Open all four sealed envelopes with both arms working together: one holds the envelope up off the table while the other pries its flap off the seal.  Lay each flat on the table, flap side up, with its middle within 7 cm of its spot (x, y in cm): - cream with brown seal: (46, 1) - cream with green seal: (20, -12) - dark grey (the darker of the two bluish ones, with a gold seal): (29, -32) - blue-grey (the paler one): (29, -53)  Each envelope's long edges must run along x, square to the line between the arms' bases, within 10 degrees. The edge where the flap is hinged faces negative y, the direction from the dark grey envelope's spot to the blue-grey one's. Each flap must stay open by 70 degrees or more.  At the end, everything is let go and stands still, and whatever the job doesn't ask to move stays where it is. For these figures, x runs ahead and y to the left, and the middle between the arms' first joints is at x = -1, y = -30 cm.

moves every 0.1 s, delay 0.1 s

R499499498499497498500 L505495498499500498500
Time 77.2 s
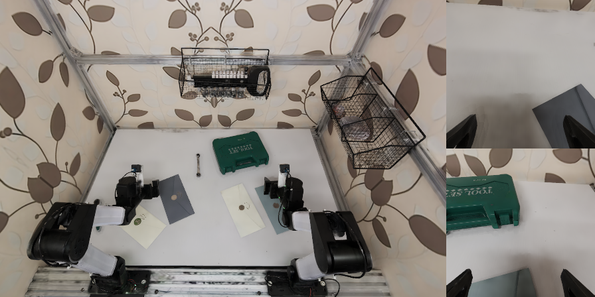C551 R557705374493543590600501507093 L416711374504555584600495499093

R498499496498495497500 L511490496498500495500
R494497492496489494494 L522479491497499490495
R492493490496484491494 L530468489497498485495
R489489487494477487490 L545471484494497478491
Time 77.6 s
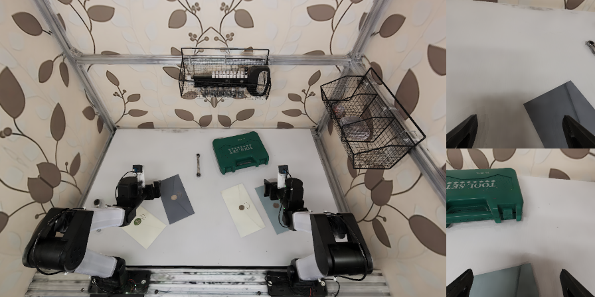C551 R556706372489547588599497514088 L422707371509556582599488497089

R486489484492471485493 L555480478490495471494
R483491481490468483490 L561496471486494468491
R482496476488466482493 L560503469484492466494
R481503472486465482490 L558501471485491465491
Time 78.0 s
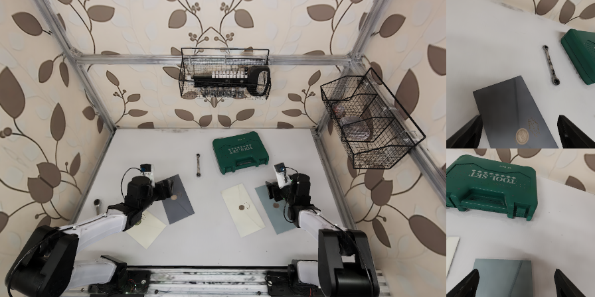C551 R554701369476555580591484538075 L443702363527558577592461498078

R482505470486465482494 L557498474486490464494
R482505469486465482491 L558495476487489464491
R482504468487465483493 L559495477488489464494
R483503468487465483490 L561495479488489464491
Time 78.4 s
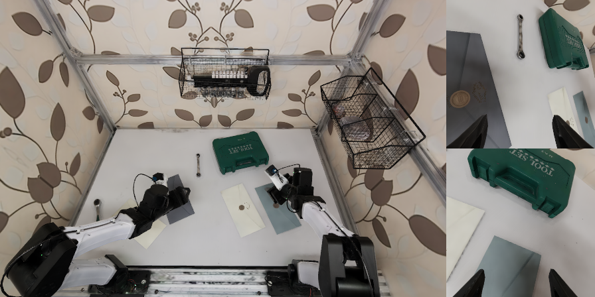C551 R550701363465569563571475566064 L464703352543558569575434508067

R483505467486465483493 L561494480489489463494
R483507466485465483491 L561491482489488462491
R482508465484465484494 L562488483490488461494
R484509464484465483490 L559499500492489467495
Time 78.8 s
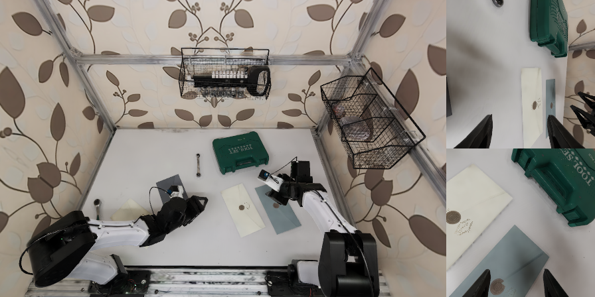C551 R546701358462581544542473587052 L484706342557552563551417522056

R487510464484466482493 L557508518495490472500
R489515464485467482490 L539501524499491479500
R491518464485468481494 L522488519502493484500
R494522466485470482492 L510476511504495488500
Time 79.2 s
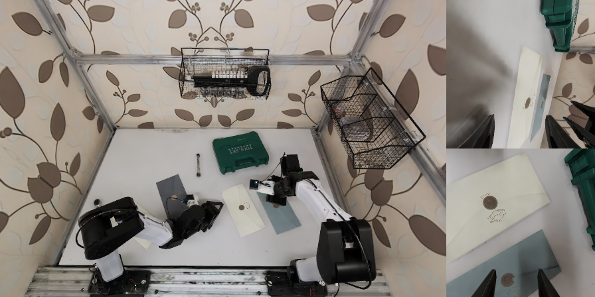C551 R541704351466591522508479597040 L497714344561548563536412532054

R495521469486472483495 L507478509504496491500
R497520473488475485493 L504484507503497494500
R498517475489476486495 L503486507503498496500
R499513479491480488495 L503488506502498496500
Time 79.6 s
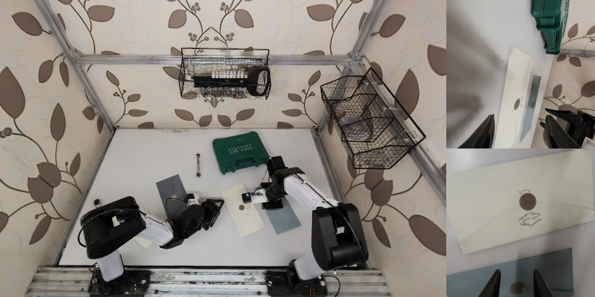C551 R539711345478597506480490597032 L498711345562544565531410531054

R499510481491483490500 L503489505502498497500
R500507484492487493500 L504489505502498497500
R501505486493490494500 L504489505502498497500
R502502488494494496500 L503489505502498497500
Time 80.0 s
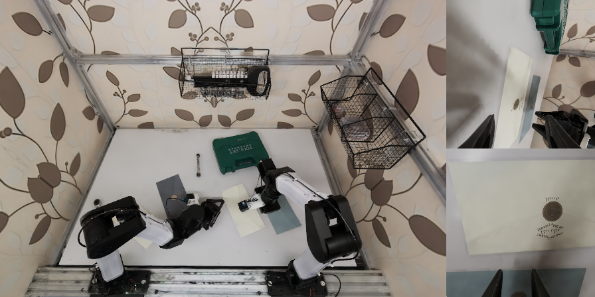C551 R538715343485599500466495594030 L498711345562544565531410531054

R502499488495496497500 L503489505502498497500
R502498489495497498500 L503489505502498497500
R501498489495497499500 L503489506502498497500
R501498489494497499500 L503489506502498497500
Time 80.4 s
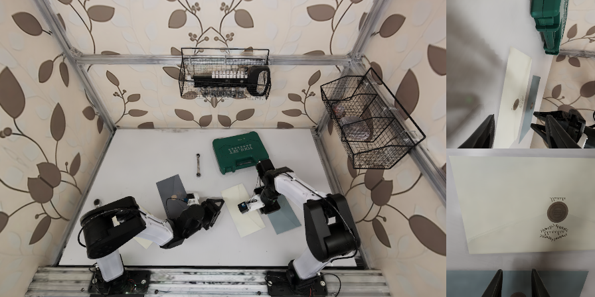C551 R538715343486599500465496593030 L498711345562543565531410531054

R501498489494498499500 L502490505502499497500
R501498489494498499500 L502491504502499498500
R501499489494498499500 L502492503502499498500
R501499489494498499500 L503492502
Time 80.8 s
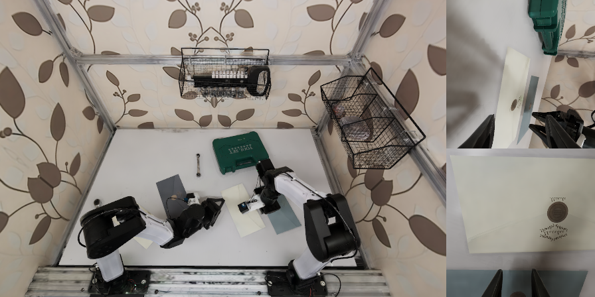C551 R538715343487599499464496593030 L498711346562543566530410531054

R501499489495498499500 L502492503
R501499489495498499500 L502492503
R501499489495498499500 L502492503
R501499489495498499500 L502492503
R501499489494498499500 L501492504
R501499490495498499500 L501492504
R500499493496499500500 L502492503
R499499495 L502493502
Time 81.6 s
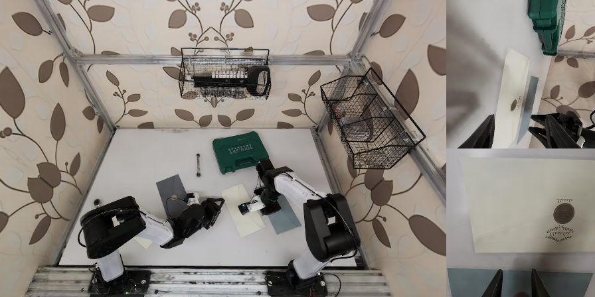C551 R538715341487599497463498593030 L498710346562543566530410530054

R499499495 L502493502
R499499496 L502493503
R499499496 L502493503
R499499496 L502493502
R499499496 L502493502
R499499496 L502493502
R499499497 L502493503
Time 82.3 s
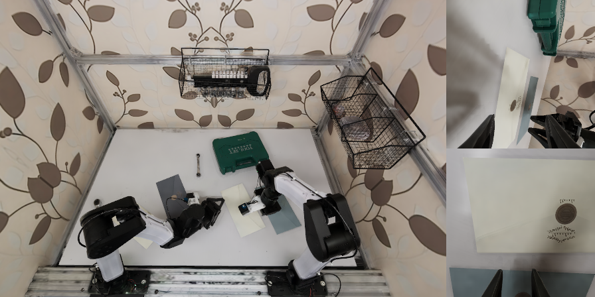C551 R539715341488599496463499593030 L498710346562542566530409530054

R499499497 L502493503
R498500498 L502493503
R498500498 L502493502
L502494502
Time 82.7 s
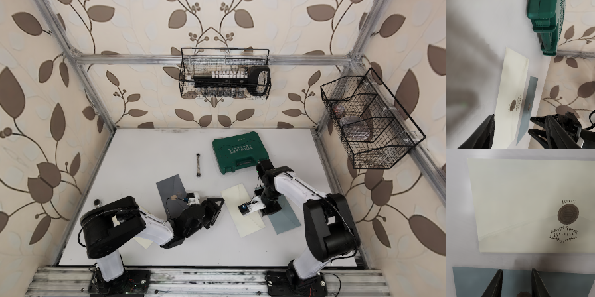C551 R539714340488599495463500593030 L498710346562542566529409530054

L501494502
L501495502
L501495502
R496508497 L499501500
R495516495500501500500 L497507499501501498500
R496519496 L499512500
R498520496 L500520500
R500517500 L501524502498502502500
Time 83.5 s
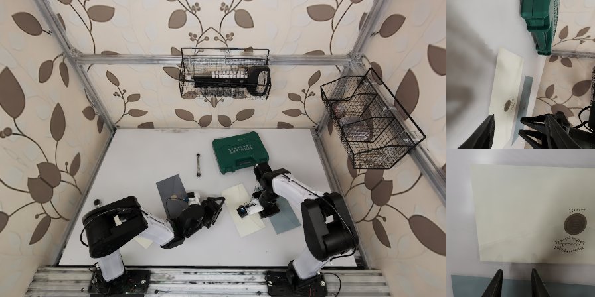C551 R537718338488599493461502592030 L499710346563539567526408528054

R500515502501503501500 L502522503
R500515501 L504520504
R500516501 L506519505
R501515500 L507516505
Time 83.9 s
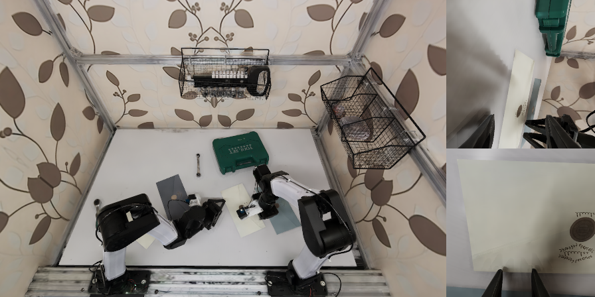C551 R537721339488599494462501592030 L499716347563541566528409530054

R501515500 L507512506
R501511500 L508510509
R501510499 L509508511499501503500
R501508499 L512507515499501503500
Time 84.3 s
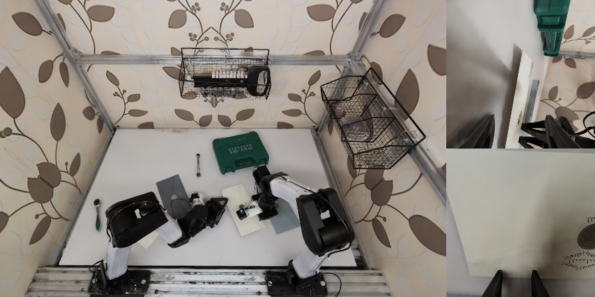C551 R537722339487599494462501592029 L503715351564537567524407528054

R501507499 L514510516498502504500
R501505499 L513515514502503508500
R501504499 L513513513506504509500
R501501499 L513509511510504510500
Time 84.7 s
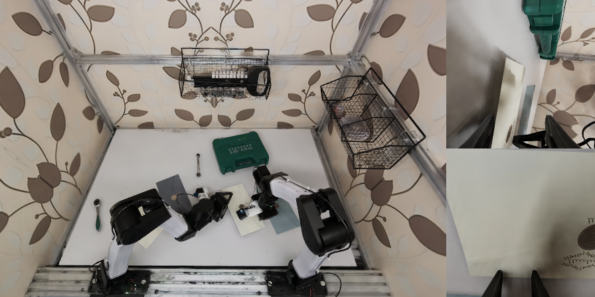C551 R537722339487599494462501592029 L508715356563537568526407526054

R501497499 L513506511513505510500
R501497499 L509505508510504507460
R501497499 L505504505507502505460
R502498499 L502502503504501503465
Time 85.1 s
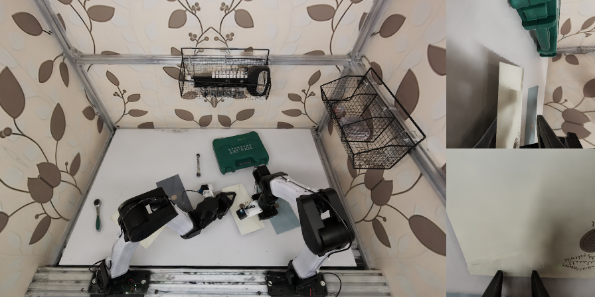C551 R537722339487599494462501593029 L511717358563536569534408517015

R502499498 L502500503503501501485
R502500498 L502500502
R501500498 L502502501
R502500498 L501503502
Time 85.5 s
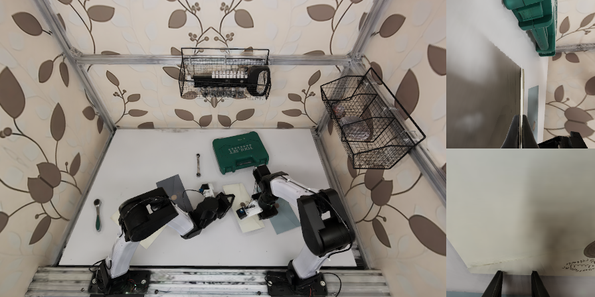C551 R537722339487599494462500593029 L511716358563535569535408514002

R501500498 L501503502
R508480499507506506500 L501499502
R515460501513510512500 L500495503
R513440497519515517500 L495478505
R507431494521516520500 L490461508499500500499
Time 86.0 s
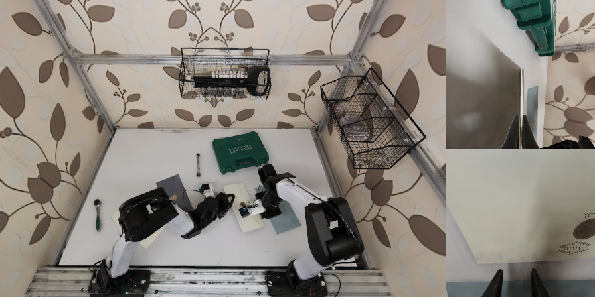C551 R540711340479597508471486595029 L511716359563535569536408514002

R492439488513518521500 L481453515492503500498
R482448486504522523500 L474456518485505502498
R476454489498526523500 L469476519477508505498
R473450495497530523500 L469492514471511507498
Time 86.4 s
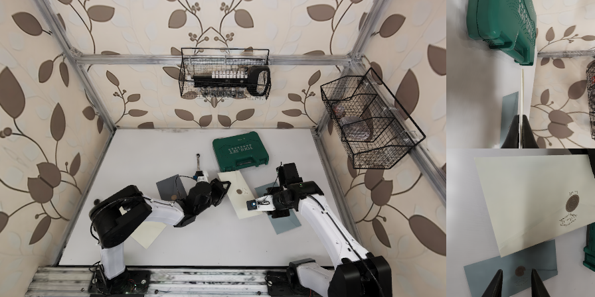C551 R538693336463590524493471596029 L503695368564535569531407519002

R469442501499532522500 L471503507467514508498
R469438504500535521500 L471506502465515508498
R469443510500536518505 L473504497466515507498
R473450516500537514505 L475500493469515505498
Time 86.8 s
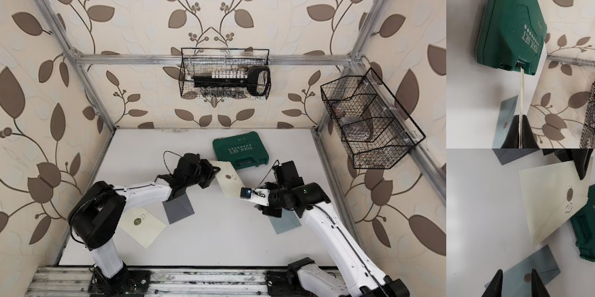C551 R526676334454582534523473594031 L493690378566554553537416539002

R481463519502535511509 L481503488474514504498
R488474520505534509507 L486508485478512504498
R494483519508529507508 L492516483481510504498
R496484520511525507505 L495520484484508504498
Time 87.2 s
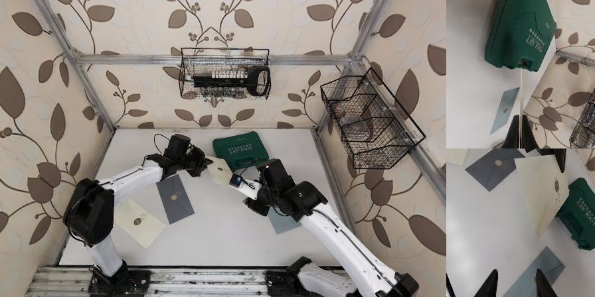C551 R519669335460580544546477586042 L488685379569562538541423549002

R499484520512520507500 L497518487488506503498
R500486518512517506500 L497514491491505502498
R501487516510512505500 L498511494493504501498
R500488514509509505500 L499509496495504501498
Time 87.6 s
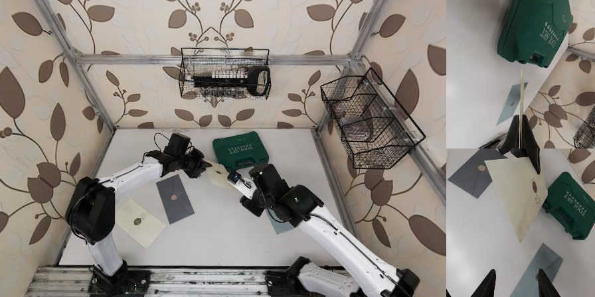C551 R518668336464578552557474578044 L487687377568566532544428553002

R500489513508507505500 L500509496495503501498
R500489512508505504500 L500509496496503501498
R499489511508504504500 L500509496496503500498
R499490510508504504500 L500509497496503500498
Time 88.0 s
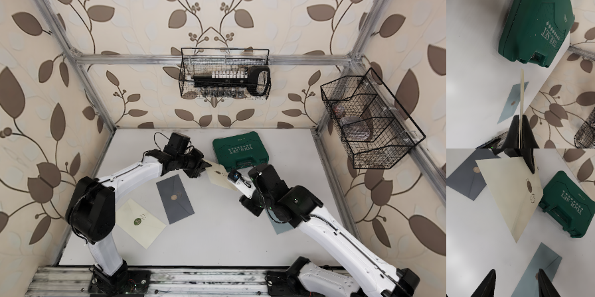C551 R519668337466577553559474576044 L487687377568566531545428553002

R498489510507504504500 L500509497496502500498
R498490510507503504500 L500509497496502500498
R498489510507503504500 L500509497496502501498
R498489510507503504500 L500509497496502501498
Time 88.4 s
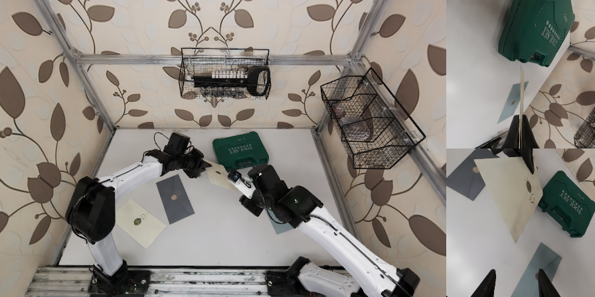C551 R519668337466577554560474576044 L487687377568566531545429554002

R498489510507503504500 L500509497496502501498
R498489510507503504500 L500509497496502500498
R498489510507503504500 L500509498496502500498
R499490509507503504500 L500508498497502500498
R499493507505502503500 L500506498497502500498
R499496505503501502500 L500505498
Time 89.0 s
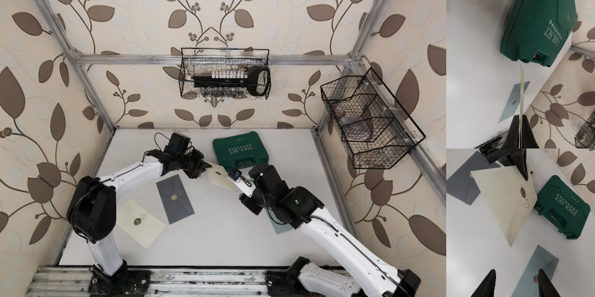C551 R519666339465574558562472573044 L487688376568566530545429554002

R499498504 L500505498
R500499503 L499506498
R500499503 L500506498
R500500502 L500505498
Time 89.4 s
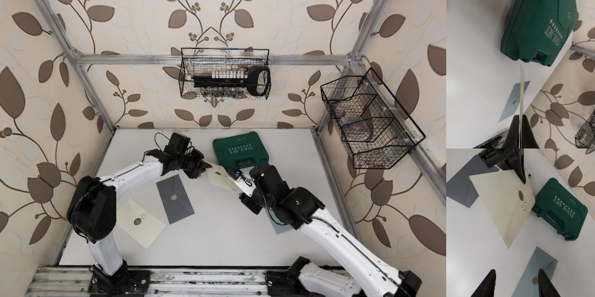C551 R518665339464573558562471573044 L487688376569567529545430554002

R499500502 L500504498
R499500502 L500503499
R500499502 L500503499
R500500502 L500503499
R500500502 L500503499
R499502502503501499506 L500504499
R499504502506500497506 L500503499
R498508502511500494513 L500502499
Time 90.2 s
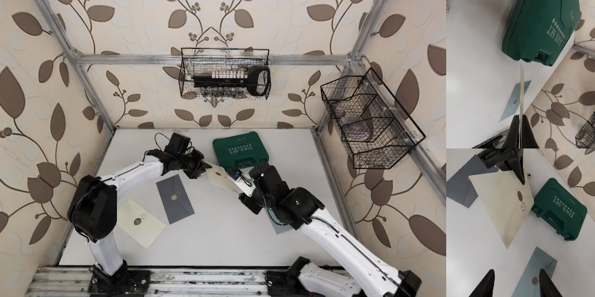C551 R518666339465573559561470573049 L487689376569567528546430555002

R498509503516500492510
R497511504523499488520
R496511506528499485515
R496510513528500486508
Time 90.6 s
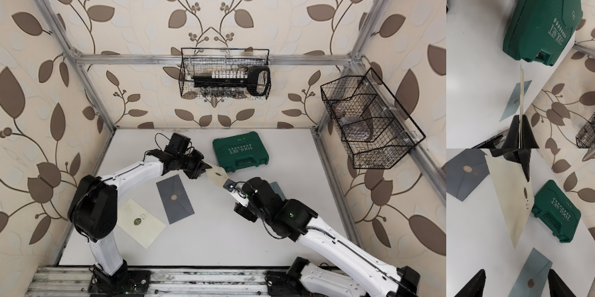C551 R516674336470567568553452570073 L487689376569567527546430555002

R496507520526501488500
R496503526520503493493
R493501526516503496493
R491501523510502498489
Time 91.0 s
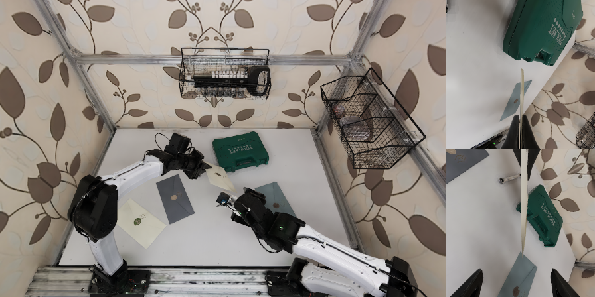C551 R515679340476556579546435560067 L487689376569567527546430555002

R493502520507501500493
R495500516505501500494
R498501514504501500500
R498500509
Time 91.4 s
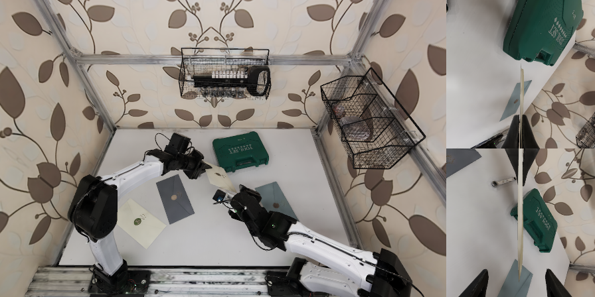C551 R513680344477553582546432557058 L487689376569567527546430555002

R499501507
R500501505
R500502504
R501502504
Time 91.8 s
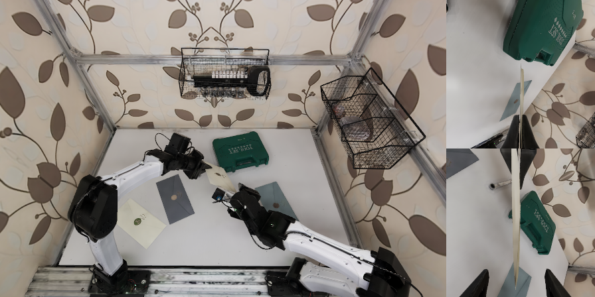C551 R512679345476551583547432556058 L487689376569567527546430555002

R501503504
R501503503
R501503503
R501503503
R501503503
R501503503
R501503503
R501502503
R501500502
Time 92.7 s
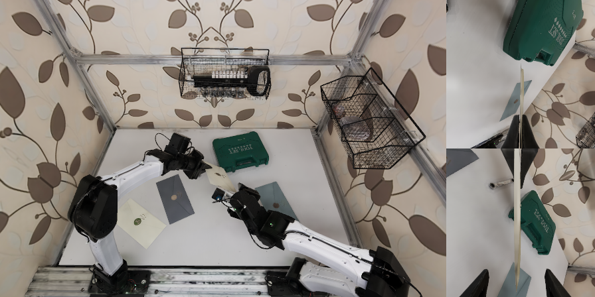C551 R512680345477552583546431556058 L487689376569567527546430555002

hold
hold
R500500500500500500460
R500501500500500500460
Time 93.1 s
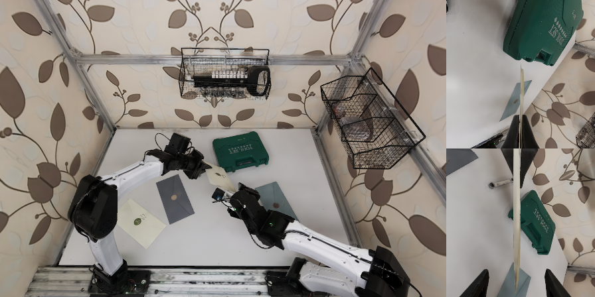C551 R512680346477551583546431556040 L487689376569567527546430555002

R499501499498505508460
R499501499496509515480
R499501499494514523494
R500499500493518530500
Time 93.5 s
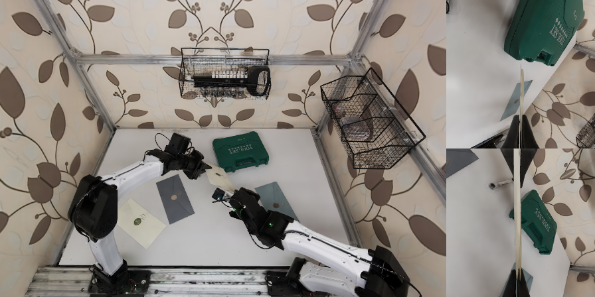C551 R512681345477552582550434556002 L487690376568568526547432556002

R500498501492522535500 L501497501
R501496502491524538500 L501495502
R501495502491526540498 L501495503
R501495503491526541497 L502495503
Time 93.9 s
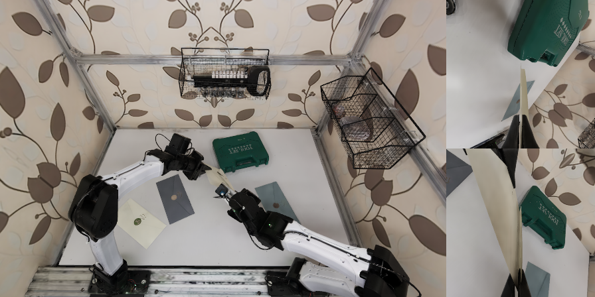C551 R512682344476553581571452552004 L486690375568569526547432557002

R501495503491526541497 L502495503
R501494503491526540496 L502495503503500499498
R501494503493521533495 L502495503503500499499
R502494503496517525495 L502495503503500499499
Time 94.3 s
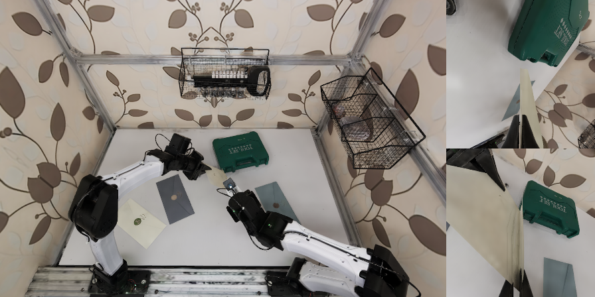C551 R511683344476553581588477541007 L486690375568569526547432557002

R502493504498513519527 L502494503503500498499
R502493504498511515526 L502494503503500498499
R502493503499508511520 L502495502
R502495502500505506500 L501497500
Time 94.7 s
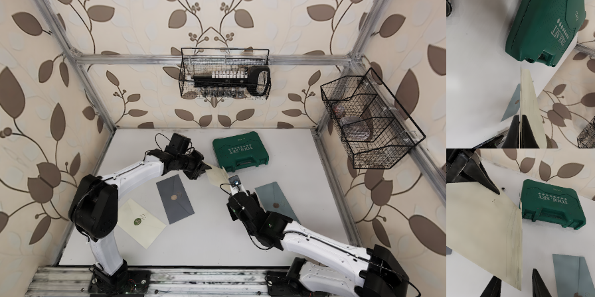C551 R511682345476553582593489535031 L487690376568568527546431555002

R501495502501504504500 L500498499
R501494502501503503500 L500498499
R505487489501503503500 L500498498
R508480477501502502500 L500499498
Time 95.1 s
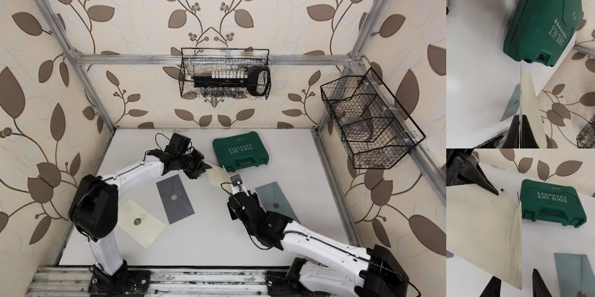C551 R512682345477552582594491533032 L487689376569567527546430555002

R507471475495506505493 L500499498
R505466479489510509493 L500499498
R500465494482516513486 L500499498
R497473500476519514490 L500499498
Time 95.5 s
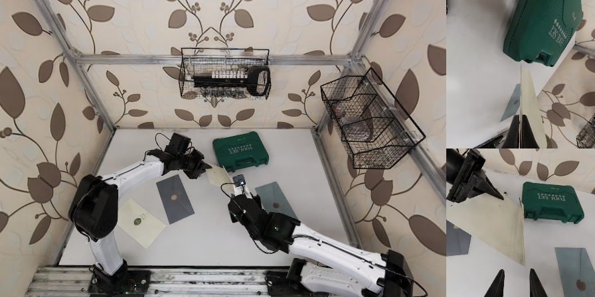C551 R511670339476554580596502528021 L487689376569567528546430555002

R494487505471519515488 L500499498
R493495507468519516492 L499499498
R493504507469518516494 L499499498
R491509507470516516500 L499500498
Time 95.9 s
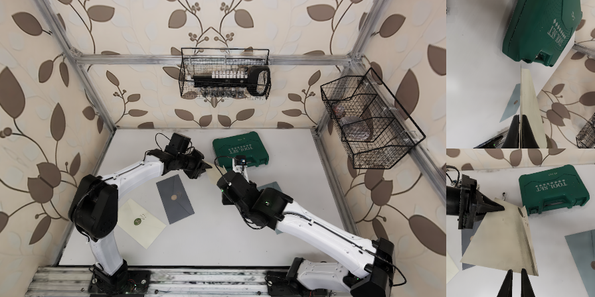C551 R506665345480570569597523506006 L487689377569567528546430555002

R490513505473514515500 L499500498
R489512505475512514500 L499500498
R489509503479510513500 L499500498
R490505502483509511500 L499500498
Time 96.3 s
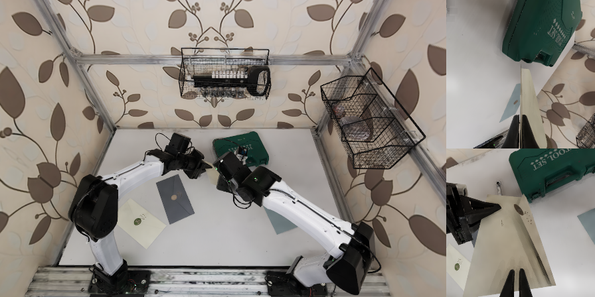C551 R503669350478581554593535485005 L487689377569567528546430555002

R493502499487506508495 L499500498
R495500498490505506495 L499500498
R498499497493503504500 L499500498
R500498496495502502500 L499499498
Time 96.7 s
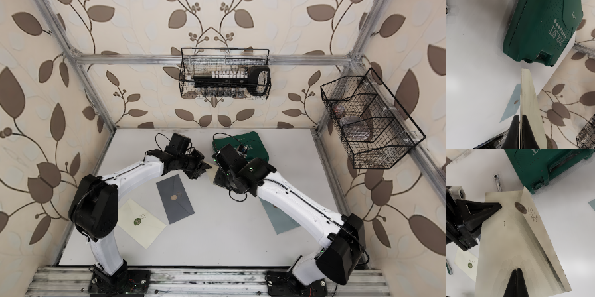C551 R501670351475584548589540477000 L487690376569567527546430555002

R500498496496501501500 L500497499
R501497496497501500500 L500497500
R501497497 L500496500
R501497498 L500496500
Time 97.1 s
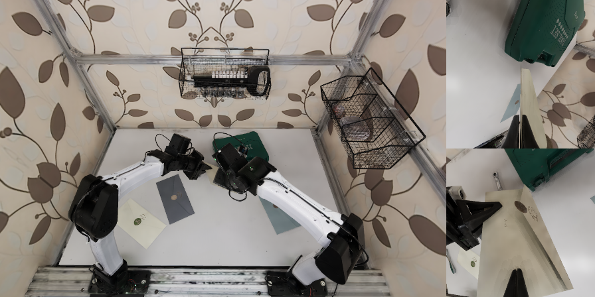C551 R501670351474585546588540476000 L487690376569567527546431555002

R501497498 L500496500
R501497498 L500496500
R501497498 L500496500
R501497498 L500496500
R501498498 L500496500
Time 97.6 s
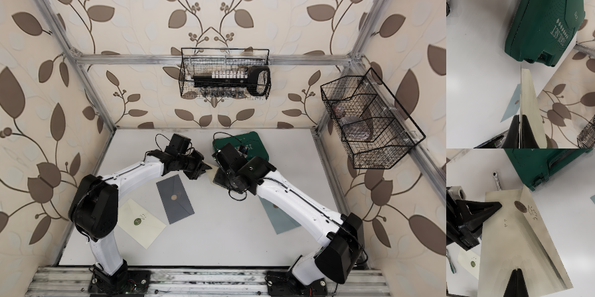C551 R501670351475585546588540475000 L487690376569567527546431555002

R502499498 L500496500
R501501498 L500496500
L500497500
L500498500
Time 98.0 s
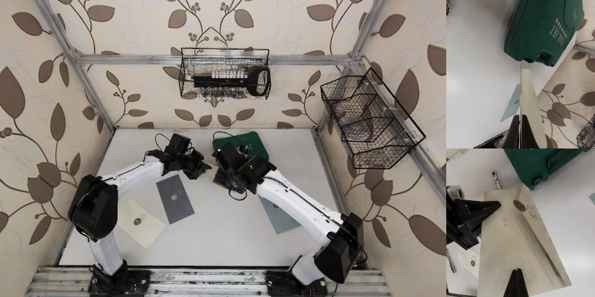C551 R501670350475586545588539475000 L487689376569567528546430555002

hold
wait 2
R497507508
R494515516
R491521523501501501500
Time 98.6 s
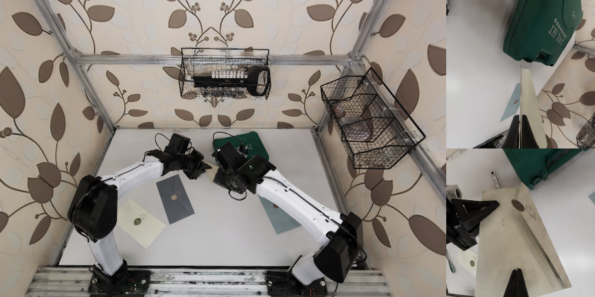C551 R501672352476586544588538473000 L487689376569567528546430555002

R489523527503501502500
R497524524503500502500
R506527520503499502500
R517519517502498501500
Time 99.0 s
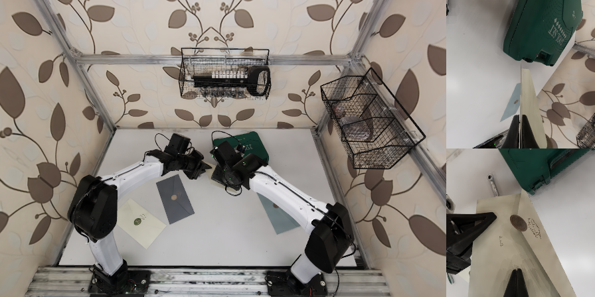C551 R500679359476586545587539471000 L487689376569567528546430555002

R522510516503497501500
R525502513503497501500
R528502508503496501500
R528496501503496501500
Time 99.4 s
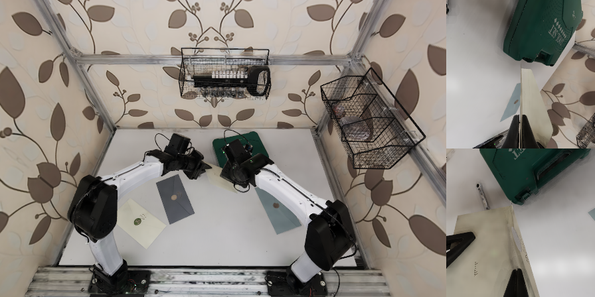C551 R509684364478587544587538468000 L487689376569567528546430555002

R527488497504495501500
R522477496504495501500
R520472494503495501500
R520470492502496500500
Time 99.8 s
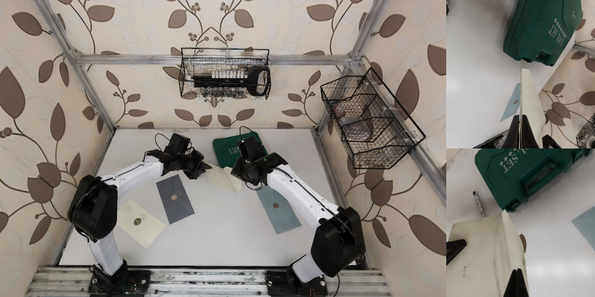C551 R518680364476586545587540470000 L487689376569567528546430555002

R519465493502496500500
R513472493502496500500 L476503510504502501498
R507482493502496500500 L453506521508504502498
R514497486501485496514 L433509529511506503498
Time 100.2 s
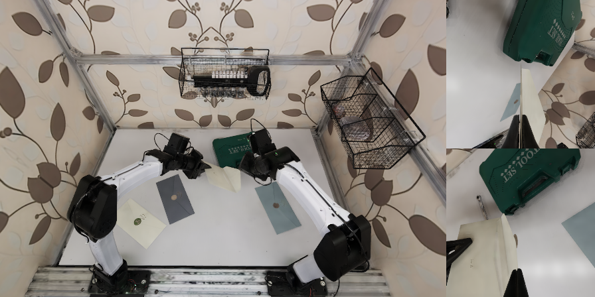C551 R522673365476585546587540471000 L482689379569566529545429553002

R524505482501475493506 L427513530513509504498
R534510478502467490500 L432515524514512504498
R534514474502461488500 L437519521513515504498
R530516472501457488505 L439523523512515504498
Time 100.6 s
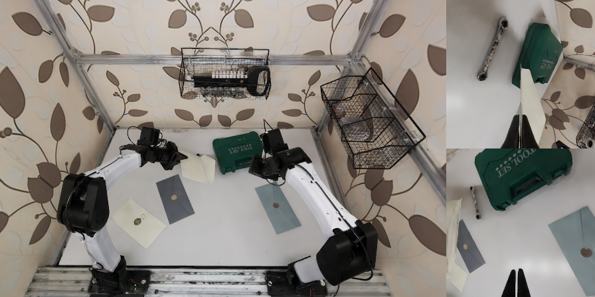C551 R533675362474587541594533489002 L455689391568563538548423542002

R528517472501455488505 L439523525512515504498
R529517471501454488505 L438521525513515503498
R528517470501454489500 L439519524513516503498
R528517469500453489500 L439519524513516503498
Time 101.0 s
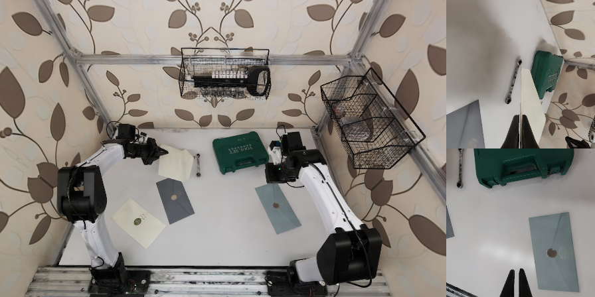C551 R545679357472591531595521524005 L431693402569560541553420527002

R528519469500453489500 L439520523512516502498
R525520470499455490500 L445522519510515501498
R523521472498458491500 L450523515509514501498
R520520474497462492500 L466532507506512500498
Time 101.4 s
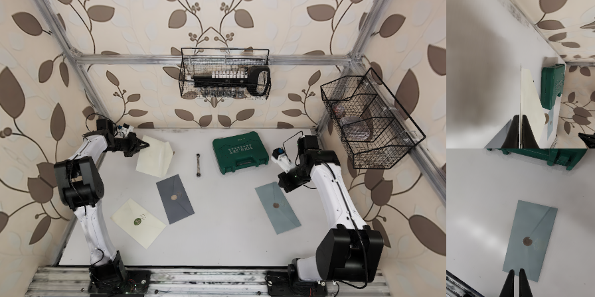C551 R556683351473594521581510558005 L408696413570557544559420510002

R518519475497465493500 L479540502503511499498
R515517477497470494505 L492544497500509497498
R513516478496474495505 L497544498499507497498
R509514481496480496500 L501536497499506497498
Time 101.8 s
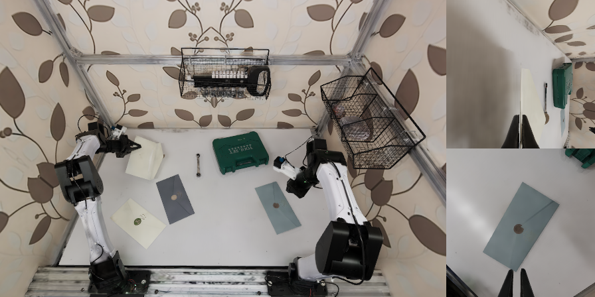C551 R562686348476596516563503578010 L401705415572556542560420503002

R506512483496485497500 L501528498500504497498
R502510484495490499500 L500519499500503498498
R500508486495493500500 L501515499500503498498
R498508487495495501500 L502515499499502497498
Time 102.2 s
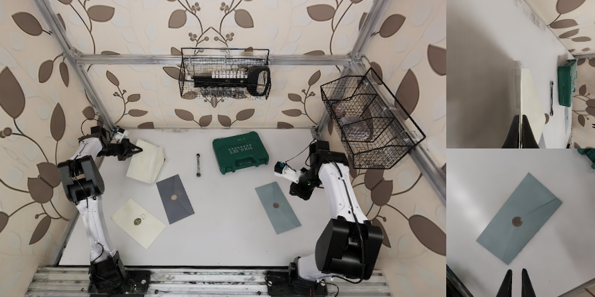C551 R565687347478596514554501584010 L400708415572555541560420501002

R497507488495497501500 L502515499499502497498
R497507488495498501500 L502516498498502497498
R497507488495498501500 L502516498498502497498
R497507488495498502500 L502516498498502497498
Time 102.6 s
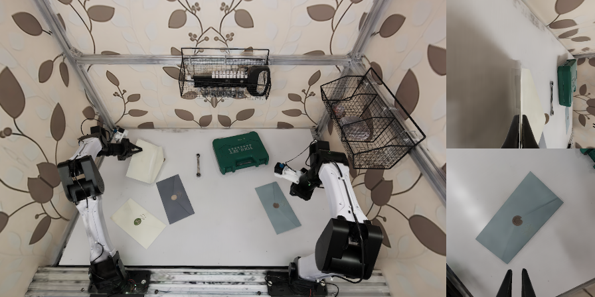C551 R565687347478597513553501585010 L401708415573555541560420500002

R497507488495498502500 L502516498498502497498
R497507488495498502500 L502516498498502497498
R496507488495498502500 L502515498498502497498
R496507488495498502500 L502515498498502497498
R496507488495498502500 L503515498498502497498
R496507488495499502500 L503516497497502497498
R496507488495499502500 L503516497497502497498
R496507488495499502500 L502516497497502497498
R496507488495499502500 L503516497497502497498
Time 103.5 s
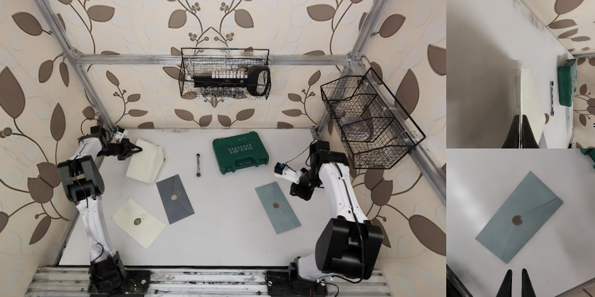C551 R565687347478597513553500585010 L400708416572555541561420500002

R496507488495499502500 L503516497497502497498
R497505490496499502500 L503517496497501497498
R497502493497499501500 L503517496497501497498
R498500497 L503517496497502497498
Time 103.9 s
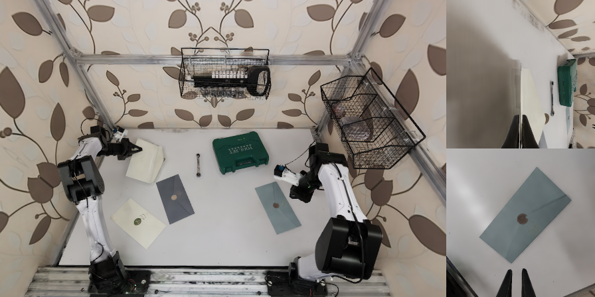C551 R564689344477597509553504585010 L400708416572555542561421499002

R498500498 L503517496496502497498
R498500499 L503517496496501497498
L503517496496501496498
L503517496496501497498
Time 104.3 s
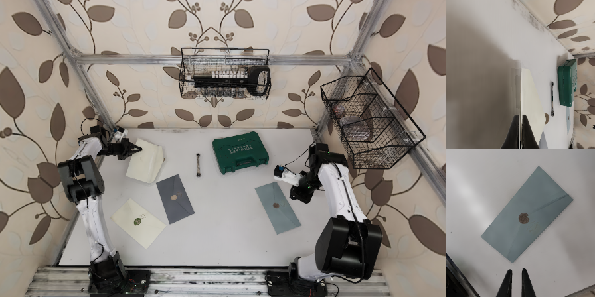C551 R564689344477597509553505585010 L400708416572555542561421499002

L503517496496501497498
R501506498500497500500 L503517496496501497521
R504511497500495499500 L503517496496501497521
R509523495500490498500 L503517496496501497540
R514530497502487496500 L503516496497501497540
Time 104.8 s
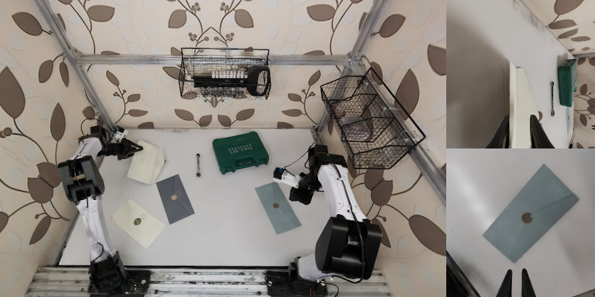C551 R564692342476597506549507587010 L400709416573555541560420500033

R521543497503482494500 L503512496497501497540
R526552497504478492500 L502505497499501498521
R530557498505475491500 L487502498500501510507
R532558500506473490500 L472503498500501522500
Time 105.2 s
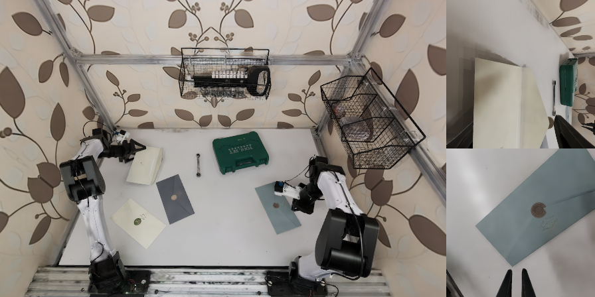C551 R570708337479598499534508594010 L401711415574555540559420501073

R524537506507479491500 L467480497500500527500
R517518510508486493500 L469458495499500527500
R511503513508492495500 L497445484497499517500
R508500509505496496500 L524437475497498509500
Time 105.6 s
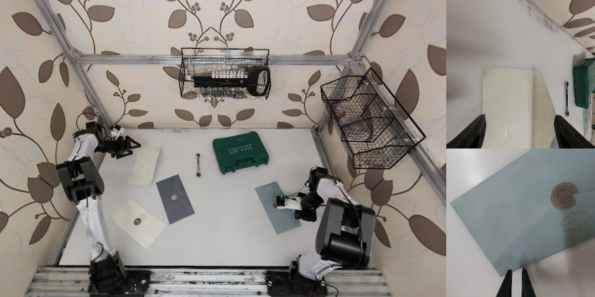C551 R574717337484599500518503598010 L392702417560568542575434499073

R506500505503498497500 L551454462496496501500
R505499503502499498500 L569464460497494497500
R504499503 L576476465501493495495
R504499502 L572481475504491495495
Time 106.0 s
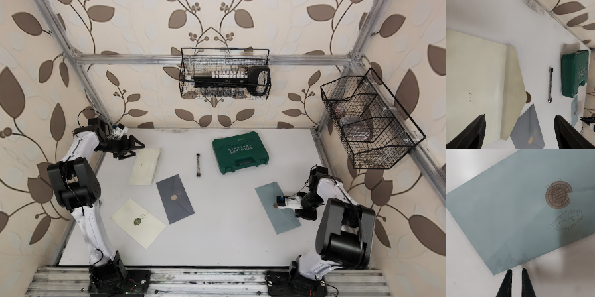C551 R575717337485599501517502599010 L413694400563569536572431507072

R504499502 L566484480506489495495
R504499502 L564483482507487495500
R504499502 L565481483507487494500
R504499502 L566478483508487493500
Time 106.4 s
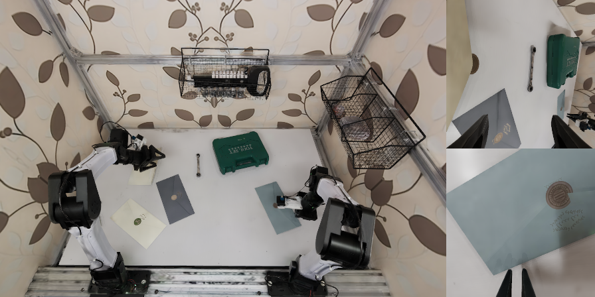C551 R575717338485599501516502599010 L437695387565566537567427513067

R504499502 L566478484508486492500
R503499502 L565479483507485492500
R502499502 L565480484507484491494
L565479484507483490494
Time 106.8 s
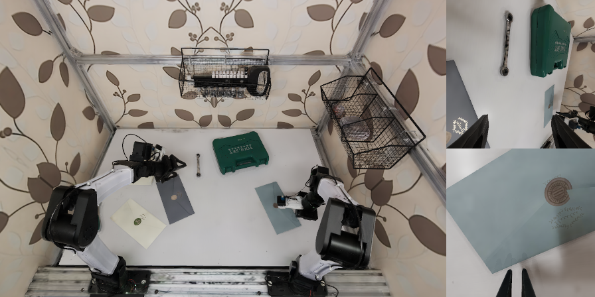C551 R576717338485599501517501599010 L461695375567562540562423517065

L565479484507483489495
L565477484506482489500
L565476484507481488500
L564476484506481487500
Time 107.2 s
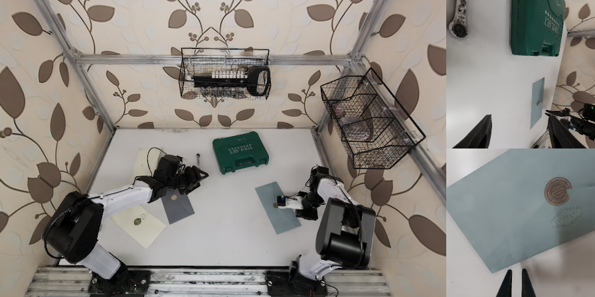C551 R576717338486599501517501599010 L486694363569558543555419520060

L563479483505481486500
L562484484504480486500
L563489485503480487494
L566485486504480485494
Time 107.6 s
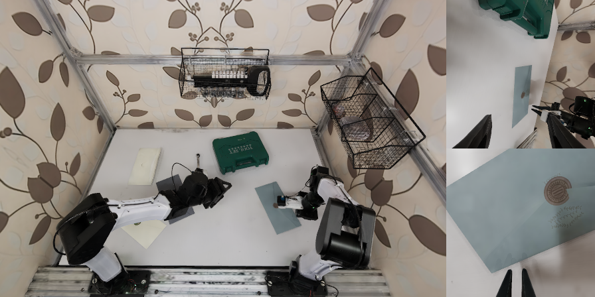C551 R576717338486599501517501599010 L512696349569553548547416525056

L556495493505481485500
L545509497505483486500
L532520508505484489500
L527521516505486490500
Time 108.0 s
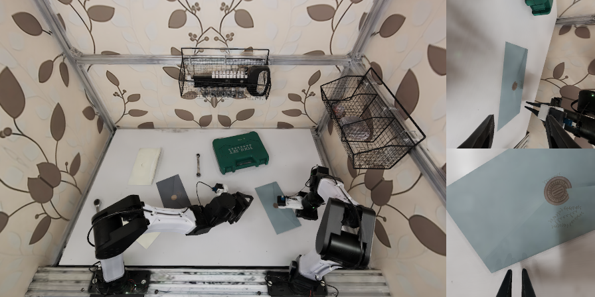C551 R576717338486599501517501599010 L526705342568550553542414528055

L525509521506489489500
L524499521506491489500
L519491518506493490500
L514489515505493491500
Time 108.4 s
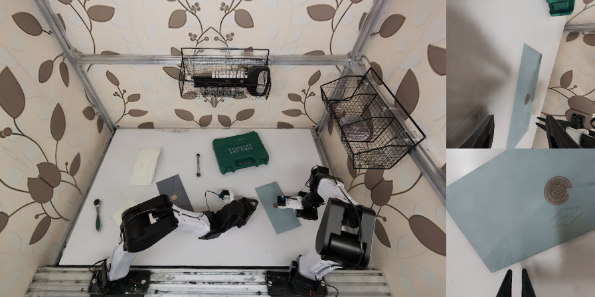C551 R576717338486599501517501599010 L533714347567547557537412530055

L508487511505494493500
L504486509504494494500
L503486508504495495500
L502486508504495495500
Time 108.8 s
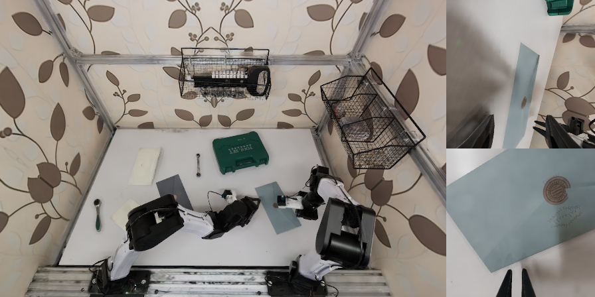C551 R576717338486599502517501599010 L534715348568545558535411529055

L502486507504495496500
L502487507504495496500
L502487507504495496500
L502487507504495496500
L502487507504495496500
L502487507504495496500
L502487507504495496500
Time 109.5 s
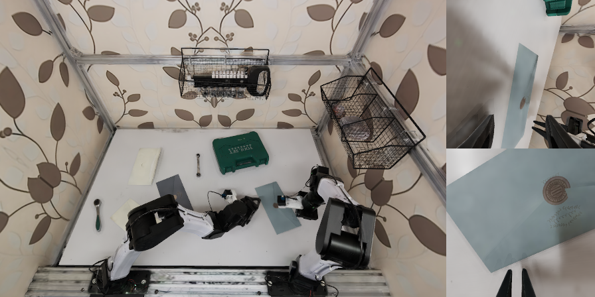C551 R576717338486599502517501599010 L534714348567544559534410529055

L501489506503496497500
L501493503502497498500
L500497501
hold
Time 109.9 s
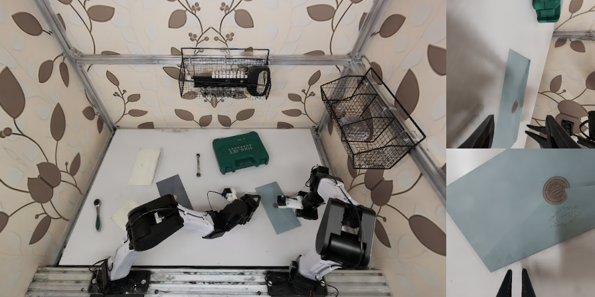C551 R576717338486599502517501599010 L534711350566541563531409528055

hold
L501499498
L501499498
L501500498
L501500499
hold
R501507499500501500500 L504505502500501500500
R502513499500502500500 L508510505500502500500
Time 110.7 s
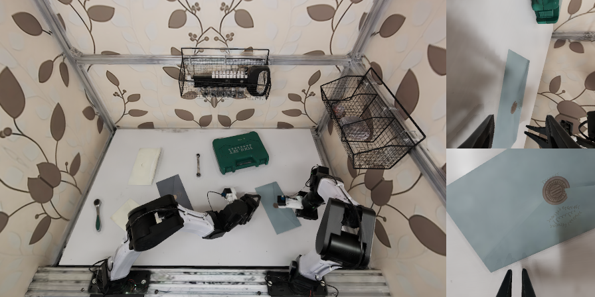C551 R576717338486599502517500599010 L535711350566541563530409527055

R501516499 L509514506
R499519496 L507516505
R498521494497501501500 L506518503
R497522493496501501500 L506519503
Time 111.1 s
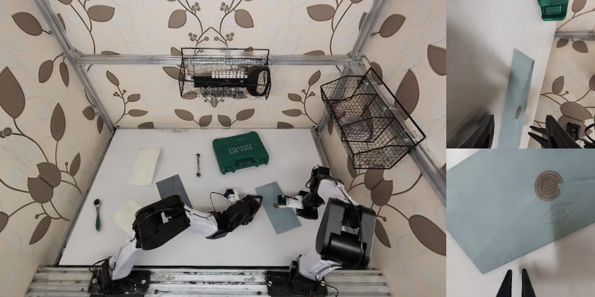C551 R577719340487599506517497598010 L537716351566541563530409528055

R497522492496501501500 L506514505
R497521492496501501500 L504515505499503502500
R497517492496501501500 L506513508498503504500
R497514492496501501500 L508511511498502504500
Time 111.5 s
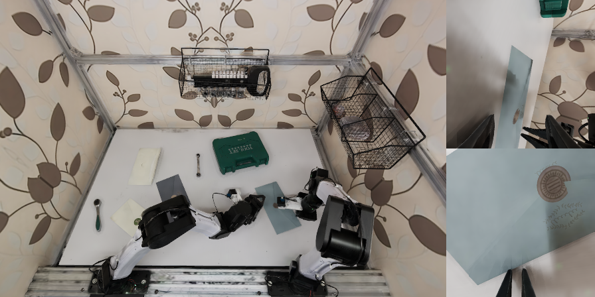C551 R577722340487599506517496598010 L541716353568537563526407526054

R497510492496501501500 L512510514498502505500
R497508491495501501500 L513509515498502505500
R496507490495501502500 L513508514503503507500
R496505490495501502500 L511507513507504509500
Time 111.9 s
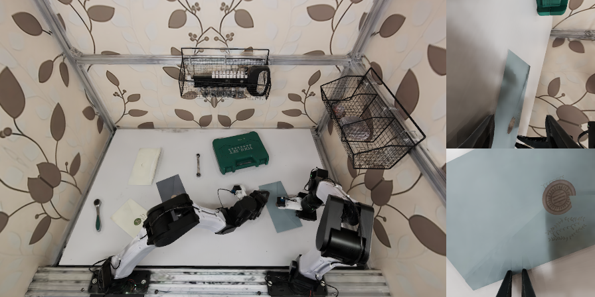C551 R578722340488599506517496598010 L546716359568536564526407525054

R495502490495501502500 L511507510511505510500
R495498490495501502500 L512505510513505510500
R495499491495501502500 L507505507510504508460
R495499492496501502500 L502505504506503507460
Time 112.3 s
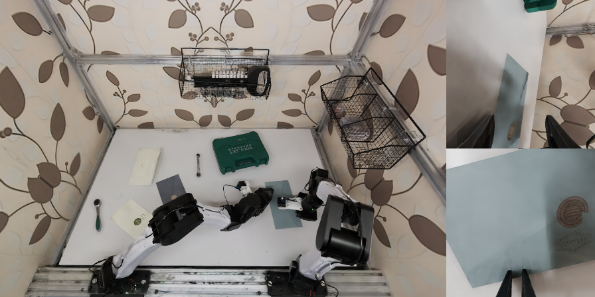C551 R578722339488599505518498598010 L551716361569534565532406515036

R496500494497501502500 L499504502503502505464
R496500495497501502500 L499503502502501503484
R496500495497501502500 L499502502502501503500
R496500496 L498503502501501503500
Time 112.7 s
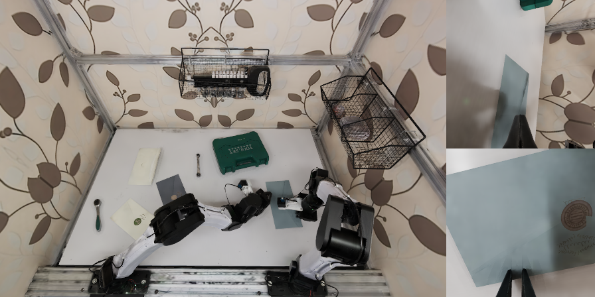C551 R577721339488599504518498598010 L551716362569534565534407513000

R496501495 L498503502501501503500
R496501495 L498503502
R496481492506502505515 L492500503
R496460489515503509515 L485498505
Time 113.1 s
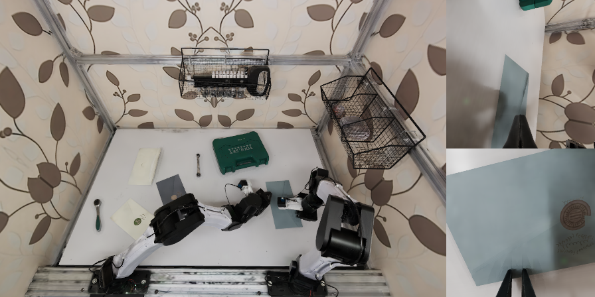C551 R578721339487599505518498598017 L551716362569534565534407512000

R476452489521504512511 L463490509
R452458487522502515500 L444479513
R431471487517501519500 L431467516499501502500
R426476488513503521500 L432455519499502499500
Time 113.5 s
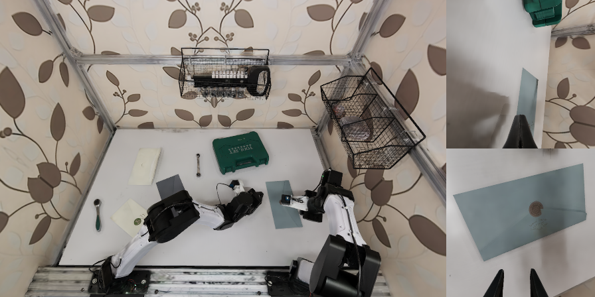C551 R571703338482592534521470593027 L535718365565540565539409516000

R430470492509507521500 L440449515494505497500
R433465494505511521500 L445451510490508498500
R439460496499514521500 L447461506483510501500
R444455499495517519500 L447474501477511504500
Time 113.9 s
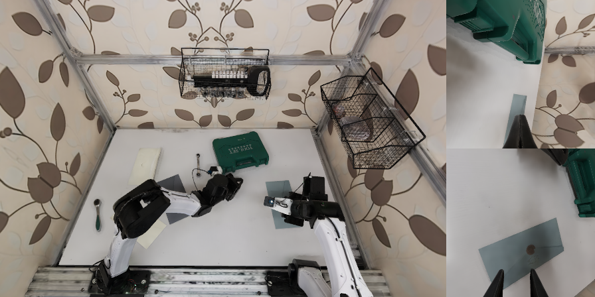C551 R548691335467583544527463589027 L516701374566540564534409522000

R449449506494520517500 L447485496473512506500
R451450508493522515500 L448489492470512506500
R456460511492523512508 L454487489471512505500
R459466514492523510508 L457484486473512504500
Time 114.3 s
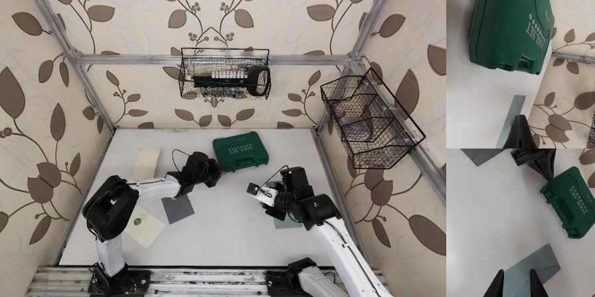C551 R530672336459578547540469586030 L498694380567556550539417541000

R469478513496521508510 L467486482477511503500
R477486512501520507506 L474489479481510503500
R486491509505517506508 L483493478486509502500
R488490512508515506505 L488492480489508501500
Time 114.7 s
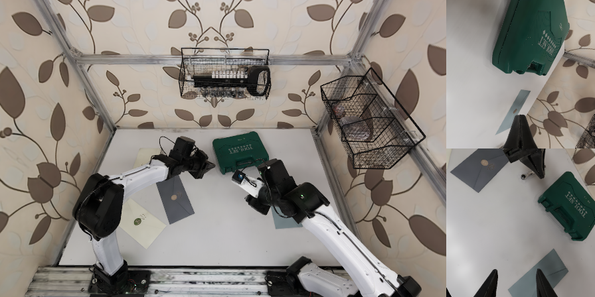C551 R521668336463579549553474581042 L489692380567565536543427553000

R491490513509512506500 L491491484493506500500
R492493511508509506500 L493488488496505499500
R494497510506506504500 L495489490497504499500
R494500508504504503500 L496488491498504499500
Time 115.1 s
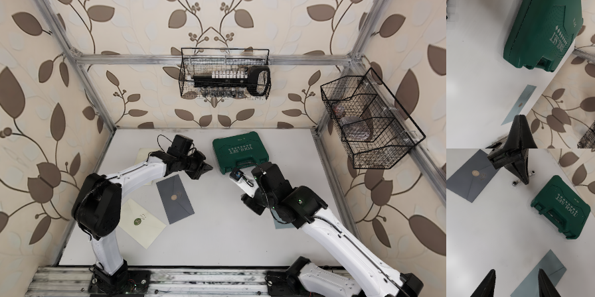C551 R520665338465575557560471575044 L487692378567568530546431556000

R494500507503503503500 L497488492499503498500
R493501506502502503500 L497489493500503498500
R493501506502502503500 L497489493500503498500
R493502506502502503500 L497489493500503498500
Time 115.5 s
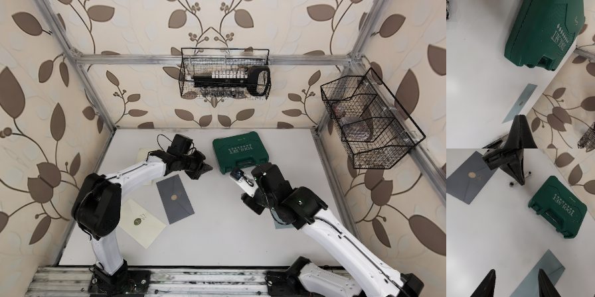C551 R520665338465574558561471574044 L488692378567568529546431556000

R493502506502501502500 L497489493500503498500
R493502505502501502500 L497490493500503498500
R493502505502501502500 L497490493
R493502505 L497490494
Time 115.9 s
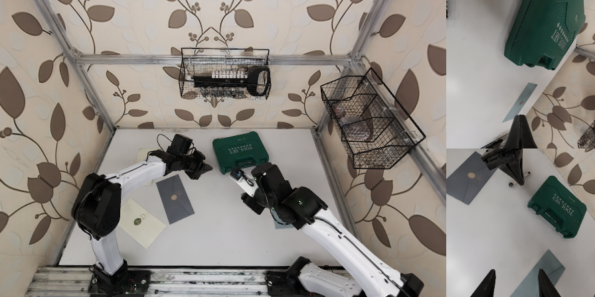C551 R520665338466574558561471573044 L487691378568568528546431556000

R493502505502501502500 L498491494
R493502505502501503500 L498491494
R495502505 L498491494
R495501505 L498491494
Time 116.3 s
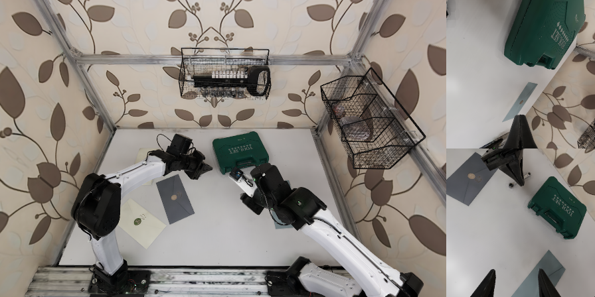C551 R519665338465573558562471573044 L487691377568568528546431556000

R496500504 L497491494
R496500504 L497491494
R496500504 L497491494
R496500504 L497491494
R496500504 L497491494
R496500504 L497491494
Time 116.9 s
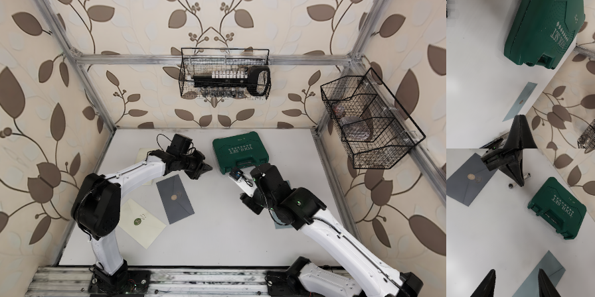C551 R519665339465573559562471573044 L487691377568568528546431555000

R496500504 L498493495
R497501503 L499497496
R498502502 L500502497
R498501501 L500505498
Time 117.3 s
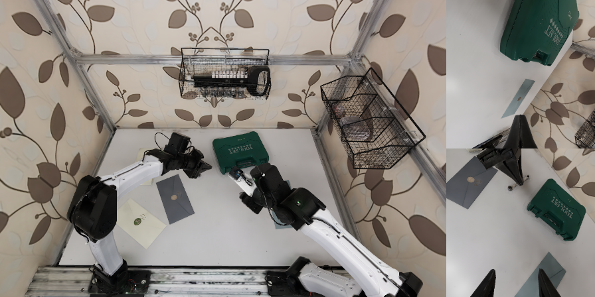C551 R519665339464572560563471572044 L487688376569566528546429554000

L500505498
L500504499
R505506501498498498500 L507506496500500500514
R512510502497496496500 L514508493502500500507
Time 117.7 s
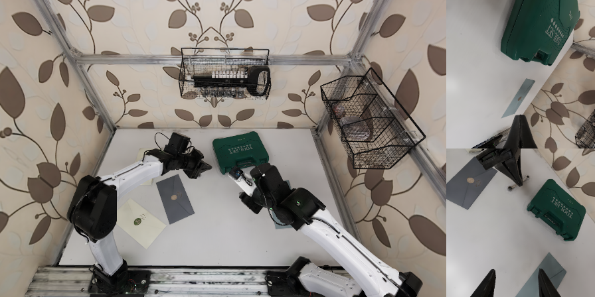C551 R519665339464572560563471572044 L487688376569566528546429554002

R524521503494491493500 L528513487505501498509
R534529502491487491500 L540515483508501497500
R547541500487479487495 L558517479513501494517
R553549497483472485495 L569516479517499492513
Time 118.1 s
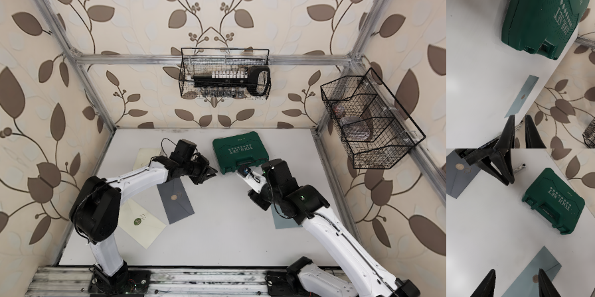C551 R531671344469577555560471575043 L497693369571565527548427549017

R555556495480467484493 L574517481520498490520
R552558491479464485500 L575521484520497490513
R549554490480462487494 L573525487519495490519
R550549491482462488500 L571525488519495490513
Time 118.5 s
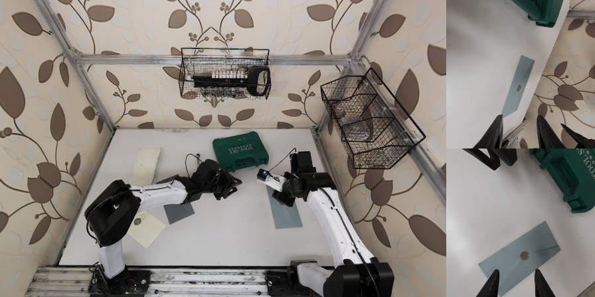C551 R553690347475592531539480590035 L521699358578553533544416531042

R546543494485465489500 L563528499515494491510
R543539496487469491500 L557527512512494491500
R537537496489473491500 L541517520509493492500
R534537497490478492500 L525511520507493493500
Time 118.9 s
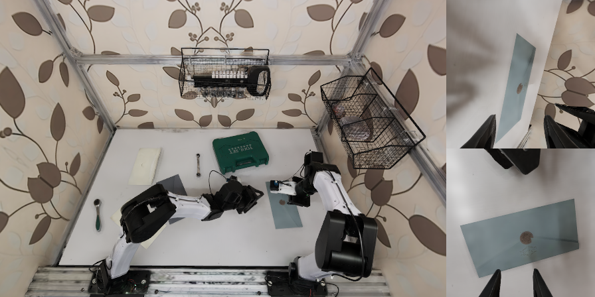C551 R568705348480597511512492599033 L540710354581546537541411521051

R527533497492482494495 L512505513504494495500
R523528498494485495495 L508503508503496496500
R517520497495489496500 L505505506501496498500
R512515496495491498500 L504509504500497499500
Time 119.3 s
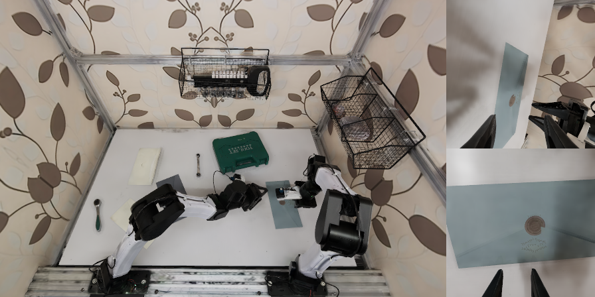C551 R576715349486599504499496600029 L542709357581542541537409519051

R506509493495494499500 L504510503500497499500
R503506491495496501500 L503511503
R501503491495497501500 L503511503
R499502489494498502500 L503511503
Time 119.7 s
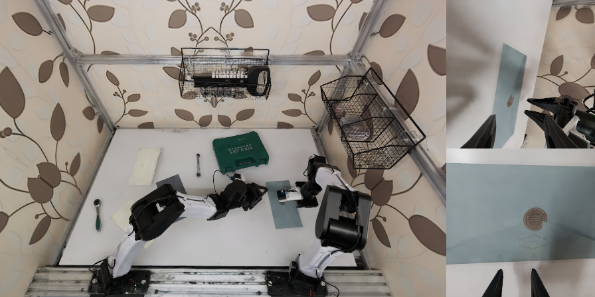C551 R578716350488599504495495600029 L542708357581541541537409519051

R499502488494498502500 L503511502
R498502488494498502500 L503511502
R498502488494498502500 L503511503
R498502488494499503500 L503511503
R498502488494499503500 L503511503
R498502488494499503500 L503511503
R498502488494499503500 L503511503
R498502488494499503500 L502510502
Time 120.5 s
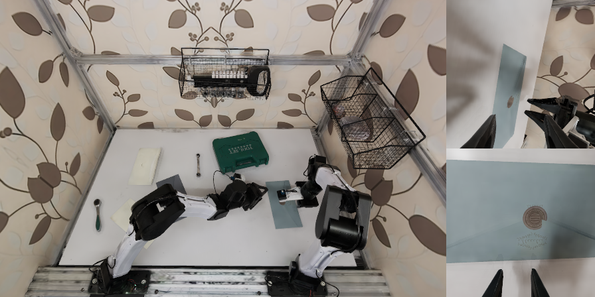C551 R578716350488599504494495600029 L542710358581541542536409519051

R497502489494499503500 L501507501
R496502491494499502500
R497500494496499502500 L502498500
R497499497 L502499499
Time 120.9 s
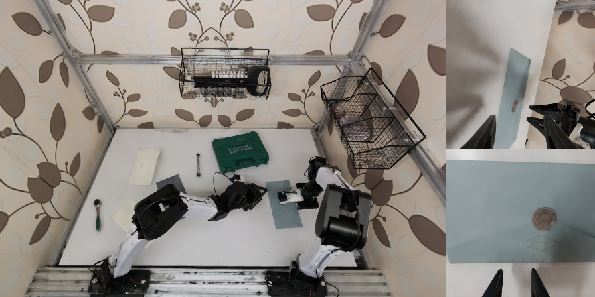C551 R578717348487599500494500600029 L542711359580541544536409520051

R498498498 L502499499
R498498499 L502500499
R498498499 L502500499
R498498499 L502500499
R498498499 L502500499
R498498499
R498498500
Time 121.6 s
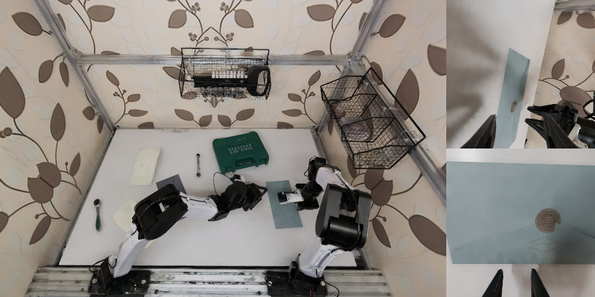C551 R578717347487599499494500600029 L542711359580541544536409520051

R499498501
hold
hold
hold
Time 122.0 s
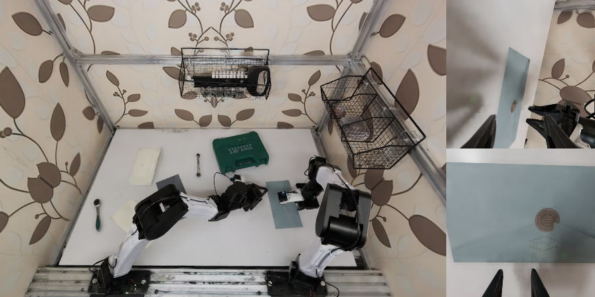C551 R578717347487599498494501600029 L543711358580541544536409520051

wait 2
R499506500 L502504502500501500500
R500512499500502500500 L505509504500502500500
R500515499 L507513504
R500516499 L506515504
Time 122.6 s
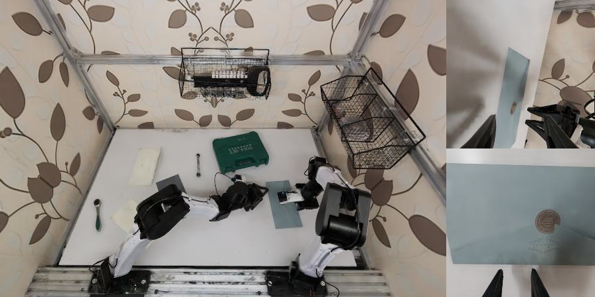C551 R578718347486599498494501600029 L544713359580541544536409520051

R500516499 L505512503
R501515500 L505507503
R501513499 L505505503
R500511499 L505506503
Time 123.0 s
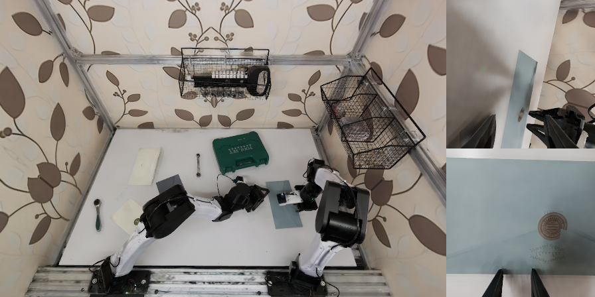C551 R578722347486599498494501600029 L546717360580541544536409520051

R500509499 L504507503
R500508499 L503508502
R500508498 L501508501
R500508498 L500508500
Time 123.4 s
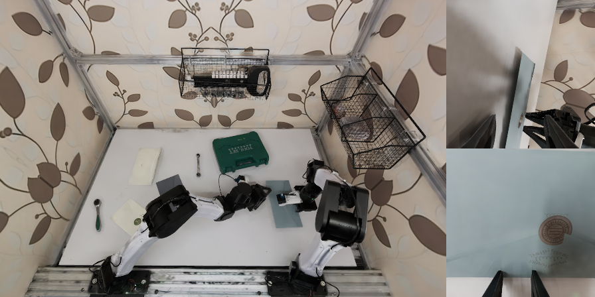C551 R578722348486599498494501600029 L548717362581539544534408519051

R500508497 L499508500
R500507497 L499508499499501502500
R500507497 L498508499499501503500
R500507497 L498508499499502503500
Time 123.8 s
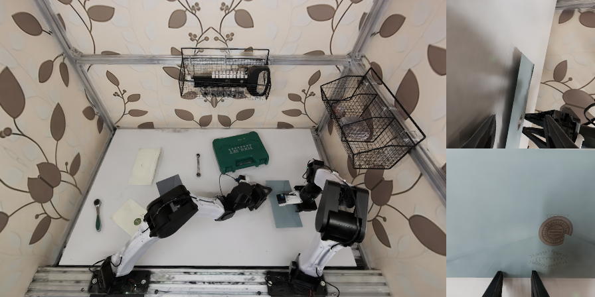C551 R578722348486599498494501600029 L548717362581539544534408519051

R500507497 L498508498499502503500
R500507497 L498508498499502503500
R500507497 L497508498499501503500
R500507497 L497508499499501503500
R500507497 L497508498499501503500
R500507497 L497508498498502503500
R500507497 L497508498498502503500
R500507497 L497508498498502503500
R500507497 L497508498499501503500
R500507497 L497508498499501503500
R500507497 L498508498499501503500
R500507497 L497508499499501503500
R500507497 L497508499499501503500
R500507497 L497508499499501503500
R500507497 L497508498499501503500
R500507497 L497508498499501503500
R500507497 L498508498499501503500
R500507497 L497508498499501503500
R500507497 L497508498499501503500
R500507497 L497508498499501503500
R500507497 L497508498499501503500
R500507497 L497508498499501503500
R500507497 L498508498499501503500
R500509497 L503509500498501502500
R500510497 L508510503498501502500
R500509497 L516509507
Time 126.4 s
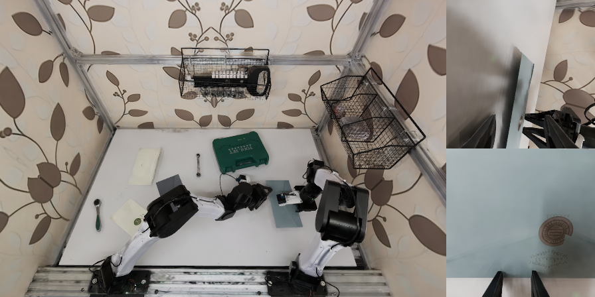C551 R578722348486599499494501600029 L550717363581539544534408518051

R500507497 L519508509
R500505497 L518506509503501503500
R500504497 L515505507507502504500
R500501497 L514503506512502504500
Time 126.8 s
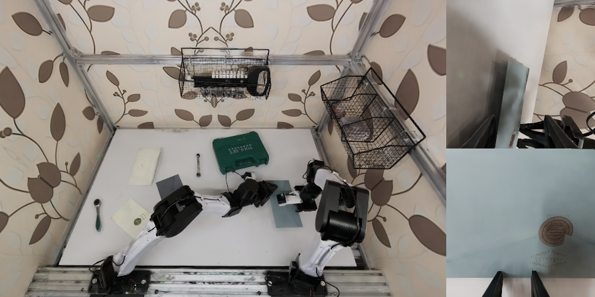C551 R578722348486599499494501600029 L556717366582537544534407515051

R500497497 L516501505514503504500
R500497497 L511502503511502503460
R500498497 L506502501507501502460
R500498497 L503498501504499500467
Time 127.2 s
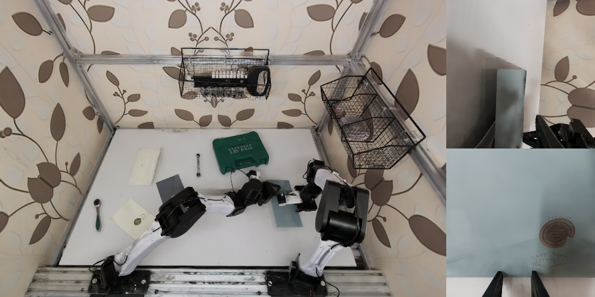C551 R578722348486599499494500600029 L559719367582537544538408506012

R500499497 L503494501504499499487
R499499497 L502495501503499499500
R499500496
R499500496
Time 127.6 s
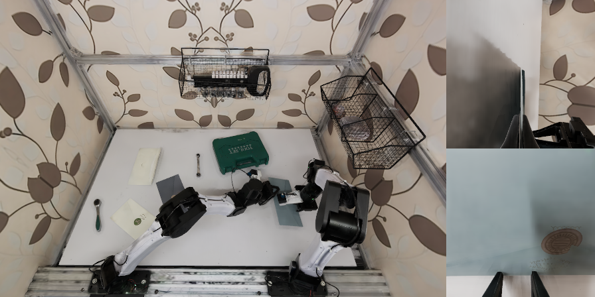C551 R578722348486599499494500600029 L560717368583534544537407502002

R499500496
R498481495508506504500 L492500501
R497461494517511507500 L484499502
R474455490524514510500 L458495506
R451457492528515511500 L435491509
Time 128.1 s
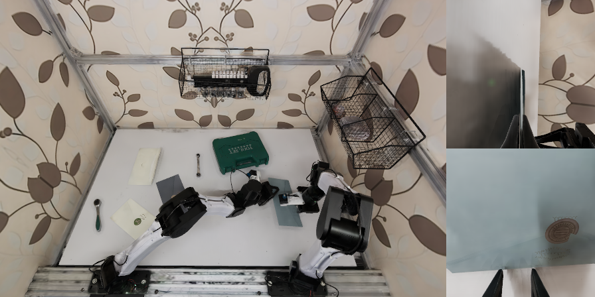C551 R578715345483598512503489599029 L558717366583532545535406502002

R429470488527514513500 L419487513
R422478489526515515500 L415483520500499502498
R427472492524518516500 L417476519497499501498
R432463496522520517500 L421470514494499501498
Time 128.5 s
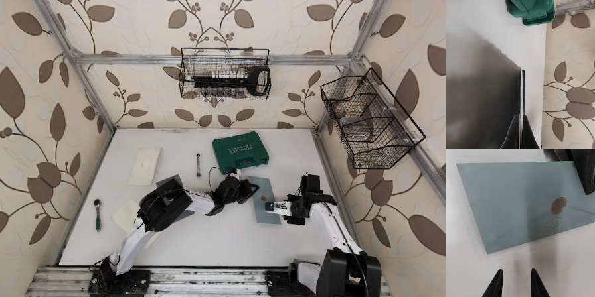C551 R553708335474590535512467594029 L531716371581537546539408506002

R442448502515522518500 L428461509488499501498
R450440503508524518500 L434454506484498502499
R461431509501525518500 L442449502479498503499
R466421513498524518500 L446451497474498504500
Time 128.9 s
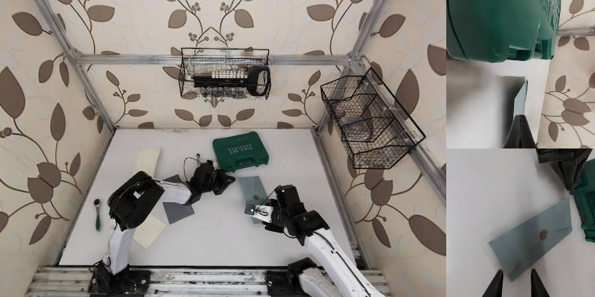C551 R532692332464581547527461588029 L507706377576547546542412520000

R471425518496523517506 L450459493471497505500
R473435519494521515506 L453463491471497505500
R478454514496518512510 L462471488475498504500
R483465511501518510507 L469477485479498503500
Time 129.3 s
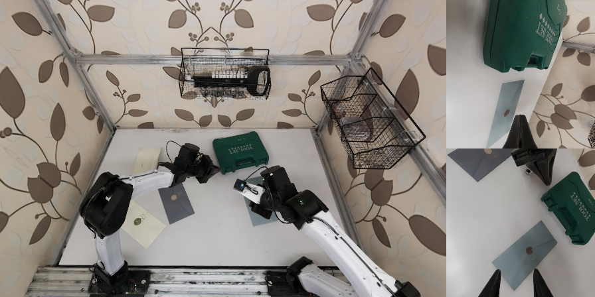C551 R522672338461579547546472584037 L493695380570561537546422543000

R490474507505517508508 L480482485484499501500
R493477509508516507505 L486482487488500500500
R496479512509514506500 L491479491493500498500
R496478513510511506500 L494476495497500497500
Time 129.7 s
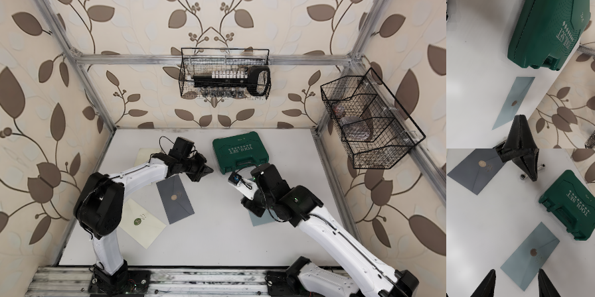C551 R519670336465579551556474579044 L488695377567569527549432555000

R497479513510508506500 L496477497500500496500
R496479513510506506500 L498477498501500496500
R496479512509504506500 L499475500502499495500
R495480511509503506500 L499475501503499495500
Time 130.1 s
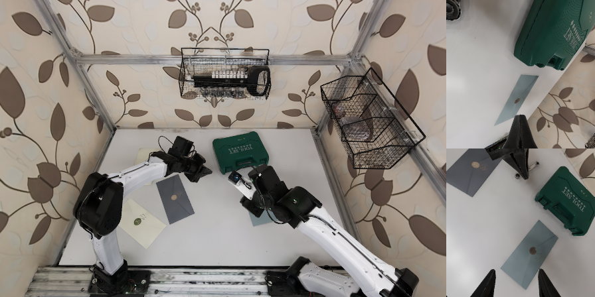C551 R520670337467578553560474576044 L487696375566571525550434557000

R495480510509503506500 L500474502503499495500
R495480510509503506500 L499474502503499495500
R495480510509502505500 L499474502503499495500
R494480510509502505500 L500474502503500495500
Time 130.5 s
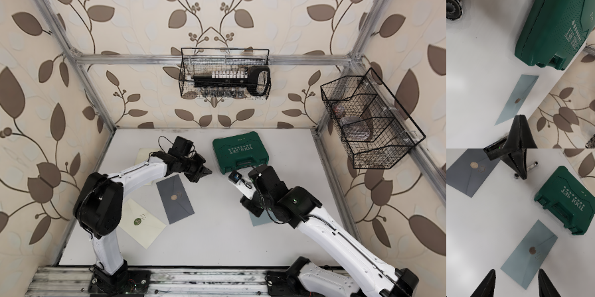C551 R520670337467578553560474576044 L487696375566571525550434557000

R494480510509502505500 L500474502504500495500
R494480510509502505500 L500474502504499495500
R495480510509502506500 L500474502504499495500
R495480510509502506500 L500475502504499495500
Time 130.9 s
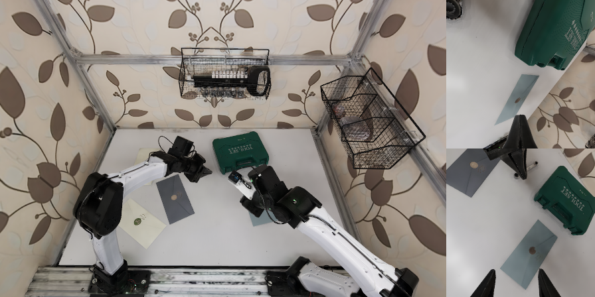C551 R520670337467578553560474576044 L487695375566571525550434557001

R494480510508502506500 L499475502504499495500
R495480510508502506500 L499474502504499495500
R495480510509502506500 L500474502504499495500
R495480510509502505500 L500474502504499495500
R495480510509502505500 L499475502504499495500
R495480510509502506500 L499475502504499495500
R495480510508502506500 L500475502504499495500
R495480510508502506500 L500474502504499495500
R495480510509502506500 L500474502504499495500
R495480510509502505500 L499474502504499495500
R495480510509502505500 L499475502504499495500
R495480510509502505500 L500475502504499495500
R495480510508502506500 L500475502504499495500
R498485510507500504500 L504477498506499494514
R501490511506497503500 L508480495508498494508
R508501512503492500500 L517487486512497492513
R514512512501487497500 L524492480516496491506
R520529511497480492496 L537498473522495489523
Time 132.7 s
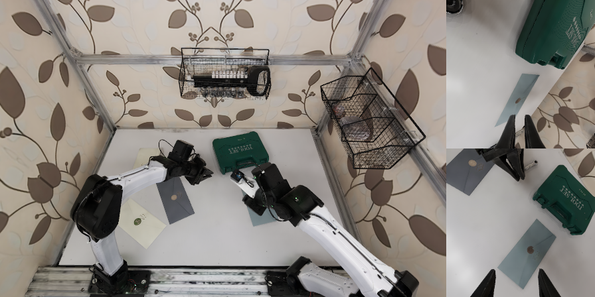C551 R524672339467580551558474577044 L489699370567569528549431554015

R523540509494473489500 L545497473528493487518
R525546508492469487494 L549494477532491484526
R525546506491466487500 L549489481534490482517
R525546505492464488494 L548493506529489482513
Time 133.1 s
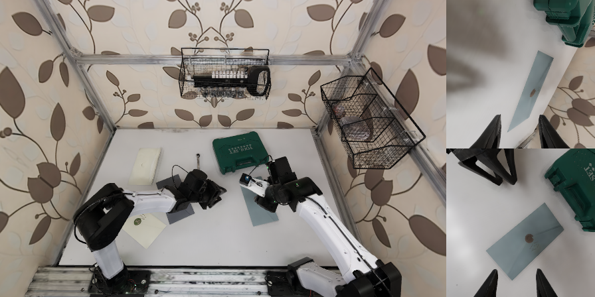C551 R535688342470590532538481591038 L504709353570559540546420538049

R526546505492464488500 L544504524521489484500
R526544505493466489495 L528496529514490487500
R525541505494468489500 L515479527511492488500
R500500500500500500500 L500500500500500500500
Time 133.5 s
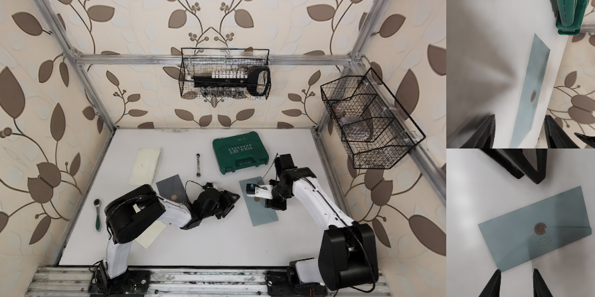C551 R544704344475596510508492599032 L513717353571551548542414530053

R500500500500500500500 L500500500
R498493501502503501500 L499500495
L497500497
L497500497
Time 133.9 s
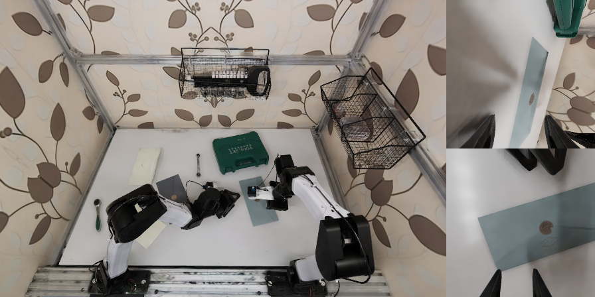C551 R544704343475596509509493599032 L514717355571550549541413529053

L497500498
R500499502 L497500497
R502500503501497499500 L498499498499500501500
R504502503501495498500 L498498498
R508505504500492497500 L498496500500499499500
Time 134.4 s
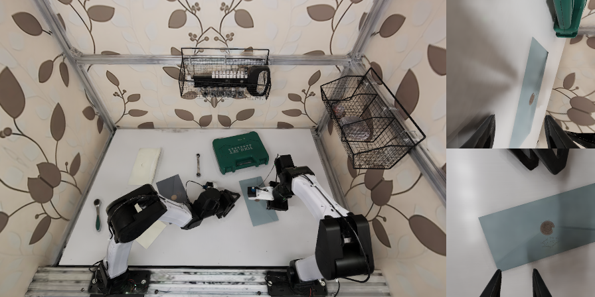C551 R544705343475597508507494600032 L514717355571550549541413529053

R512506506499489495500 L499494502
R518509508498483493500 L499491504501498497500
R522511511498479490500 L500488506502498496500
R521512509499479490500 L501486507503497495500
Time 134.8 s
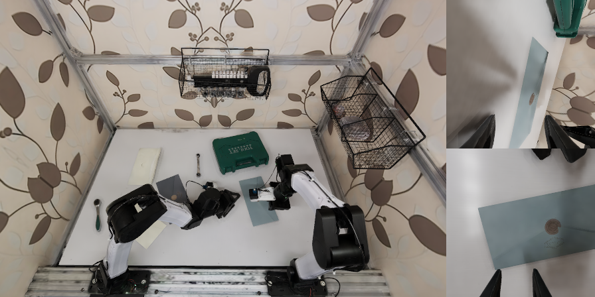C551 R548708345478598501495498600032 L514717355571550549541413529053

R518513507500482491500 L502483509504497494500
R514513504500486493500 L502481510504496494500
R511513505501490495500 L502480511505496493500
R508513505502494496500 L503480510504497493500
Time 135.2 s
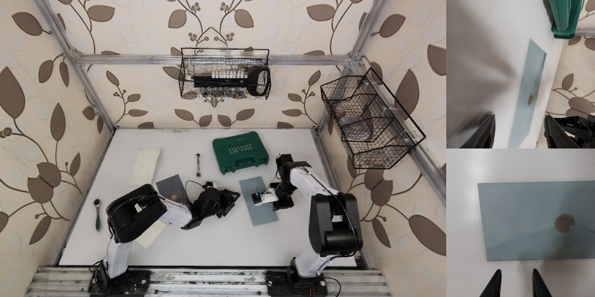C551 R551713345484599495480501598032 L514716355571549551540413528053

R506512505502496497500 L504480510504497493500
R505511503502498497500 L504481509504497493500
R504509502 L504482508504497493500
R504507501 L504482508504498493500
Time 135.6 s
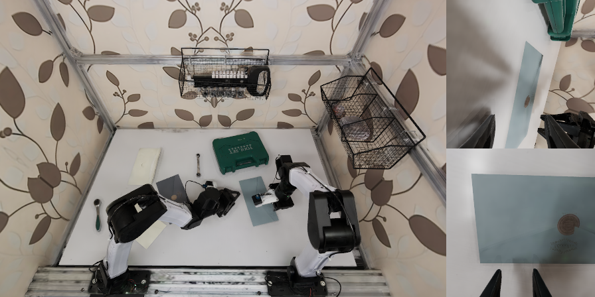C551 R552716346485599496478500597032 L514715356571547553538412527053

R504505501 L503484507503498494500
R504504501 L503485506502498495500
R504504500 L503486506502498495500
R504504499 L503486506502498495500
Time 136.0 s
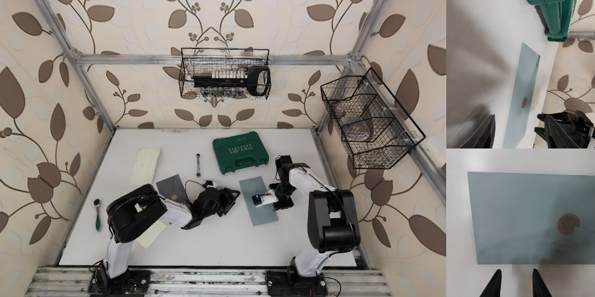C551 R552716347485599497478499597032 L514715356571546553537411527053

R504503500 L503486506502498495500
R504503499 L503486506502498495500
R504503499 L503486506502498495500
R504504499 L503486505502499495500
R504503499 L502488504502499496500
R504503499 L501491502502500497500
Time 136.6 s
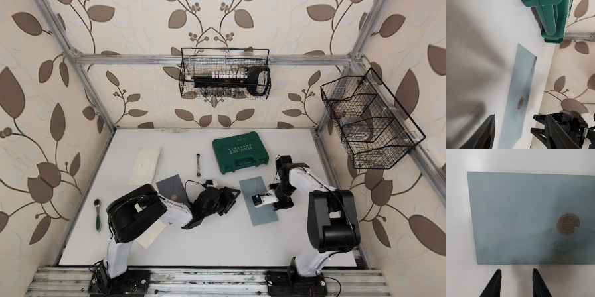C551 R552716347485599497478499597032 L515713357572544554535410527053

R504503499 L501493502
R504503499 L500494502
R504503499 L500495501
R503503499 L500496501
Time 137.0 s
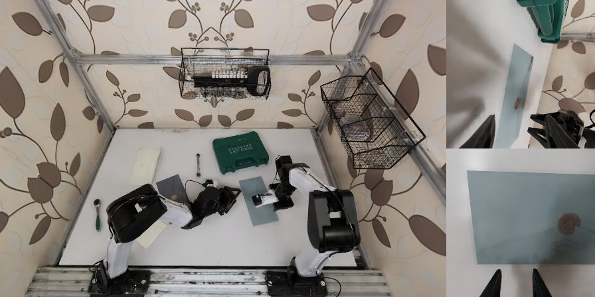C551 R552716347486599497477500597032 L515712357572543555534410526053

R502502500 L500496501
L500496501
L500496501
L500496501
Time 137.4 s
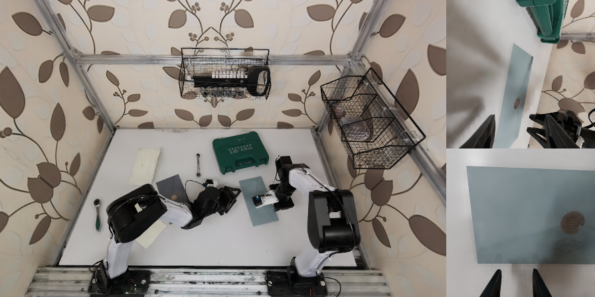C551 R553717347487599497477500597032 L515712358572542555533409526053

L500496501
L499497501
L499497501
L499497501
L499498500
L499498500
R501507500500501501500 L504503504
R502514499499502501500 L508508508501502500500
R502517499 L509513509
R501514501 L507518507
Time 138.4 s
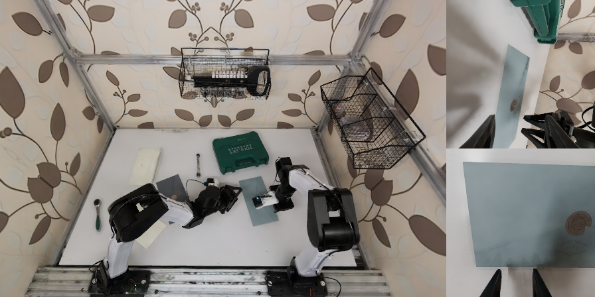C551 R554720345487599495478502598032 L517712360573540556532408525053

R499510503 L505523504
R499509504 L506523503
R499509503 L507518503
R499511502 L507514503
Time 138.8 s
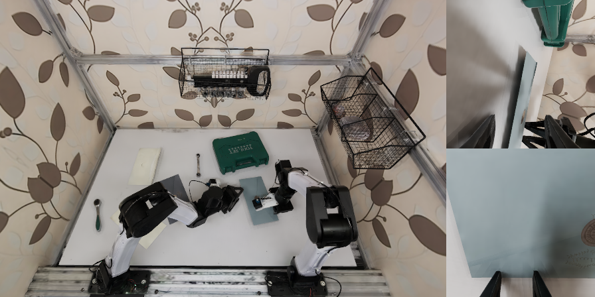C551 R554722346487599496478501598032 L519717362573539556531408524053

R499510502 L508512504499502502500
R499510502 L511510506498502503500
R499508500 L515509509498502504500
R499506500 L518509511498502504500
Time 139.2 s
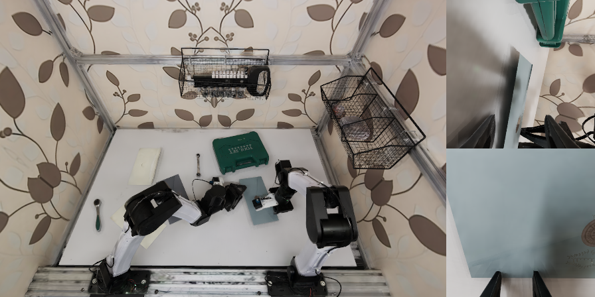C551 R554722346487599496478501598032 L523716365574537557529407523053

R499505500 L517510510502503505500
R499504501 L514513507506504507500
R499500502 L514509506511504508500
R499497502 L515505506513505508500
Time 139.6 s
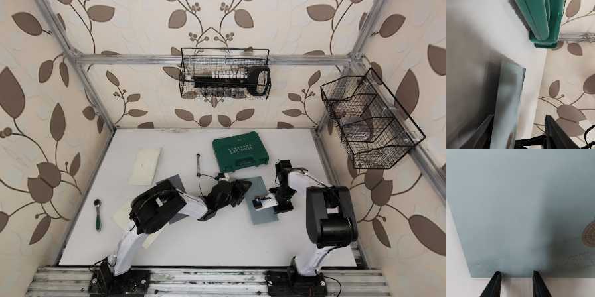C551 R554722346487599496478501598032 L529716369574536557532407518053

R499497502 L511504504510504506460
R499497502 L506504501507502505460
R499498501 L504502499504501503465
R499498501 L504500499503501501486
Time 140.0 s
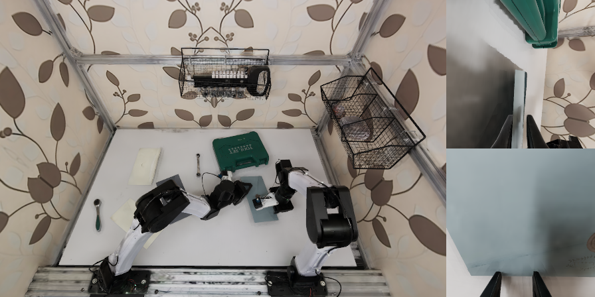C551 R554722346487599496479501598032 L530717371573536558536407511003

L504500499
R498499500 L503503498
R498499500 L503503498
R498499500 L503503498
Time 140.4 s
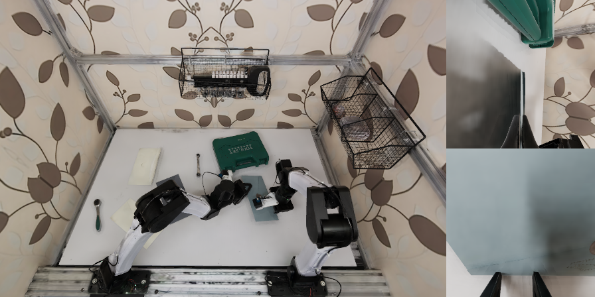C551 R554722346487599497479501598032 L530716371574535558537408508002

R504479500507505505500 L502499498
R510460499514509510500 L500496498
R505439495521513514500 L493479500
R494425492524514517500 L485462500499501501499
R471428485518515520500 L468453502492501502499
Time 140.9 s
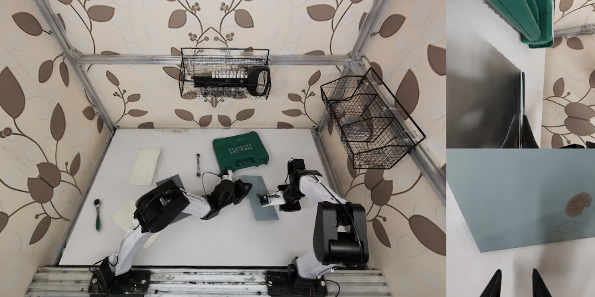C551 R558707346480596518491480598032 L530715371573536558537408509002

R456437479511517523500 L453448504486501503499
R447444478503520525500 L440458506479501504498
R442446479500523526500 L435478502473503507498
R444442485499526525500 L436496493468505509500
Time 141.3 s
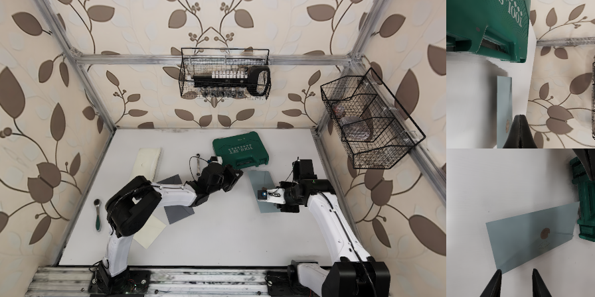C551 R544690340466589532509470595032 L514693378572539557534408519000

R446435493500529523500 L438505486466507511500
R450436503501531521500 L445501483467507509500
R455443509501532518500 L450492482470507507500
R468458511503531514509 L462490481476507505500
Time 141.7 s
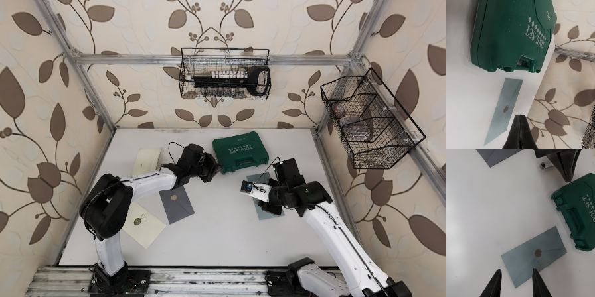C551 R526674336458582538532474591032 L495691381569559543541420544000

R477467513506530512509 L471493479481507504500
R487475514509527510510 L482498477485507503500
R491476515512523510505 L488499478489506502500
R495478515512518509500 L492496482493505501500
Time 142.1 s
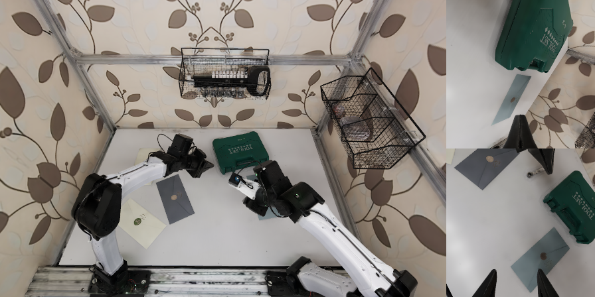C551 R520670337464580548551474582044 L488691379568566532544429554000

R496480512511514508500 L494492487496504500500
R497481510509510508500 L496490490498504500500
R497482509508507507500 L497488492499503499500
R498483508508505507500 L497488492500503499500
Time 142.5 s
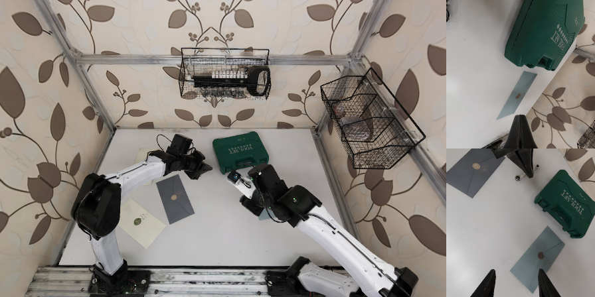C551 R519669338467578554559473576044 L487691378567568529546431556000

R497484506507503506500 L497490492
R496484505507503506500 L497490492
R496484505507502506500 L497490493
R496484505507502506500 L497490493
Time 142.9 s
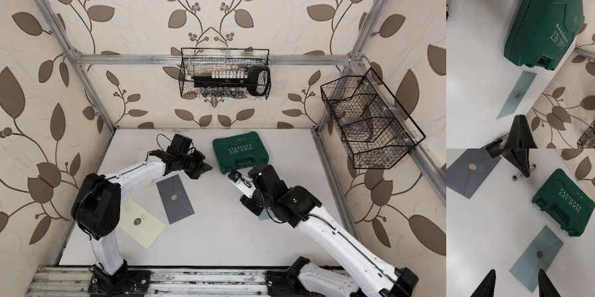C551 R520669338467577555560472575044 L487691378567568529546431556000

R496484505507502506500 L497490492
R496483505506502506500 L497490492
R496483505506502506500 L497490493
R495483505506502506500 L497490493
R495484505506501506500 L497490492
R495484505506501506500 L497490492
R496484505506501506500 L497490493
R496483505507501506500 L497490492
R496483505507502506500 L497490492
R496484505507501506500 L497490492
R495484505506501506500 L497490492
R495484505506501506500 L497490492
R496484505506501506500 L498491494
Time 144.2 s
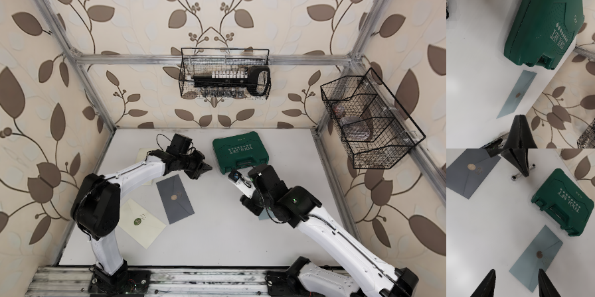C551 R520669338468577555560472575044 L487690377568567529546430555000

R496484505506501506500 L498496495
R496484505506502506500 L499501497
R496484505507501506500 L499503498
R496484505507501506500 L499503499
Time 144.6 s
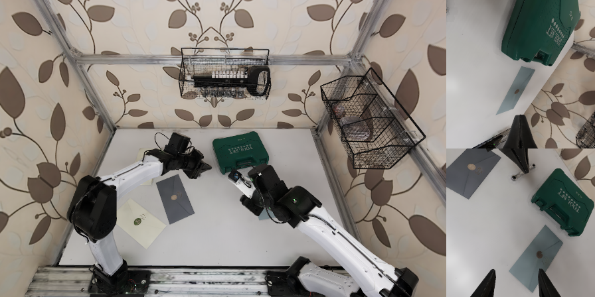C551 R520669338468577555560472575044 L487688376569567528546430554000

R496484505506502506500 L499503499
R496483505506502506500 L500502499
R500488507505499505500 L506505495501500500514
R504493508504497503500 L512508492503500499507
R512504510501492500500 L523514485507499498512
R517512510499487497500 L533519479511498496506
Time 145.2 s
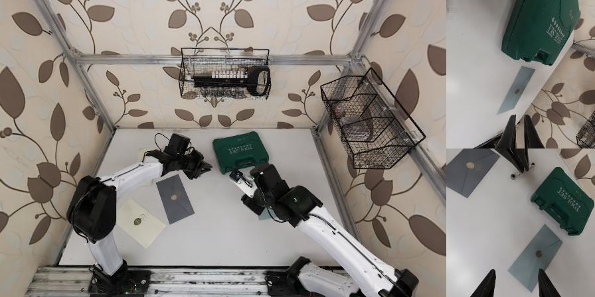C551 R522671339468578554559472576044 L488690374569566529546429553009

R525525511495480494495 L549523473517496494523
R529536511491473490495 L558522472522495491518
R532543510489469489494 L563519475526493488526
R531544507489465488500 L563515480528491486517
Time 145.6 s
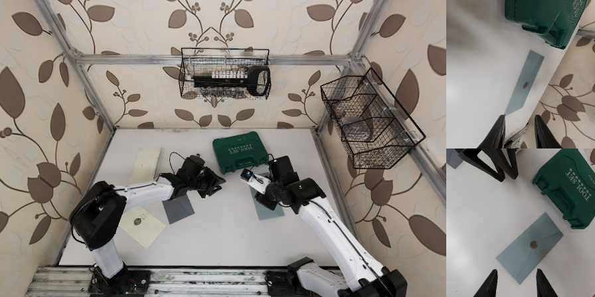C551 R536683345471588539546477586039 L505700358573559534546420539039

R530542506490464489495 L549516499522490488511
R531541507490464489500 L532518512515489491500
R533542510491465489494 L518512520510490493500
R535541514492466489500 L513508521507491494500
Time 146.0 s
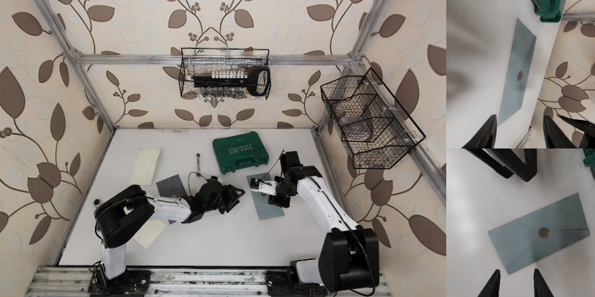C551 R548701347475596513516491598033 L518707355576548545540412527050

R529533514496471491500 L514506515505494495500
R525527513498476492500 L513508511504495496500
R518516512501482494500 L510511508502496497500
R515510514502487495500 L508513505501496498500
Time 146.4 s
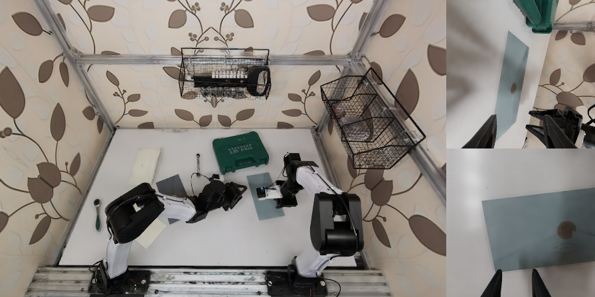C551 R556714348481598497492501600031 L521707359576543550535410524050

R512506513503491496500 L507512502501497499500
R510504512503493496500 L507511502
R508502510503495497500 L506511501
R506501510502497497500 L505511502
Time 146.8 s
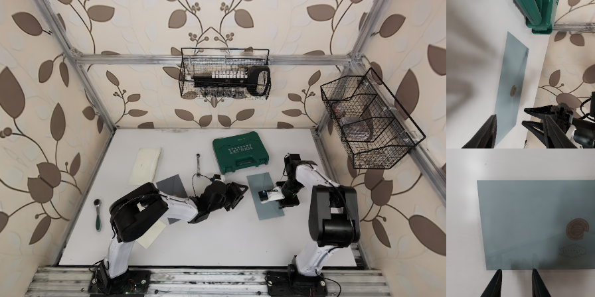C551 R559717349484599496484502599031 L523708359576542551535409523050

R505500509502498498500 L504512501
R505498509 L504512501
R504497508 L504512501
R503496508 L504511500
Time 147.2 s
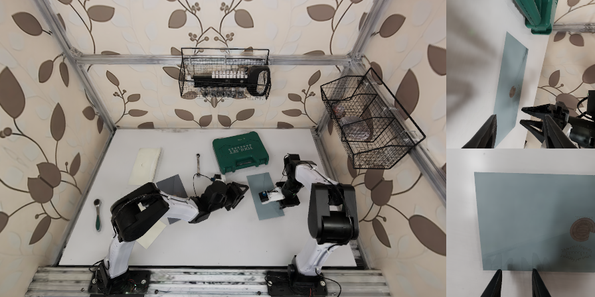C551 R560718349486599495482502598031 L523708360575541551534409523050

R502495508 L503511500
R502496507 L503511500
R502495507 L503511500
R502495507 L503511500
R502495507 L503511500
R502495507 L502510500
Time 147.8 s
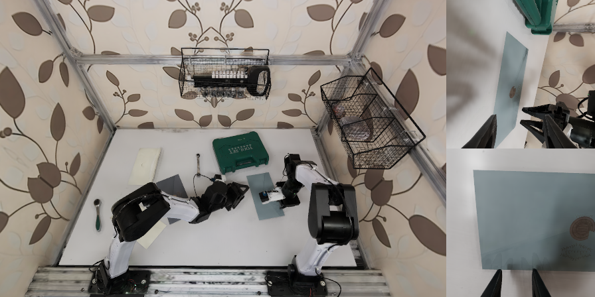C551 R560718350486599495482502598031 L524709360575542551534409523050

R502495507 L501506501
R502496506
R501498503 L500498502
hold
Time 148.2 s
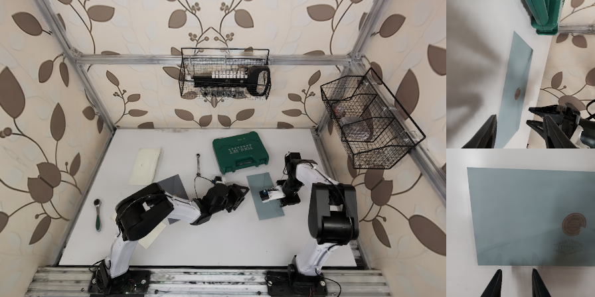C551 R560717351486599497482500598031 L524711360575542552534409524050

hold
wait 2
R502505500 L504504503500501500500
R503510500500502500500 L508509506500503500500
R503513500 L510513507
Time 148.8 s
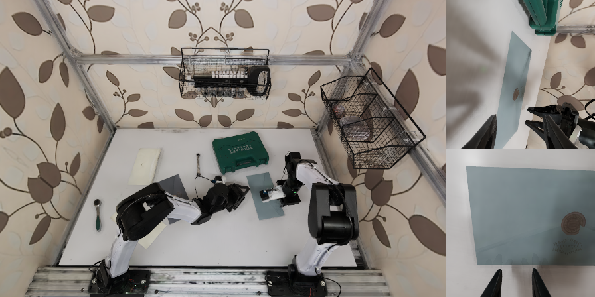C551 R561717352486599498483500598031 L525711361575541552533409523050

R502514498 L509515504
R500513496 L507512502
R499512496 L506507503
R500510496 L506503502
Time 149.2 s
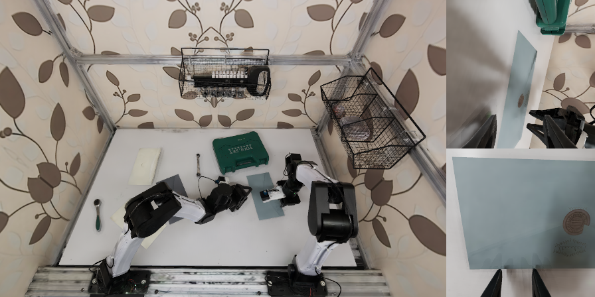C551 R561720353486599499483499599031 L528716362575542552534409524050

R499509495 L505502502
R499507494 L504502501
R499507494 L503503500
R499506494 L502503499
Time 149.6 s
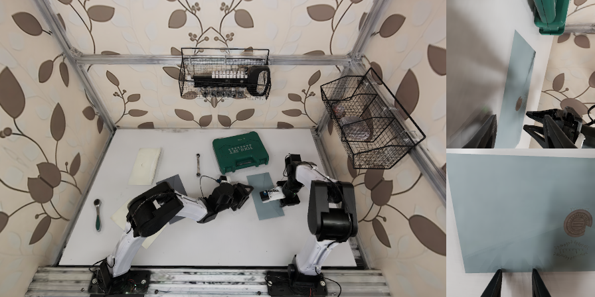C551 R561721353486599499483498599031 L529715363575541552533409523050

R500506494 L501504499
R499506494 L501504499
R499506494 L501504498
R499505494 L500504498
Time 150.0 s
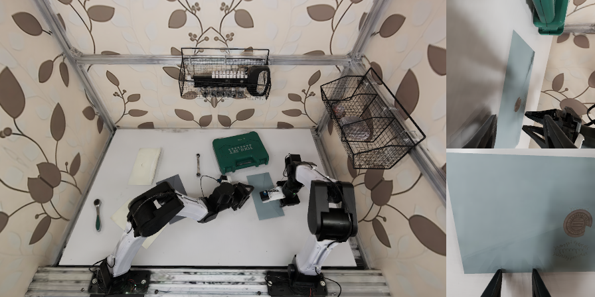C551 R561721353486599499483498599031 L529715363575540552533409523050

R499505494 L500504498
R499505494 L500504498
R499505494 L500504498
R499505494 L500504498
R499505494 L500504498
R499504494 L500504498
R500503496 L499503499
L499502500
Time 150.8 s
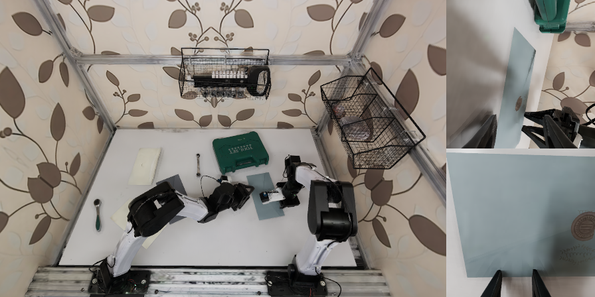C551 R561722352486599498483500599031 L530716363576541551534409523050

L499502500
L499502500
L498502500
L498502501
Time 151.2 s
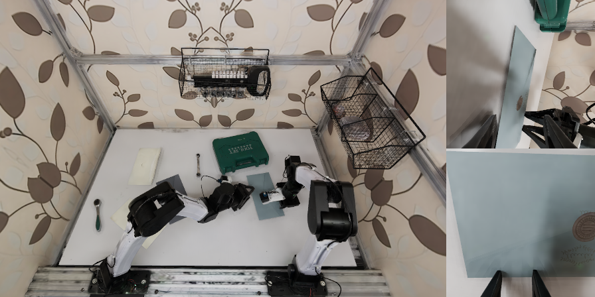C551 R561722352486599498483500599031 L530716363576541550534409523050

L498502501
L498502501
L498502501
L498502501
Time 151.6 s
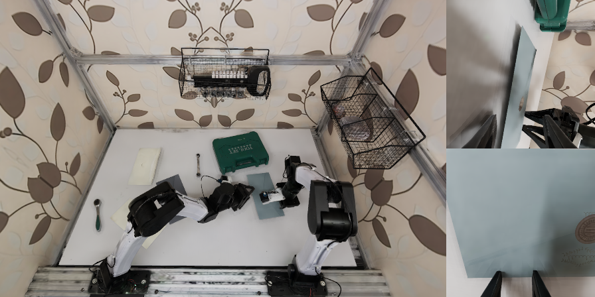C551 R561722352486599498484500599031 L530716363576541550534409523050

L498502501
L498502501
L499502500
L499502499
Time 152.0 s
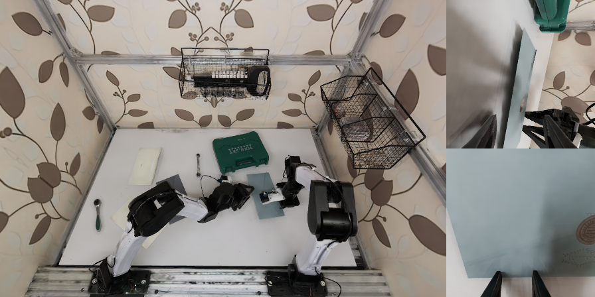C551 R561722352486599498484500599031 L530716363576541550534409522050

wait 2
R500501500 L501506500
R499503500 L502509501
R499505500 L504511502
R500506500 L506509504
R500506500 L508509504
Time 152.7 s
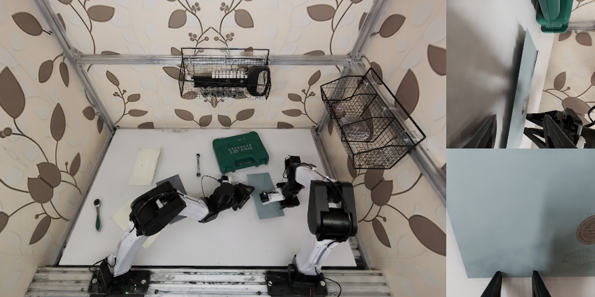C551 R561722352486599498484500599031 L531717364577540551533408522050

R499507500 L510508506
R499507500 L511507507
R499507500 L512507507498499502500
R500505500 L513505506502500503500
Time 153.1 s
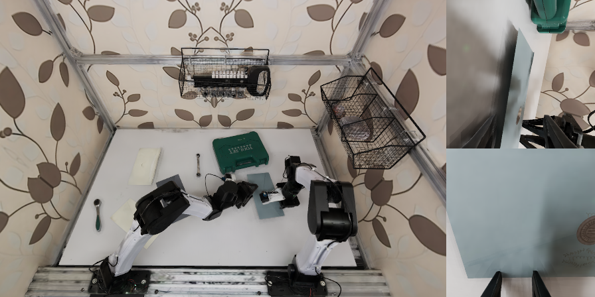C551 R561722352486599498484500599031 L535717367577539551532408521050

R500504500 L514503506507501504500
R500500500 L515501506511502505500
R500497499 L515500507514502505500
R500497499 L510500505510501504460
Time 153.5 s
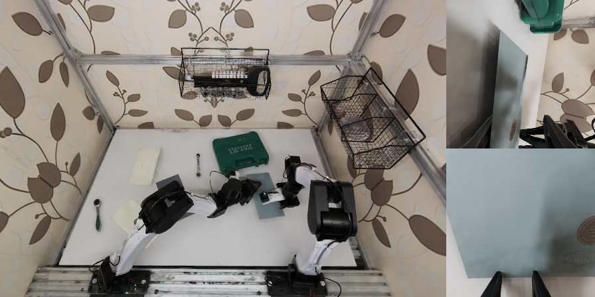C551 R561722352486599498484500599031 L539717371577536552535407512050

R500497500 L506501501507500503460
R499497500 L504498499504500501468
R499498499 L505493499503500499489
R498498499 L504496498
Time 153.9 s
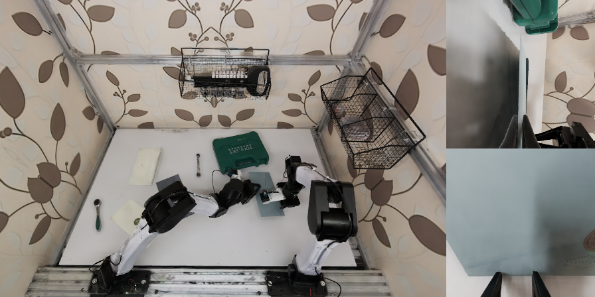C551 R562722352486599498484500599031 L540717372577534553537407506002

R498499499 L502502497
R498499499 L502501497
R498499499 L502501497
R498499499 L502501497
R498499499 L502501497
R498499499 L502502497
R498499499 L501501497
R499499499 L501501497
L501501497
L501502497
L501502498
L501502498
L501501498
L501502498
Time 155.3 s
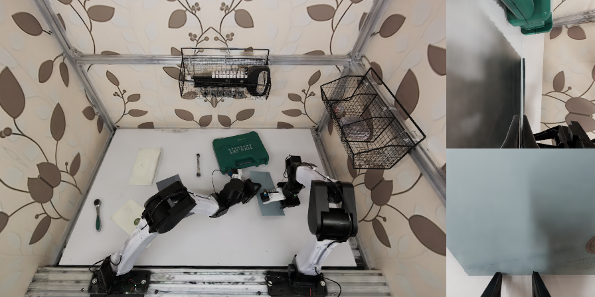C551 R562722352487599498484500599031 L541717371577534554537407506002

L501502498
L501502498
L501502498
L501502498
L501502498
L501502498
L501502498
L500502498
L500502498
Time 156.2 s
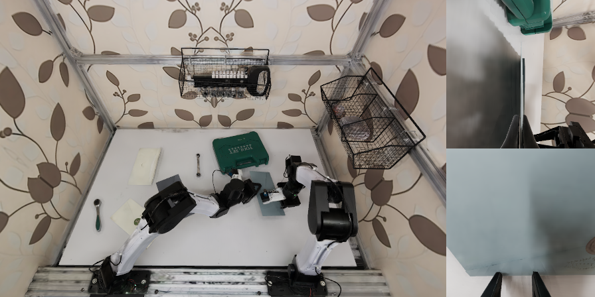C551 R562722351487599498484500599031 L541717371577534554537407506002

L500502499
R501494500502501502500 L500500499
R503488500504503503500 L500499499
R506475500509505505500 L499497499
R510464501514507507500 L498495499
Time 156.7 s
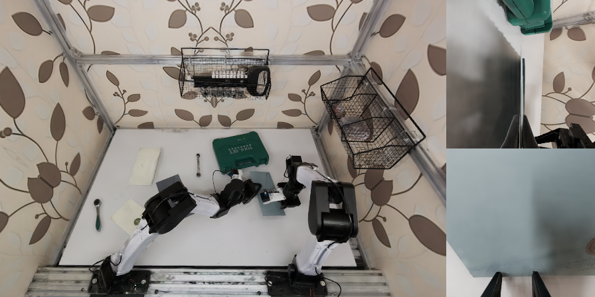C551 R562720350484599498486500599031 L541717371576534555537407507002

R509444499519510508500 L494475499
R505431496522510510500 L491456499
R496426489523511512500 L485435499
R491426484523512513500 L481418501500501498498
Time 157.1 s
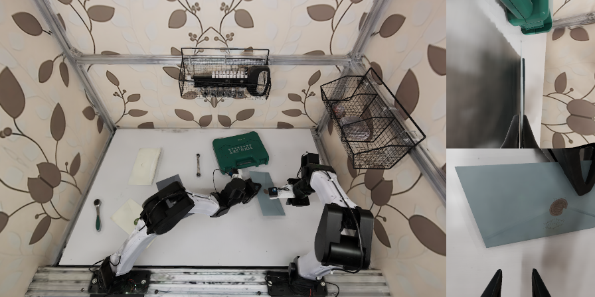C551 R565700348476595521498478598031 L540712370575539554540409509002

R476434482517514515500 L468418502496501498498
R464441482512514517500 L454430502491501500498
R450452486505516519500 L434458504483500503498
R441456491503518519500 L423481503477500505498
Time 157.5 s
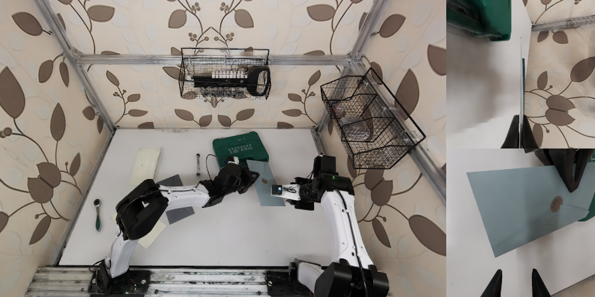C551 R555681340466587536513466593031 L530688371575540553539409514002

R438458497501522519500 L418497498473501506498
R440458503501526518500 L419502493471502506498
R446461513502530515504 L426500488472503504498
R450464523503531513500 L433497486474503503498
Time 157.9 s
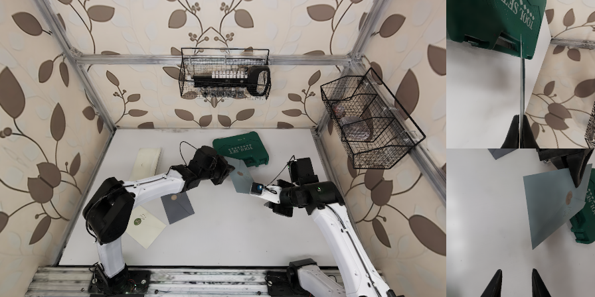C551 R532673332457584534527477593032 L504687375568559544544419539002

R462469528508532512509 L449496484479504501498
R472474531512531511507 L463494484484505500498
R483477529515528510508 L479488487491505498498
R488479528517524509505 L488482491496505496498
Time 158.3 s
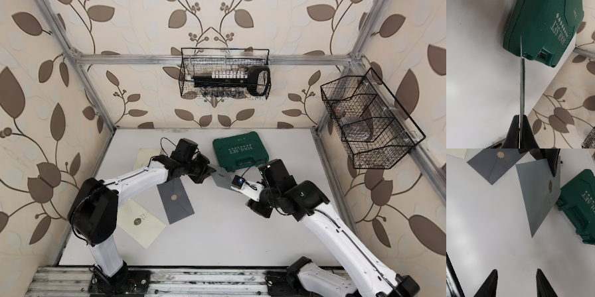C551 R521670333461582541546479586042 L490691372564571530547433557002

R493481526516520508500 L493478495500505495498
R495481523516516508500 L494476499503504495498
R496479522515512508500 L496475501504503495498
R496479520514509507500 L497475502505503495498
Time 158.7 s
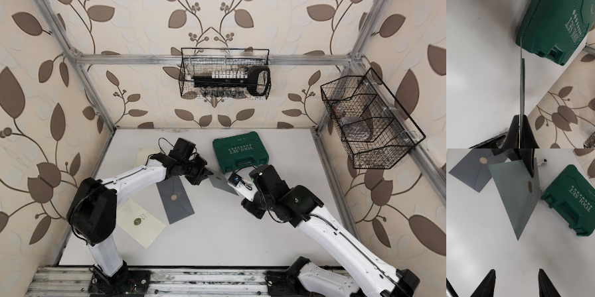C551 R520670335466580549557476579044 L488692370564572525549436559002

R495479519512506507500 L498475502506503494498
R494480518512505507500 L498476503506503494498
R494480518511504506500 L498476503506502494498
R494481517511504506500 L498477503506502494498
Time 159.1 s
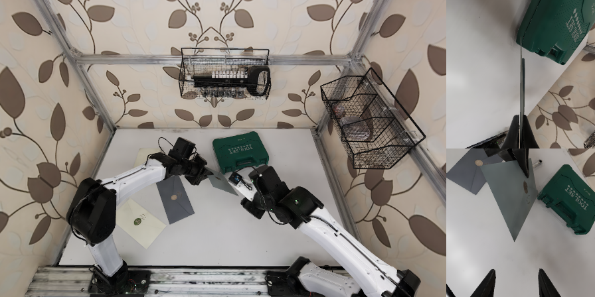C551 R520670335466579551559475577044 L488691370564572525549436559002

R494481517511504506500 L498477503506502494498
R494481517511504506500 L498477503506502494498
R494481517511503506500 L498477503506502495498
R494481517511503506500 L498478503506502495498
R494481517511503506500 L498480503505502495498
R494481517511503506500 L499485503504502496498
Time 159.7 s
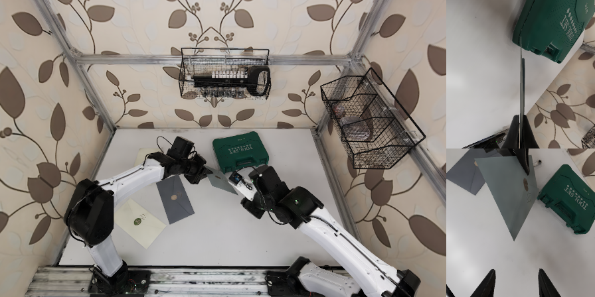C551 R520670335467579551559475577044 L488689370566571526548434558002

R494481517511503506500 L499487503504502496498
R494482516511503506500 L499488503504502496498
R495483514510503505500 L499488503504502497498
R495484514510503505500 L499488503504501497498
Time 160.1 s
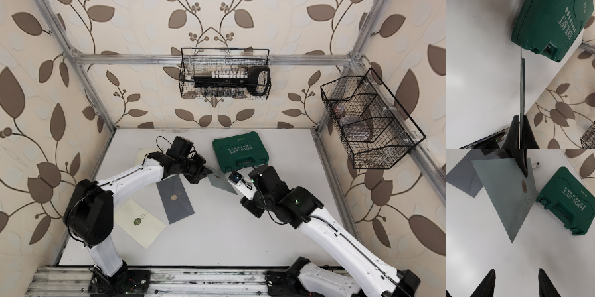C551 R520669336466578553560474576044 L488689370566570526548434558002

R495484513509503505500 L500488503504501497498
R495484513509502505500 L500488503504501497498
R495484512509502505500 L500488503504501497498
R494484512509502505500 L499488503503501497498
R494484512509502505500 L500488503504501497498
R494484512509502505500 L500488503503501497498
R494484512509502506500 L500488503503501497498
R494484512508502506500 L500488503503501497498
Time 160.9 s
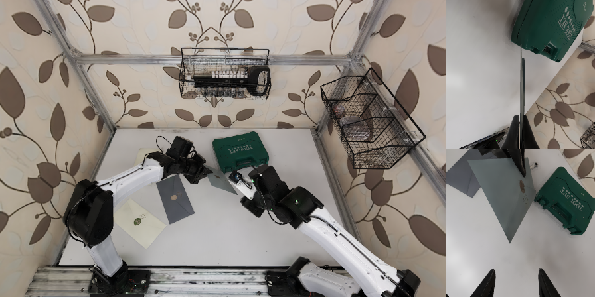C551 R520669337467577554560473575044 L488689370566570526548434558002

R495486511508502505500 L500488503504501497498
R495488510507502504500 L500488503504501497498
R495488510506502504500 L500489503503501497498
R495489509506501504500 L500492502503501498498
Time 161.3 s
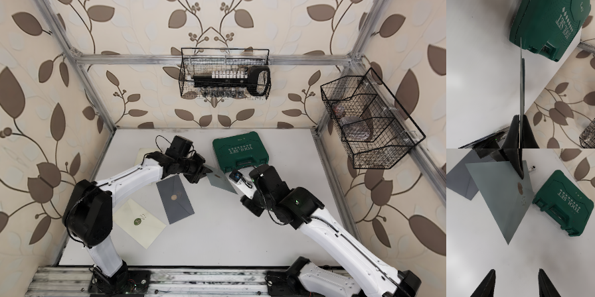C551 R520668337467576555561473575044 L488687370567569526547433557002

R495489509506501505500 L500493502502501498498
R495489509506501504500 L500493502502501498498
R495489509506501504500 L500494502502501498498
R495491509509501503506 L500494502502501498498
R494493509511500501506 L500494502502501498498
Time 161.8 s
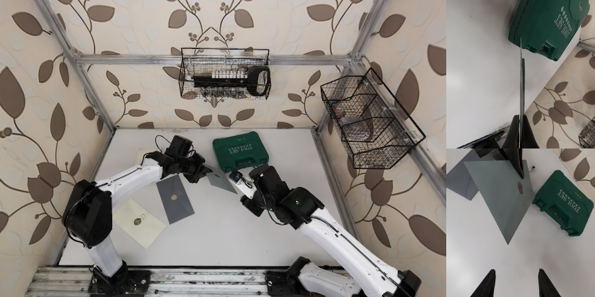C551 R520668337466576555561472575047 L488687370567569526547433557002

R494497508516499498512 L500494502
R493498508521499495510 L500494502
R493501509527498491520 L500494502
R492501511533498489515 L500494502
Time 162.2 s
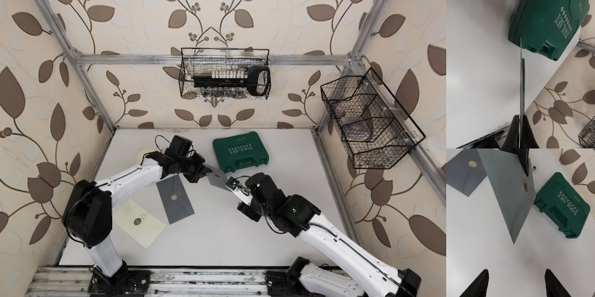C551 R518673335469573561554460574066 L488687370568569526547433557002

R492500518532499491508 L500494502
R492498524530501493500 L501495501
R490492530524503498493 L501496501
R488490531520503502493 L501498500
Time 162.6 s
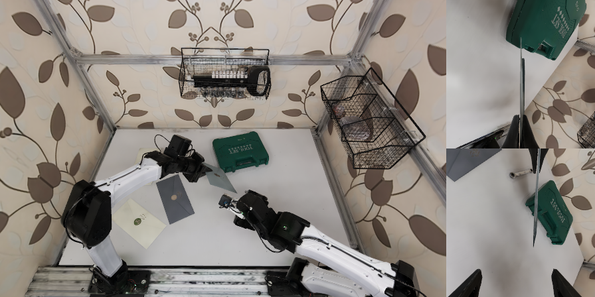C551 R517681336476562574543438566071 L488686371568568526547431556002

R487490528515502504489 L501498500
R488491525511502505493
R491490521509502505493
R492489518508502505500
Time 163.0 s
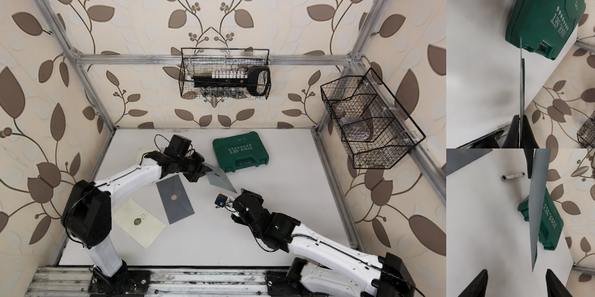C551 R514682341476558578542434562059 L488686371568568526547431556002

R494489513507501505500
R495489511506501505500
R497490509505501504500
R497491508505501504500
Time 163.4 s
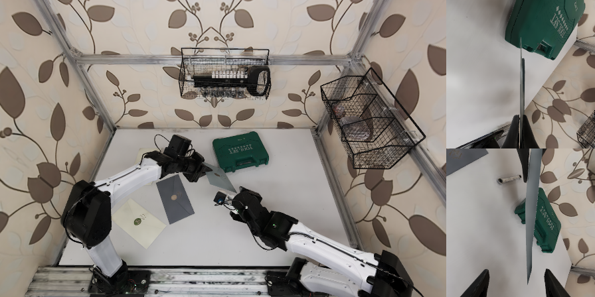C551 R514682343476556579543433561058 L488686371568568527547431556002

R496491508505501504500
R496491508505501504500
R496491508505501504500
R497491508505501504500
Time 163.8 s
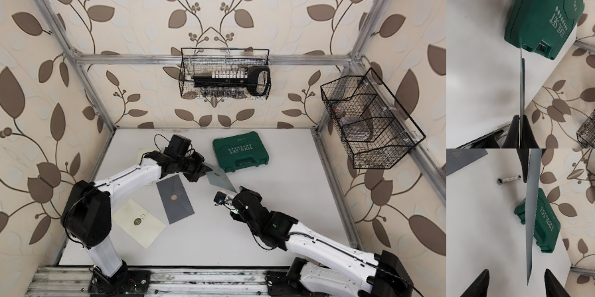C551 R514682343475556579543433560058 L488686371569568527547431555002

R497492508504502504500
R497492507504502504500
R497492507504502504500
R497491507504502504500
R497491507504502504500
R497491507504502504500
R497492507504502504500
R497491507504502504500
R497492507504502504500
R498492507504502504500
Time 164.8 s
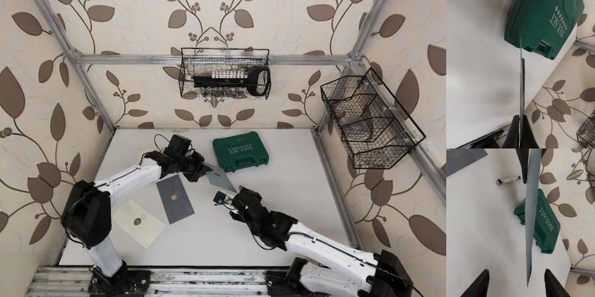C551 R513682343475555580543433560058 L488686371569568527547431555002

R498492507504502503500
R498492506504502503500
R498493506504502503500
R499493506504502503500
R498493506504501503500
R499493506504501503500
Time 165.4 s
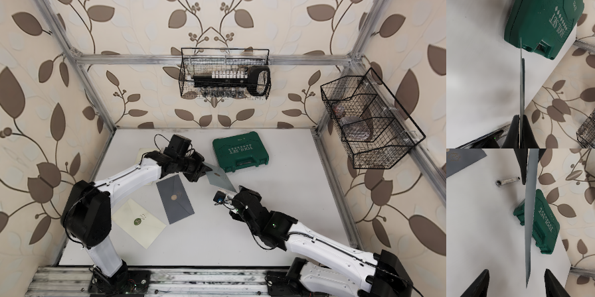C551 R513681343475555580543433560058 L488686371569568527547431555002

R499493506503501503500
R499494506503501503500
R499494505503501503500
R496490506503501503470
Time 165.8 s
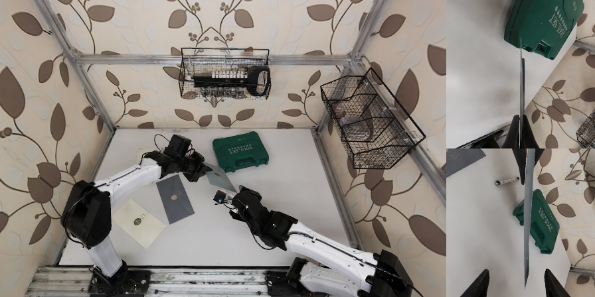C551 R513681344475555580544432560058 L488686371569568527547431555002

R493487507503501503470
R493487507503501503460
R493485507504501503472
R495484507504501504486
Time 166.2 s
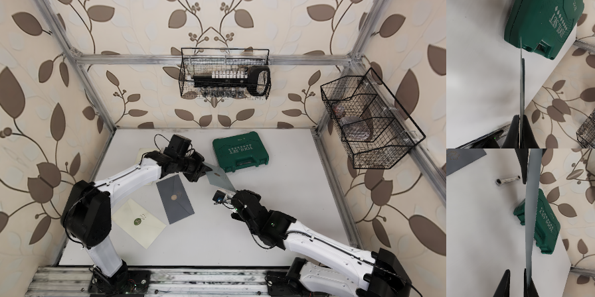C551 R513681344477555580543432559001 L488686371569568527547431555002

R495486506503500504500
R494486505503500504500
R493486505503500504500
R494487504501505511500
R494488505499509519500
R494488504496514526500
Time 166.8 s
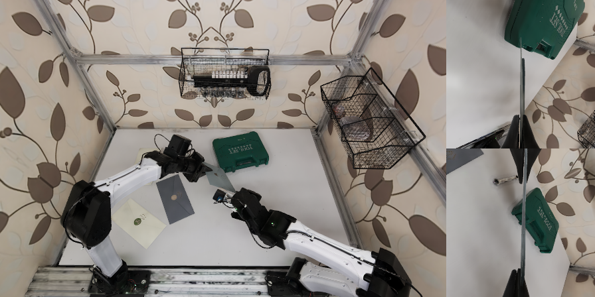C551 R513681344477555580547434559001 L488686371569568527547431555002

R495489504495517531500
R494489503494519535500
R495490504493521537500
R495491503493522538499
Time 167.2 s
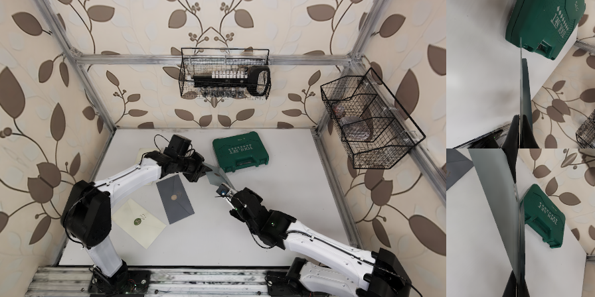C551 R513681344477555580568450554001 L488686370568568526546432557002

R495491503493523539499
R495491503493522538499
R496491504493522538499
R496491505495518530498
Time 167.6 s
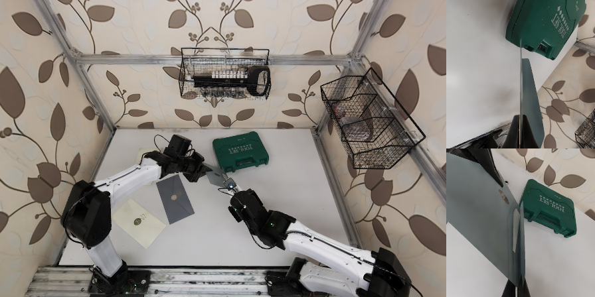C551 R513682344476555580586474544002 L488686370569568526546432557002

R496491504498513523498
R496491505500509516531
R497490505501507513531
R497490505502505510521
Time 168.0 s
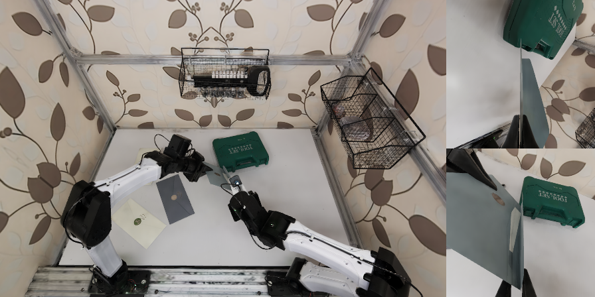C551 R512682343476555580592488536032 L488685371569567527547429553002

R497490505503503507500 L498503498
R497490505503502506500 L498504498497498501499
R497490505503502505500 L498504498497498501499
R500483492503501505500 L498503498497498501499
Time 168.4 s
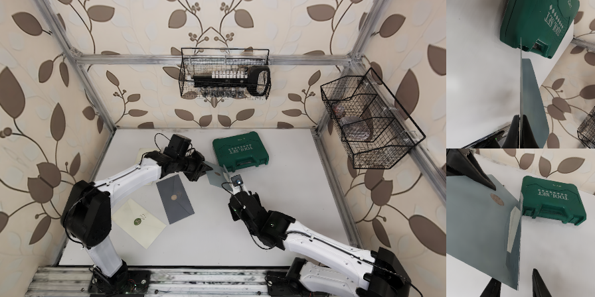C551 R512682343476555580593490535032 L488685371569567528547429552002

R504476480503501505500 L498503498497498501499
R504467478498506508494 L498503498497498501498
R504461484492511511494 L498504498497498501498
R499462499484517514486 L498503498497498500498
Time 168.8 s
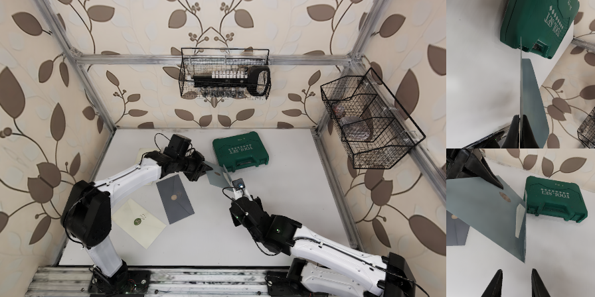C551 R512675337473556578594497534027 L488685372569567528547429552002

R496469506478520516489 L498503498497498500498
R492483509473520516487 L498503498497498500498
R491492511471521517493 L498503497497498500498
R490501512472519517495 L499503497497498500498
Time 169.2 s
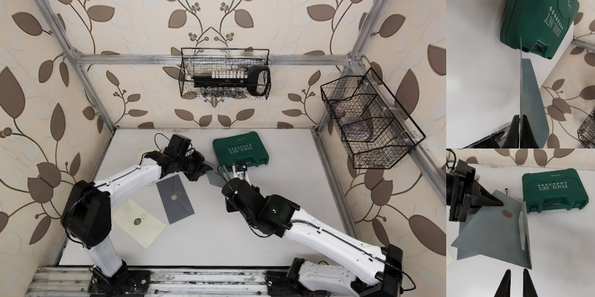C551 R508665341478569569598517514009 L488685372569567528547429552002

R488506513474517517500 L498503497497498500498
R487509513476515516500 L498503498497498500498
R485507513479514516500 L498503498497498500498
R485504511483511514500 L498503497497498500498
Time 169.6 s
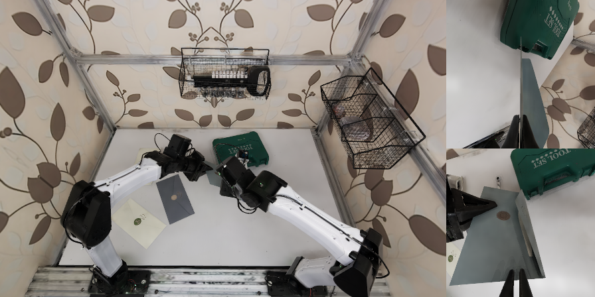C551 R505668346479582553595531491006 L488685372569567528547429553002

R487502510486510513500 L499503497497498500498
R490499508490507510494 L498503497497498500498
R492498507493506508494 L498503498497498500498
R494496505497503505500 L498503498497498500498
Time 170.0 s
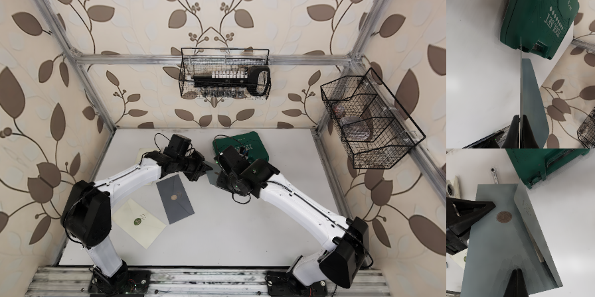C551 R502670348475586544590537479000 L488685372569567528547429553002

R496495505499502504500 L498503497497499500498
R497495505500502503500 L499503497497499500498
R498494506 L499503497497499500498
R498494506 L499503497497499500498
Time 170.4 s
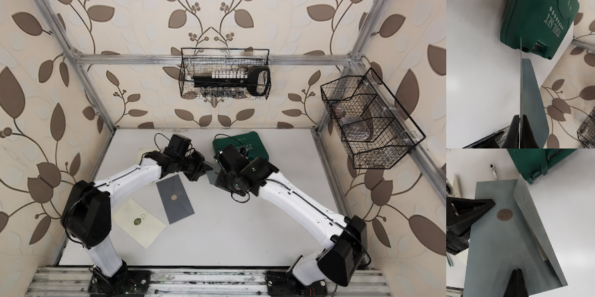C551 R502670347474587542589538477000 L488685372569567528547429553002

R498494507 L499503497497499500498
R498494507 L499503497497499500498
R498494507 L499503497497499500498
R498494507 L499503497497499500498
R498494507 L499503497497499500498
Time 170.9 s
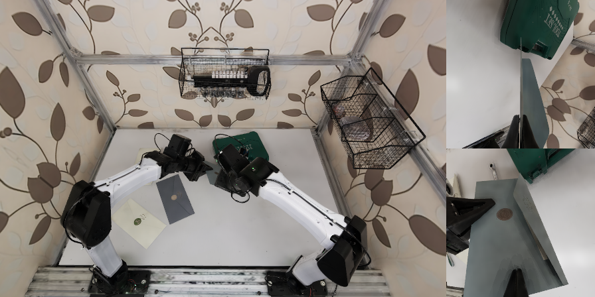C551 R502670348473587542589539476000 L488685372569567528547429553002

R499495506 L499503497497499500498
R499496505 L499503497
R499496505 L499502498
R499497505 L500502498
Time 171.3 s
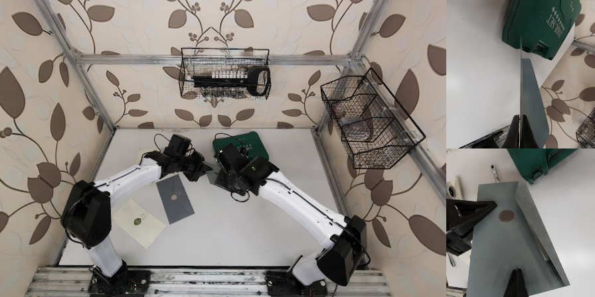C551 R501670348473587542589539476000 L488685371569567528546430555002

R499496505 L500502498
R499496505 L500502498
R499497505 L499502499
R499497505 L499502499
R499497505 L500502498
R499497505 L500502498
R499497505 L500502498
R499497505 L499502499
R499497504 L500502498
R499497502 L500502498
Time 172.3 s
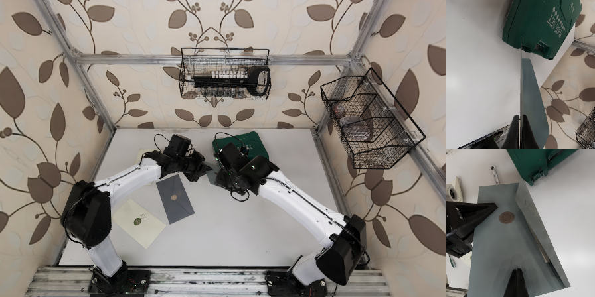C551 R501669349473586543589539476000 L488685371569567528546430555002

R499498501 L500502498
R499499501 L499502499
L499502499
L500502498
R496506510 L500502498
R493512519502501501500 L500502498
R491518526 L499502499
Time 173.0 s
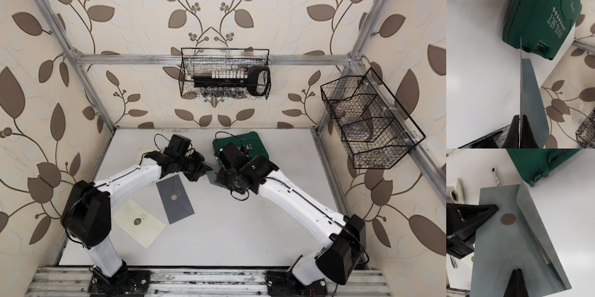C551 R501670351474586544588540475000 L488685371569567528546430555002

R489521527503500501500 L500502498
R498523522 L500502498
R507525518 L500502498
R519519514 L499502499
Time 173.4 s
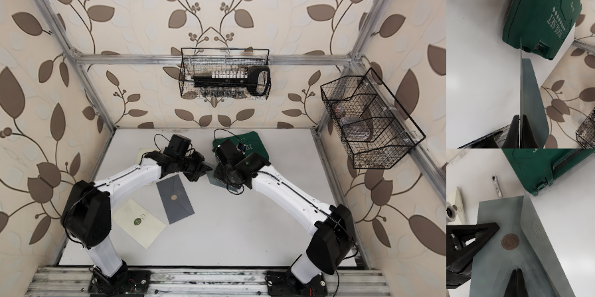C551 R501677359474585546587541473000 L488685371569567528546430555002

R524510513 L499502499
R526505509501496501500 L500502498
R528505504501496501500 L500502498
R527499496501495500500 L500502498
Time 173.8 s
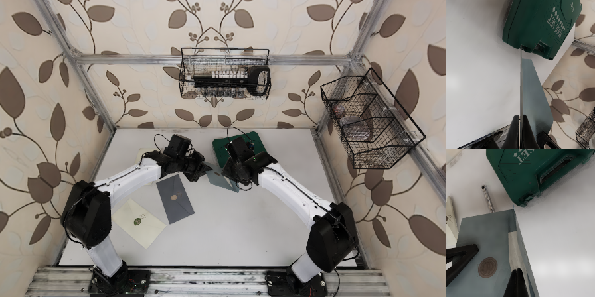C551 R510681364475586545586541470000 L488685371569567528546430555002

R525491493502495500500 L499502499
R521479492502495501500 L499502499
R521476489501495500500 L500502499
R520473488499495499500 L500502498
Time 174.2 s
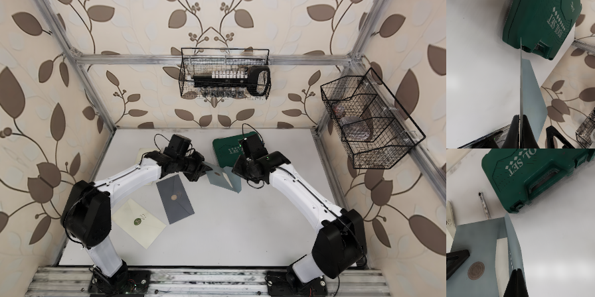C551 R518677365474585547586542471000 L488685371569567528546430555002

R519468489500495500500 L500502498
R532473479501485497500 L500502498
R547482467502475494500 L500502499
R556489458502466491500 L525509493506504502498
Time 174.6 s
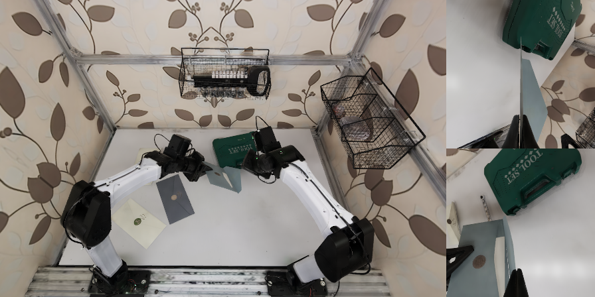C551 R529669364473584547588541477000 L488685371569567528546430555002

R555495453502460490500 L550515488513508503498
R530503460499466492500 L571521484519510503498
R507508470497474496500 L579528487522511503498
R490508478497481499500 L575533495524509504498
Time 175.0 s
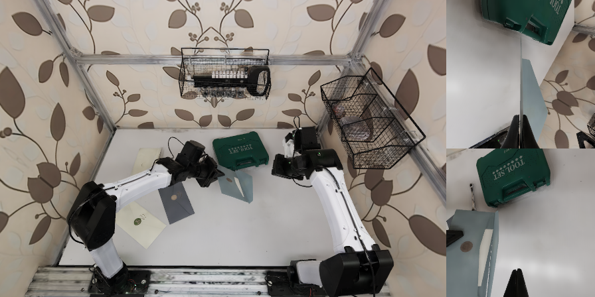C551 R546666356470585543594533500000 L507687362572564526553425539002

R490506484498488501500 L572532501526507504498
R492505487498492501500 L569524504527507503498
R493505488498494501500 L568513508527506500498
R487507489498490500514 L555515508524505499498
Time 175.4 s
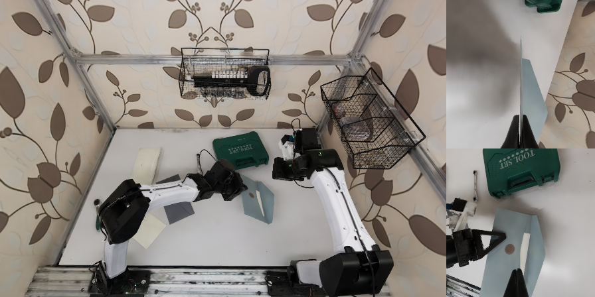C551 R545666355468586540594533506000 L528699357572563530560422518002

R481509489499487499506 L542523510520503499498
R476511489499484498500 L526531511514501500498
R475513490498483498500 L518533511511500500498
R480513493498485498500 L513524512509499499498
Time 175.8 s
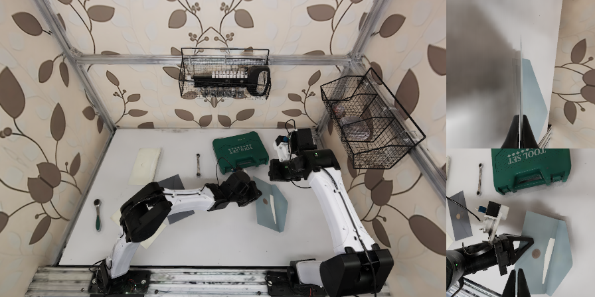C551 R540667354465586538594531517002 L538708356573560533561421506002

R484512494498488498500 L511516510508499499498
R489508494499492499500 L508510510507499499498
R492505494500494500500 L507508508506500499498
R495505495499495500500 L506508507505500500498
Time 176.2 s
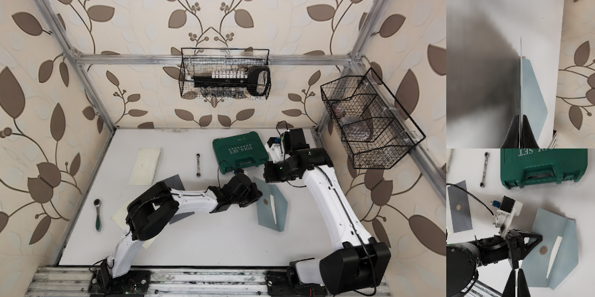C551 R537668354464587534593529523002 L540710358574557536560420503002

R495505495499496500500 L505509506504500500498
R495505495499496500500 L505510505504500501498
R495505495499497501500 L504510505504500501498
R495505495499497501500 L504511505503499501498
R495505495499497501500 L504510505503499501498
R495505495499497501500 L504510505503499501498
R495505494499497500500 L504511505503499501498
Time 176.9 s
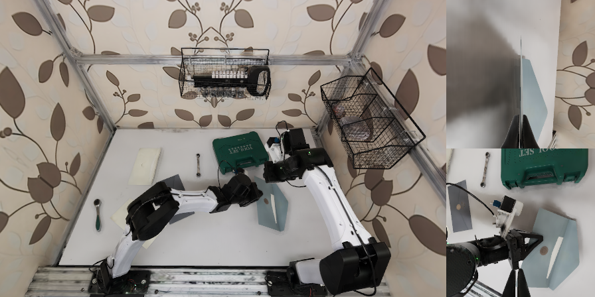C551 R537668354464587534593529524002 L540709358574557536560420503002

R495504495499497500500 L505510505503500501498
R496502496500497501500 L504510505503500501498
R498501497 L505510505503500501498
R498501497 L505510505503500501498
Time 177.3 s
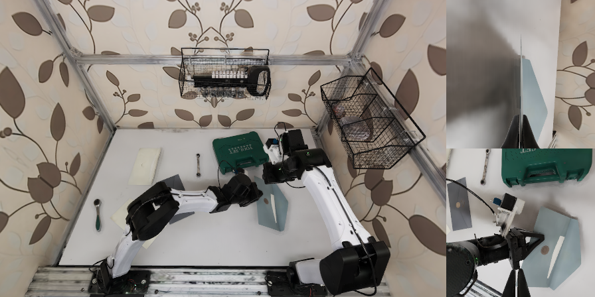C551 R536670353464587533592529525002 L540709358574557536560420503002

R498500497 L505510505503500501498
R498500497 L505510505503500501498
R498500497 L504511505503500501498
R498499497 L503509504
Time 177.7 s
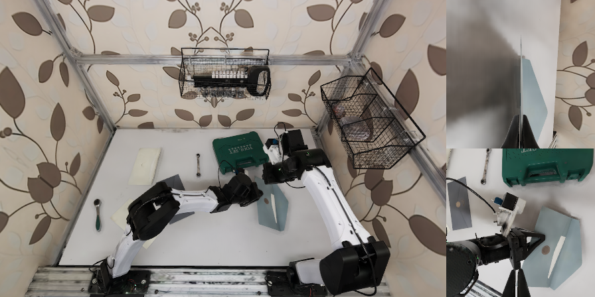C551 R536670353464587533592529525002 L540711358574557537560420502002

R498500497 L502505502
R498499497 L502502502
R498499497 L502502502
R499500497 L502502502
R498500497 L502502502
R498499497 L502502502
R498500497 L501501501
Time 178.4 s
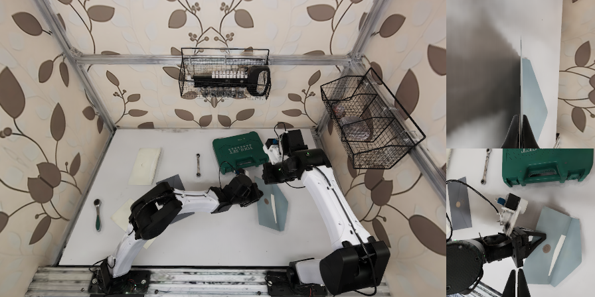C551 R536670353464587533592529525002 L541712359574556537561420501002

R499500497
R499499497
R498499497
R498500497 L500501500500500500540
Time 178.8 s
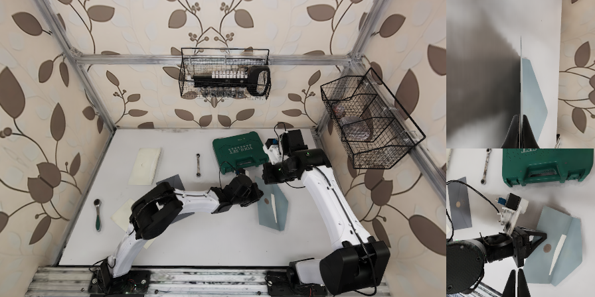C551 R536670353464587533592529526002 L541712359574556538561420500002

R498500497 L500501500500500500540
R499500497 L500501499500500500540
R498500497 L500501499500500500534
R498500497 L500501499500500500527
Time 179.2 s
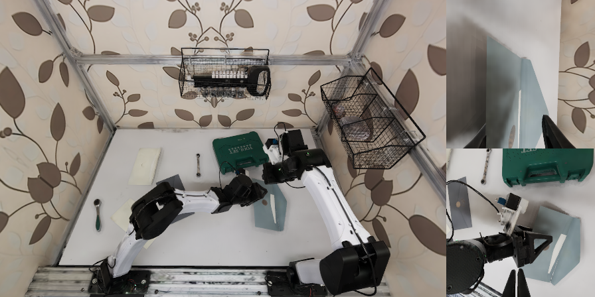C551 R536670353464587533592529526002 L541712359574556538560420500063

R498500497 L499502500500500500510
R499500497 L499502500
R499500497 L499502500
R499499497 L499503499
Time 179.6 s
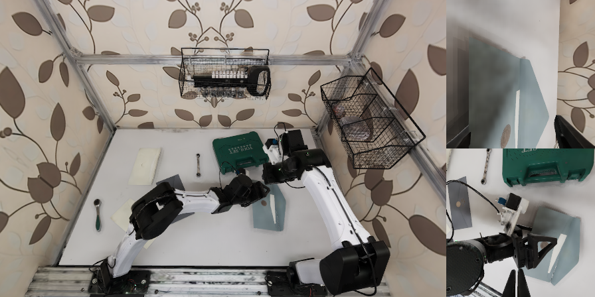C551 R536670353463587533592529526002 L541711359574555538560420500074

R498499497 L499503499
R499499497 L499503499
R484506497501489498505 L475495500
R470513497502479495505 L451486500
R472513498502481495500 L433474497499498499500
R485511500501488496500 L431450503500496495500
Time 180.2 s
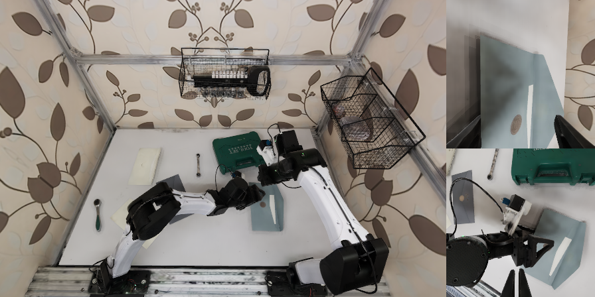C551 R529672352461587528588527540004 L530714357571560537564423502074

R484513502502486495500 L429451503501494491500
R473517502503479493500 L426465497500494490500
R461524502503471491506 L420485492498494491493
R456526502503468491506 L418493492497494491494
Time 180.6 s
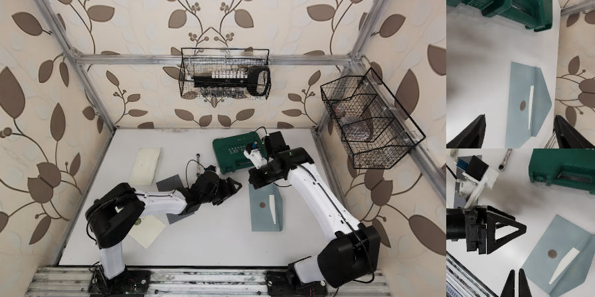C551 R521677351460589521580523556007 L505704358571555544558419508071

R457522504506467491506 L420490493498494490494
R457516506508467492500 L423484492500494489500
R457515506508467492500 L425482492501495488495
R457516506508466492500 L425485490501496489500
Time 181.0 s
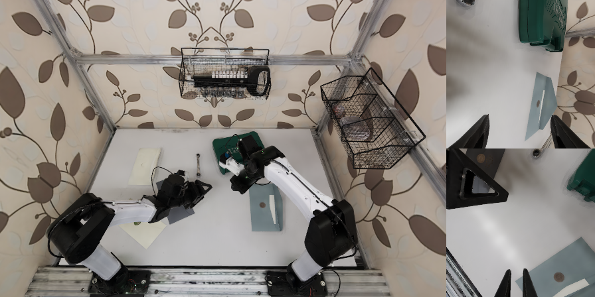C551 R507685351462592510558515580012 L476704358568552551551416518064

R458519505507466491505 L425489488500497490495
R458520503506466491505 L426492485499498490500
R459521502505466491506 L427495482498499491500
R460521500505466490500 L428499479496500491500
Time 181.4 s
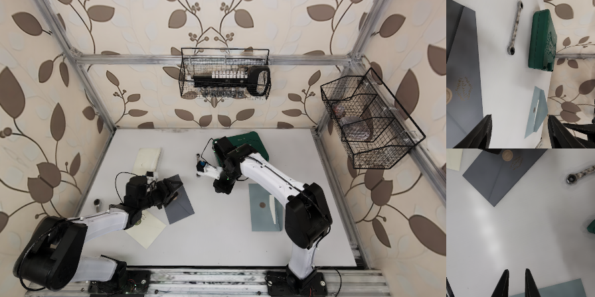C551 R491692353466594503528507596018 L448700360565545562540411522060

R462523498504466489505 L431505476495502491495
R463523497504466488500 L435510473495503490495
R465530496503465488500 L464515479496506491500
R466536495502465487500 L492517488498508492500
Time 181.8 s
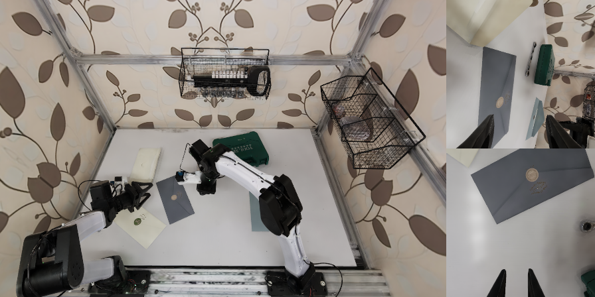C551 R475699354473596499494499600022 L420703357559544567532410531055

R476538494501471488500 L512515494500509493500
R485537493500477489500 L511510499502506494500
R494530493500482490505 L507505501503504496500
R495523496500486492505 L506504499503503496500
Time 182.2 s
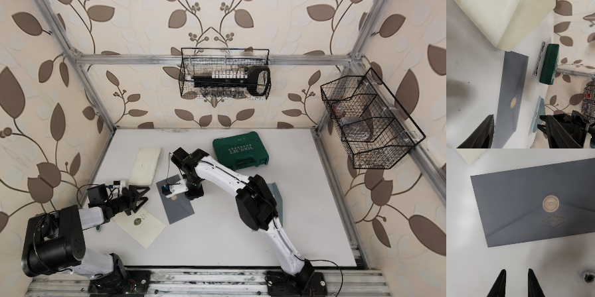C551 R466711354481598495468498595024 L421709358564544563531410531055

R496517497500489494500 L506502497502503496500
R499515495499491494500 L507501495501502496500
R502513494498494494500 L507500494500502495500
R503511494498495494500 L507500492499502495500
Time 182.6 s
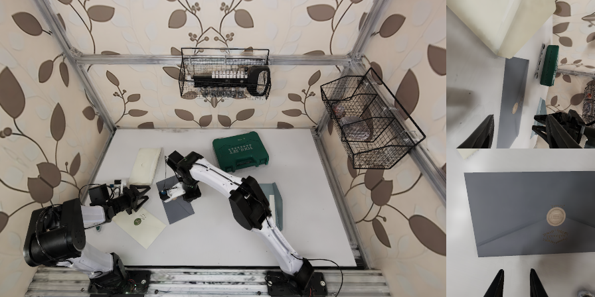C551 R463714354483598496460497592027 L421710360564542564532409528055

R504510494498496494500 L507500492498502495500
R504509493498497494500 L507500491498502495500
R505508493498498495500 L507500491498502495500
R505508493497498495500 L507500491498502495500
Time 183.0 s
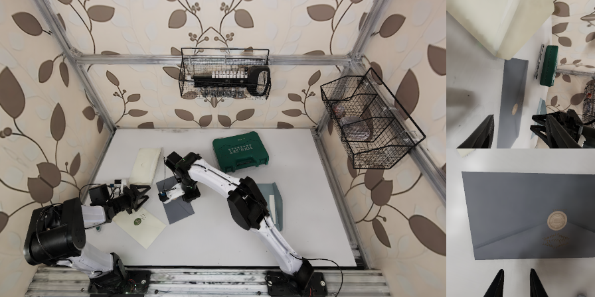C551 R462715355484599496458497591027 L421710360564542565532409527055

R505508494497498495500 L507500490497502495500
R505507494497499495500 L507500490497502495500
R506507494497499495500 L507500490497502495500
R506507493497499495500 L508500490497502495500
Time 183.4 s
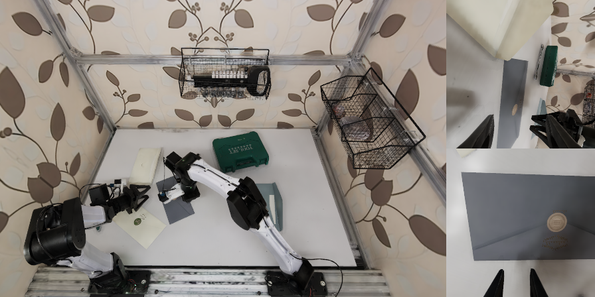C551 R462715355484599496457497590027 L421710360564542565532409527055

R506507493497499495500 L507500490497502495500
R506507494498499495500 L507500490497502495500
R506507494498499495500 L507500490497502495500
R506507493497499495500 L507500490497502495500
R506507493497499496500 L507500490497502495500
R506507493497499496500 L506500491497502495500
R506507493497499496500 L505500493498501496500
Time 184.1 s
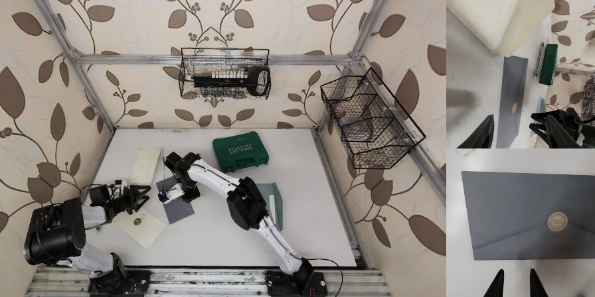C551 R462715355484599496457497590027 L422711359566541563530409528055

R506507493497499496500 L503498496
R506507493497499496500 L501498498
R506507493497499496500 L500497500
R505507494498500496500 L500497500
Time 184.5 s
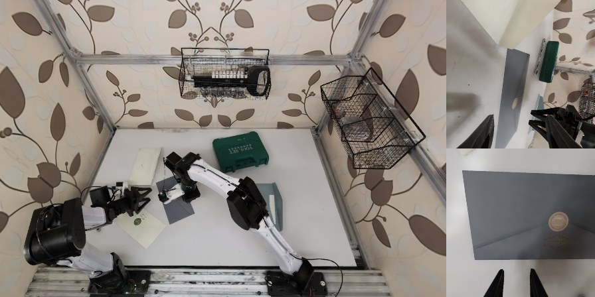C551 R463715354485599495457498590027 L423711358567541562528409530055

R504506495498500497500 L500497500
R503505497 L500497500
R502503499 L500497500
R502503499 L500497500
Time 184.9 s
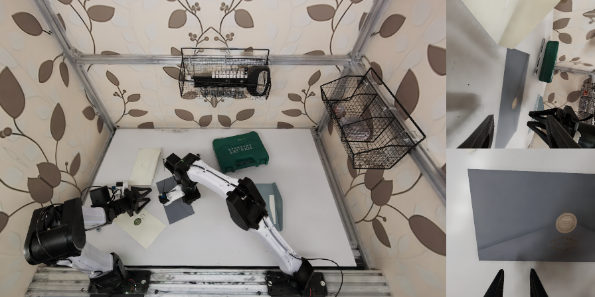C551 R463716353487599494456499590027 L423711358567541562528409530055

R502503499 L500497500
R501502500 L500497501
R501502500 L500498501
R501502500 L499498501
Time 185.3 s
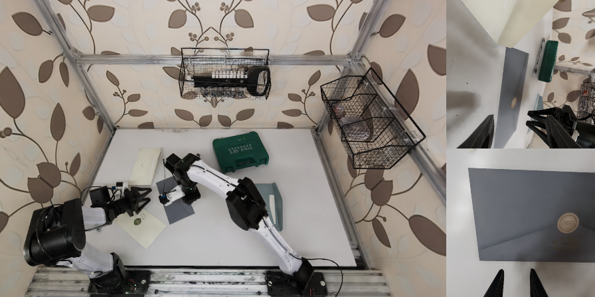C551 R463716353487599494456500590027 L423711357567540562528409529055

R501502500
R501502500
R501502500
R501502500
R502508500500502499500 L503506504500502500500
R503513499 L506512507500503500500
R503516500 L507515509
R499511503 L507514510
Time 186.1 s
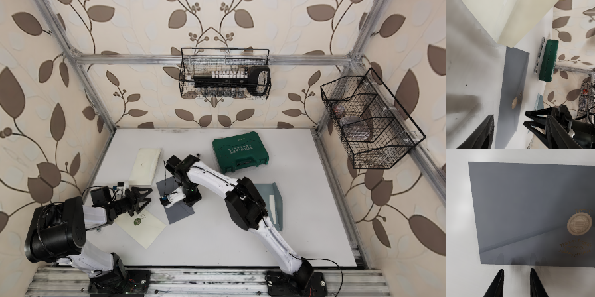C551 R465721351490599491456504590027 L424713357569541560528409530055

R495504506503502503500 L505507512
R495502506503502503500 L503505512503499502500
R496502505502502502500 L502505511502498502500
R497501505502502502500 L500506510501498502500
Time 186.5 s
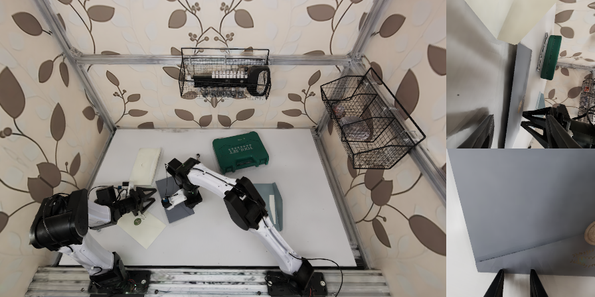C551 R465722352490599492456503590027 L427714359570539560528408527055

R497501505502502502500 L499506508500498502500
R497501504502502502500 L499506507499497502500
R497501504502502502500 L498506507499497502500
R497502504502502501500 L498506506499497502500
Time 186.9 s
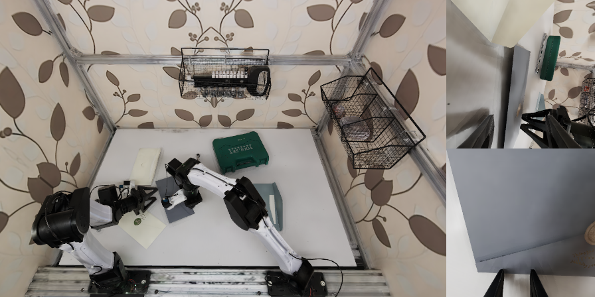C551 R465722352490599492456503590027 L428714360570538560528408526055

R498502504502502501500 L497507505498498502500
R498501504502502501500 L497507504498498502500
R497501504502502501500 L497507504498498501500
R497501504502502501500 L497507504498498501500
R497501504502502502500 L497507504498498501500
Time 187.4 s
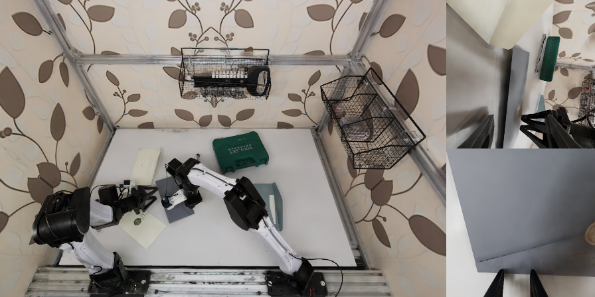C551 R465722352490599492456503590027 L428715361570538560528408526055

R497501505502502502500 L497506504
R497502504502502502500 L497506504
R498501504502502501500 L497504504
R498502504501502501500 L497503504
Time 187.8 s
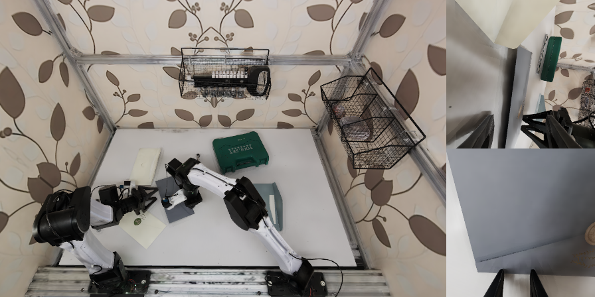C551 R465723352490599492456503590027 L428715361570539560528408527055

R498501504501502501500 L498503504
R497501504502502501500 L497503504
R497501505502502502500 L497503504
R497501505502502502500 L498503504
R497501504502502502500 L498503504
R497502504502502501500 L498503504
R498502504502502501500 L498503504
R498501504502502501500 L498503504
R497501504502502501500 L498502504
R497501504502502501500 L498501503
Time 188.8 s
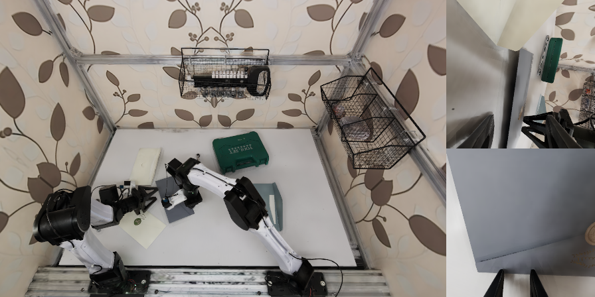C551 R465723352490599492456503590027 L427716361569540560528408528055

R497501504502502502500 L499500502
R497501505502502502500
R497501504502502502500
R497502504502502501500 L501502501
R498502504501502501500 L502503502
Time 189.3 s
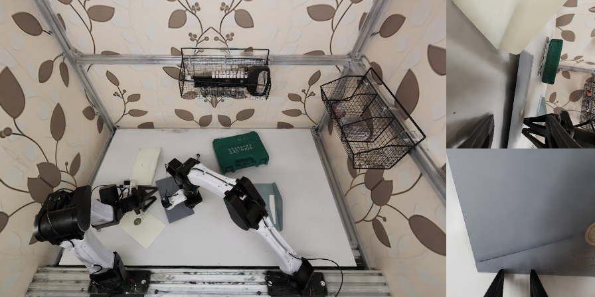C551 R465723352490599492456503590027 L427716362569540561528408528055

R498503504501502501500 L503504504
R497503504502502502500 L504506504
R497503505502502502500 L507506506
R497503504502502502500 L510505508
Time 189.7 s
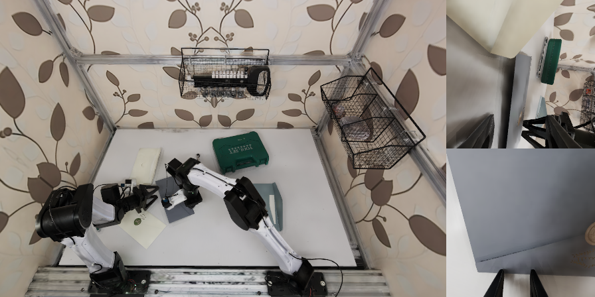C551 R465723352489599492456503590027 L429716364569538561529408525055

R498503503 L512504509497499501500
R498503503 L511503510497498500500
R498502503 L510503511500498501500
R498500503 L510503512504499502500
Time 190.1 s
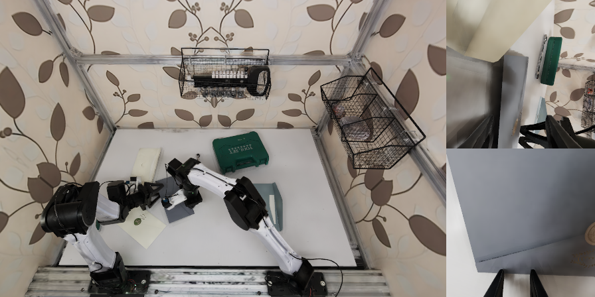C551 R465723352489599492456502590027 L433716367570539560529408525055

R498498503 L511503512507499503500
R498496503 L511503512508499503500
R497496504501502501500 L506504508505499503460
R497496505502502501500 L501504504502498502460
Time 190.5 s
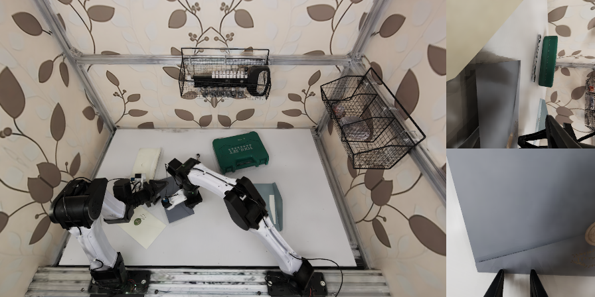C551 R465722352489599492456502590027 L438717370570536562532407518036

R505481506507507507500 L500496503502499501464
R514466506513511513500 L500489503503499501484
R521445502518514518500 L505471502
R516423504522516523500 L507456501
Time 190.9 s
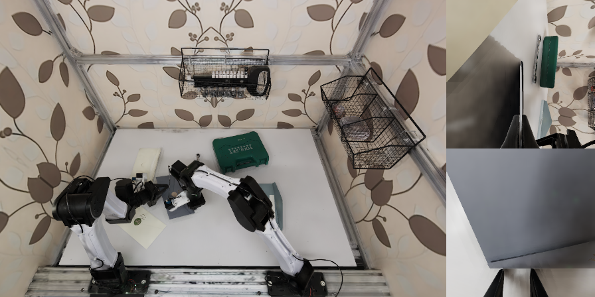C551 R473721347488599495460499592027 L438716370569536563533407517002

R511407510526519529500 L515442502498500500500
R515405508525521531500 L521441503495501500500
R529419503518524528500 L532462502485503501499
R540432501511527526500 L541481499476504502498
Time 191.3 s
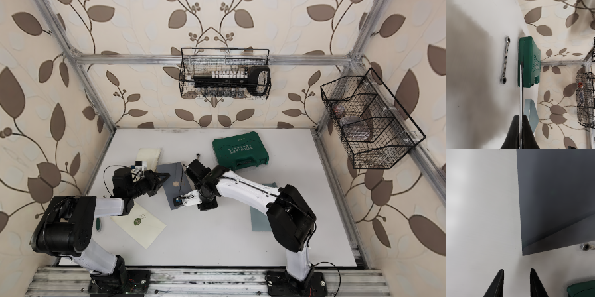C551 R481697343467593518478474594027 L446693374571532563533406510002

R548441500506530524500 L549498497470505503498
R553445497503531523500 L551504496467505504498
R553443496501532522500 L552507497466505504498
R554443495500533521500 L552510497466505505498
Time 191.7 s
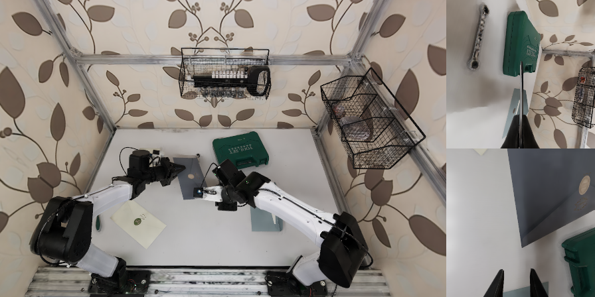C551 R499682340458585533511469594027 L465687376576546546537411527002

R550451497498532518508 L548511495467505506498
R547460497497530515508 L544509493469505506498
R535473498499527512510 L531508492474504505498
R525479499503524510507 L520509491479502505498
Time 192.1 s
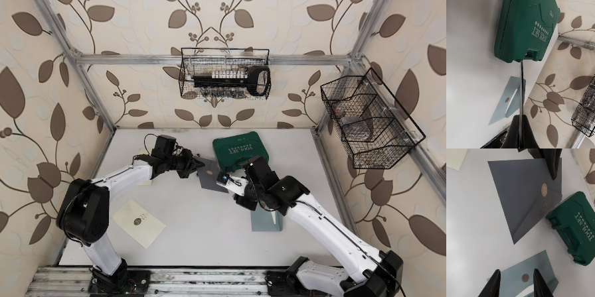C551 R514670339459580544542474587037 L483686378577557527543421544002

R516482501507521508508 L509509489483501504498
R512485503508519507505 L505508490487501503498
R507486505509515507500 L502505492491501502498
R505486507509512507500 L502504493493501501498
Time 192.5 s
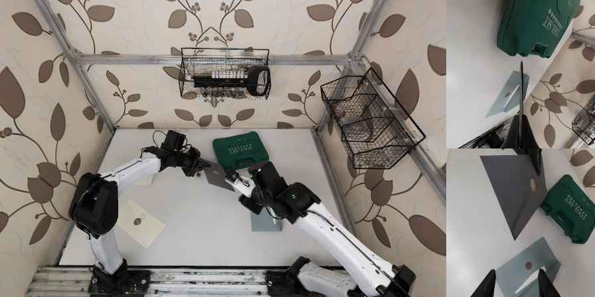C551 R518669338465578551555473579044 L486687377575562520546428552002

R503484508509509507500 L501502494495501500498
R500481509508507507500 L501501495496501500498
R499481509508505507500 L501501496496501500498
R498482508508504507500 L501501496496501500498
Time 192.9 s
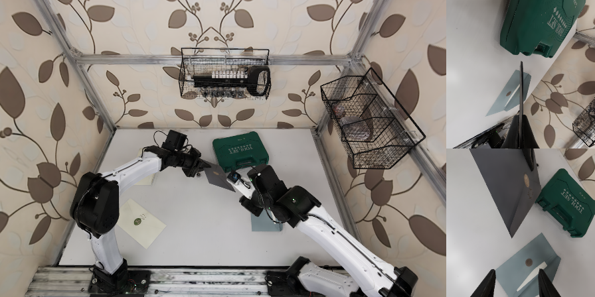C551 R519670338467578553559473576044 L486688376575563519546429554002

R498482508508503507500 L501501496497501499498
R498482507508503507500 L501501495497501499498
R498482507507503506500 L501501495497501499498
R498482507507503506500 L500501495497501499498
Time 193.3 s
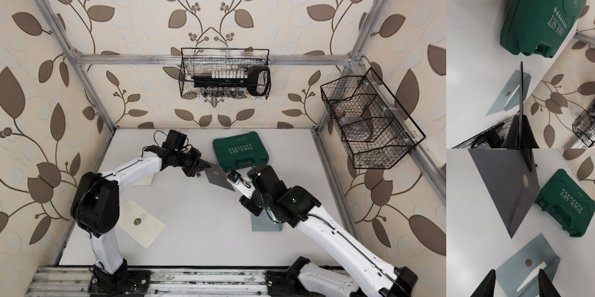C551 R519670338467578554559472576044 L486688376575563519546430554002

R498482506507503506500 L501501495497501499498
R498482506507503507500 L501501495497501499498
R498482506507503507500 L501501495497501499498
R498482507507503507500 L500501495497501500498
R498482507507503506500 L501501495
R498482506507503506500 L500501496
R498482506507503506500 L500501496
R498482506507503507500 L500500496
R498482507507503507500 L500500497
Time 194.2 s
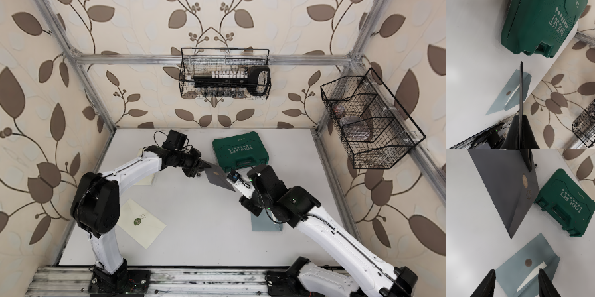C551 R519670338467578554559472576044 L486688376575564518546430555002

R498482507507503507500 L500500497
R498482507507503506500 L500500497
R498482507507503506500 L500500497
R498482507507503507500 L500500497
R498482507507503507500 L500500498
R498482506507503507500
R498482506507503507500
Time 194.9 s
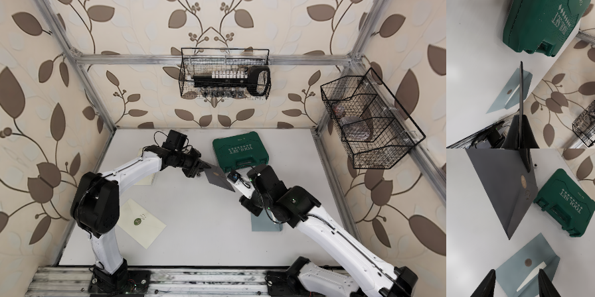C551 R519670338467578554559472576044 L486688375575564517546431556002

R498482507507502507500
R498482507507502507500
R497485507510502505506
R496487507513502503506
R495492507518501500513
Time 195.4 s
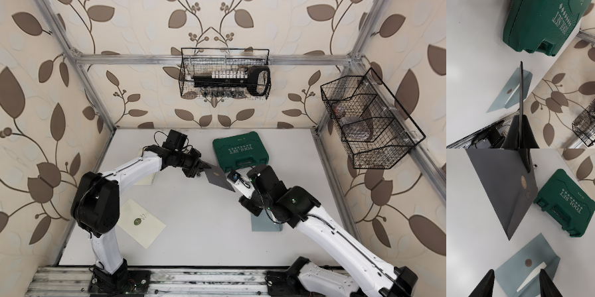C551 R519671337468577555559471576050 L486688375575564516546431556002

R494494508523501498510
R493498511530500496520
R492498514536500494515
R492496520535502496508
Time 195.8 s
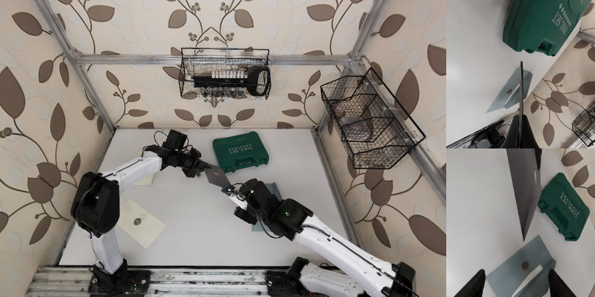C551 R517679335472571564549453573073 L486688375575564516546431556002

R490490526532503499500
R490483532526505504493
R488483532521504506493
R488483529516503507489
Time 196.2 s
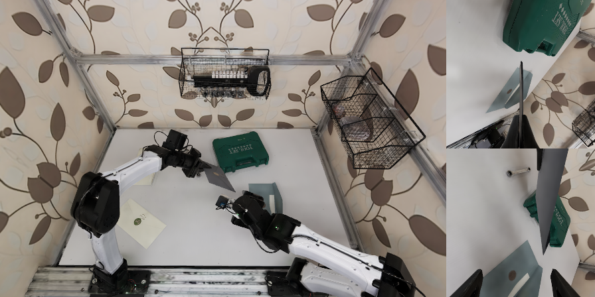C551 R515685340477560576542435564067 L486688375575564516546431556002

R489483525513503508493
R492481521511503509493
R494481518509503509500
R497481514508503508500
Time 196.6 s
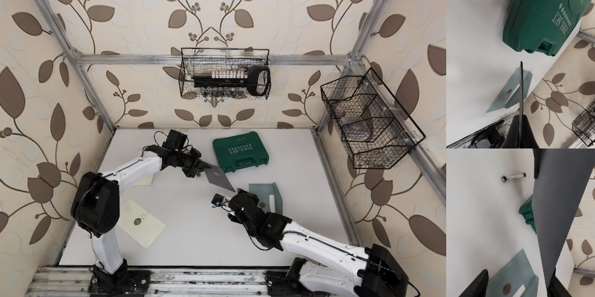C551 R512686344476556579542432561058 L486688375575564516546431556002

R498482511507503508500
R498482509507503508500
R498482508507503508500
R499483508506503507500
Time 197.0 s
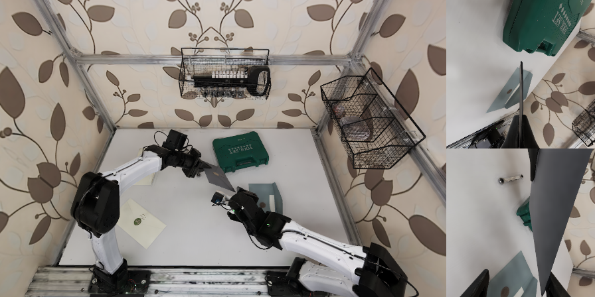C551 R512686345476555580542432560058 L486688375575564516546431556002

R499483507506503507500
R499484507506503507500
R500484507506503507500
R500484507506503507500
R499484507506503507500
R499483508506503507500
R499483508506503507500
R499483508506503507500
R499483508506503507500
R499483508506503507500
R500484507506503506500
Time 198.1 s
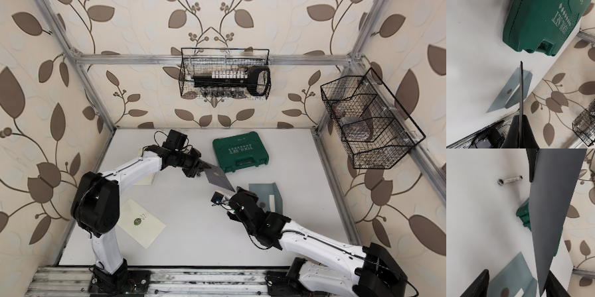C551 R511685345475554580544432559058 L486688375575564516546431556002

R500486505505502505500
R501490503503502504500
R501492502502501503500
R501493501502501503500
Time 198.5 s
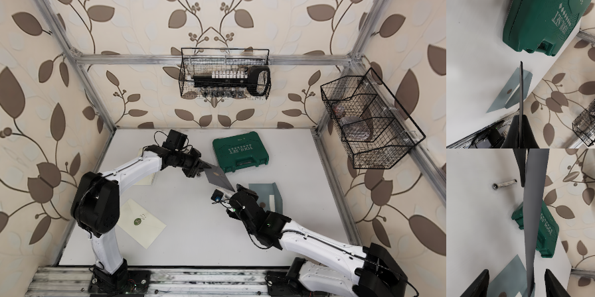C551 R511684346475552582546432557058 L486688375575564516546431556002

R501493501502501503500
R501493501502501503500
R501494501502501503500
R501494500
R501494500
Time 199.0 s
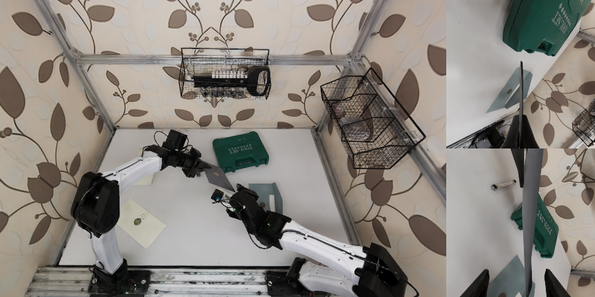C551 R511683347475551582546432556058 L486688375575564516546431556002

R502495500
R501495500
R501496500501501502460
R500496499501501502460
R500497499499505509461
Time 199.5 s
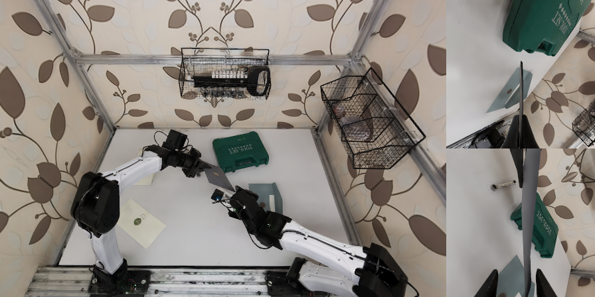C551 R511683347475551583546432556019 L486688375575564516546431556002

R500497499496509517481
R500498498494513524494
R498499497492515530500 L501498501
R498498497490518534500 L501497501
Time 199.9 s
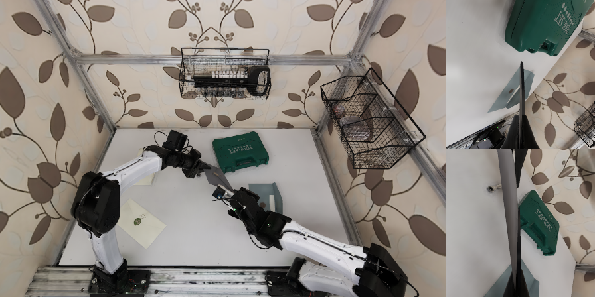C551 R511683347476550583561441553001 L486689374575565515547433557002

R498498498490520537500 L502496502
R498497498489521539499 L502495503503500498499
R498497498489521539499 L502495504504501498499
R498497498489521539498 L502494504505501498499
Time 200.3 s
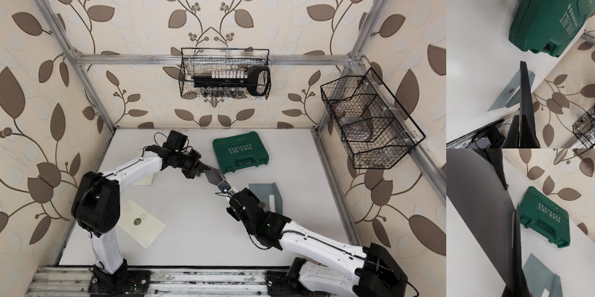C551 R511683346476550583579461547003 L486689374574565515546434559002

R498497498490521538498 L502495504505502498499
R498497499492516531497 L502494504505502498499
R498497499494512523497 L502494504506502498499
R499497500496508516530 L503495503506502499499
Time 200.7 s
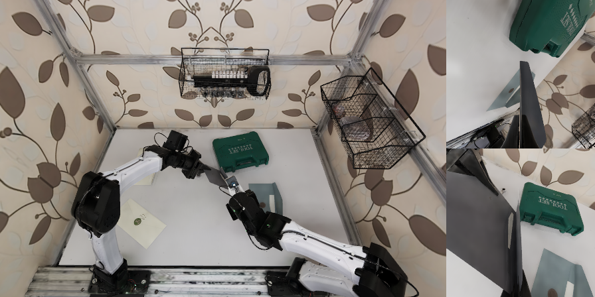C551 R511683346476551583591483537004 L486689374574565514546434560002

R499497500497506513529 L503494503506503499499
R499496500499504509520 L502495502505502499499
R499496500499502506500 L501497501503502499499
R499497500500501505500 L501497501503501499499
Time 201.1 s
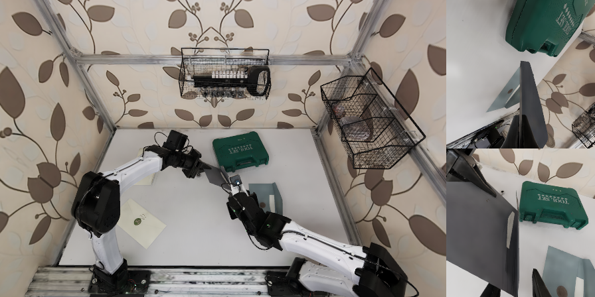C551 R511683346476550583594491533031 L486689375575564516546432557002

R499497500500501504500 L501497501
R503489487500501503500 L501498500
R507483475
R506474473494504506494
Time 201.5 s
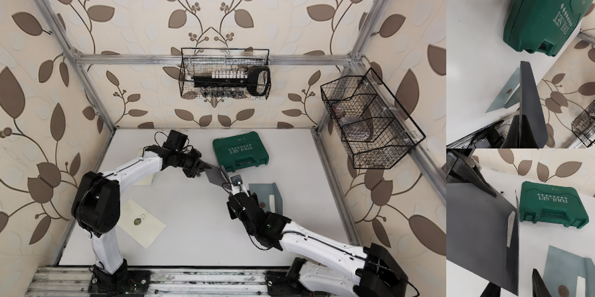C551 R511682344475550583594493533031 L487688375575564516546431557002

R505469478488509509494
R500468493481515512486
R496473500475517514489
R493487505470517515488 L499500498
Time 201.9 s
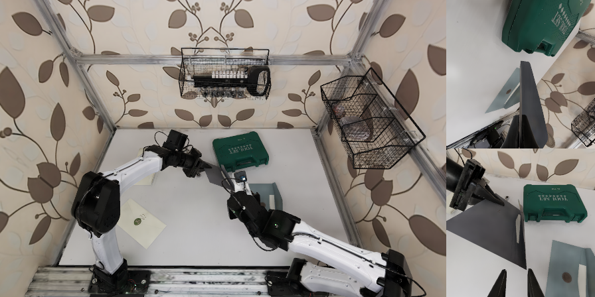C551 R508668341475556579597510524016 L487688376576563517546431556002

R493496506467517516493 L499500498
R492506506468516516494 L498500498
R489511506470515516500 L499500498
R489514505472513515500 L499500498
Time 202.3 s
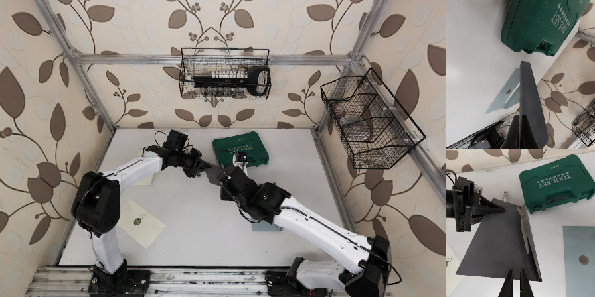C551 R505667347477572566596529501005 L487688376576563517546430555002

R488512506475512515500 L499500498
R489508504479509513500 L499500498
R489505503482508512500 L499500498
R491502500486505509495 L499500498
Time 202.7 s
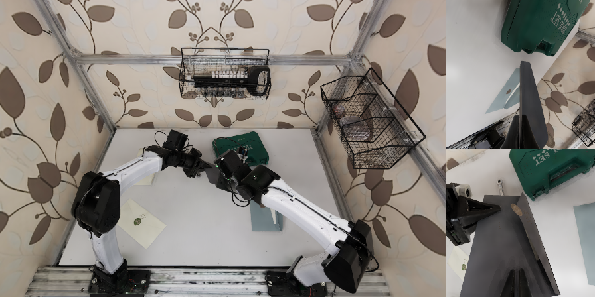C551 R502670351475581553590539483005 L487688376576563517546430555002

R493501498489504507495 L499500498
R496500496493502504500 L499500498
R498499496495501502500 L499499498
R500498497497501501500 L500498499
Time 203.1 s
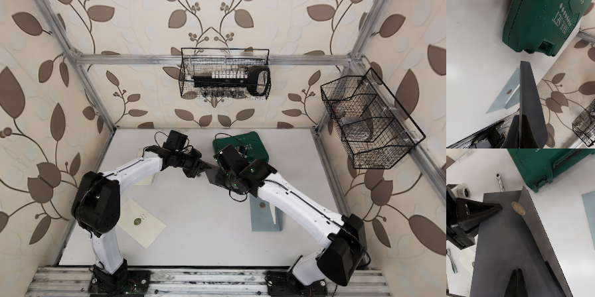C551 R500671352472583548588543477000 L487689375575564516546431556002

R500498497 L500497499
R501498498 L500497499
R501498498 L499497500
R501498498 L499497500
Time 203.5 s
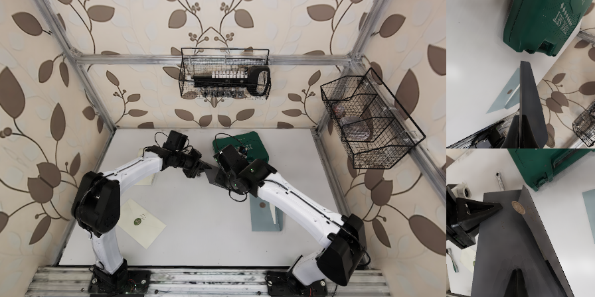C551 R500671351472584547587543477000 L487689375575564516546431556002

R501498498 L500497499
R501498498 L500497499
R500497498 L500497499
R500498499 L500497500
L500497499
L500497499
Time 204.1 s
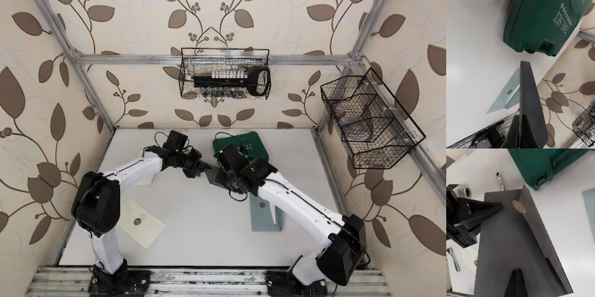C551 R500670351472584547587543476000 L487689375575564516546431556002

L500497500
L499497500
L499497500
L500497499
L500497499
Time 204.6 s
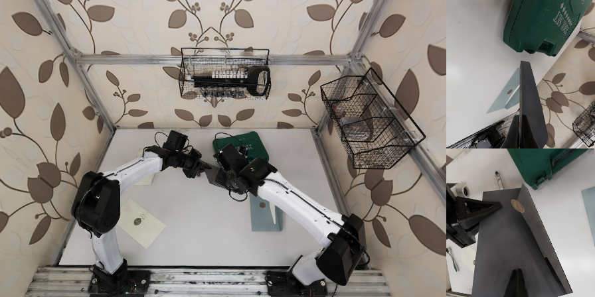C551 R500671351472584546587542476000 L487689375575564516546431556002

L500497499
L500497500
L500497499
L500497499
L500497500
L499497500
L499497500
R496507508 L500497499
R493514516 L500497499
R490520523500501501500 L500497499
R488521526 L500497500
R497519523 L500497499
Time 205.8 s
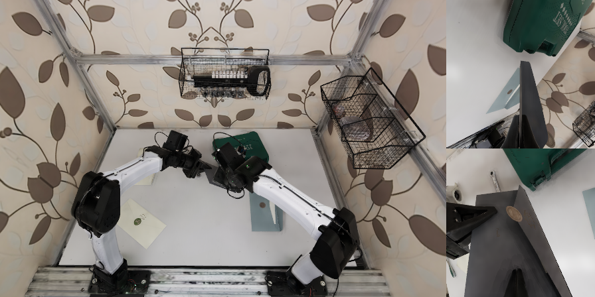C551 R499677356474586544587541472000 L487689375575564516546431556002

R506519519503498502500 L500497499
R517513515502498501500 L500497500
R523508513502497500500 L499497500
R526503509503497501500 L499497500
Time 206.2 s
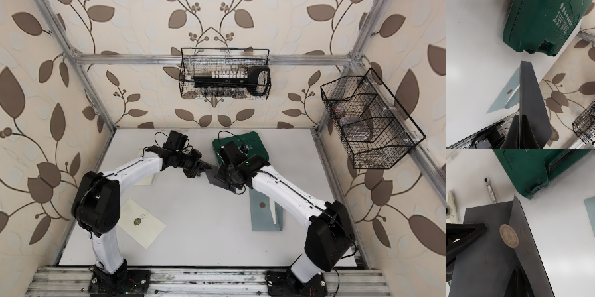C551 R504682362474586545586541470000 L487689375575564516546431556002

R528505505503496501500 L500497499
R527498498503495501500 L500497499
R524488497503495501500 L500497499
R519477496504495501500 L500497499
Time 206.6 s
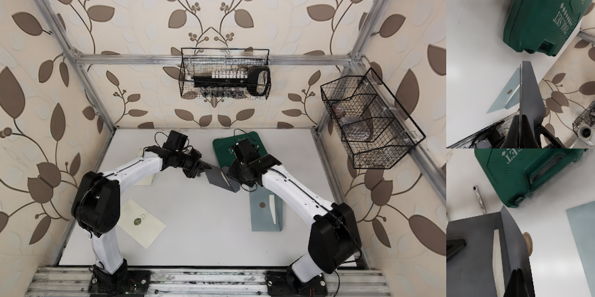C551 R513683365474585545586542470000 L487689375575564516546431556002

R519473493503495500500 L500497499
R518469492502495500500 L500497499
R519465492502496500500 L499497500
R513473492502496500500 L502500491510506501498
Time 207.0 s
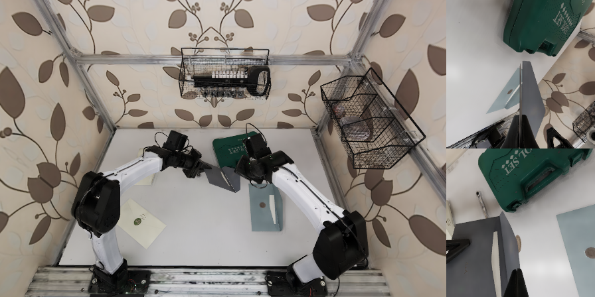C551 R520676365473585546586543471000 L487689375575564516546431556002

R506484491501496500500 L504503482520512503498
R489497487503486497514 L506504475528516504498
R474502485505477494506 L509501476534518504498
R467504484508471492500 L509508484535517503498
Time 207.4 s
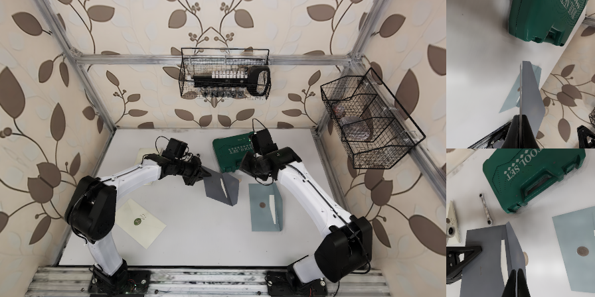C551 R520673364472585545588541477008 L487693365576563516555425536002

R462507483508469492500 L507518490533515503498
R466509487508471493500 L505530498527510502498
R470511489508473493500 L504536503521507501498
R474512492507477494500 L505532509516503500498
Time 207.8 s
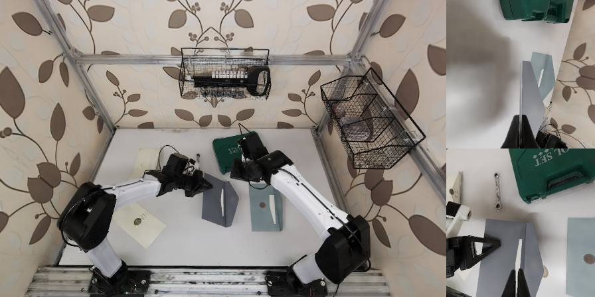C551 R510673359466584543593536505002 L488702359577561519560421510002

R477512492505479494500 L506533512512501500498
R482510494504484496500 L505527510508500500498
R485508495503487497500 L504520509506500500498
R489505496503491498500 L503511508505500500498
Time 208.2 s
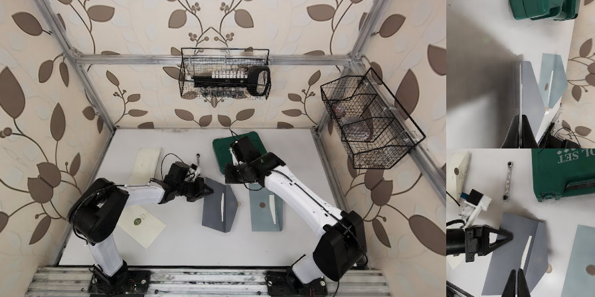C551 R505675358464584540593531521002 L488710360578559521560420504002

R491504497502493499500 L502507507504499500498
R493503498502495500500 L501507505
R494503498502496500500 L500509504
R494503498502496500500 L500509503
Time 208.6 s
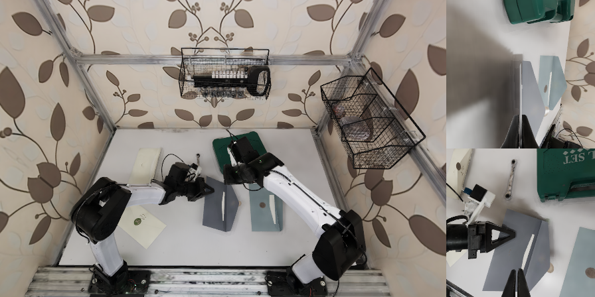C551 R504676358463584540593529523002 L489710361579557523558419501002

R494503498501497500500 L500510503
R495503498501497500500 L500510503
R495503498501497500500 L499510503
R494503497501497500500 L499511503
R494503498501497500500 L499510503
R495503498501497500500 L500510503
R495503498501497500500 L499511503
R495503498501497500500 L499511503
R495503498501497500500 L500510503
R495503498501497500500 L500511503
R495503498501497500500 L499511503
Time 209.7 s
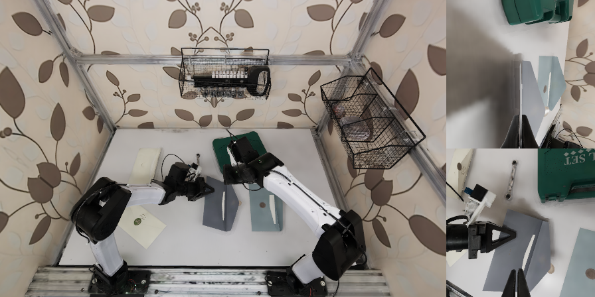C551 R504675358463584540592529525002 L489709361579557523558419500002

R496504498 L499510503
R498504498 L499511503
R499503498 L499511502
R500503498 L499511502
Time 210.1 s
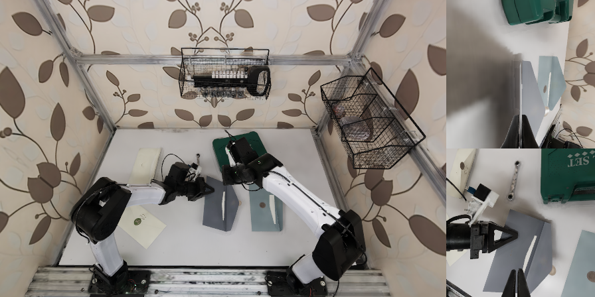C551 R503676357462583540592529526002 L489709361579557523558419500002

R500503498 L499511502
R500503498 L500510503
R500503498 L500510503
R500503498 L500509502
R500502498 L500507502
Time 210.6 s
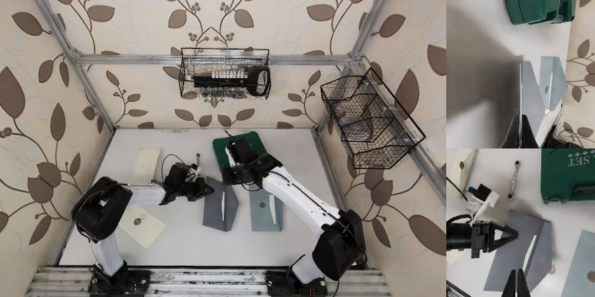C551 R503676357462584540592529526002 L489710361578557524559419501002

L500506502
L500506502
L500507502
L500506502
L500506502
R496500499501497500500 L500506502500500502521
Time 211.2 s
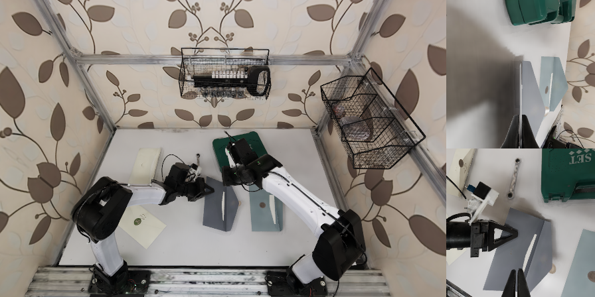C551 R503677357462584539592529527002 L489710361579557524559419501002

R492502498502494499500 L500506502500500502521
R485505495503488497500 L500506502500499502540
R479509494504484495500 L500506502500499501540
R470515491505477493505 L500506502500499501540
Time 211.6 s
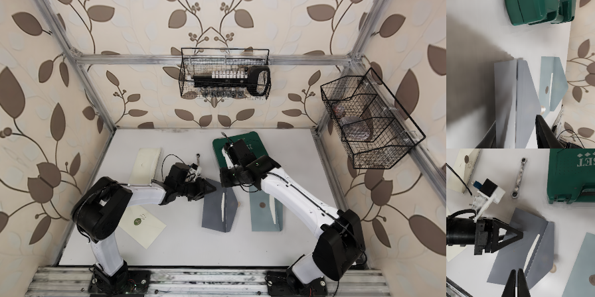C551 R499677355460583538589527536002 L489710361578557524559419500053

R464519490507471491505 L500506502499499501521
R461518490508468491505 L477501501499499502507
R460515491509467491500 L454495502
R472506497508477495500 L442479494498497501500
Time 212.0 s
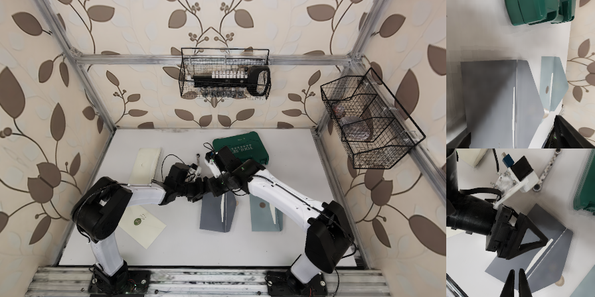C551 R488685350458586529576516563005 L485711361578558524560420501073

R483497503507486498500 L442462490499494500500
R480497502507484498500 L445466475499492498500
R471502498508478496500 L442483465496489498500
R460508494509471494500 L435503458492485499500
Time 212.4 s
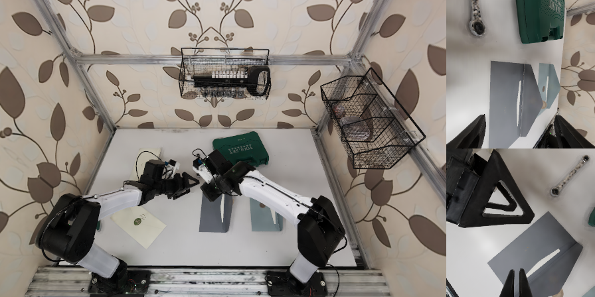C551 R482687349457586526564509577005 L465699358576555535557418505073

R458513490509467492500 L431508461490483499500
R459513490509466492500 L433504463492483498500
R460511491509466492500 L435501464494483498500
R461512490509466491500 L436503461493484497500
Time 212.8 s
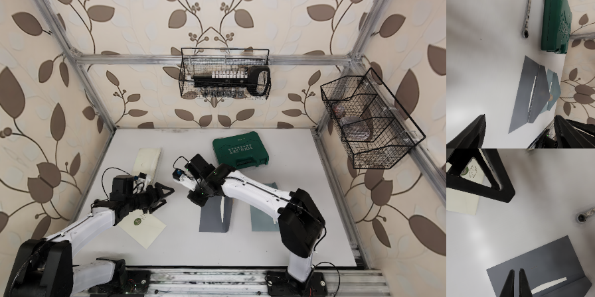C551 R468692345456588519535497594005 L440699348566556550553418522073

R463514488508466490500 L438505457491486497500
R465517486508466489505 L440507455490487496500
R466518485507466488505 L444507452490488495500
R467519485507466488500 L448504453493490494500
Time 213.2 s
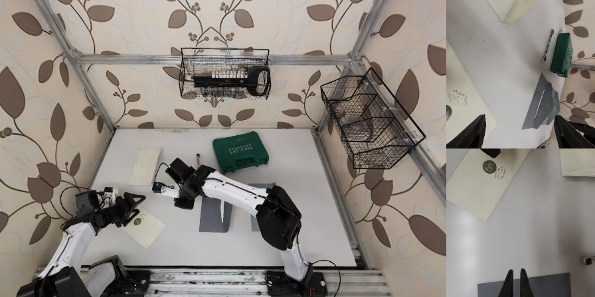C551 R455696342458590513500486599010 L414701338551560562544420540073

R468519486507466488500 L450500456496491494500
R471527485507466487500 L467505465498496494500
R473535485507466486500 L483510474500500495500
R481538487506472487500 L495509483502503497500
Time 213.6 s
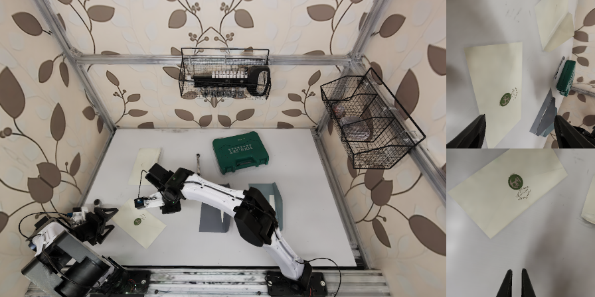C551 R440702338461592507466478591010 L396705327544561566534421551073

R489538489505477487500 L494507488502502498500
R496531492503483489500 L494506491501500497496
R497523497503487492500 L496505493501500497500
R499517498502491493500 L498502494500500497500
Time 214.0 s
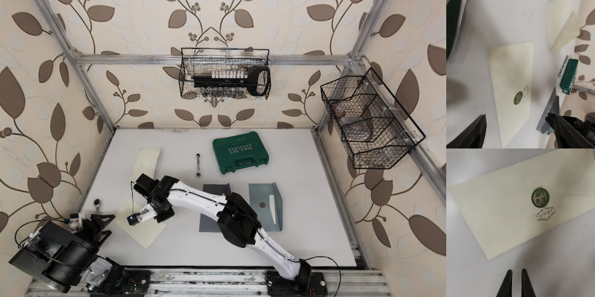C551 R435712335467594504445477581010 L394709324544560567535420549070

R501515498501493494500 L498501496500500497500
R502513498500495494500 L500500497499500497500
R504513497500496494500 L501499497499500497500
R504511498500498494500 L501498498499499497500
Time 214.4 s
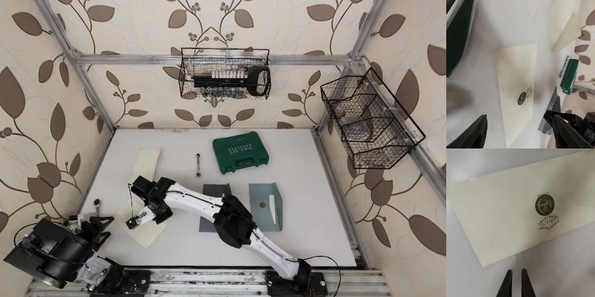C551 R433713335468595504440476576010 L393710324544560567535420548070

R505511497499499495500 L501497498499499497500
R505510498499499495500 L502497498499499496500
R506510498499500495500 L502497498498499496500
R506510499499500495500 L503497497498499496500
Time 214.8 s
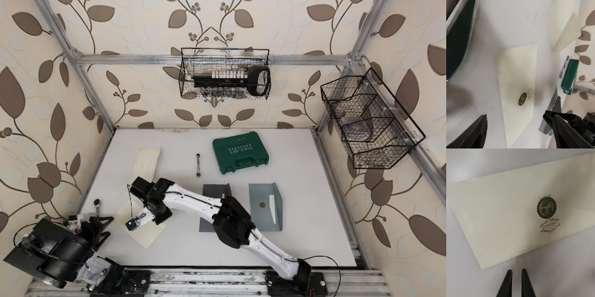C551 R433714335468595504439476575010 L392710324543560568535420548070

R506509499499500495500 L503497498498499496500
R506509499498500496500 L503497498498499496500
R506509498498500496500 L503497498499499496500
R507509498498501496500 L503497498498499496500
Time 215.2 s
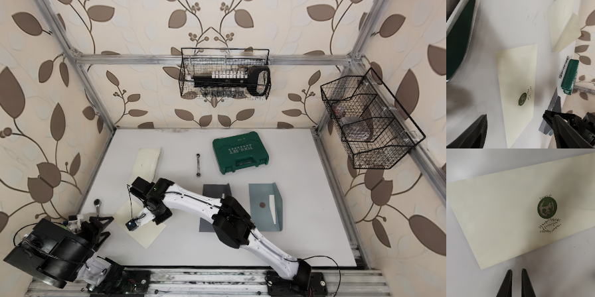C551 R433714335469595504438476575010 L392710324543560568536420548070

R507509498498501496500 L503497498498499496500
R507509498498501496500 L503497497498499496500
R507509498498501496500 L503497497498499496500
R507509498498501496500 L503497498498499496500
R507509498498501496500 L503497498498499496500
R506509498498501496500 L503497498498499496500
R506508499498501496500 L503497497498499496500
R505508499499501496500 L503497497498499496500
R503505500 L503497498498499496500
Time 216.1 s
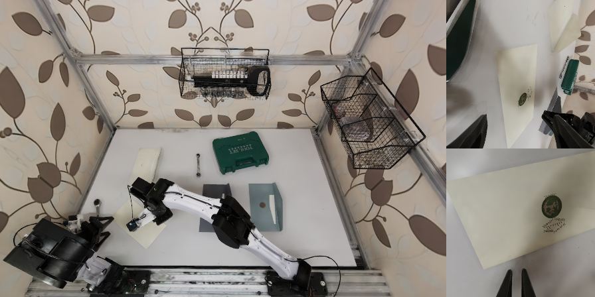C551 R434716334471596503437479575010 L392710324543560568536420548070

R501502501 L503497498498500496500
L503497498498500496500
R499498501 L503497498498500496500
R499498501 L503497498498500496500
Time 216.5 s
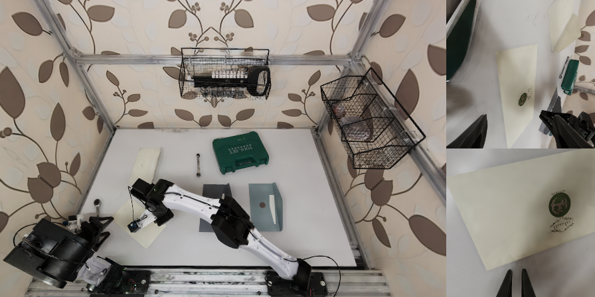C551 R435717334473596503437480575010 L392710324543560568536420548070

L503497498498500496500
L503498498499500496500
L503499498499500497500
L502499498
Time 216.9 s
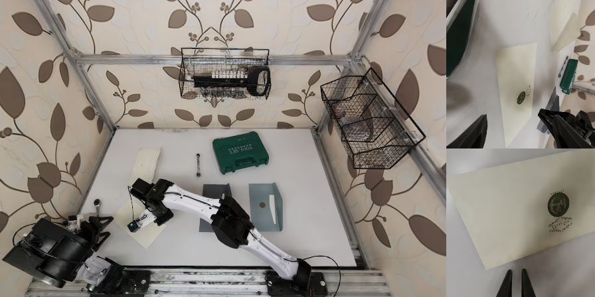C551 R435716334473596503437480575010 L393709323545559567533420549070

hold
hold
hold
hold
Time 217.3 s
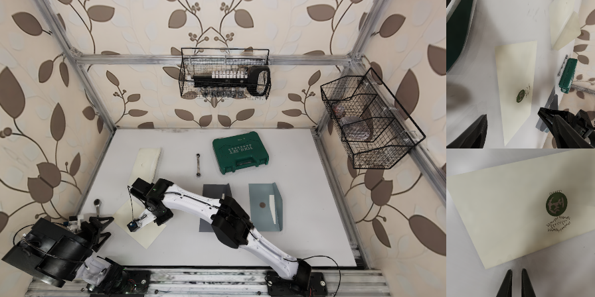C551 R434716334473596503438480575010 L393709323545559567532419550070

hold
hold
hold
hold
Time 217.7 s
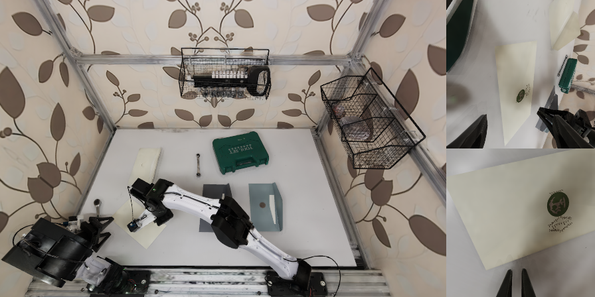C551 R434716334473596503438480576010 L393709323545559567533419549070

R499504501 L500505504
R499508501500502501500 L501509508500502500500
R498512501 L502512510501501499500
R499515500 L504514510502501498500
R499512500 L504512509504499497500
R499509501 L505509509505499497500
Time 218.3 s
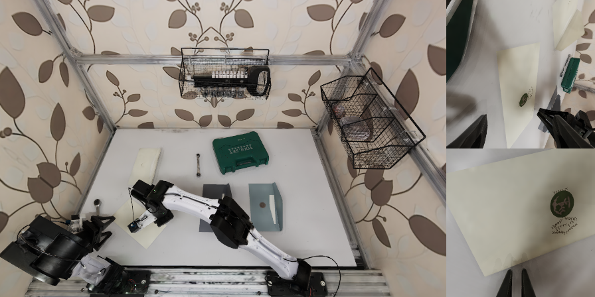C551 R434720334473596503439480577010 L393713325547559565534420549070

R499506501 L505505509505499497500
R499505501 L505502509505499497500
R500505500 L505501508505498497500
R500504500 L506501506504498496500
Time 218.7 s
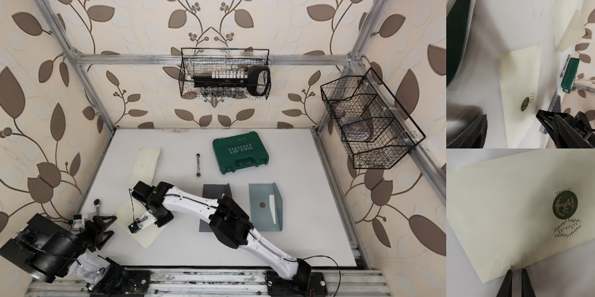C551 R434721335472596504439479577010 L393714326547558567533418547070

R501504500 L506500505503499496500
R501504500 L505500505503499497500
R502504499 L505500504503499497500
R502504500 L505500504503499497500
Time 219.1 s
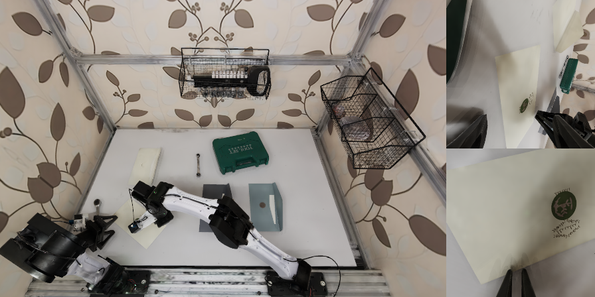C551 R434721335472596504439479577010 L394714327547557568533418546070

R502504500 L505500503503499497500
R501503500 L506500503502499497500
R501502500 L506500503502499497500
R501503500 L506500503502499497500
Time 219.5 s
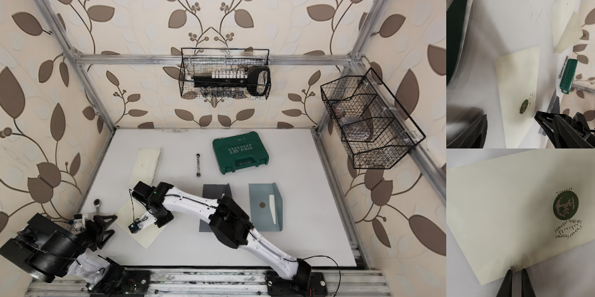C551 R434721335472596504439479577010 L394714327547557568533418546070

R501502500 L505500503502499497500
R501503500 L505499503502500497500
R501502500 L505499503502500497500
R501503500 L505499503502500497500
R501503500 L505499503502500497500
R501503500 L505499503502499497500
R501502500 L505499503502499497500
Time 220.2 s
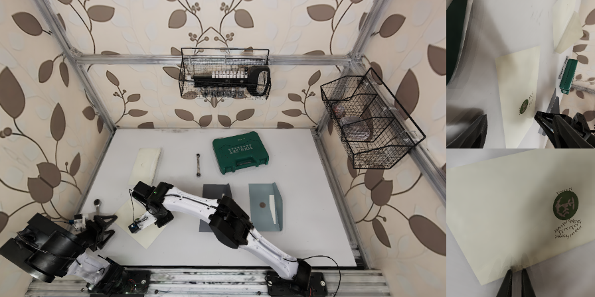C551 R434721335472596504439479577010 L394714327547556568532417546070

R501502500 L504500502502499497500
R501502500 L504500502502499498500
R501502500 L504500502
R501502500 L504500502
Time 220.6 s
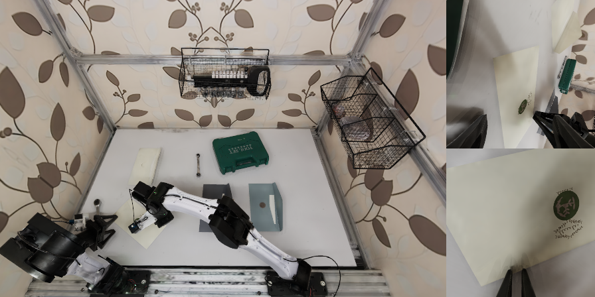C551 R434721335472596504439479577010 L394714327547556568532417546070

R501502500 L504500502
L504500502
L504500501
R501501500 L503500501
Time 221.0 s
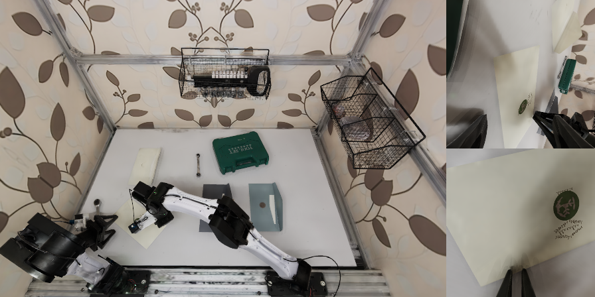C551 R434722335472596504439479577010 L394714327547556568531417546070

R501501500 L503499502
L503499502
L503499502
L503499502
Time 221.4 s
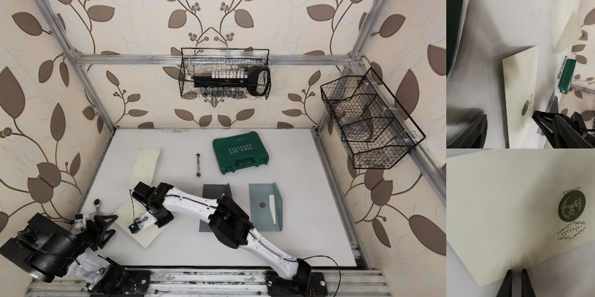C551 R434722335472596504439479577010 L394714327547556568531417546070

L503499501
R501501499 L504499503502500498500
R501502499 L505499504503500498500
R501503499 L506501505504500497500
R501504500 L506503506504499496500
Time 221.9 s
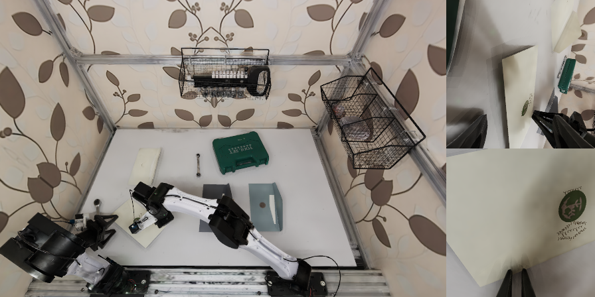C551 R434722335472596504439479577010 L395714328548555569531416545070

R501504500 L508502509506499495500
R501504499 L510499512507499495500
R501504499 L511496516507499496500
R501504499 L511495518505499497500
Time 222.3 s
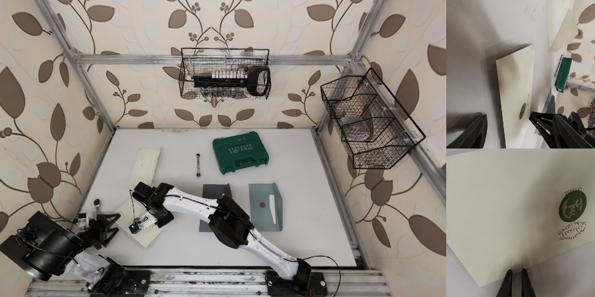C551 R434722335472596504439479577010 L397715330550550570528414542070

R501503499 L510496518504498498500
R501502499 L507496519505498499500
R502501499 L506497519505497498500
R502499499 L506497520506497498500
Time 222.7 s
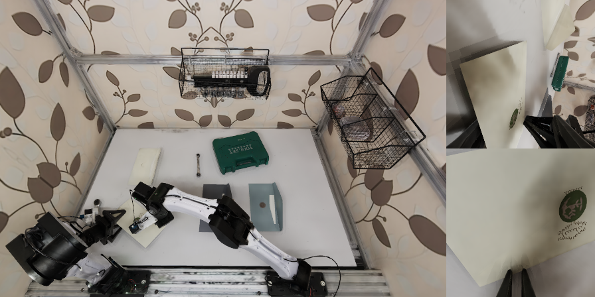C551 R434722335472596504439479577010 L401715335552548571527412540070

R501497499 L503499515505497499460
R502494499 L500502510504497499460
R502494499 L497501507503498500460
R502496499 L498500505503499500469
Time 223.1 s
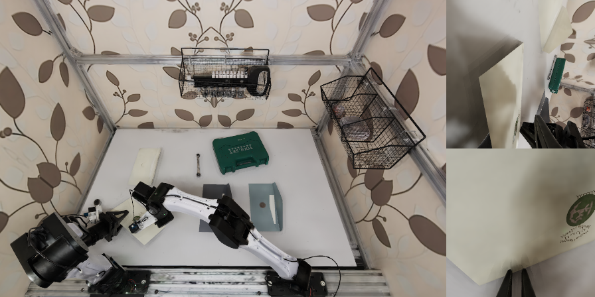C551 R434722335471596505440478577010 L402716337551547572525412540022

R501496498 L500499504503500500478
R501497498 L501499503503500500500
R501497497 L501501502
R501497497
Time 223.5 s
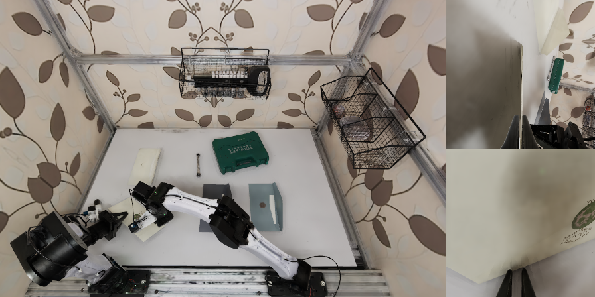C551 R433721336471596506440477577010 L402715338551545573527411537002

R501497497
R515481502499502506515 L504493502
R529465507501504514515 L507486502
R540444507501506517511 L514467505
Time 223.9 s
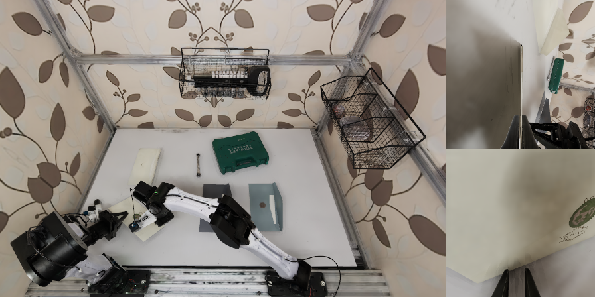C551 R439721335471595506441477577024 L403714338550546573527411537002

R530422511504506522500 L519450507
R520410518506509527500 L529445510498501497498
R527412515505511526500 L534447514494502496498
R543430510501516522500 L545463520487506494498
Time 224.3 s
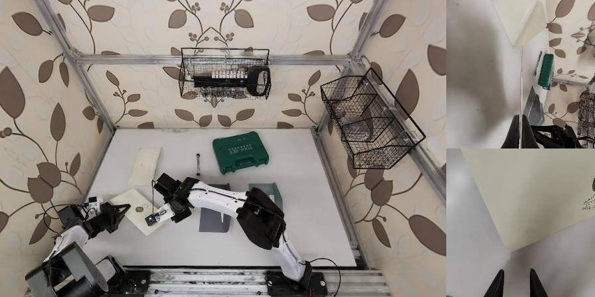C551 R454702336458590510452468582026 L412697342554543572530410532002

R553445507497521519500 L551476525483508493498
R560456505495525517500 L555487530482509494498
R561459504494528516500 L554491535483509496498
R559458504495529516500 L555490539486509498498
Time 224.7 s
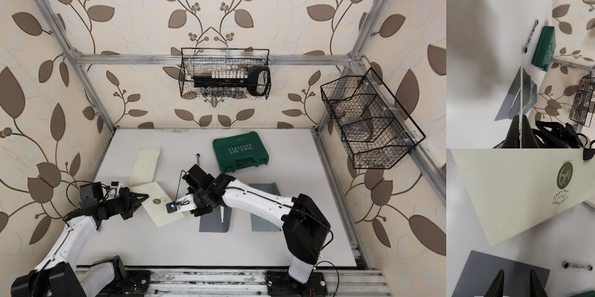C551 R475691336451585517477468592027 L433693347570552549530416545002

R558457504496530516500 L556485542490510498498
R557458503497530514500 L559482543492511497498
R558460501496531512500 L561484542492512497498
R557463502496531509500 L564486539491513496498
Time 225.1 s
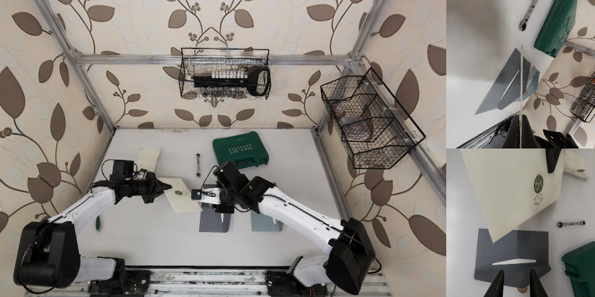C551 R494678337447579530509470595027 L454691358579555527536423552002

R558467504496532507500 L565487535490515496498
R553474505497531504508 L562489528489514496498
R549477506497530503508 L559490522488515495498
R538481506501526503510 L546491514489512495498
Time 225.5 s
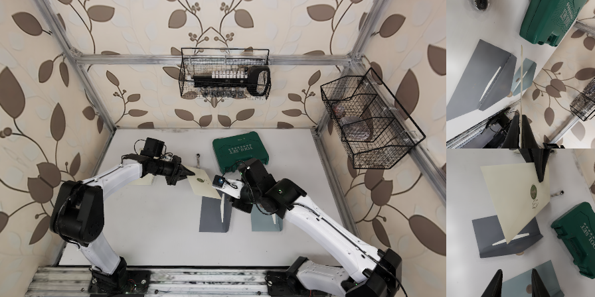C551 R509671337454578542538475589034 L475688370583555508543427553002

R530480507504524504507 L536493509491510496498
R521480506508519505508 L523494504493507497498
R516484506509517505505 L517495502494505498498
R512489505508513504500 L513495501496504498498
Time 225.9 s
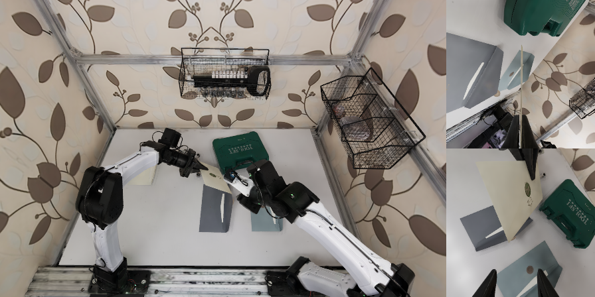C551 R517668338462577552555474579044 L484688373585553497546430555002

R507489506507510503500 L510496500497503498498
R503487508507507504500 L507497500499502498498
R501486507507505504500 L505497500
R500487507507503504500 L504497501
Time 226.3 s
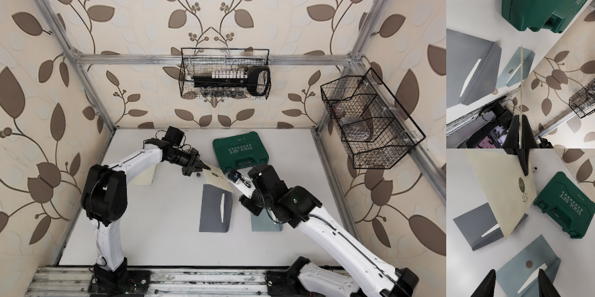C551 R519668338466576555560473575044 L486687373585553494547432556002

R500487506506502504500 L504497501
R500487505506502504500 L504497501
R500487505506502504500 L504497501
R500487505506502504500 L504497501
R500487505506501504500 L504497501
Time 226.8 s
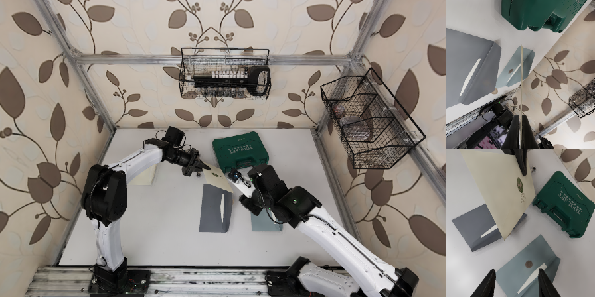C551 R519669338466576555561473575044 L486687373585552494546432556002

R500487505506501504500 L503497502
R500487505506501503500 L502498503
R499487505506501503500 L501498503
R499487506506501503500 L501499503
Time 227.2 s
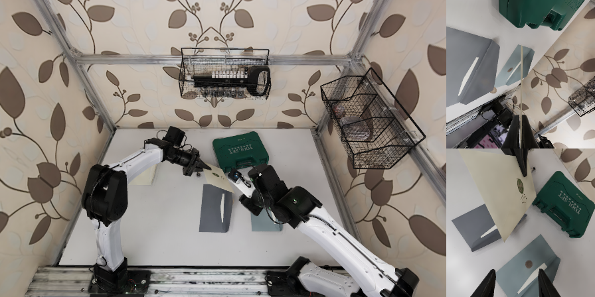C551 R519669338466576555561473575044 L487687373585552493546431556002

R499487505506501504500 L501499503
R499487505506501504500 L501499502
R499487505506501503500 L500499502
R499487506506501503500 L500498502
R499487506506501504500 L500498502
R499487505506501504500 L501499502
R499487505506501504500 L501499502
R500487505506501503500 L500499502
R500487505506501503500 L500499502
R500487505506501503500 L500499502
R499487505506501503500 L500499502
R499487505506501504500 L500499502
R499488505506501503500 L500499502
R499489504505501503500 L500499502
R500491504504501503500
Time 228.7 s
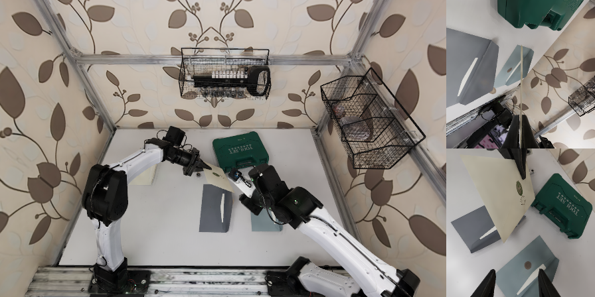C551 R519668338465575556561472574044 L487687373585551493546431556002

R499491504504501503500
R499491504504501503500
R498493503507501501506
R497495503509500499506
R496498503514500496513
R495500504518501493510
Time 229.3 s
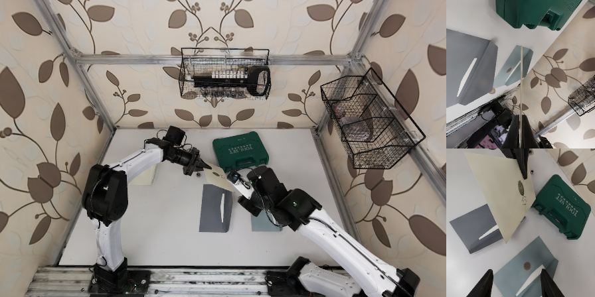C551 R518669338467574559559468574054 L487687373586551493546430555002

R493502505524501489520
R492503508530501487515
R493502515529502488508
R495500521527503491500
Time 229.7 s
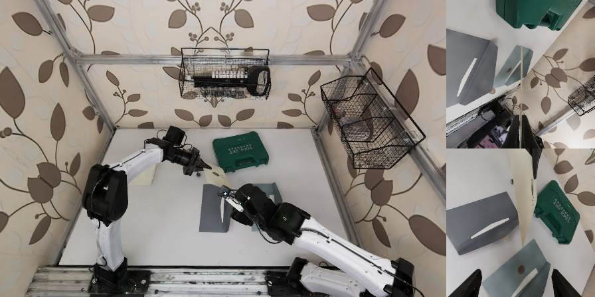C551 R514677335473567570548446570073 L487687373586551493546431555002

R494494527522504496493
R492496528517504499493
R491496524512503501489
R492495522509502502493
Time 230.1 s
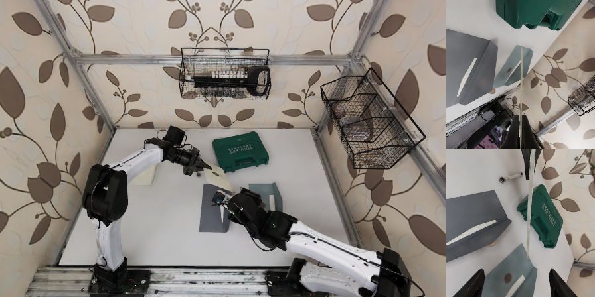C551 R512681341478558579545434561064 L487687373586551493546431555002

R495493518507502503493
R497492515506502503500
R498493510505501503500
R499494508504501502500
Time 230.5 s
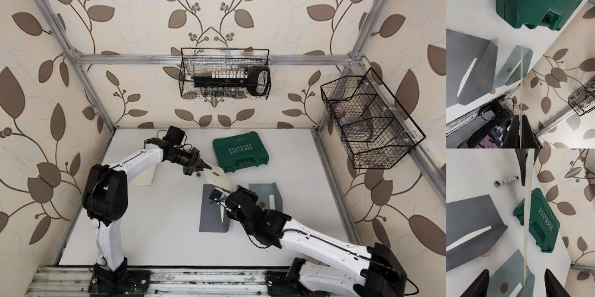C551 R511680344478555581546433558058 L487687373586551493546431555002

R500494506503501502500
R500495506503501502500
R500495505503501502500
R500495505503501501500
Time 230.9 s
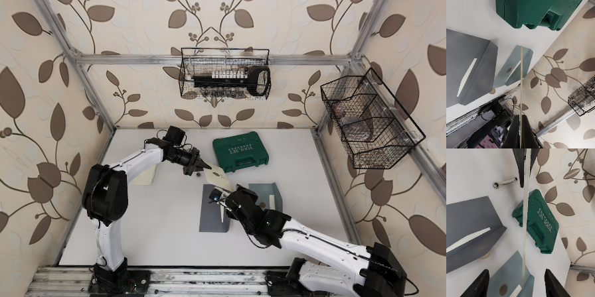C551 R511680344478554581546433558058 L487687373586551493546431555002

R501495505503501501500
R501494505503501501500
R501494505503501502500
R500494505502501502500
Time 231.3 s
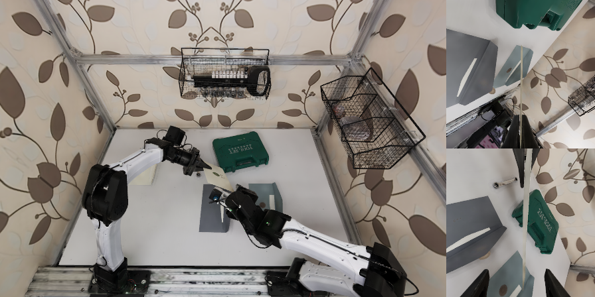C551 R511680344478554581546433558058 L487687373586551493546431555002

R501495505502502502500
R501494505502501502500
R500494505502501502500
R500494505502501502500
R500494505502501502500
R500494504502501502500
R500494504502501502500
R500494504502501502500
R500494505502501502500
R500494505502501502500
R500494504502501502500
R499494504502501502500
R499494504
R499494504
R499494504502501502500
R498495503502501502460
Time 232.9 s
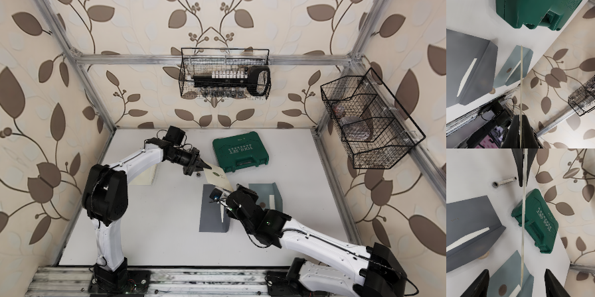C551 R511680345478554581546433557058 L487687373586551493546431555002

R498496502502501501460
R499497502500505508461
R499497501498510516481
R499498501496514523495
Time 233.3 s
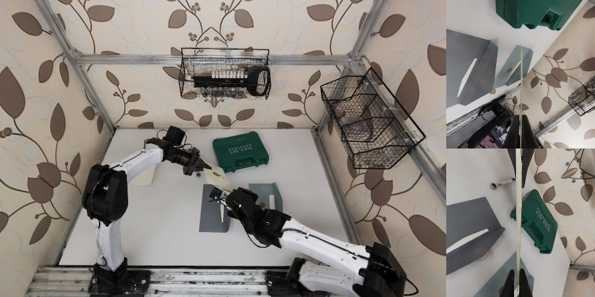C551 R511680345479553582550433556001 L487687373585552493546431556002

R497499499493517529500
R497499500492521534500
R497498500492522537500 L501498501
R498497500492523538498 L501498501
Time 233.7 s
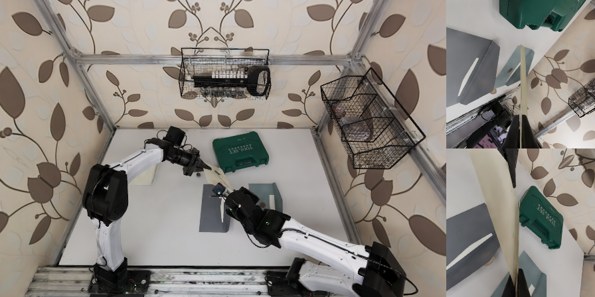C551 R511681345479554582568448552003 L487687373585552493546432556002

R499496500492524539498 L501497500
R498496501492524539497 L501497500
R498496501492524539497 L501497501
R498495501494519531496 L501497501
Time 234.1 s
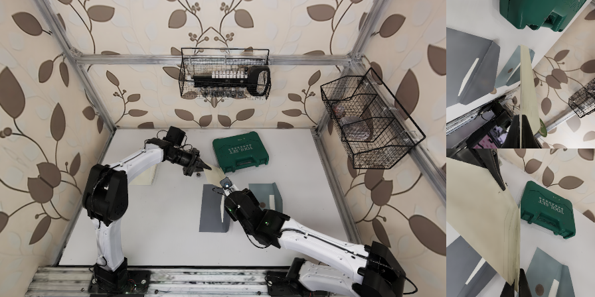C551 R510681344479554581587473541005 L487687373585552493547432556002

R499495502497514523496 L501497500
R499494502499510517528 L501497500
R499494502499508513528 L501497500
R500494502500506510520 L501498500
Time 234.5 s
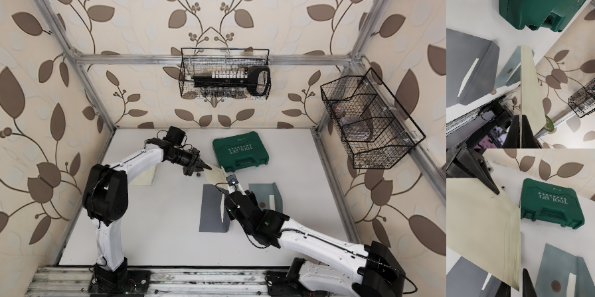C551 R510681344478554581594488533031 L487687373585552494546431556002

R501496501501504505500 L500498499
R501496501501503503500 L500499498
R501496501501502502500 L500499498
R504489489 L500499498
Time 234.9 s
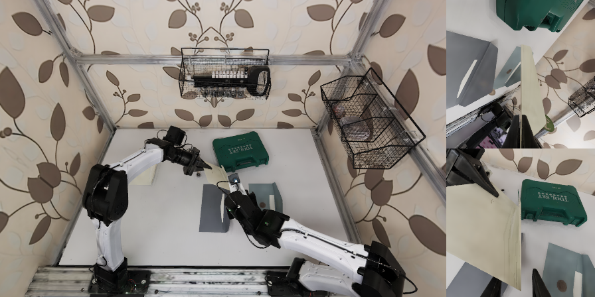C551 R510681344478554581595492531031 L487687374585552494546431555002

R508481477 L500499498
R507472475496506505494 L500499498
R505464480490510509494 L500499498
R501464495483517513486 L500499498
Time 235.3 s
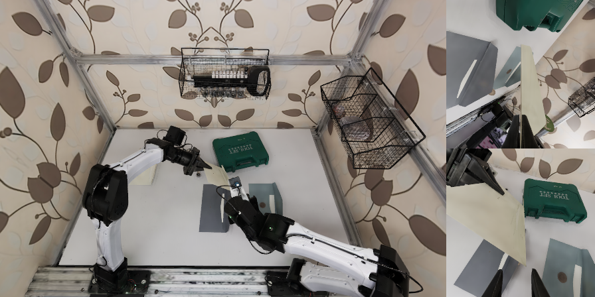C551 R509673339476555580595498530026 L487687374585552494546431555002

R499473502477519514489 L500499498
R496489506471519514488 L500499498
R496498508469519515493 L499499498
R494507508469517515495
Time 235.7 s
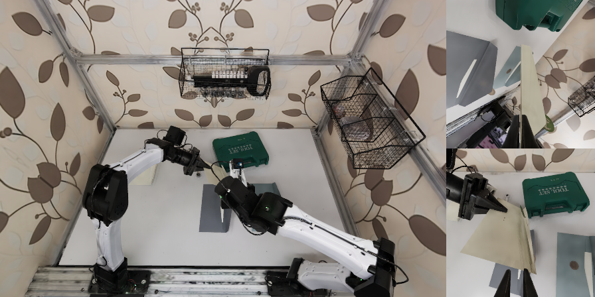C551 R505663343480567572598519510009 L487687373586551494546430555002

R492512507471516515500
R491515506474514514500
R490514506476512513500
R491510504480510512500
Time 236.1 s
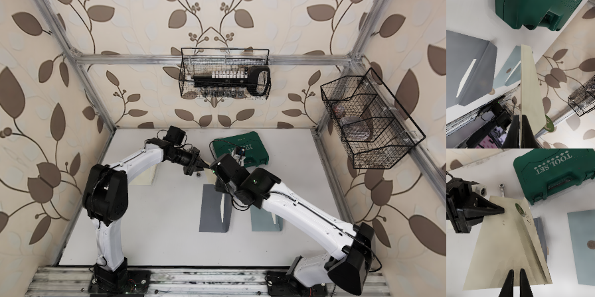C551 R502667349479580556593533488006 L487687373586551494546430555002

R492506504483509510500
R494504500487506507494
R496503499490505505494
R499502497493503503500
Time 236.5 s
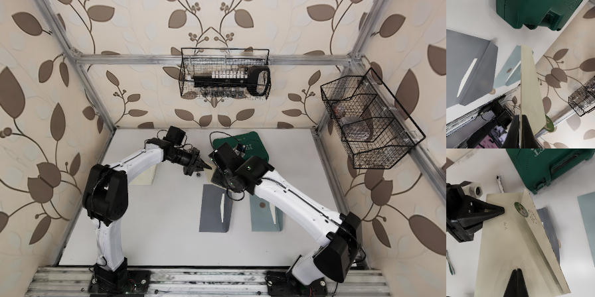C551 R499668351475584547589539476000 L487687373585551493546431555002

R501501497495502501500
R502499497497501500500
R502499498
R503499498
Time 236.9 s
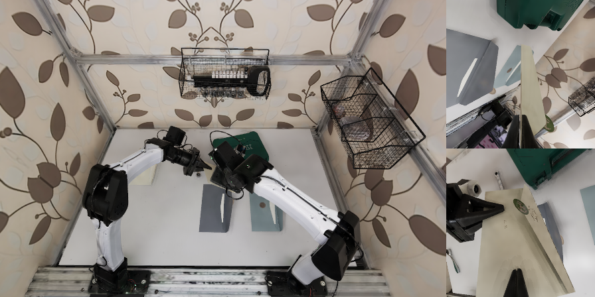C551 R498669351474585545587541473000 L487687373585552493546431555002

R503499498
R503499498
R503499498
R503499498
R503499499
R502500499
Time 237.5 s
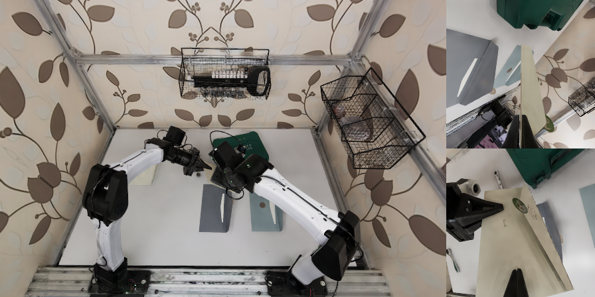C551 R499668350475586545588540473000 L487687373585552493546431555002

hold
hold
hold
hold
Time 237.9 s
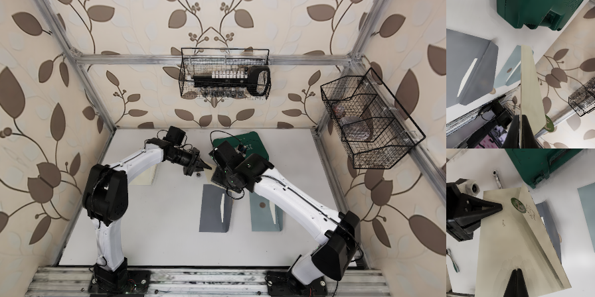C551 R499668350475586544588539473000 L487687373585552493546431555002

R497508508
R494515516
R491522523501501501500
R489524527
R497524523503499502500
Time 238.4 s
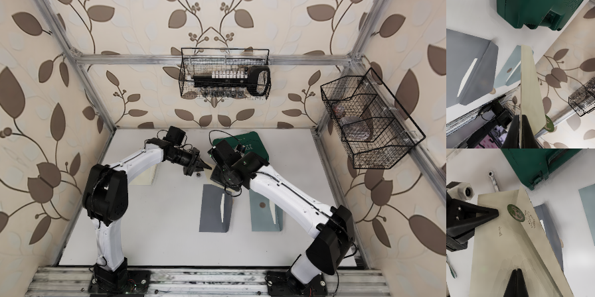C551 R498674356477587544587539470000 L487687373585552493546431555002

R506526519503498501500
R518518515502498501500
R523507515503497501500
R526500511504497502500
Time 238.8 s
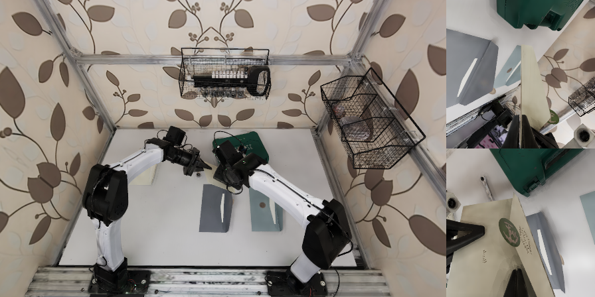C551 R503682361478587543587538467000 L487687373585552493546431555002

R528499506504496502500
R526493499504496502500
R524487497504495502500
R520478496504495501500
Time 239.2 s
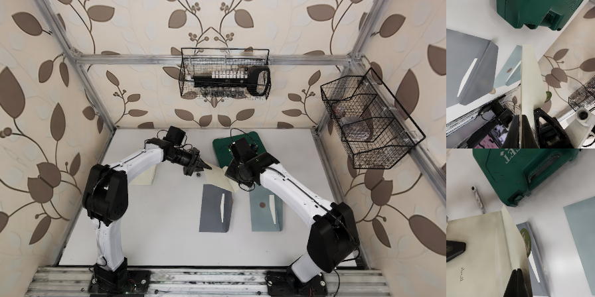C551 R513681364477587544586539467000 L487687373585551493546431555002

R519473494503495500500
R519470492501496500500
R519465493502496500500
R513472493502496500500 L482506487505503501498
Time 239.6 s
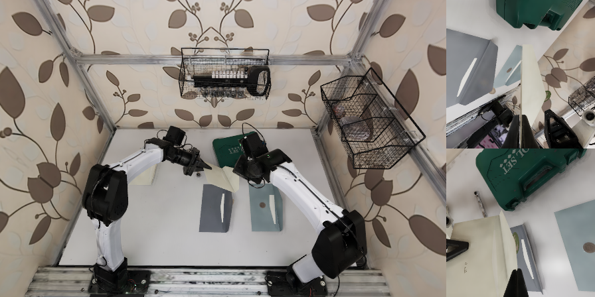C551 R519674364476586545586540468000 L487687373585551493546431555002

R507482492502496500500 L464512473511506502498
R524494485505494494514 L449516463516508503498
R545500480508492489511 L443516464520509502498
R564502476512491485519 L444517464522511503498
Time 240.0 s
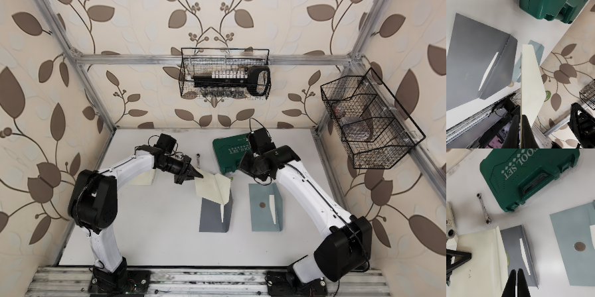C551 R526672361478586546588538471012 L474690362584554495550426546002

R569501477515489482510 L446520462522512503498
R566503480516487480518 L446521460522513504498
R564505482516486479512 L445522459522513504498
R558506485515486479515 L449522461521513504498
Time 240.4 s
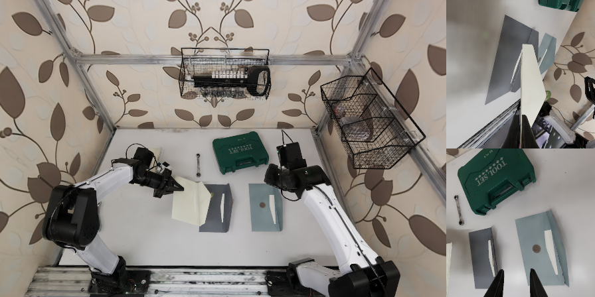C551 R550674353489583555594526479032 L456695351583556500555420525002

R553504487515485481510 L453522462519513504498
R544502490513485483513 L465529469514512504498
R539502491512484484508 L475534475510511503498
R528501494511485486509 L485537482506509503498
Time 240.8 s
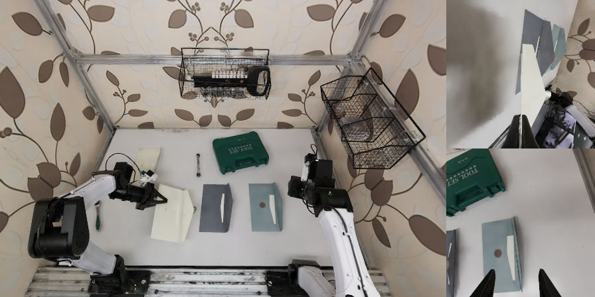C551 R569676347500578562598512485049 L443701342582557503557418506002

R522502496510485488505 L490537487503507503498
R512500499509487491500 L492532493502504503498
R507499501508488493500 L493526496501503503498
R499498502506490495500 L494518499
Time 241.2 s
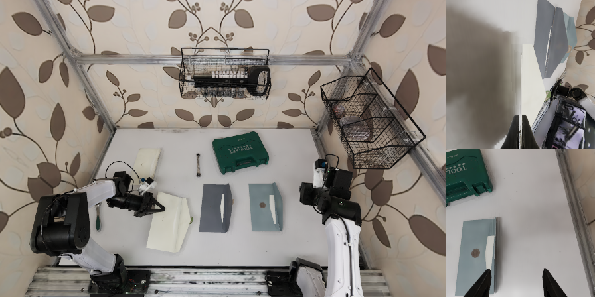C551 R577677345503575566600503492053 L441708339582558502558418499002

R496498503505492497500 L496514499
R495498503505494498500 L497512497497501502498
R496499502504496499500 L497512496496500502498
R496499502504496499500 L497512496496500502498
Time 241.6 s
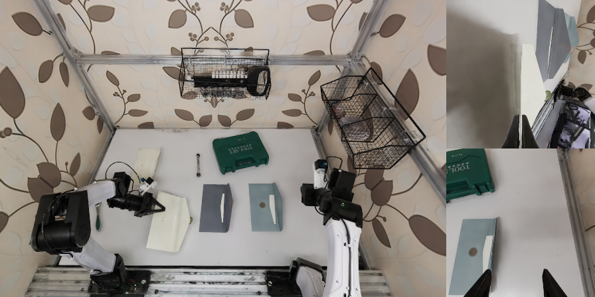C551 R577676345501574568600502496053 L441709340581558503558419497002

R496500502504497499500 L497511495495500502498
R497500502504497499500 L497511495495500502498
R497500501503497499500 L497511495495500502498
R497499501503497499500 L497511495495500502498
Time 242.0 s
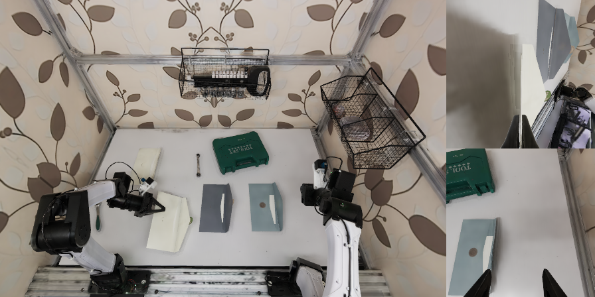C551 R577676345501574568600501497053 L441709340581558503558419496002

R497499501503497499500 L497511495495500502498
R497499501503497499500 L497511495495500502498
R497499501503498500500 L497511495495500502498
R497499501503498500500 L497509496495500501498
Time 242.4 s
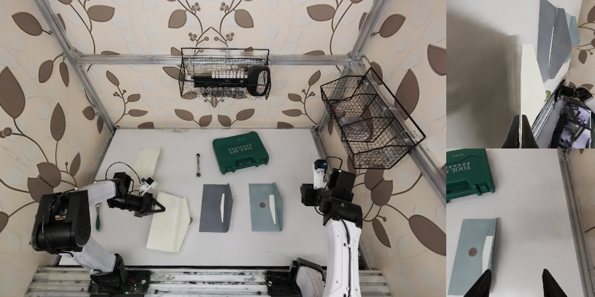C551 R577676345501574568600501497053 L441710339581559502559419498002

R497499501503498500500 L498506497497500501498
R497499501503498500500 L499502498
R497499501503498500500
R497500501503498500500
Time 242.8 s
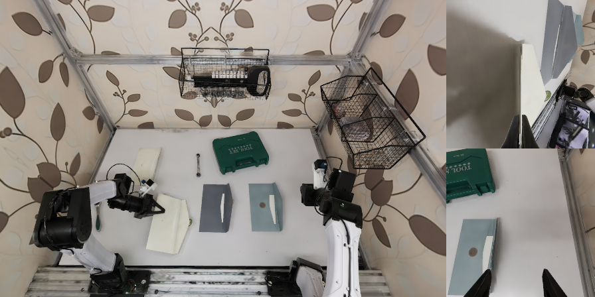C551 R577676345501573568600501497053 L440712339581559501559419499002

R498500501502498499500
hold
hold
hold
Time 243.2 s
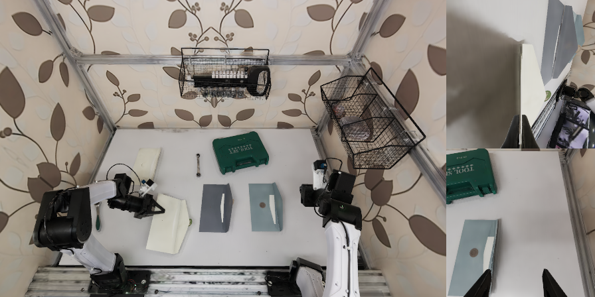C551 R576676345500572569600501498053 L440712339581559501559419499002

hold
hold
hold
hold
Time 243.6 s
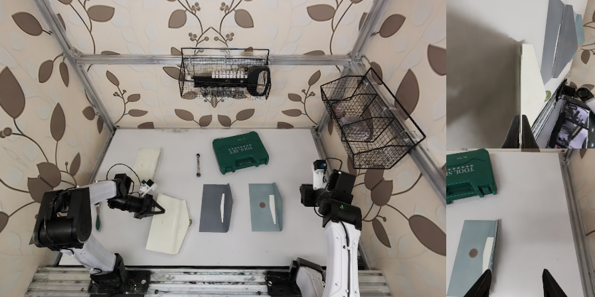C551 R576676346500572570600501499053 L440712338581559500559419500002

hold
hold
L500500500500500500540
L500500500500500500540
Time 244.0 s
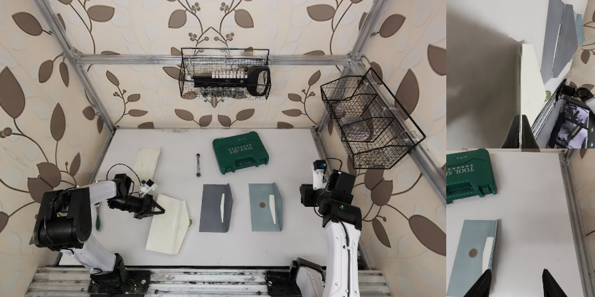C551 R576676346500572570600501499053 L440712338581559500559419500015

L500500500500500500540
L500500500500500500534
L500500500500500500527
L500500501500500500510
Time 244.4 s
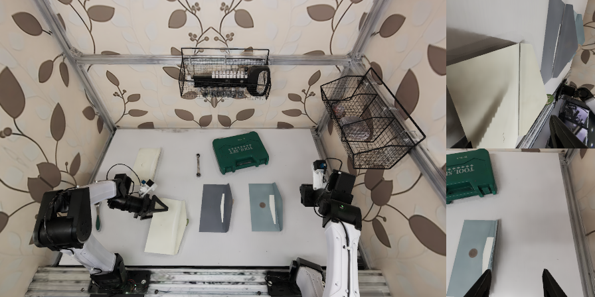C551 R576676346500572570600501499053 L440712338581559500559419500073

hold
hold
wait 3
L477494501
L454488501
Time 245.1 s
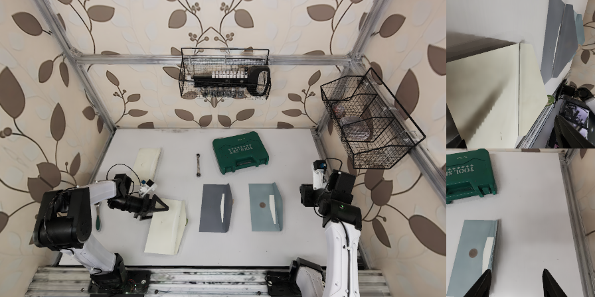C551 R576676346500572570600501499053 L439712338581559500559419500074

L448470504502495500500
L457454500504493500500
L470452496506487499492
L472455499509480498492
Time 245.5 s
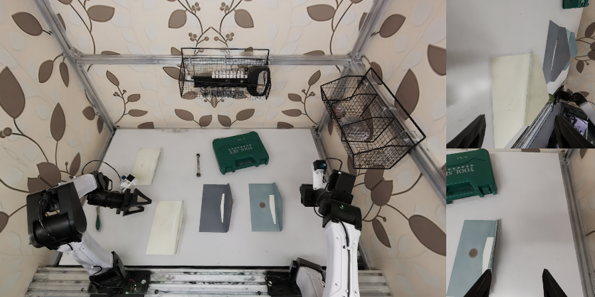C551 R576676346500572570600501499053 L422702342579560512560420503070

L472463504509476497491
L474469508508474495495
L479473509507476494494
L479475512508477495500
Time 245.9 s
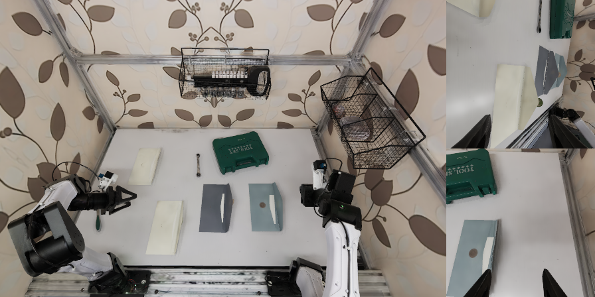C551 R576676346500572570600501499053 L412693343572558537559420511060

L482477513509480496500
L484480513508483496500
L489484511507488496500
L491486509506491497500
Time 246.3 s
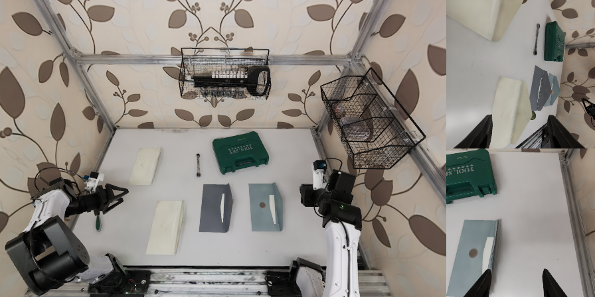C551 R576676346500572570600501499053 L406688345565555553555418517059

L495490507505494497500
L498492505504496498500
L500493504504498498500
L500493503504499498500
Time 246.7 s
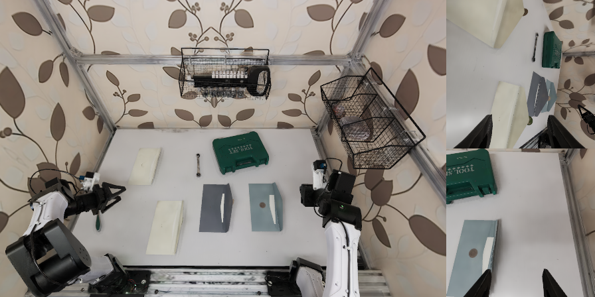C551 R576676346500572570600501499053 L405687346563554555553418519059

L500493503504499499500
L500493503504499499500
L500493504505499499500
L500493504505499499500
L500493504505499499500
L501494503504499499500
L501494503504499499500
L500494503504499499500
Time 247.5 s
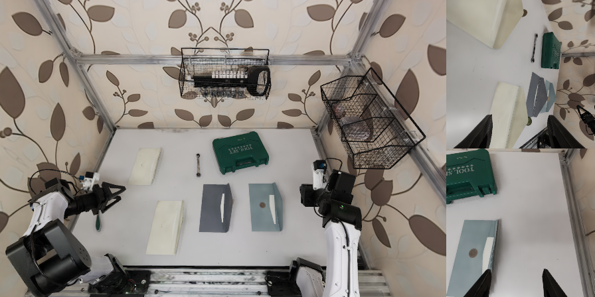C551 R576676346500572570600501499053 L405686346563553556553417519059

L500495502503499499500
L500496502
L500496502
L500496502
L501496502
L501496502
L500496502
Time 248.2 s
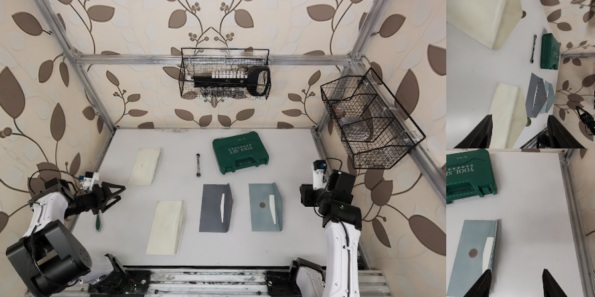C551 R576676346500572570600501499053 L405686346563553557552417519059

L501496502
L501496502
L500496502
L501496502
L501496501
L501496502
L501496501
L501496502
L501496502
L501496501
L501496501
L501496501
L501496502
L501496501
L500497501
L500497501
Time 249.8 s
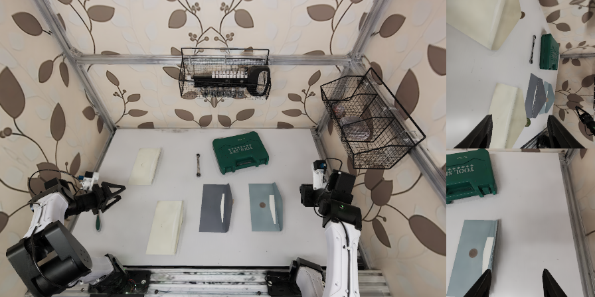C551 R576676346500572570600501499053 L405686346563552557552417518059

done
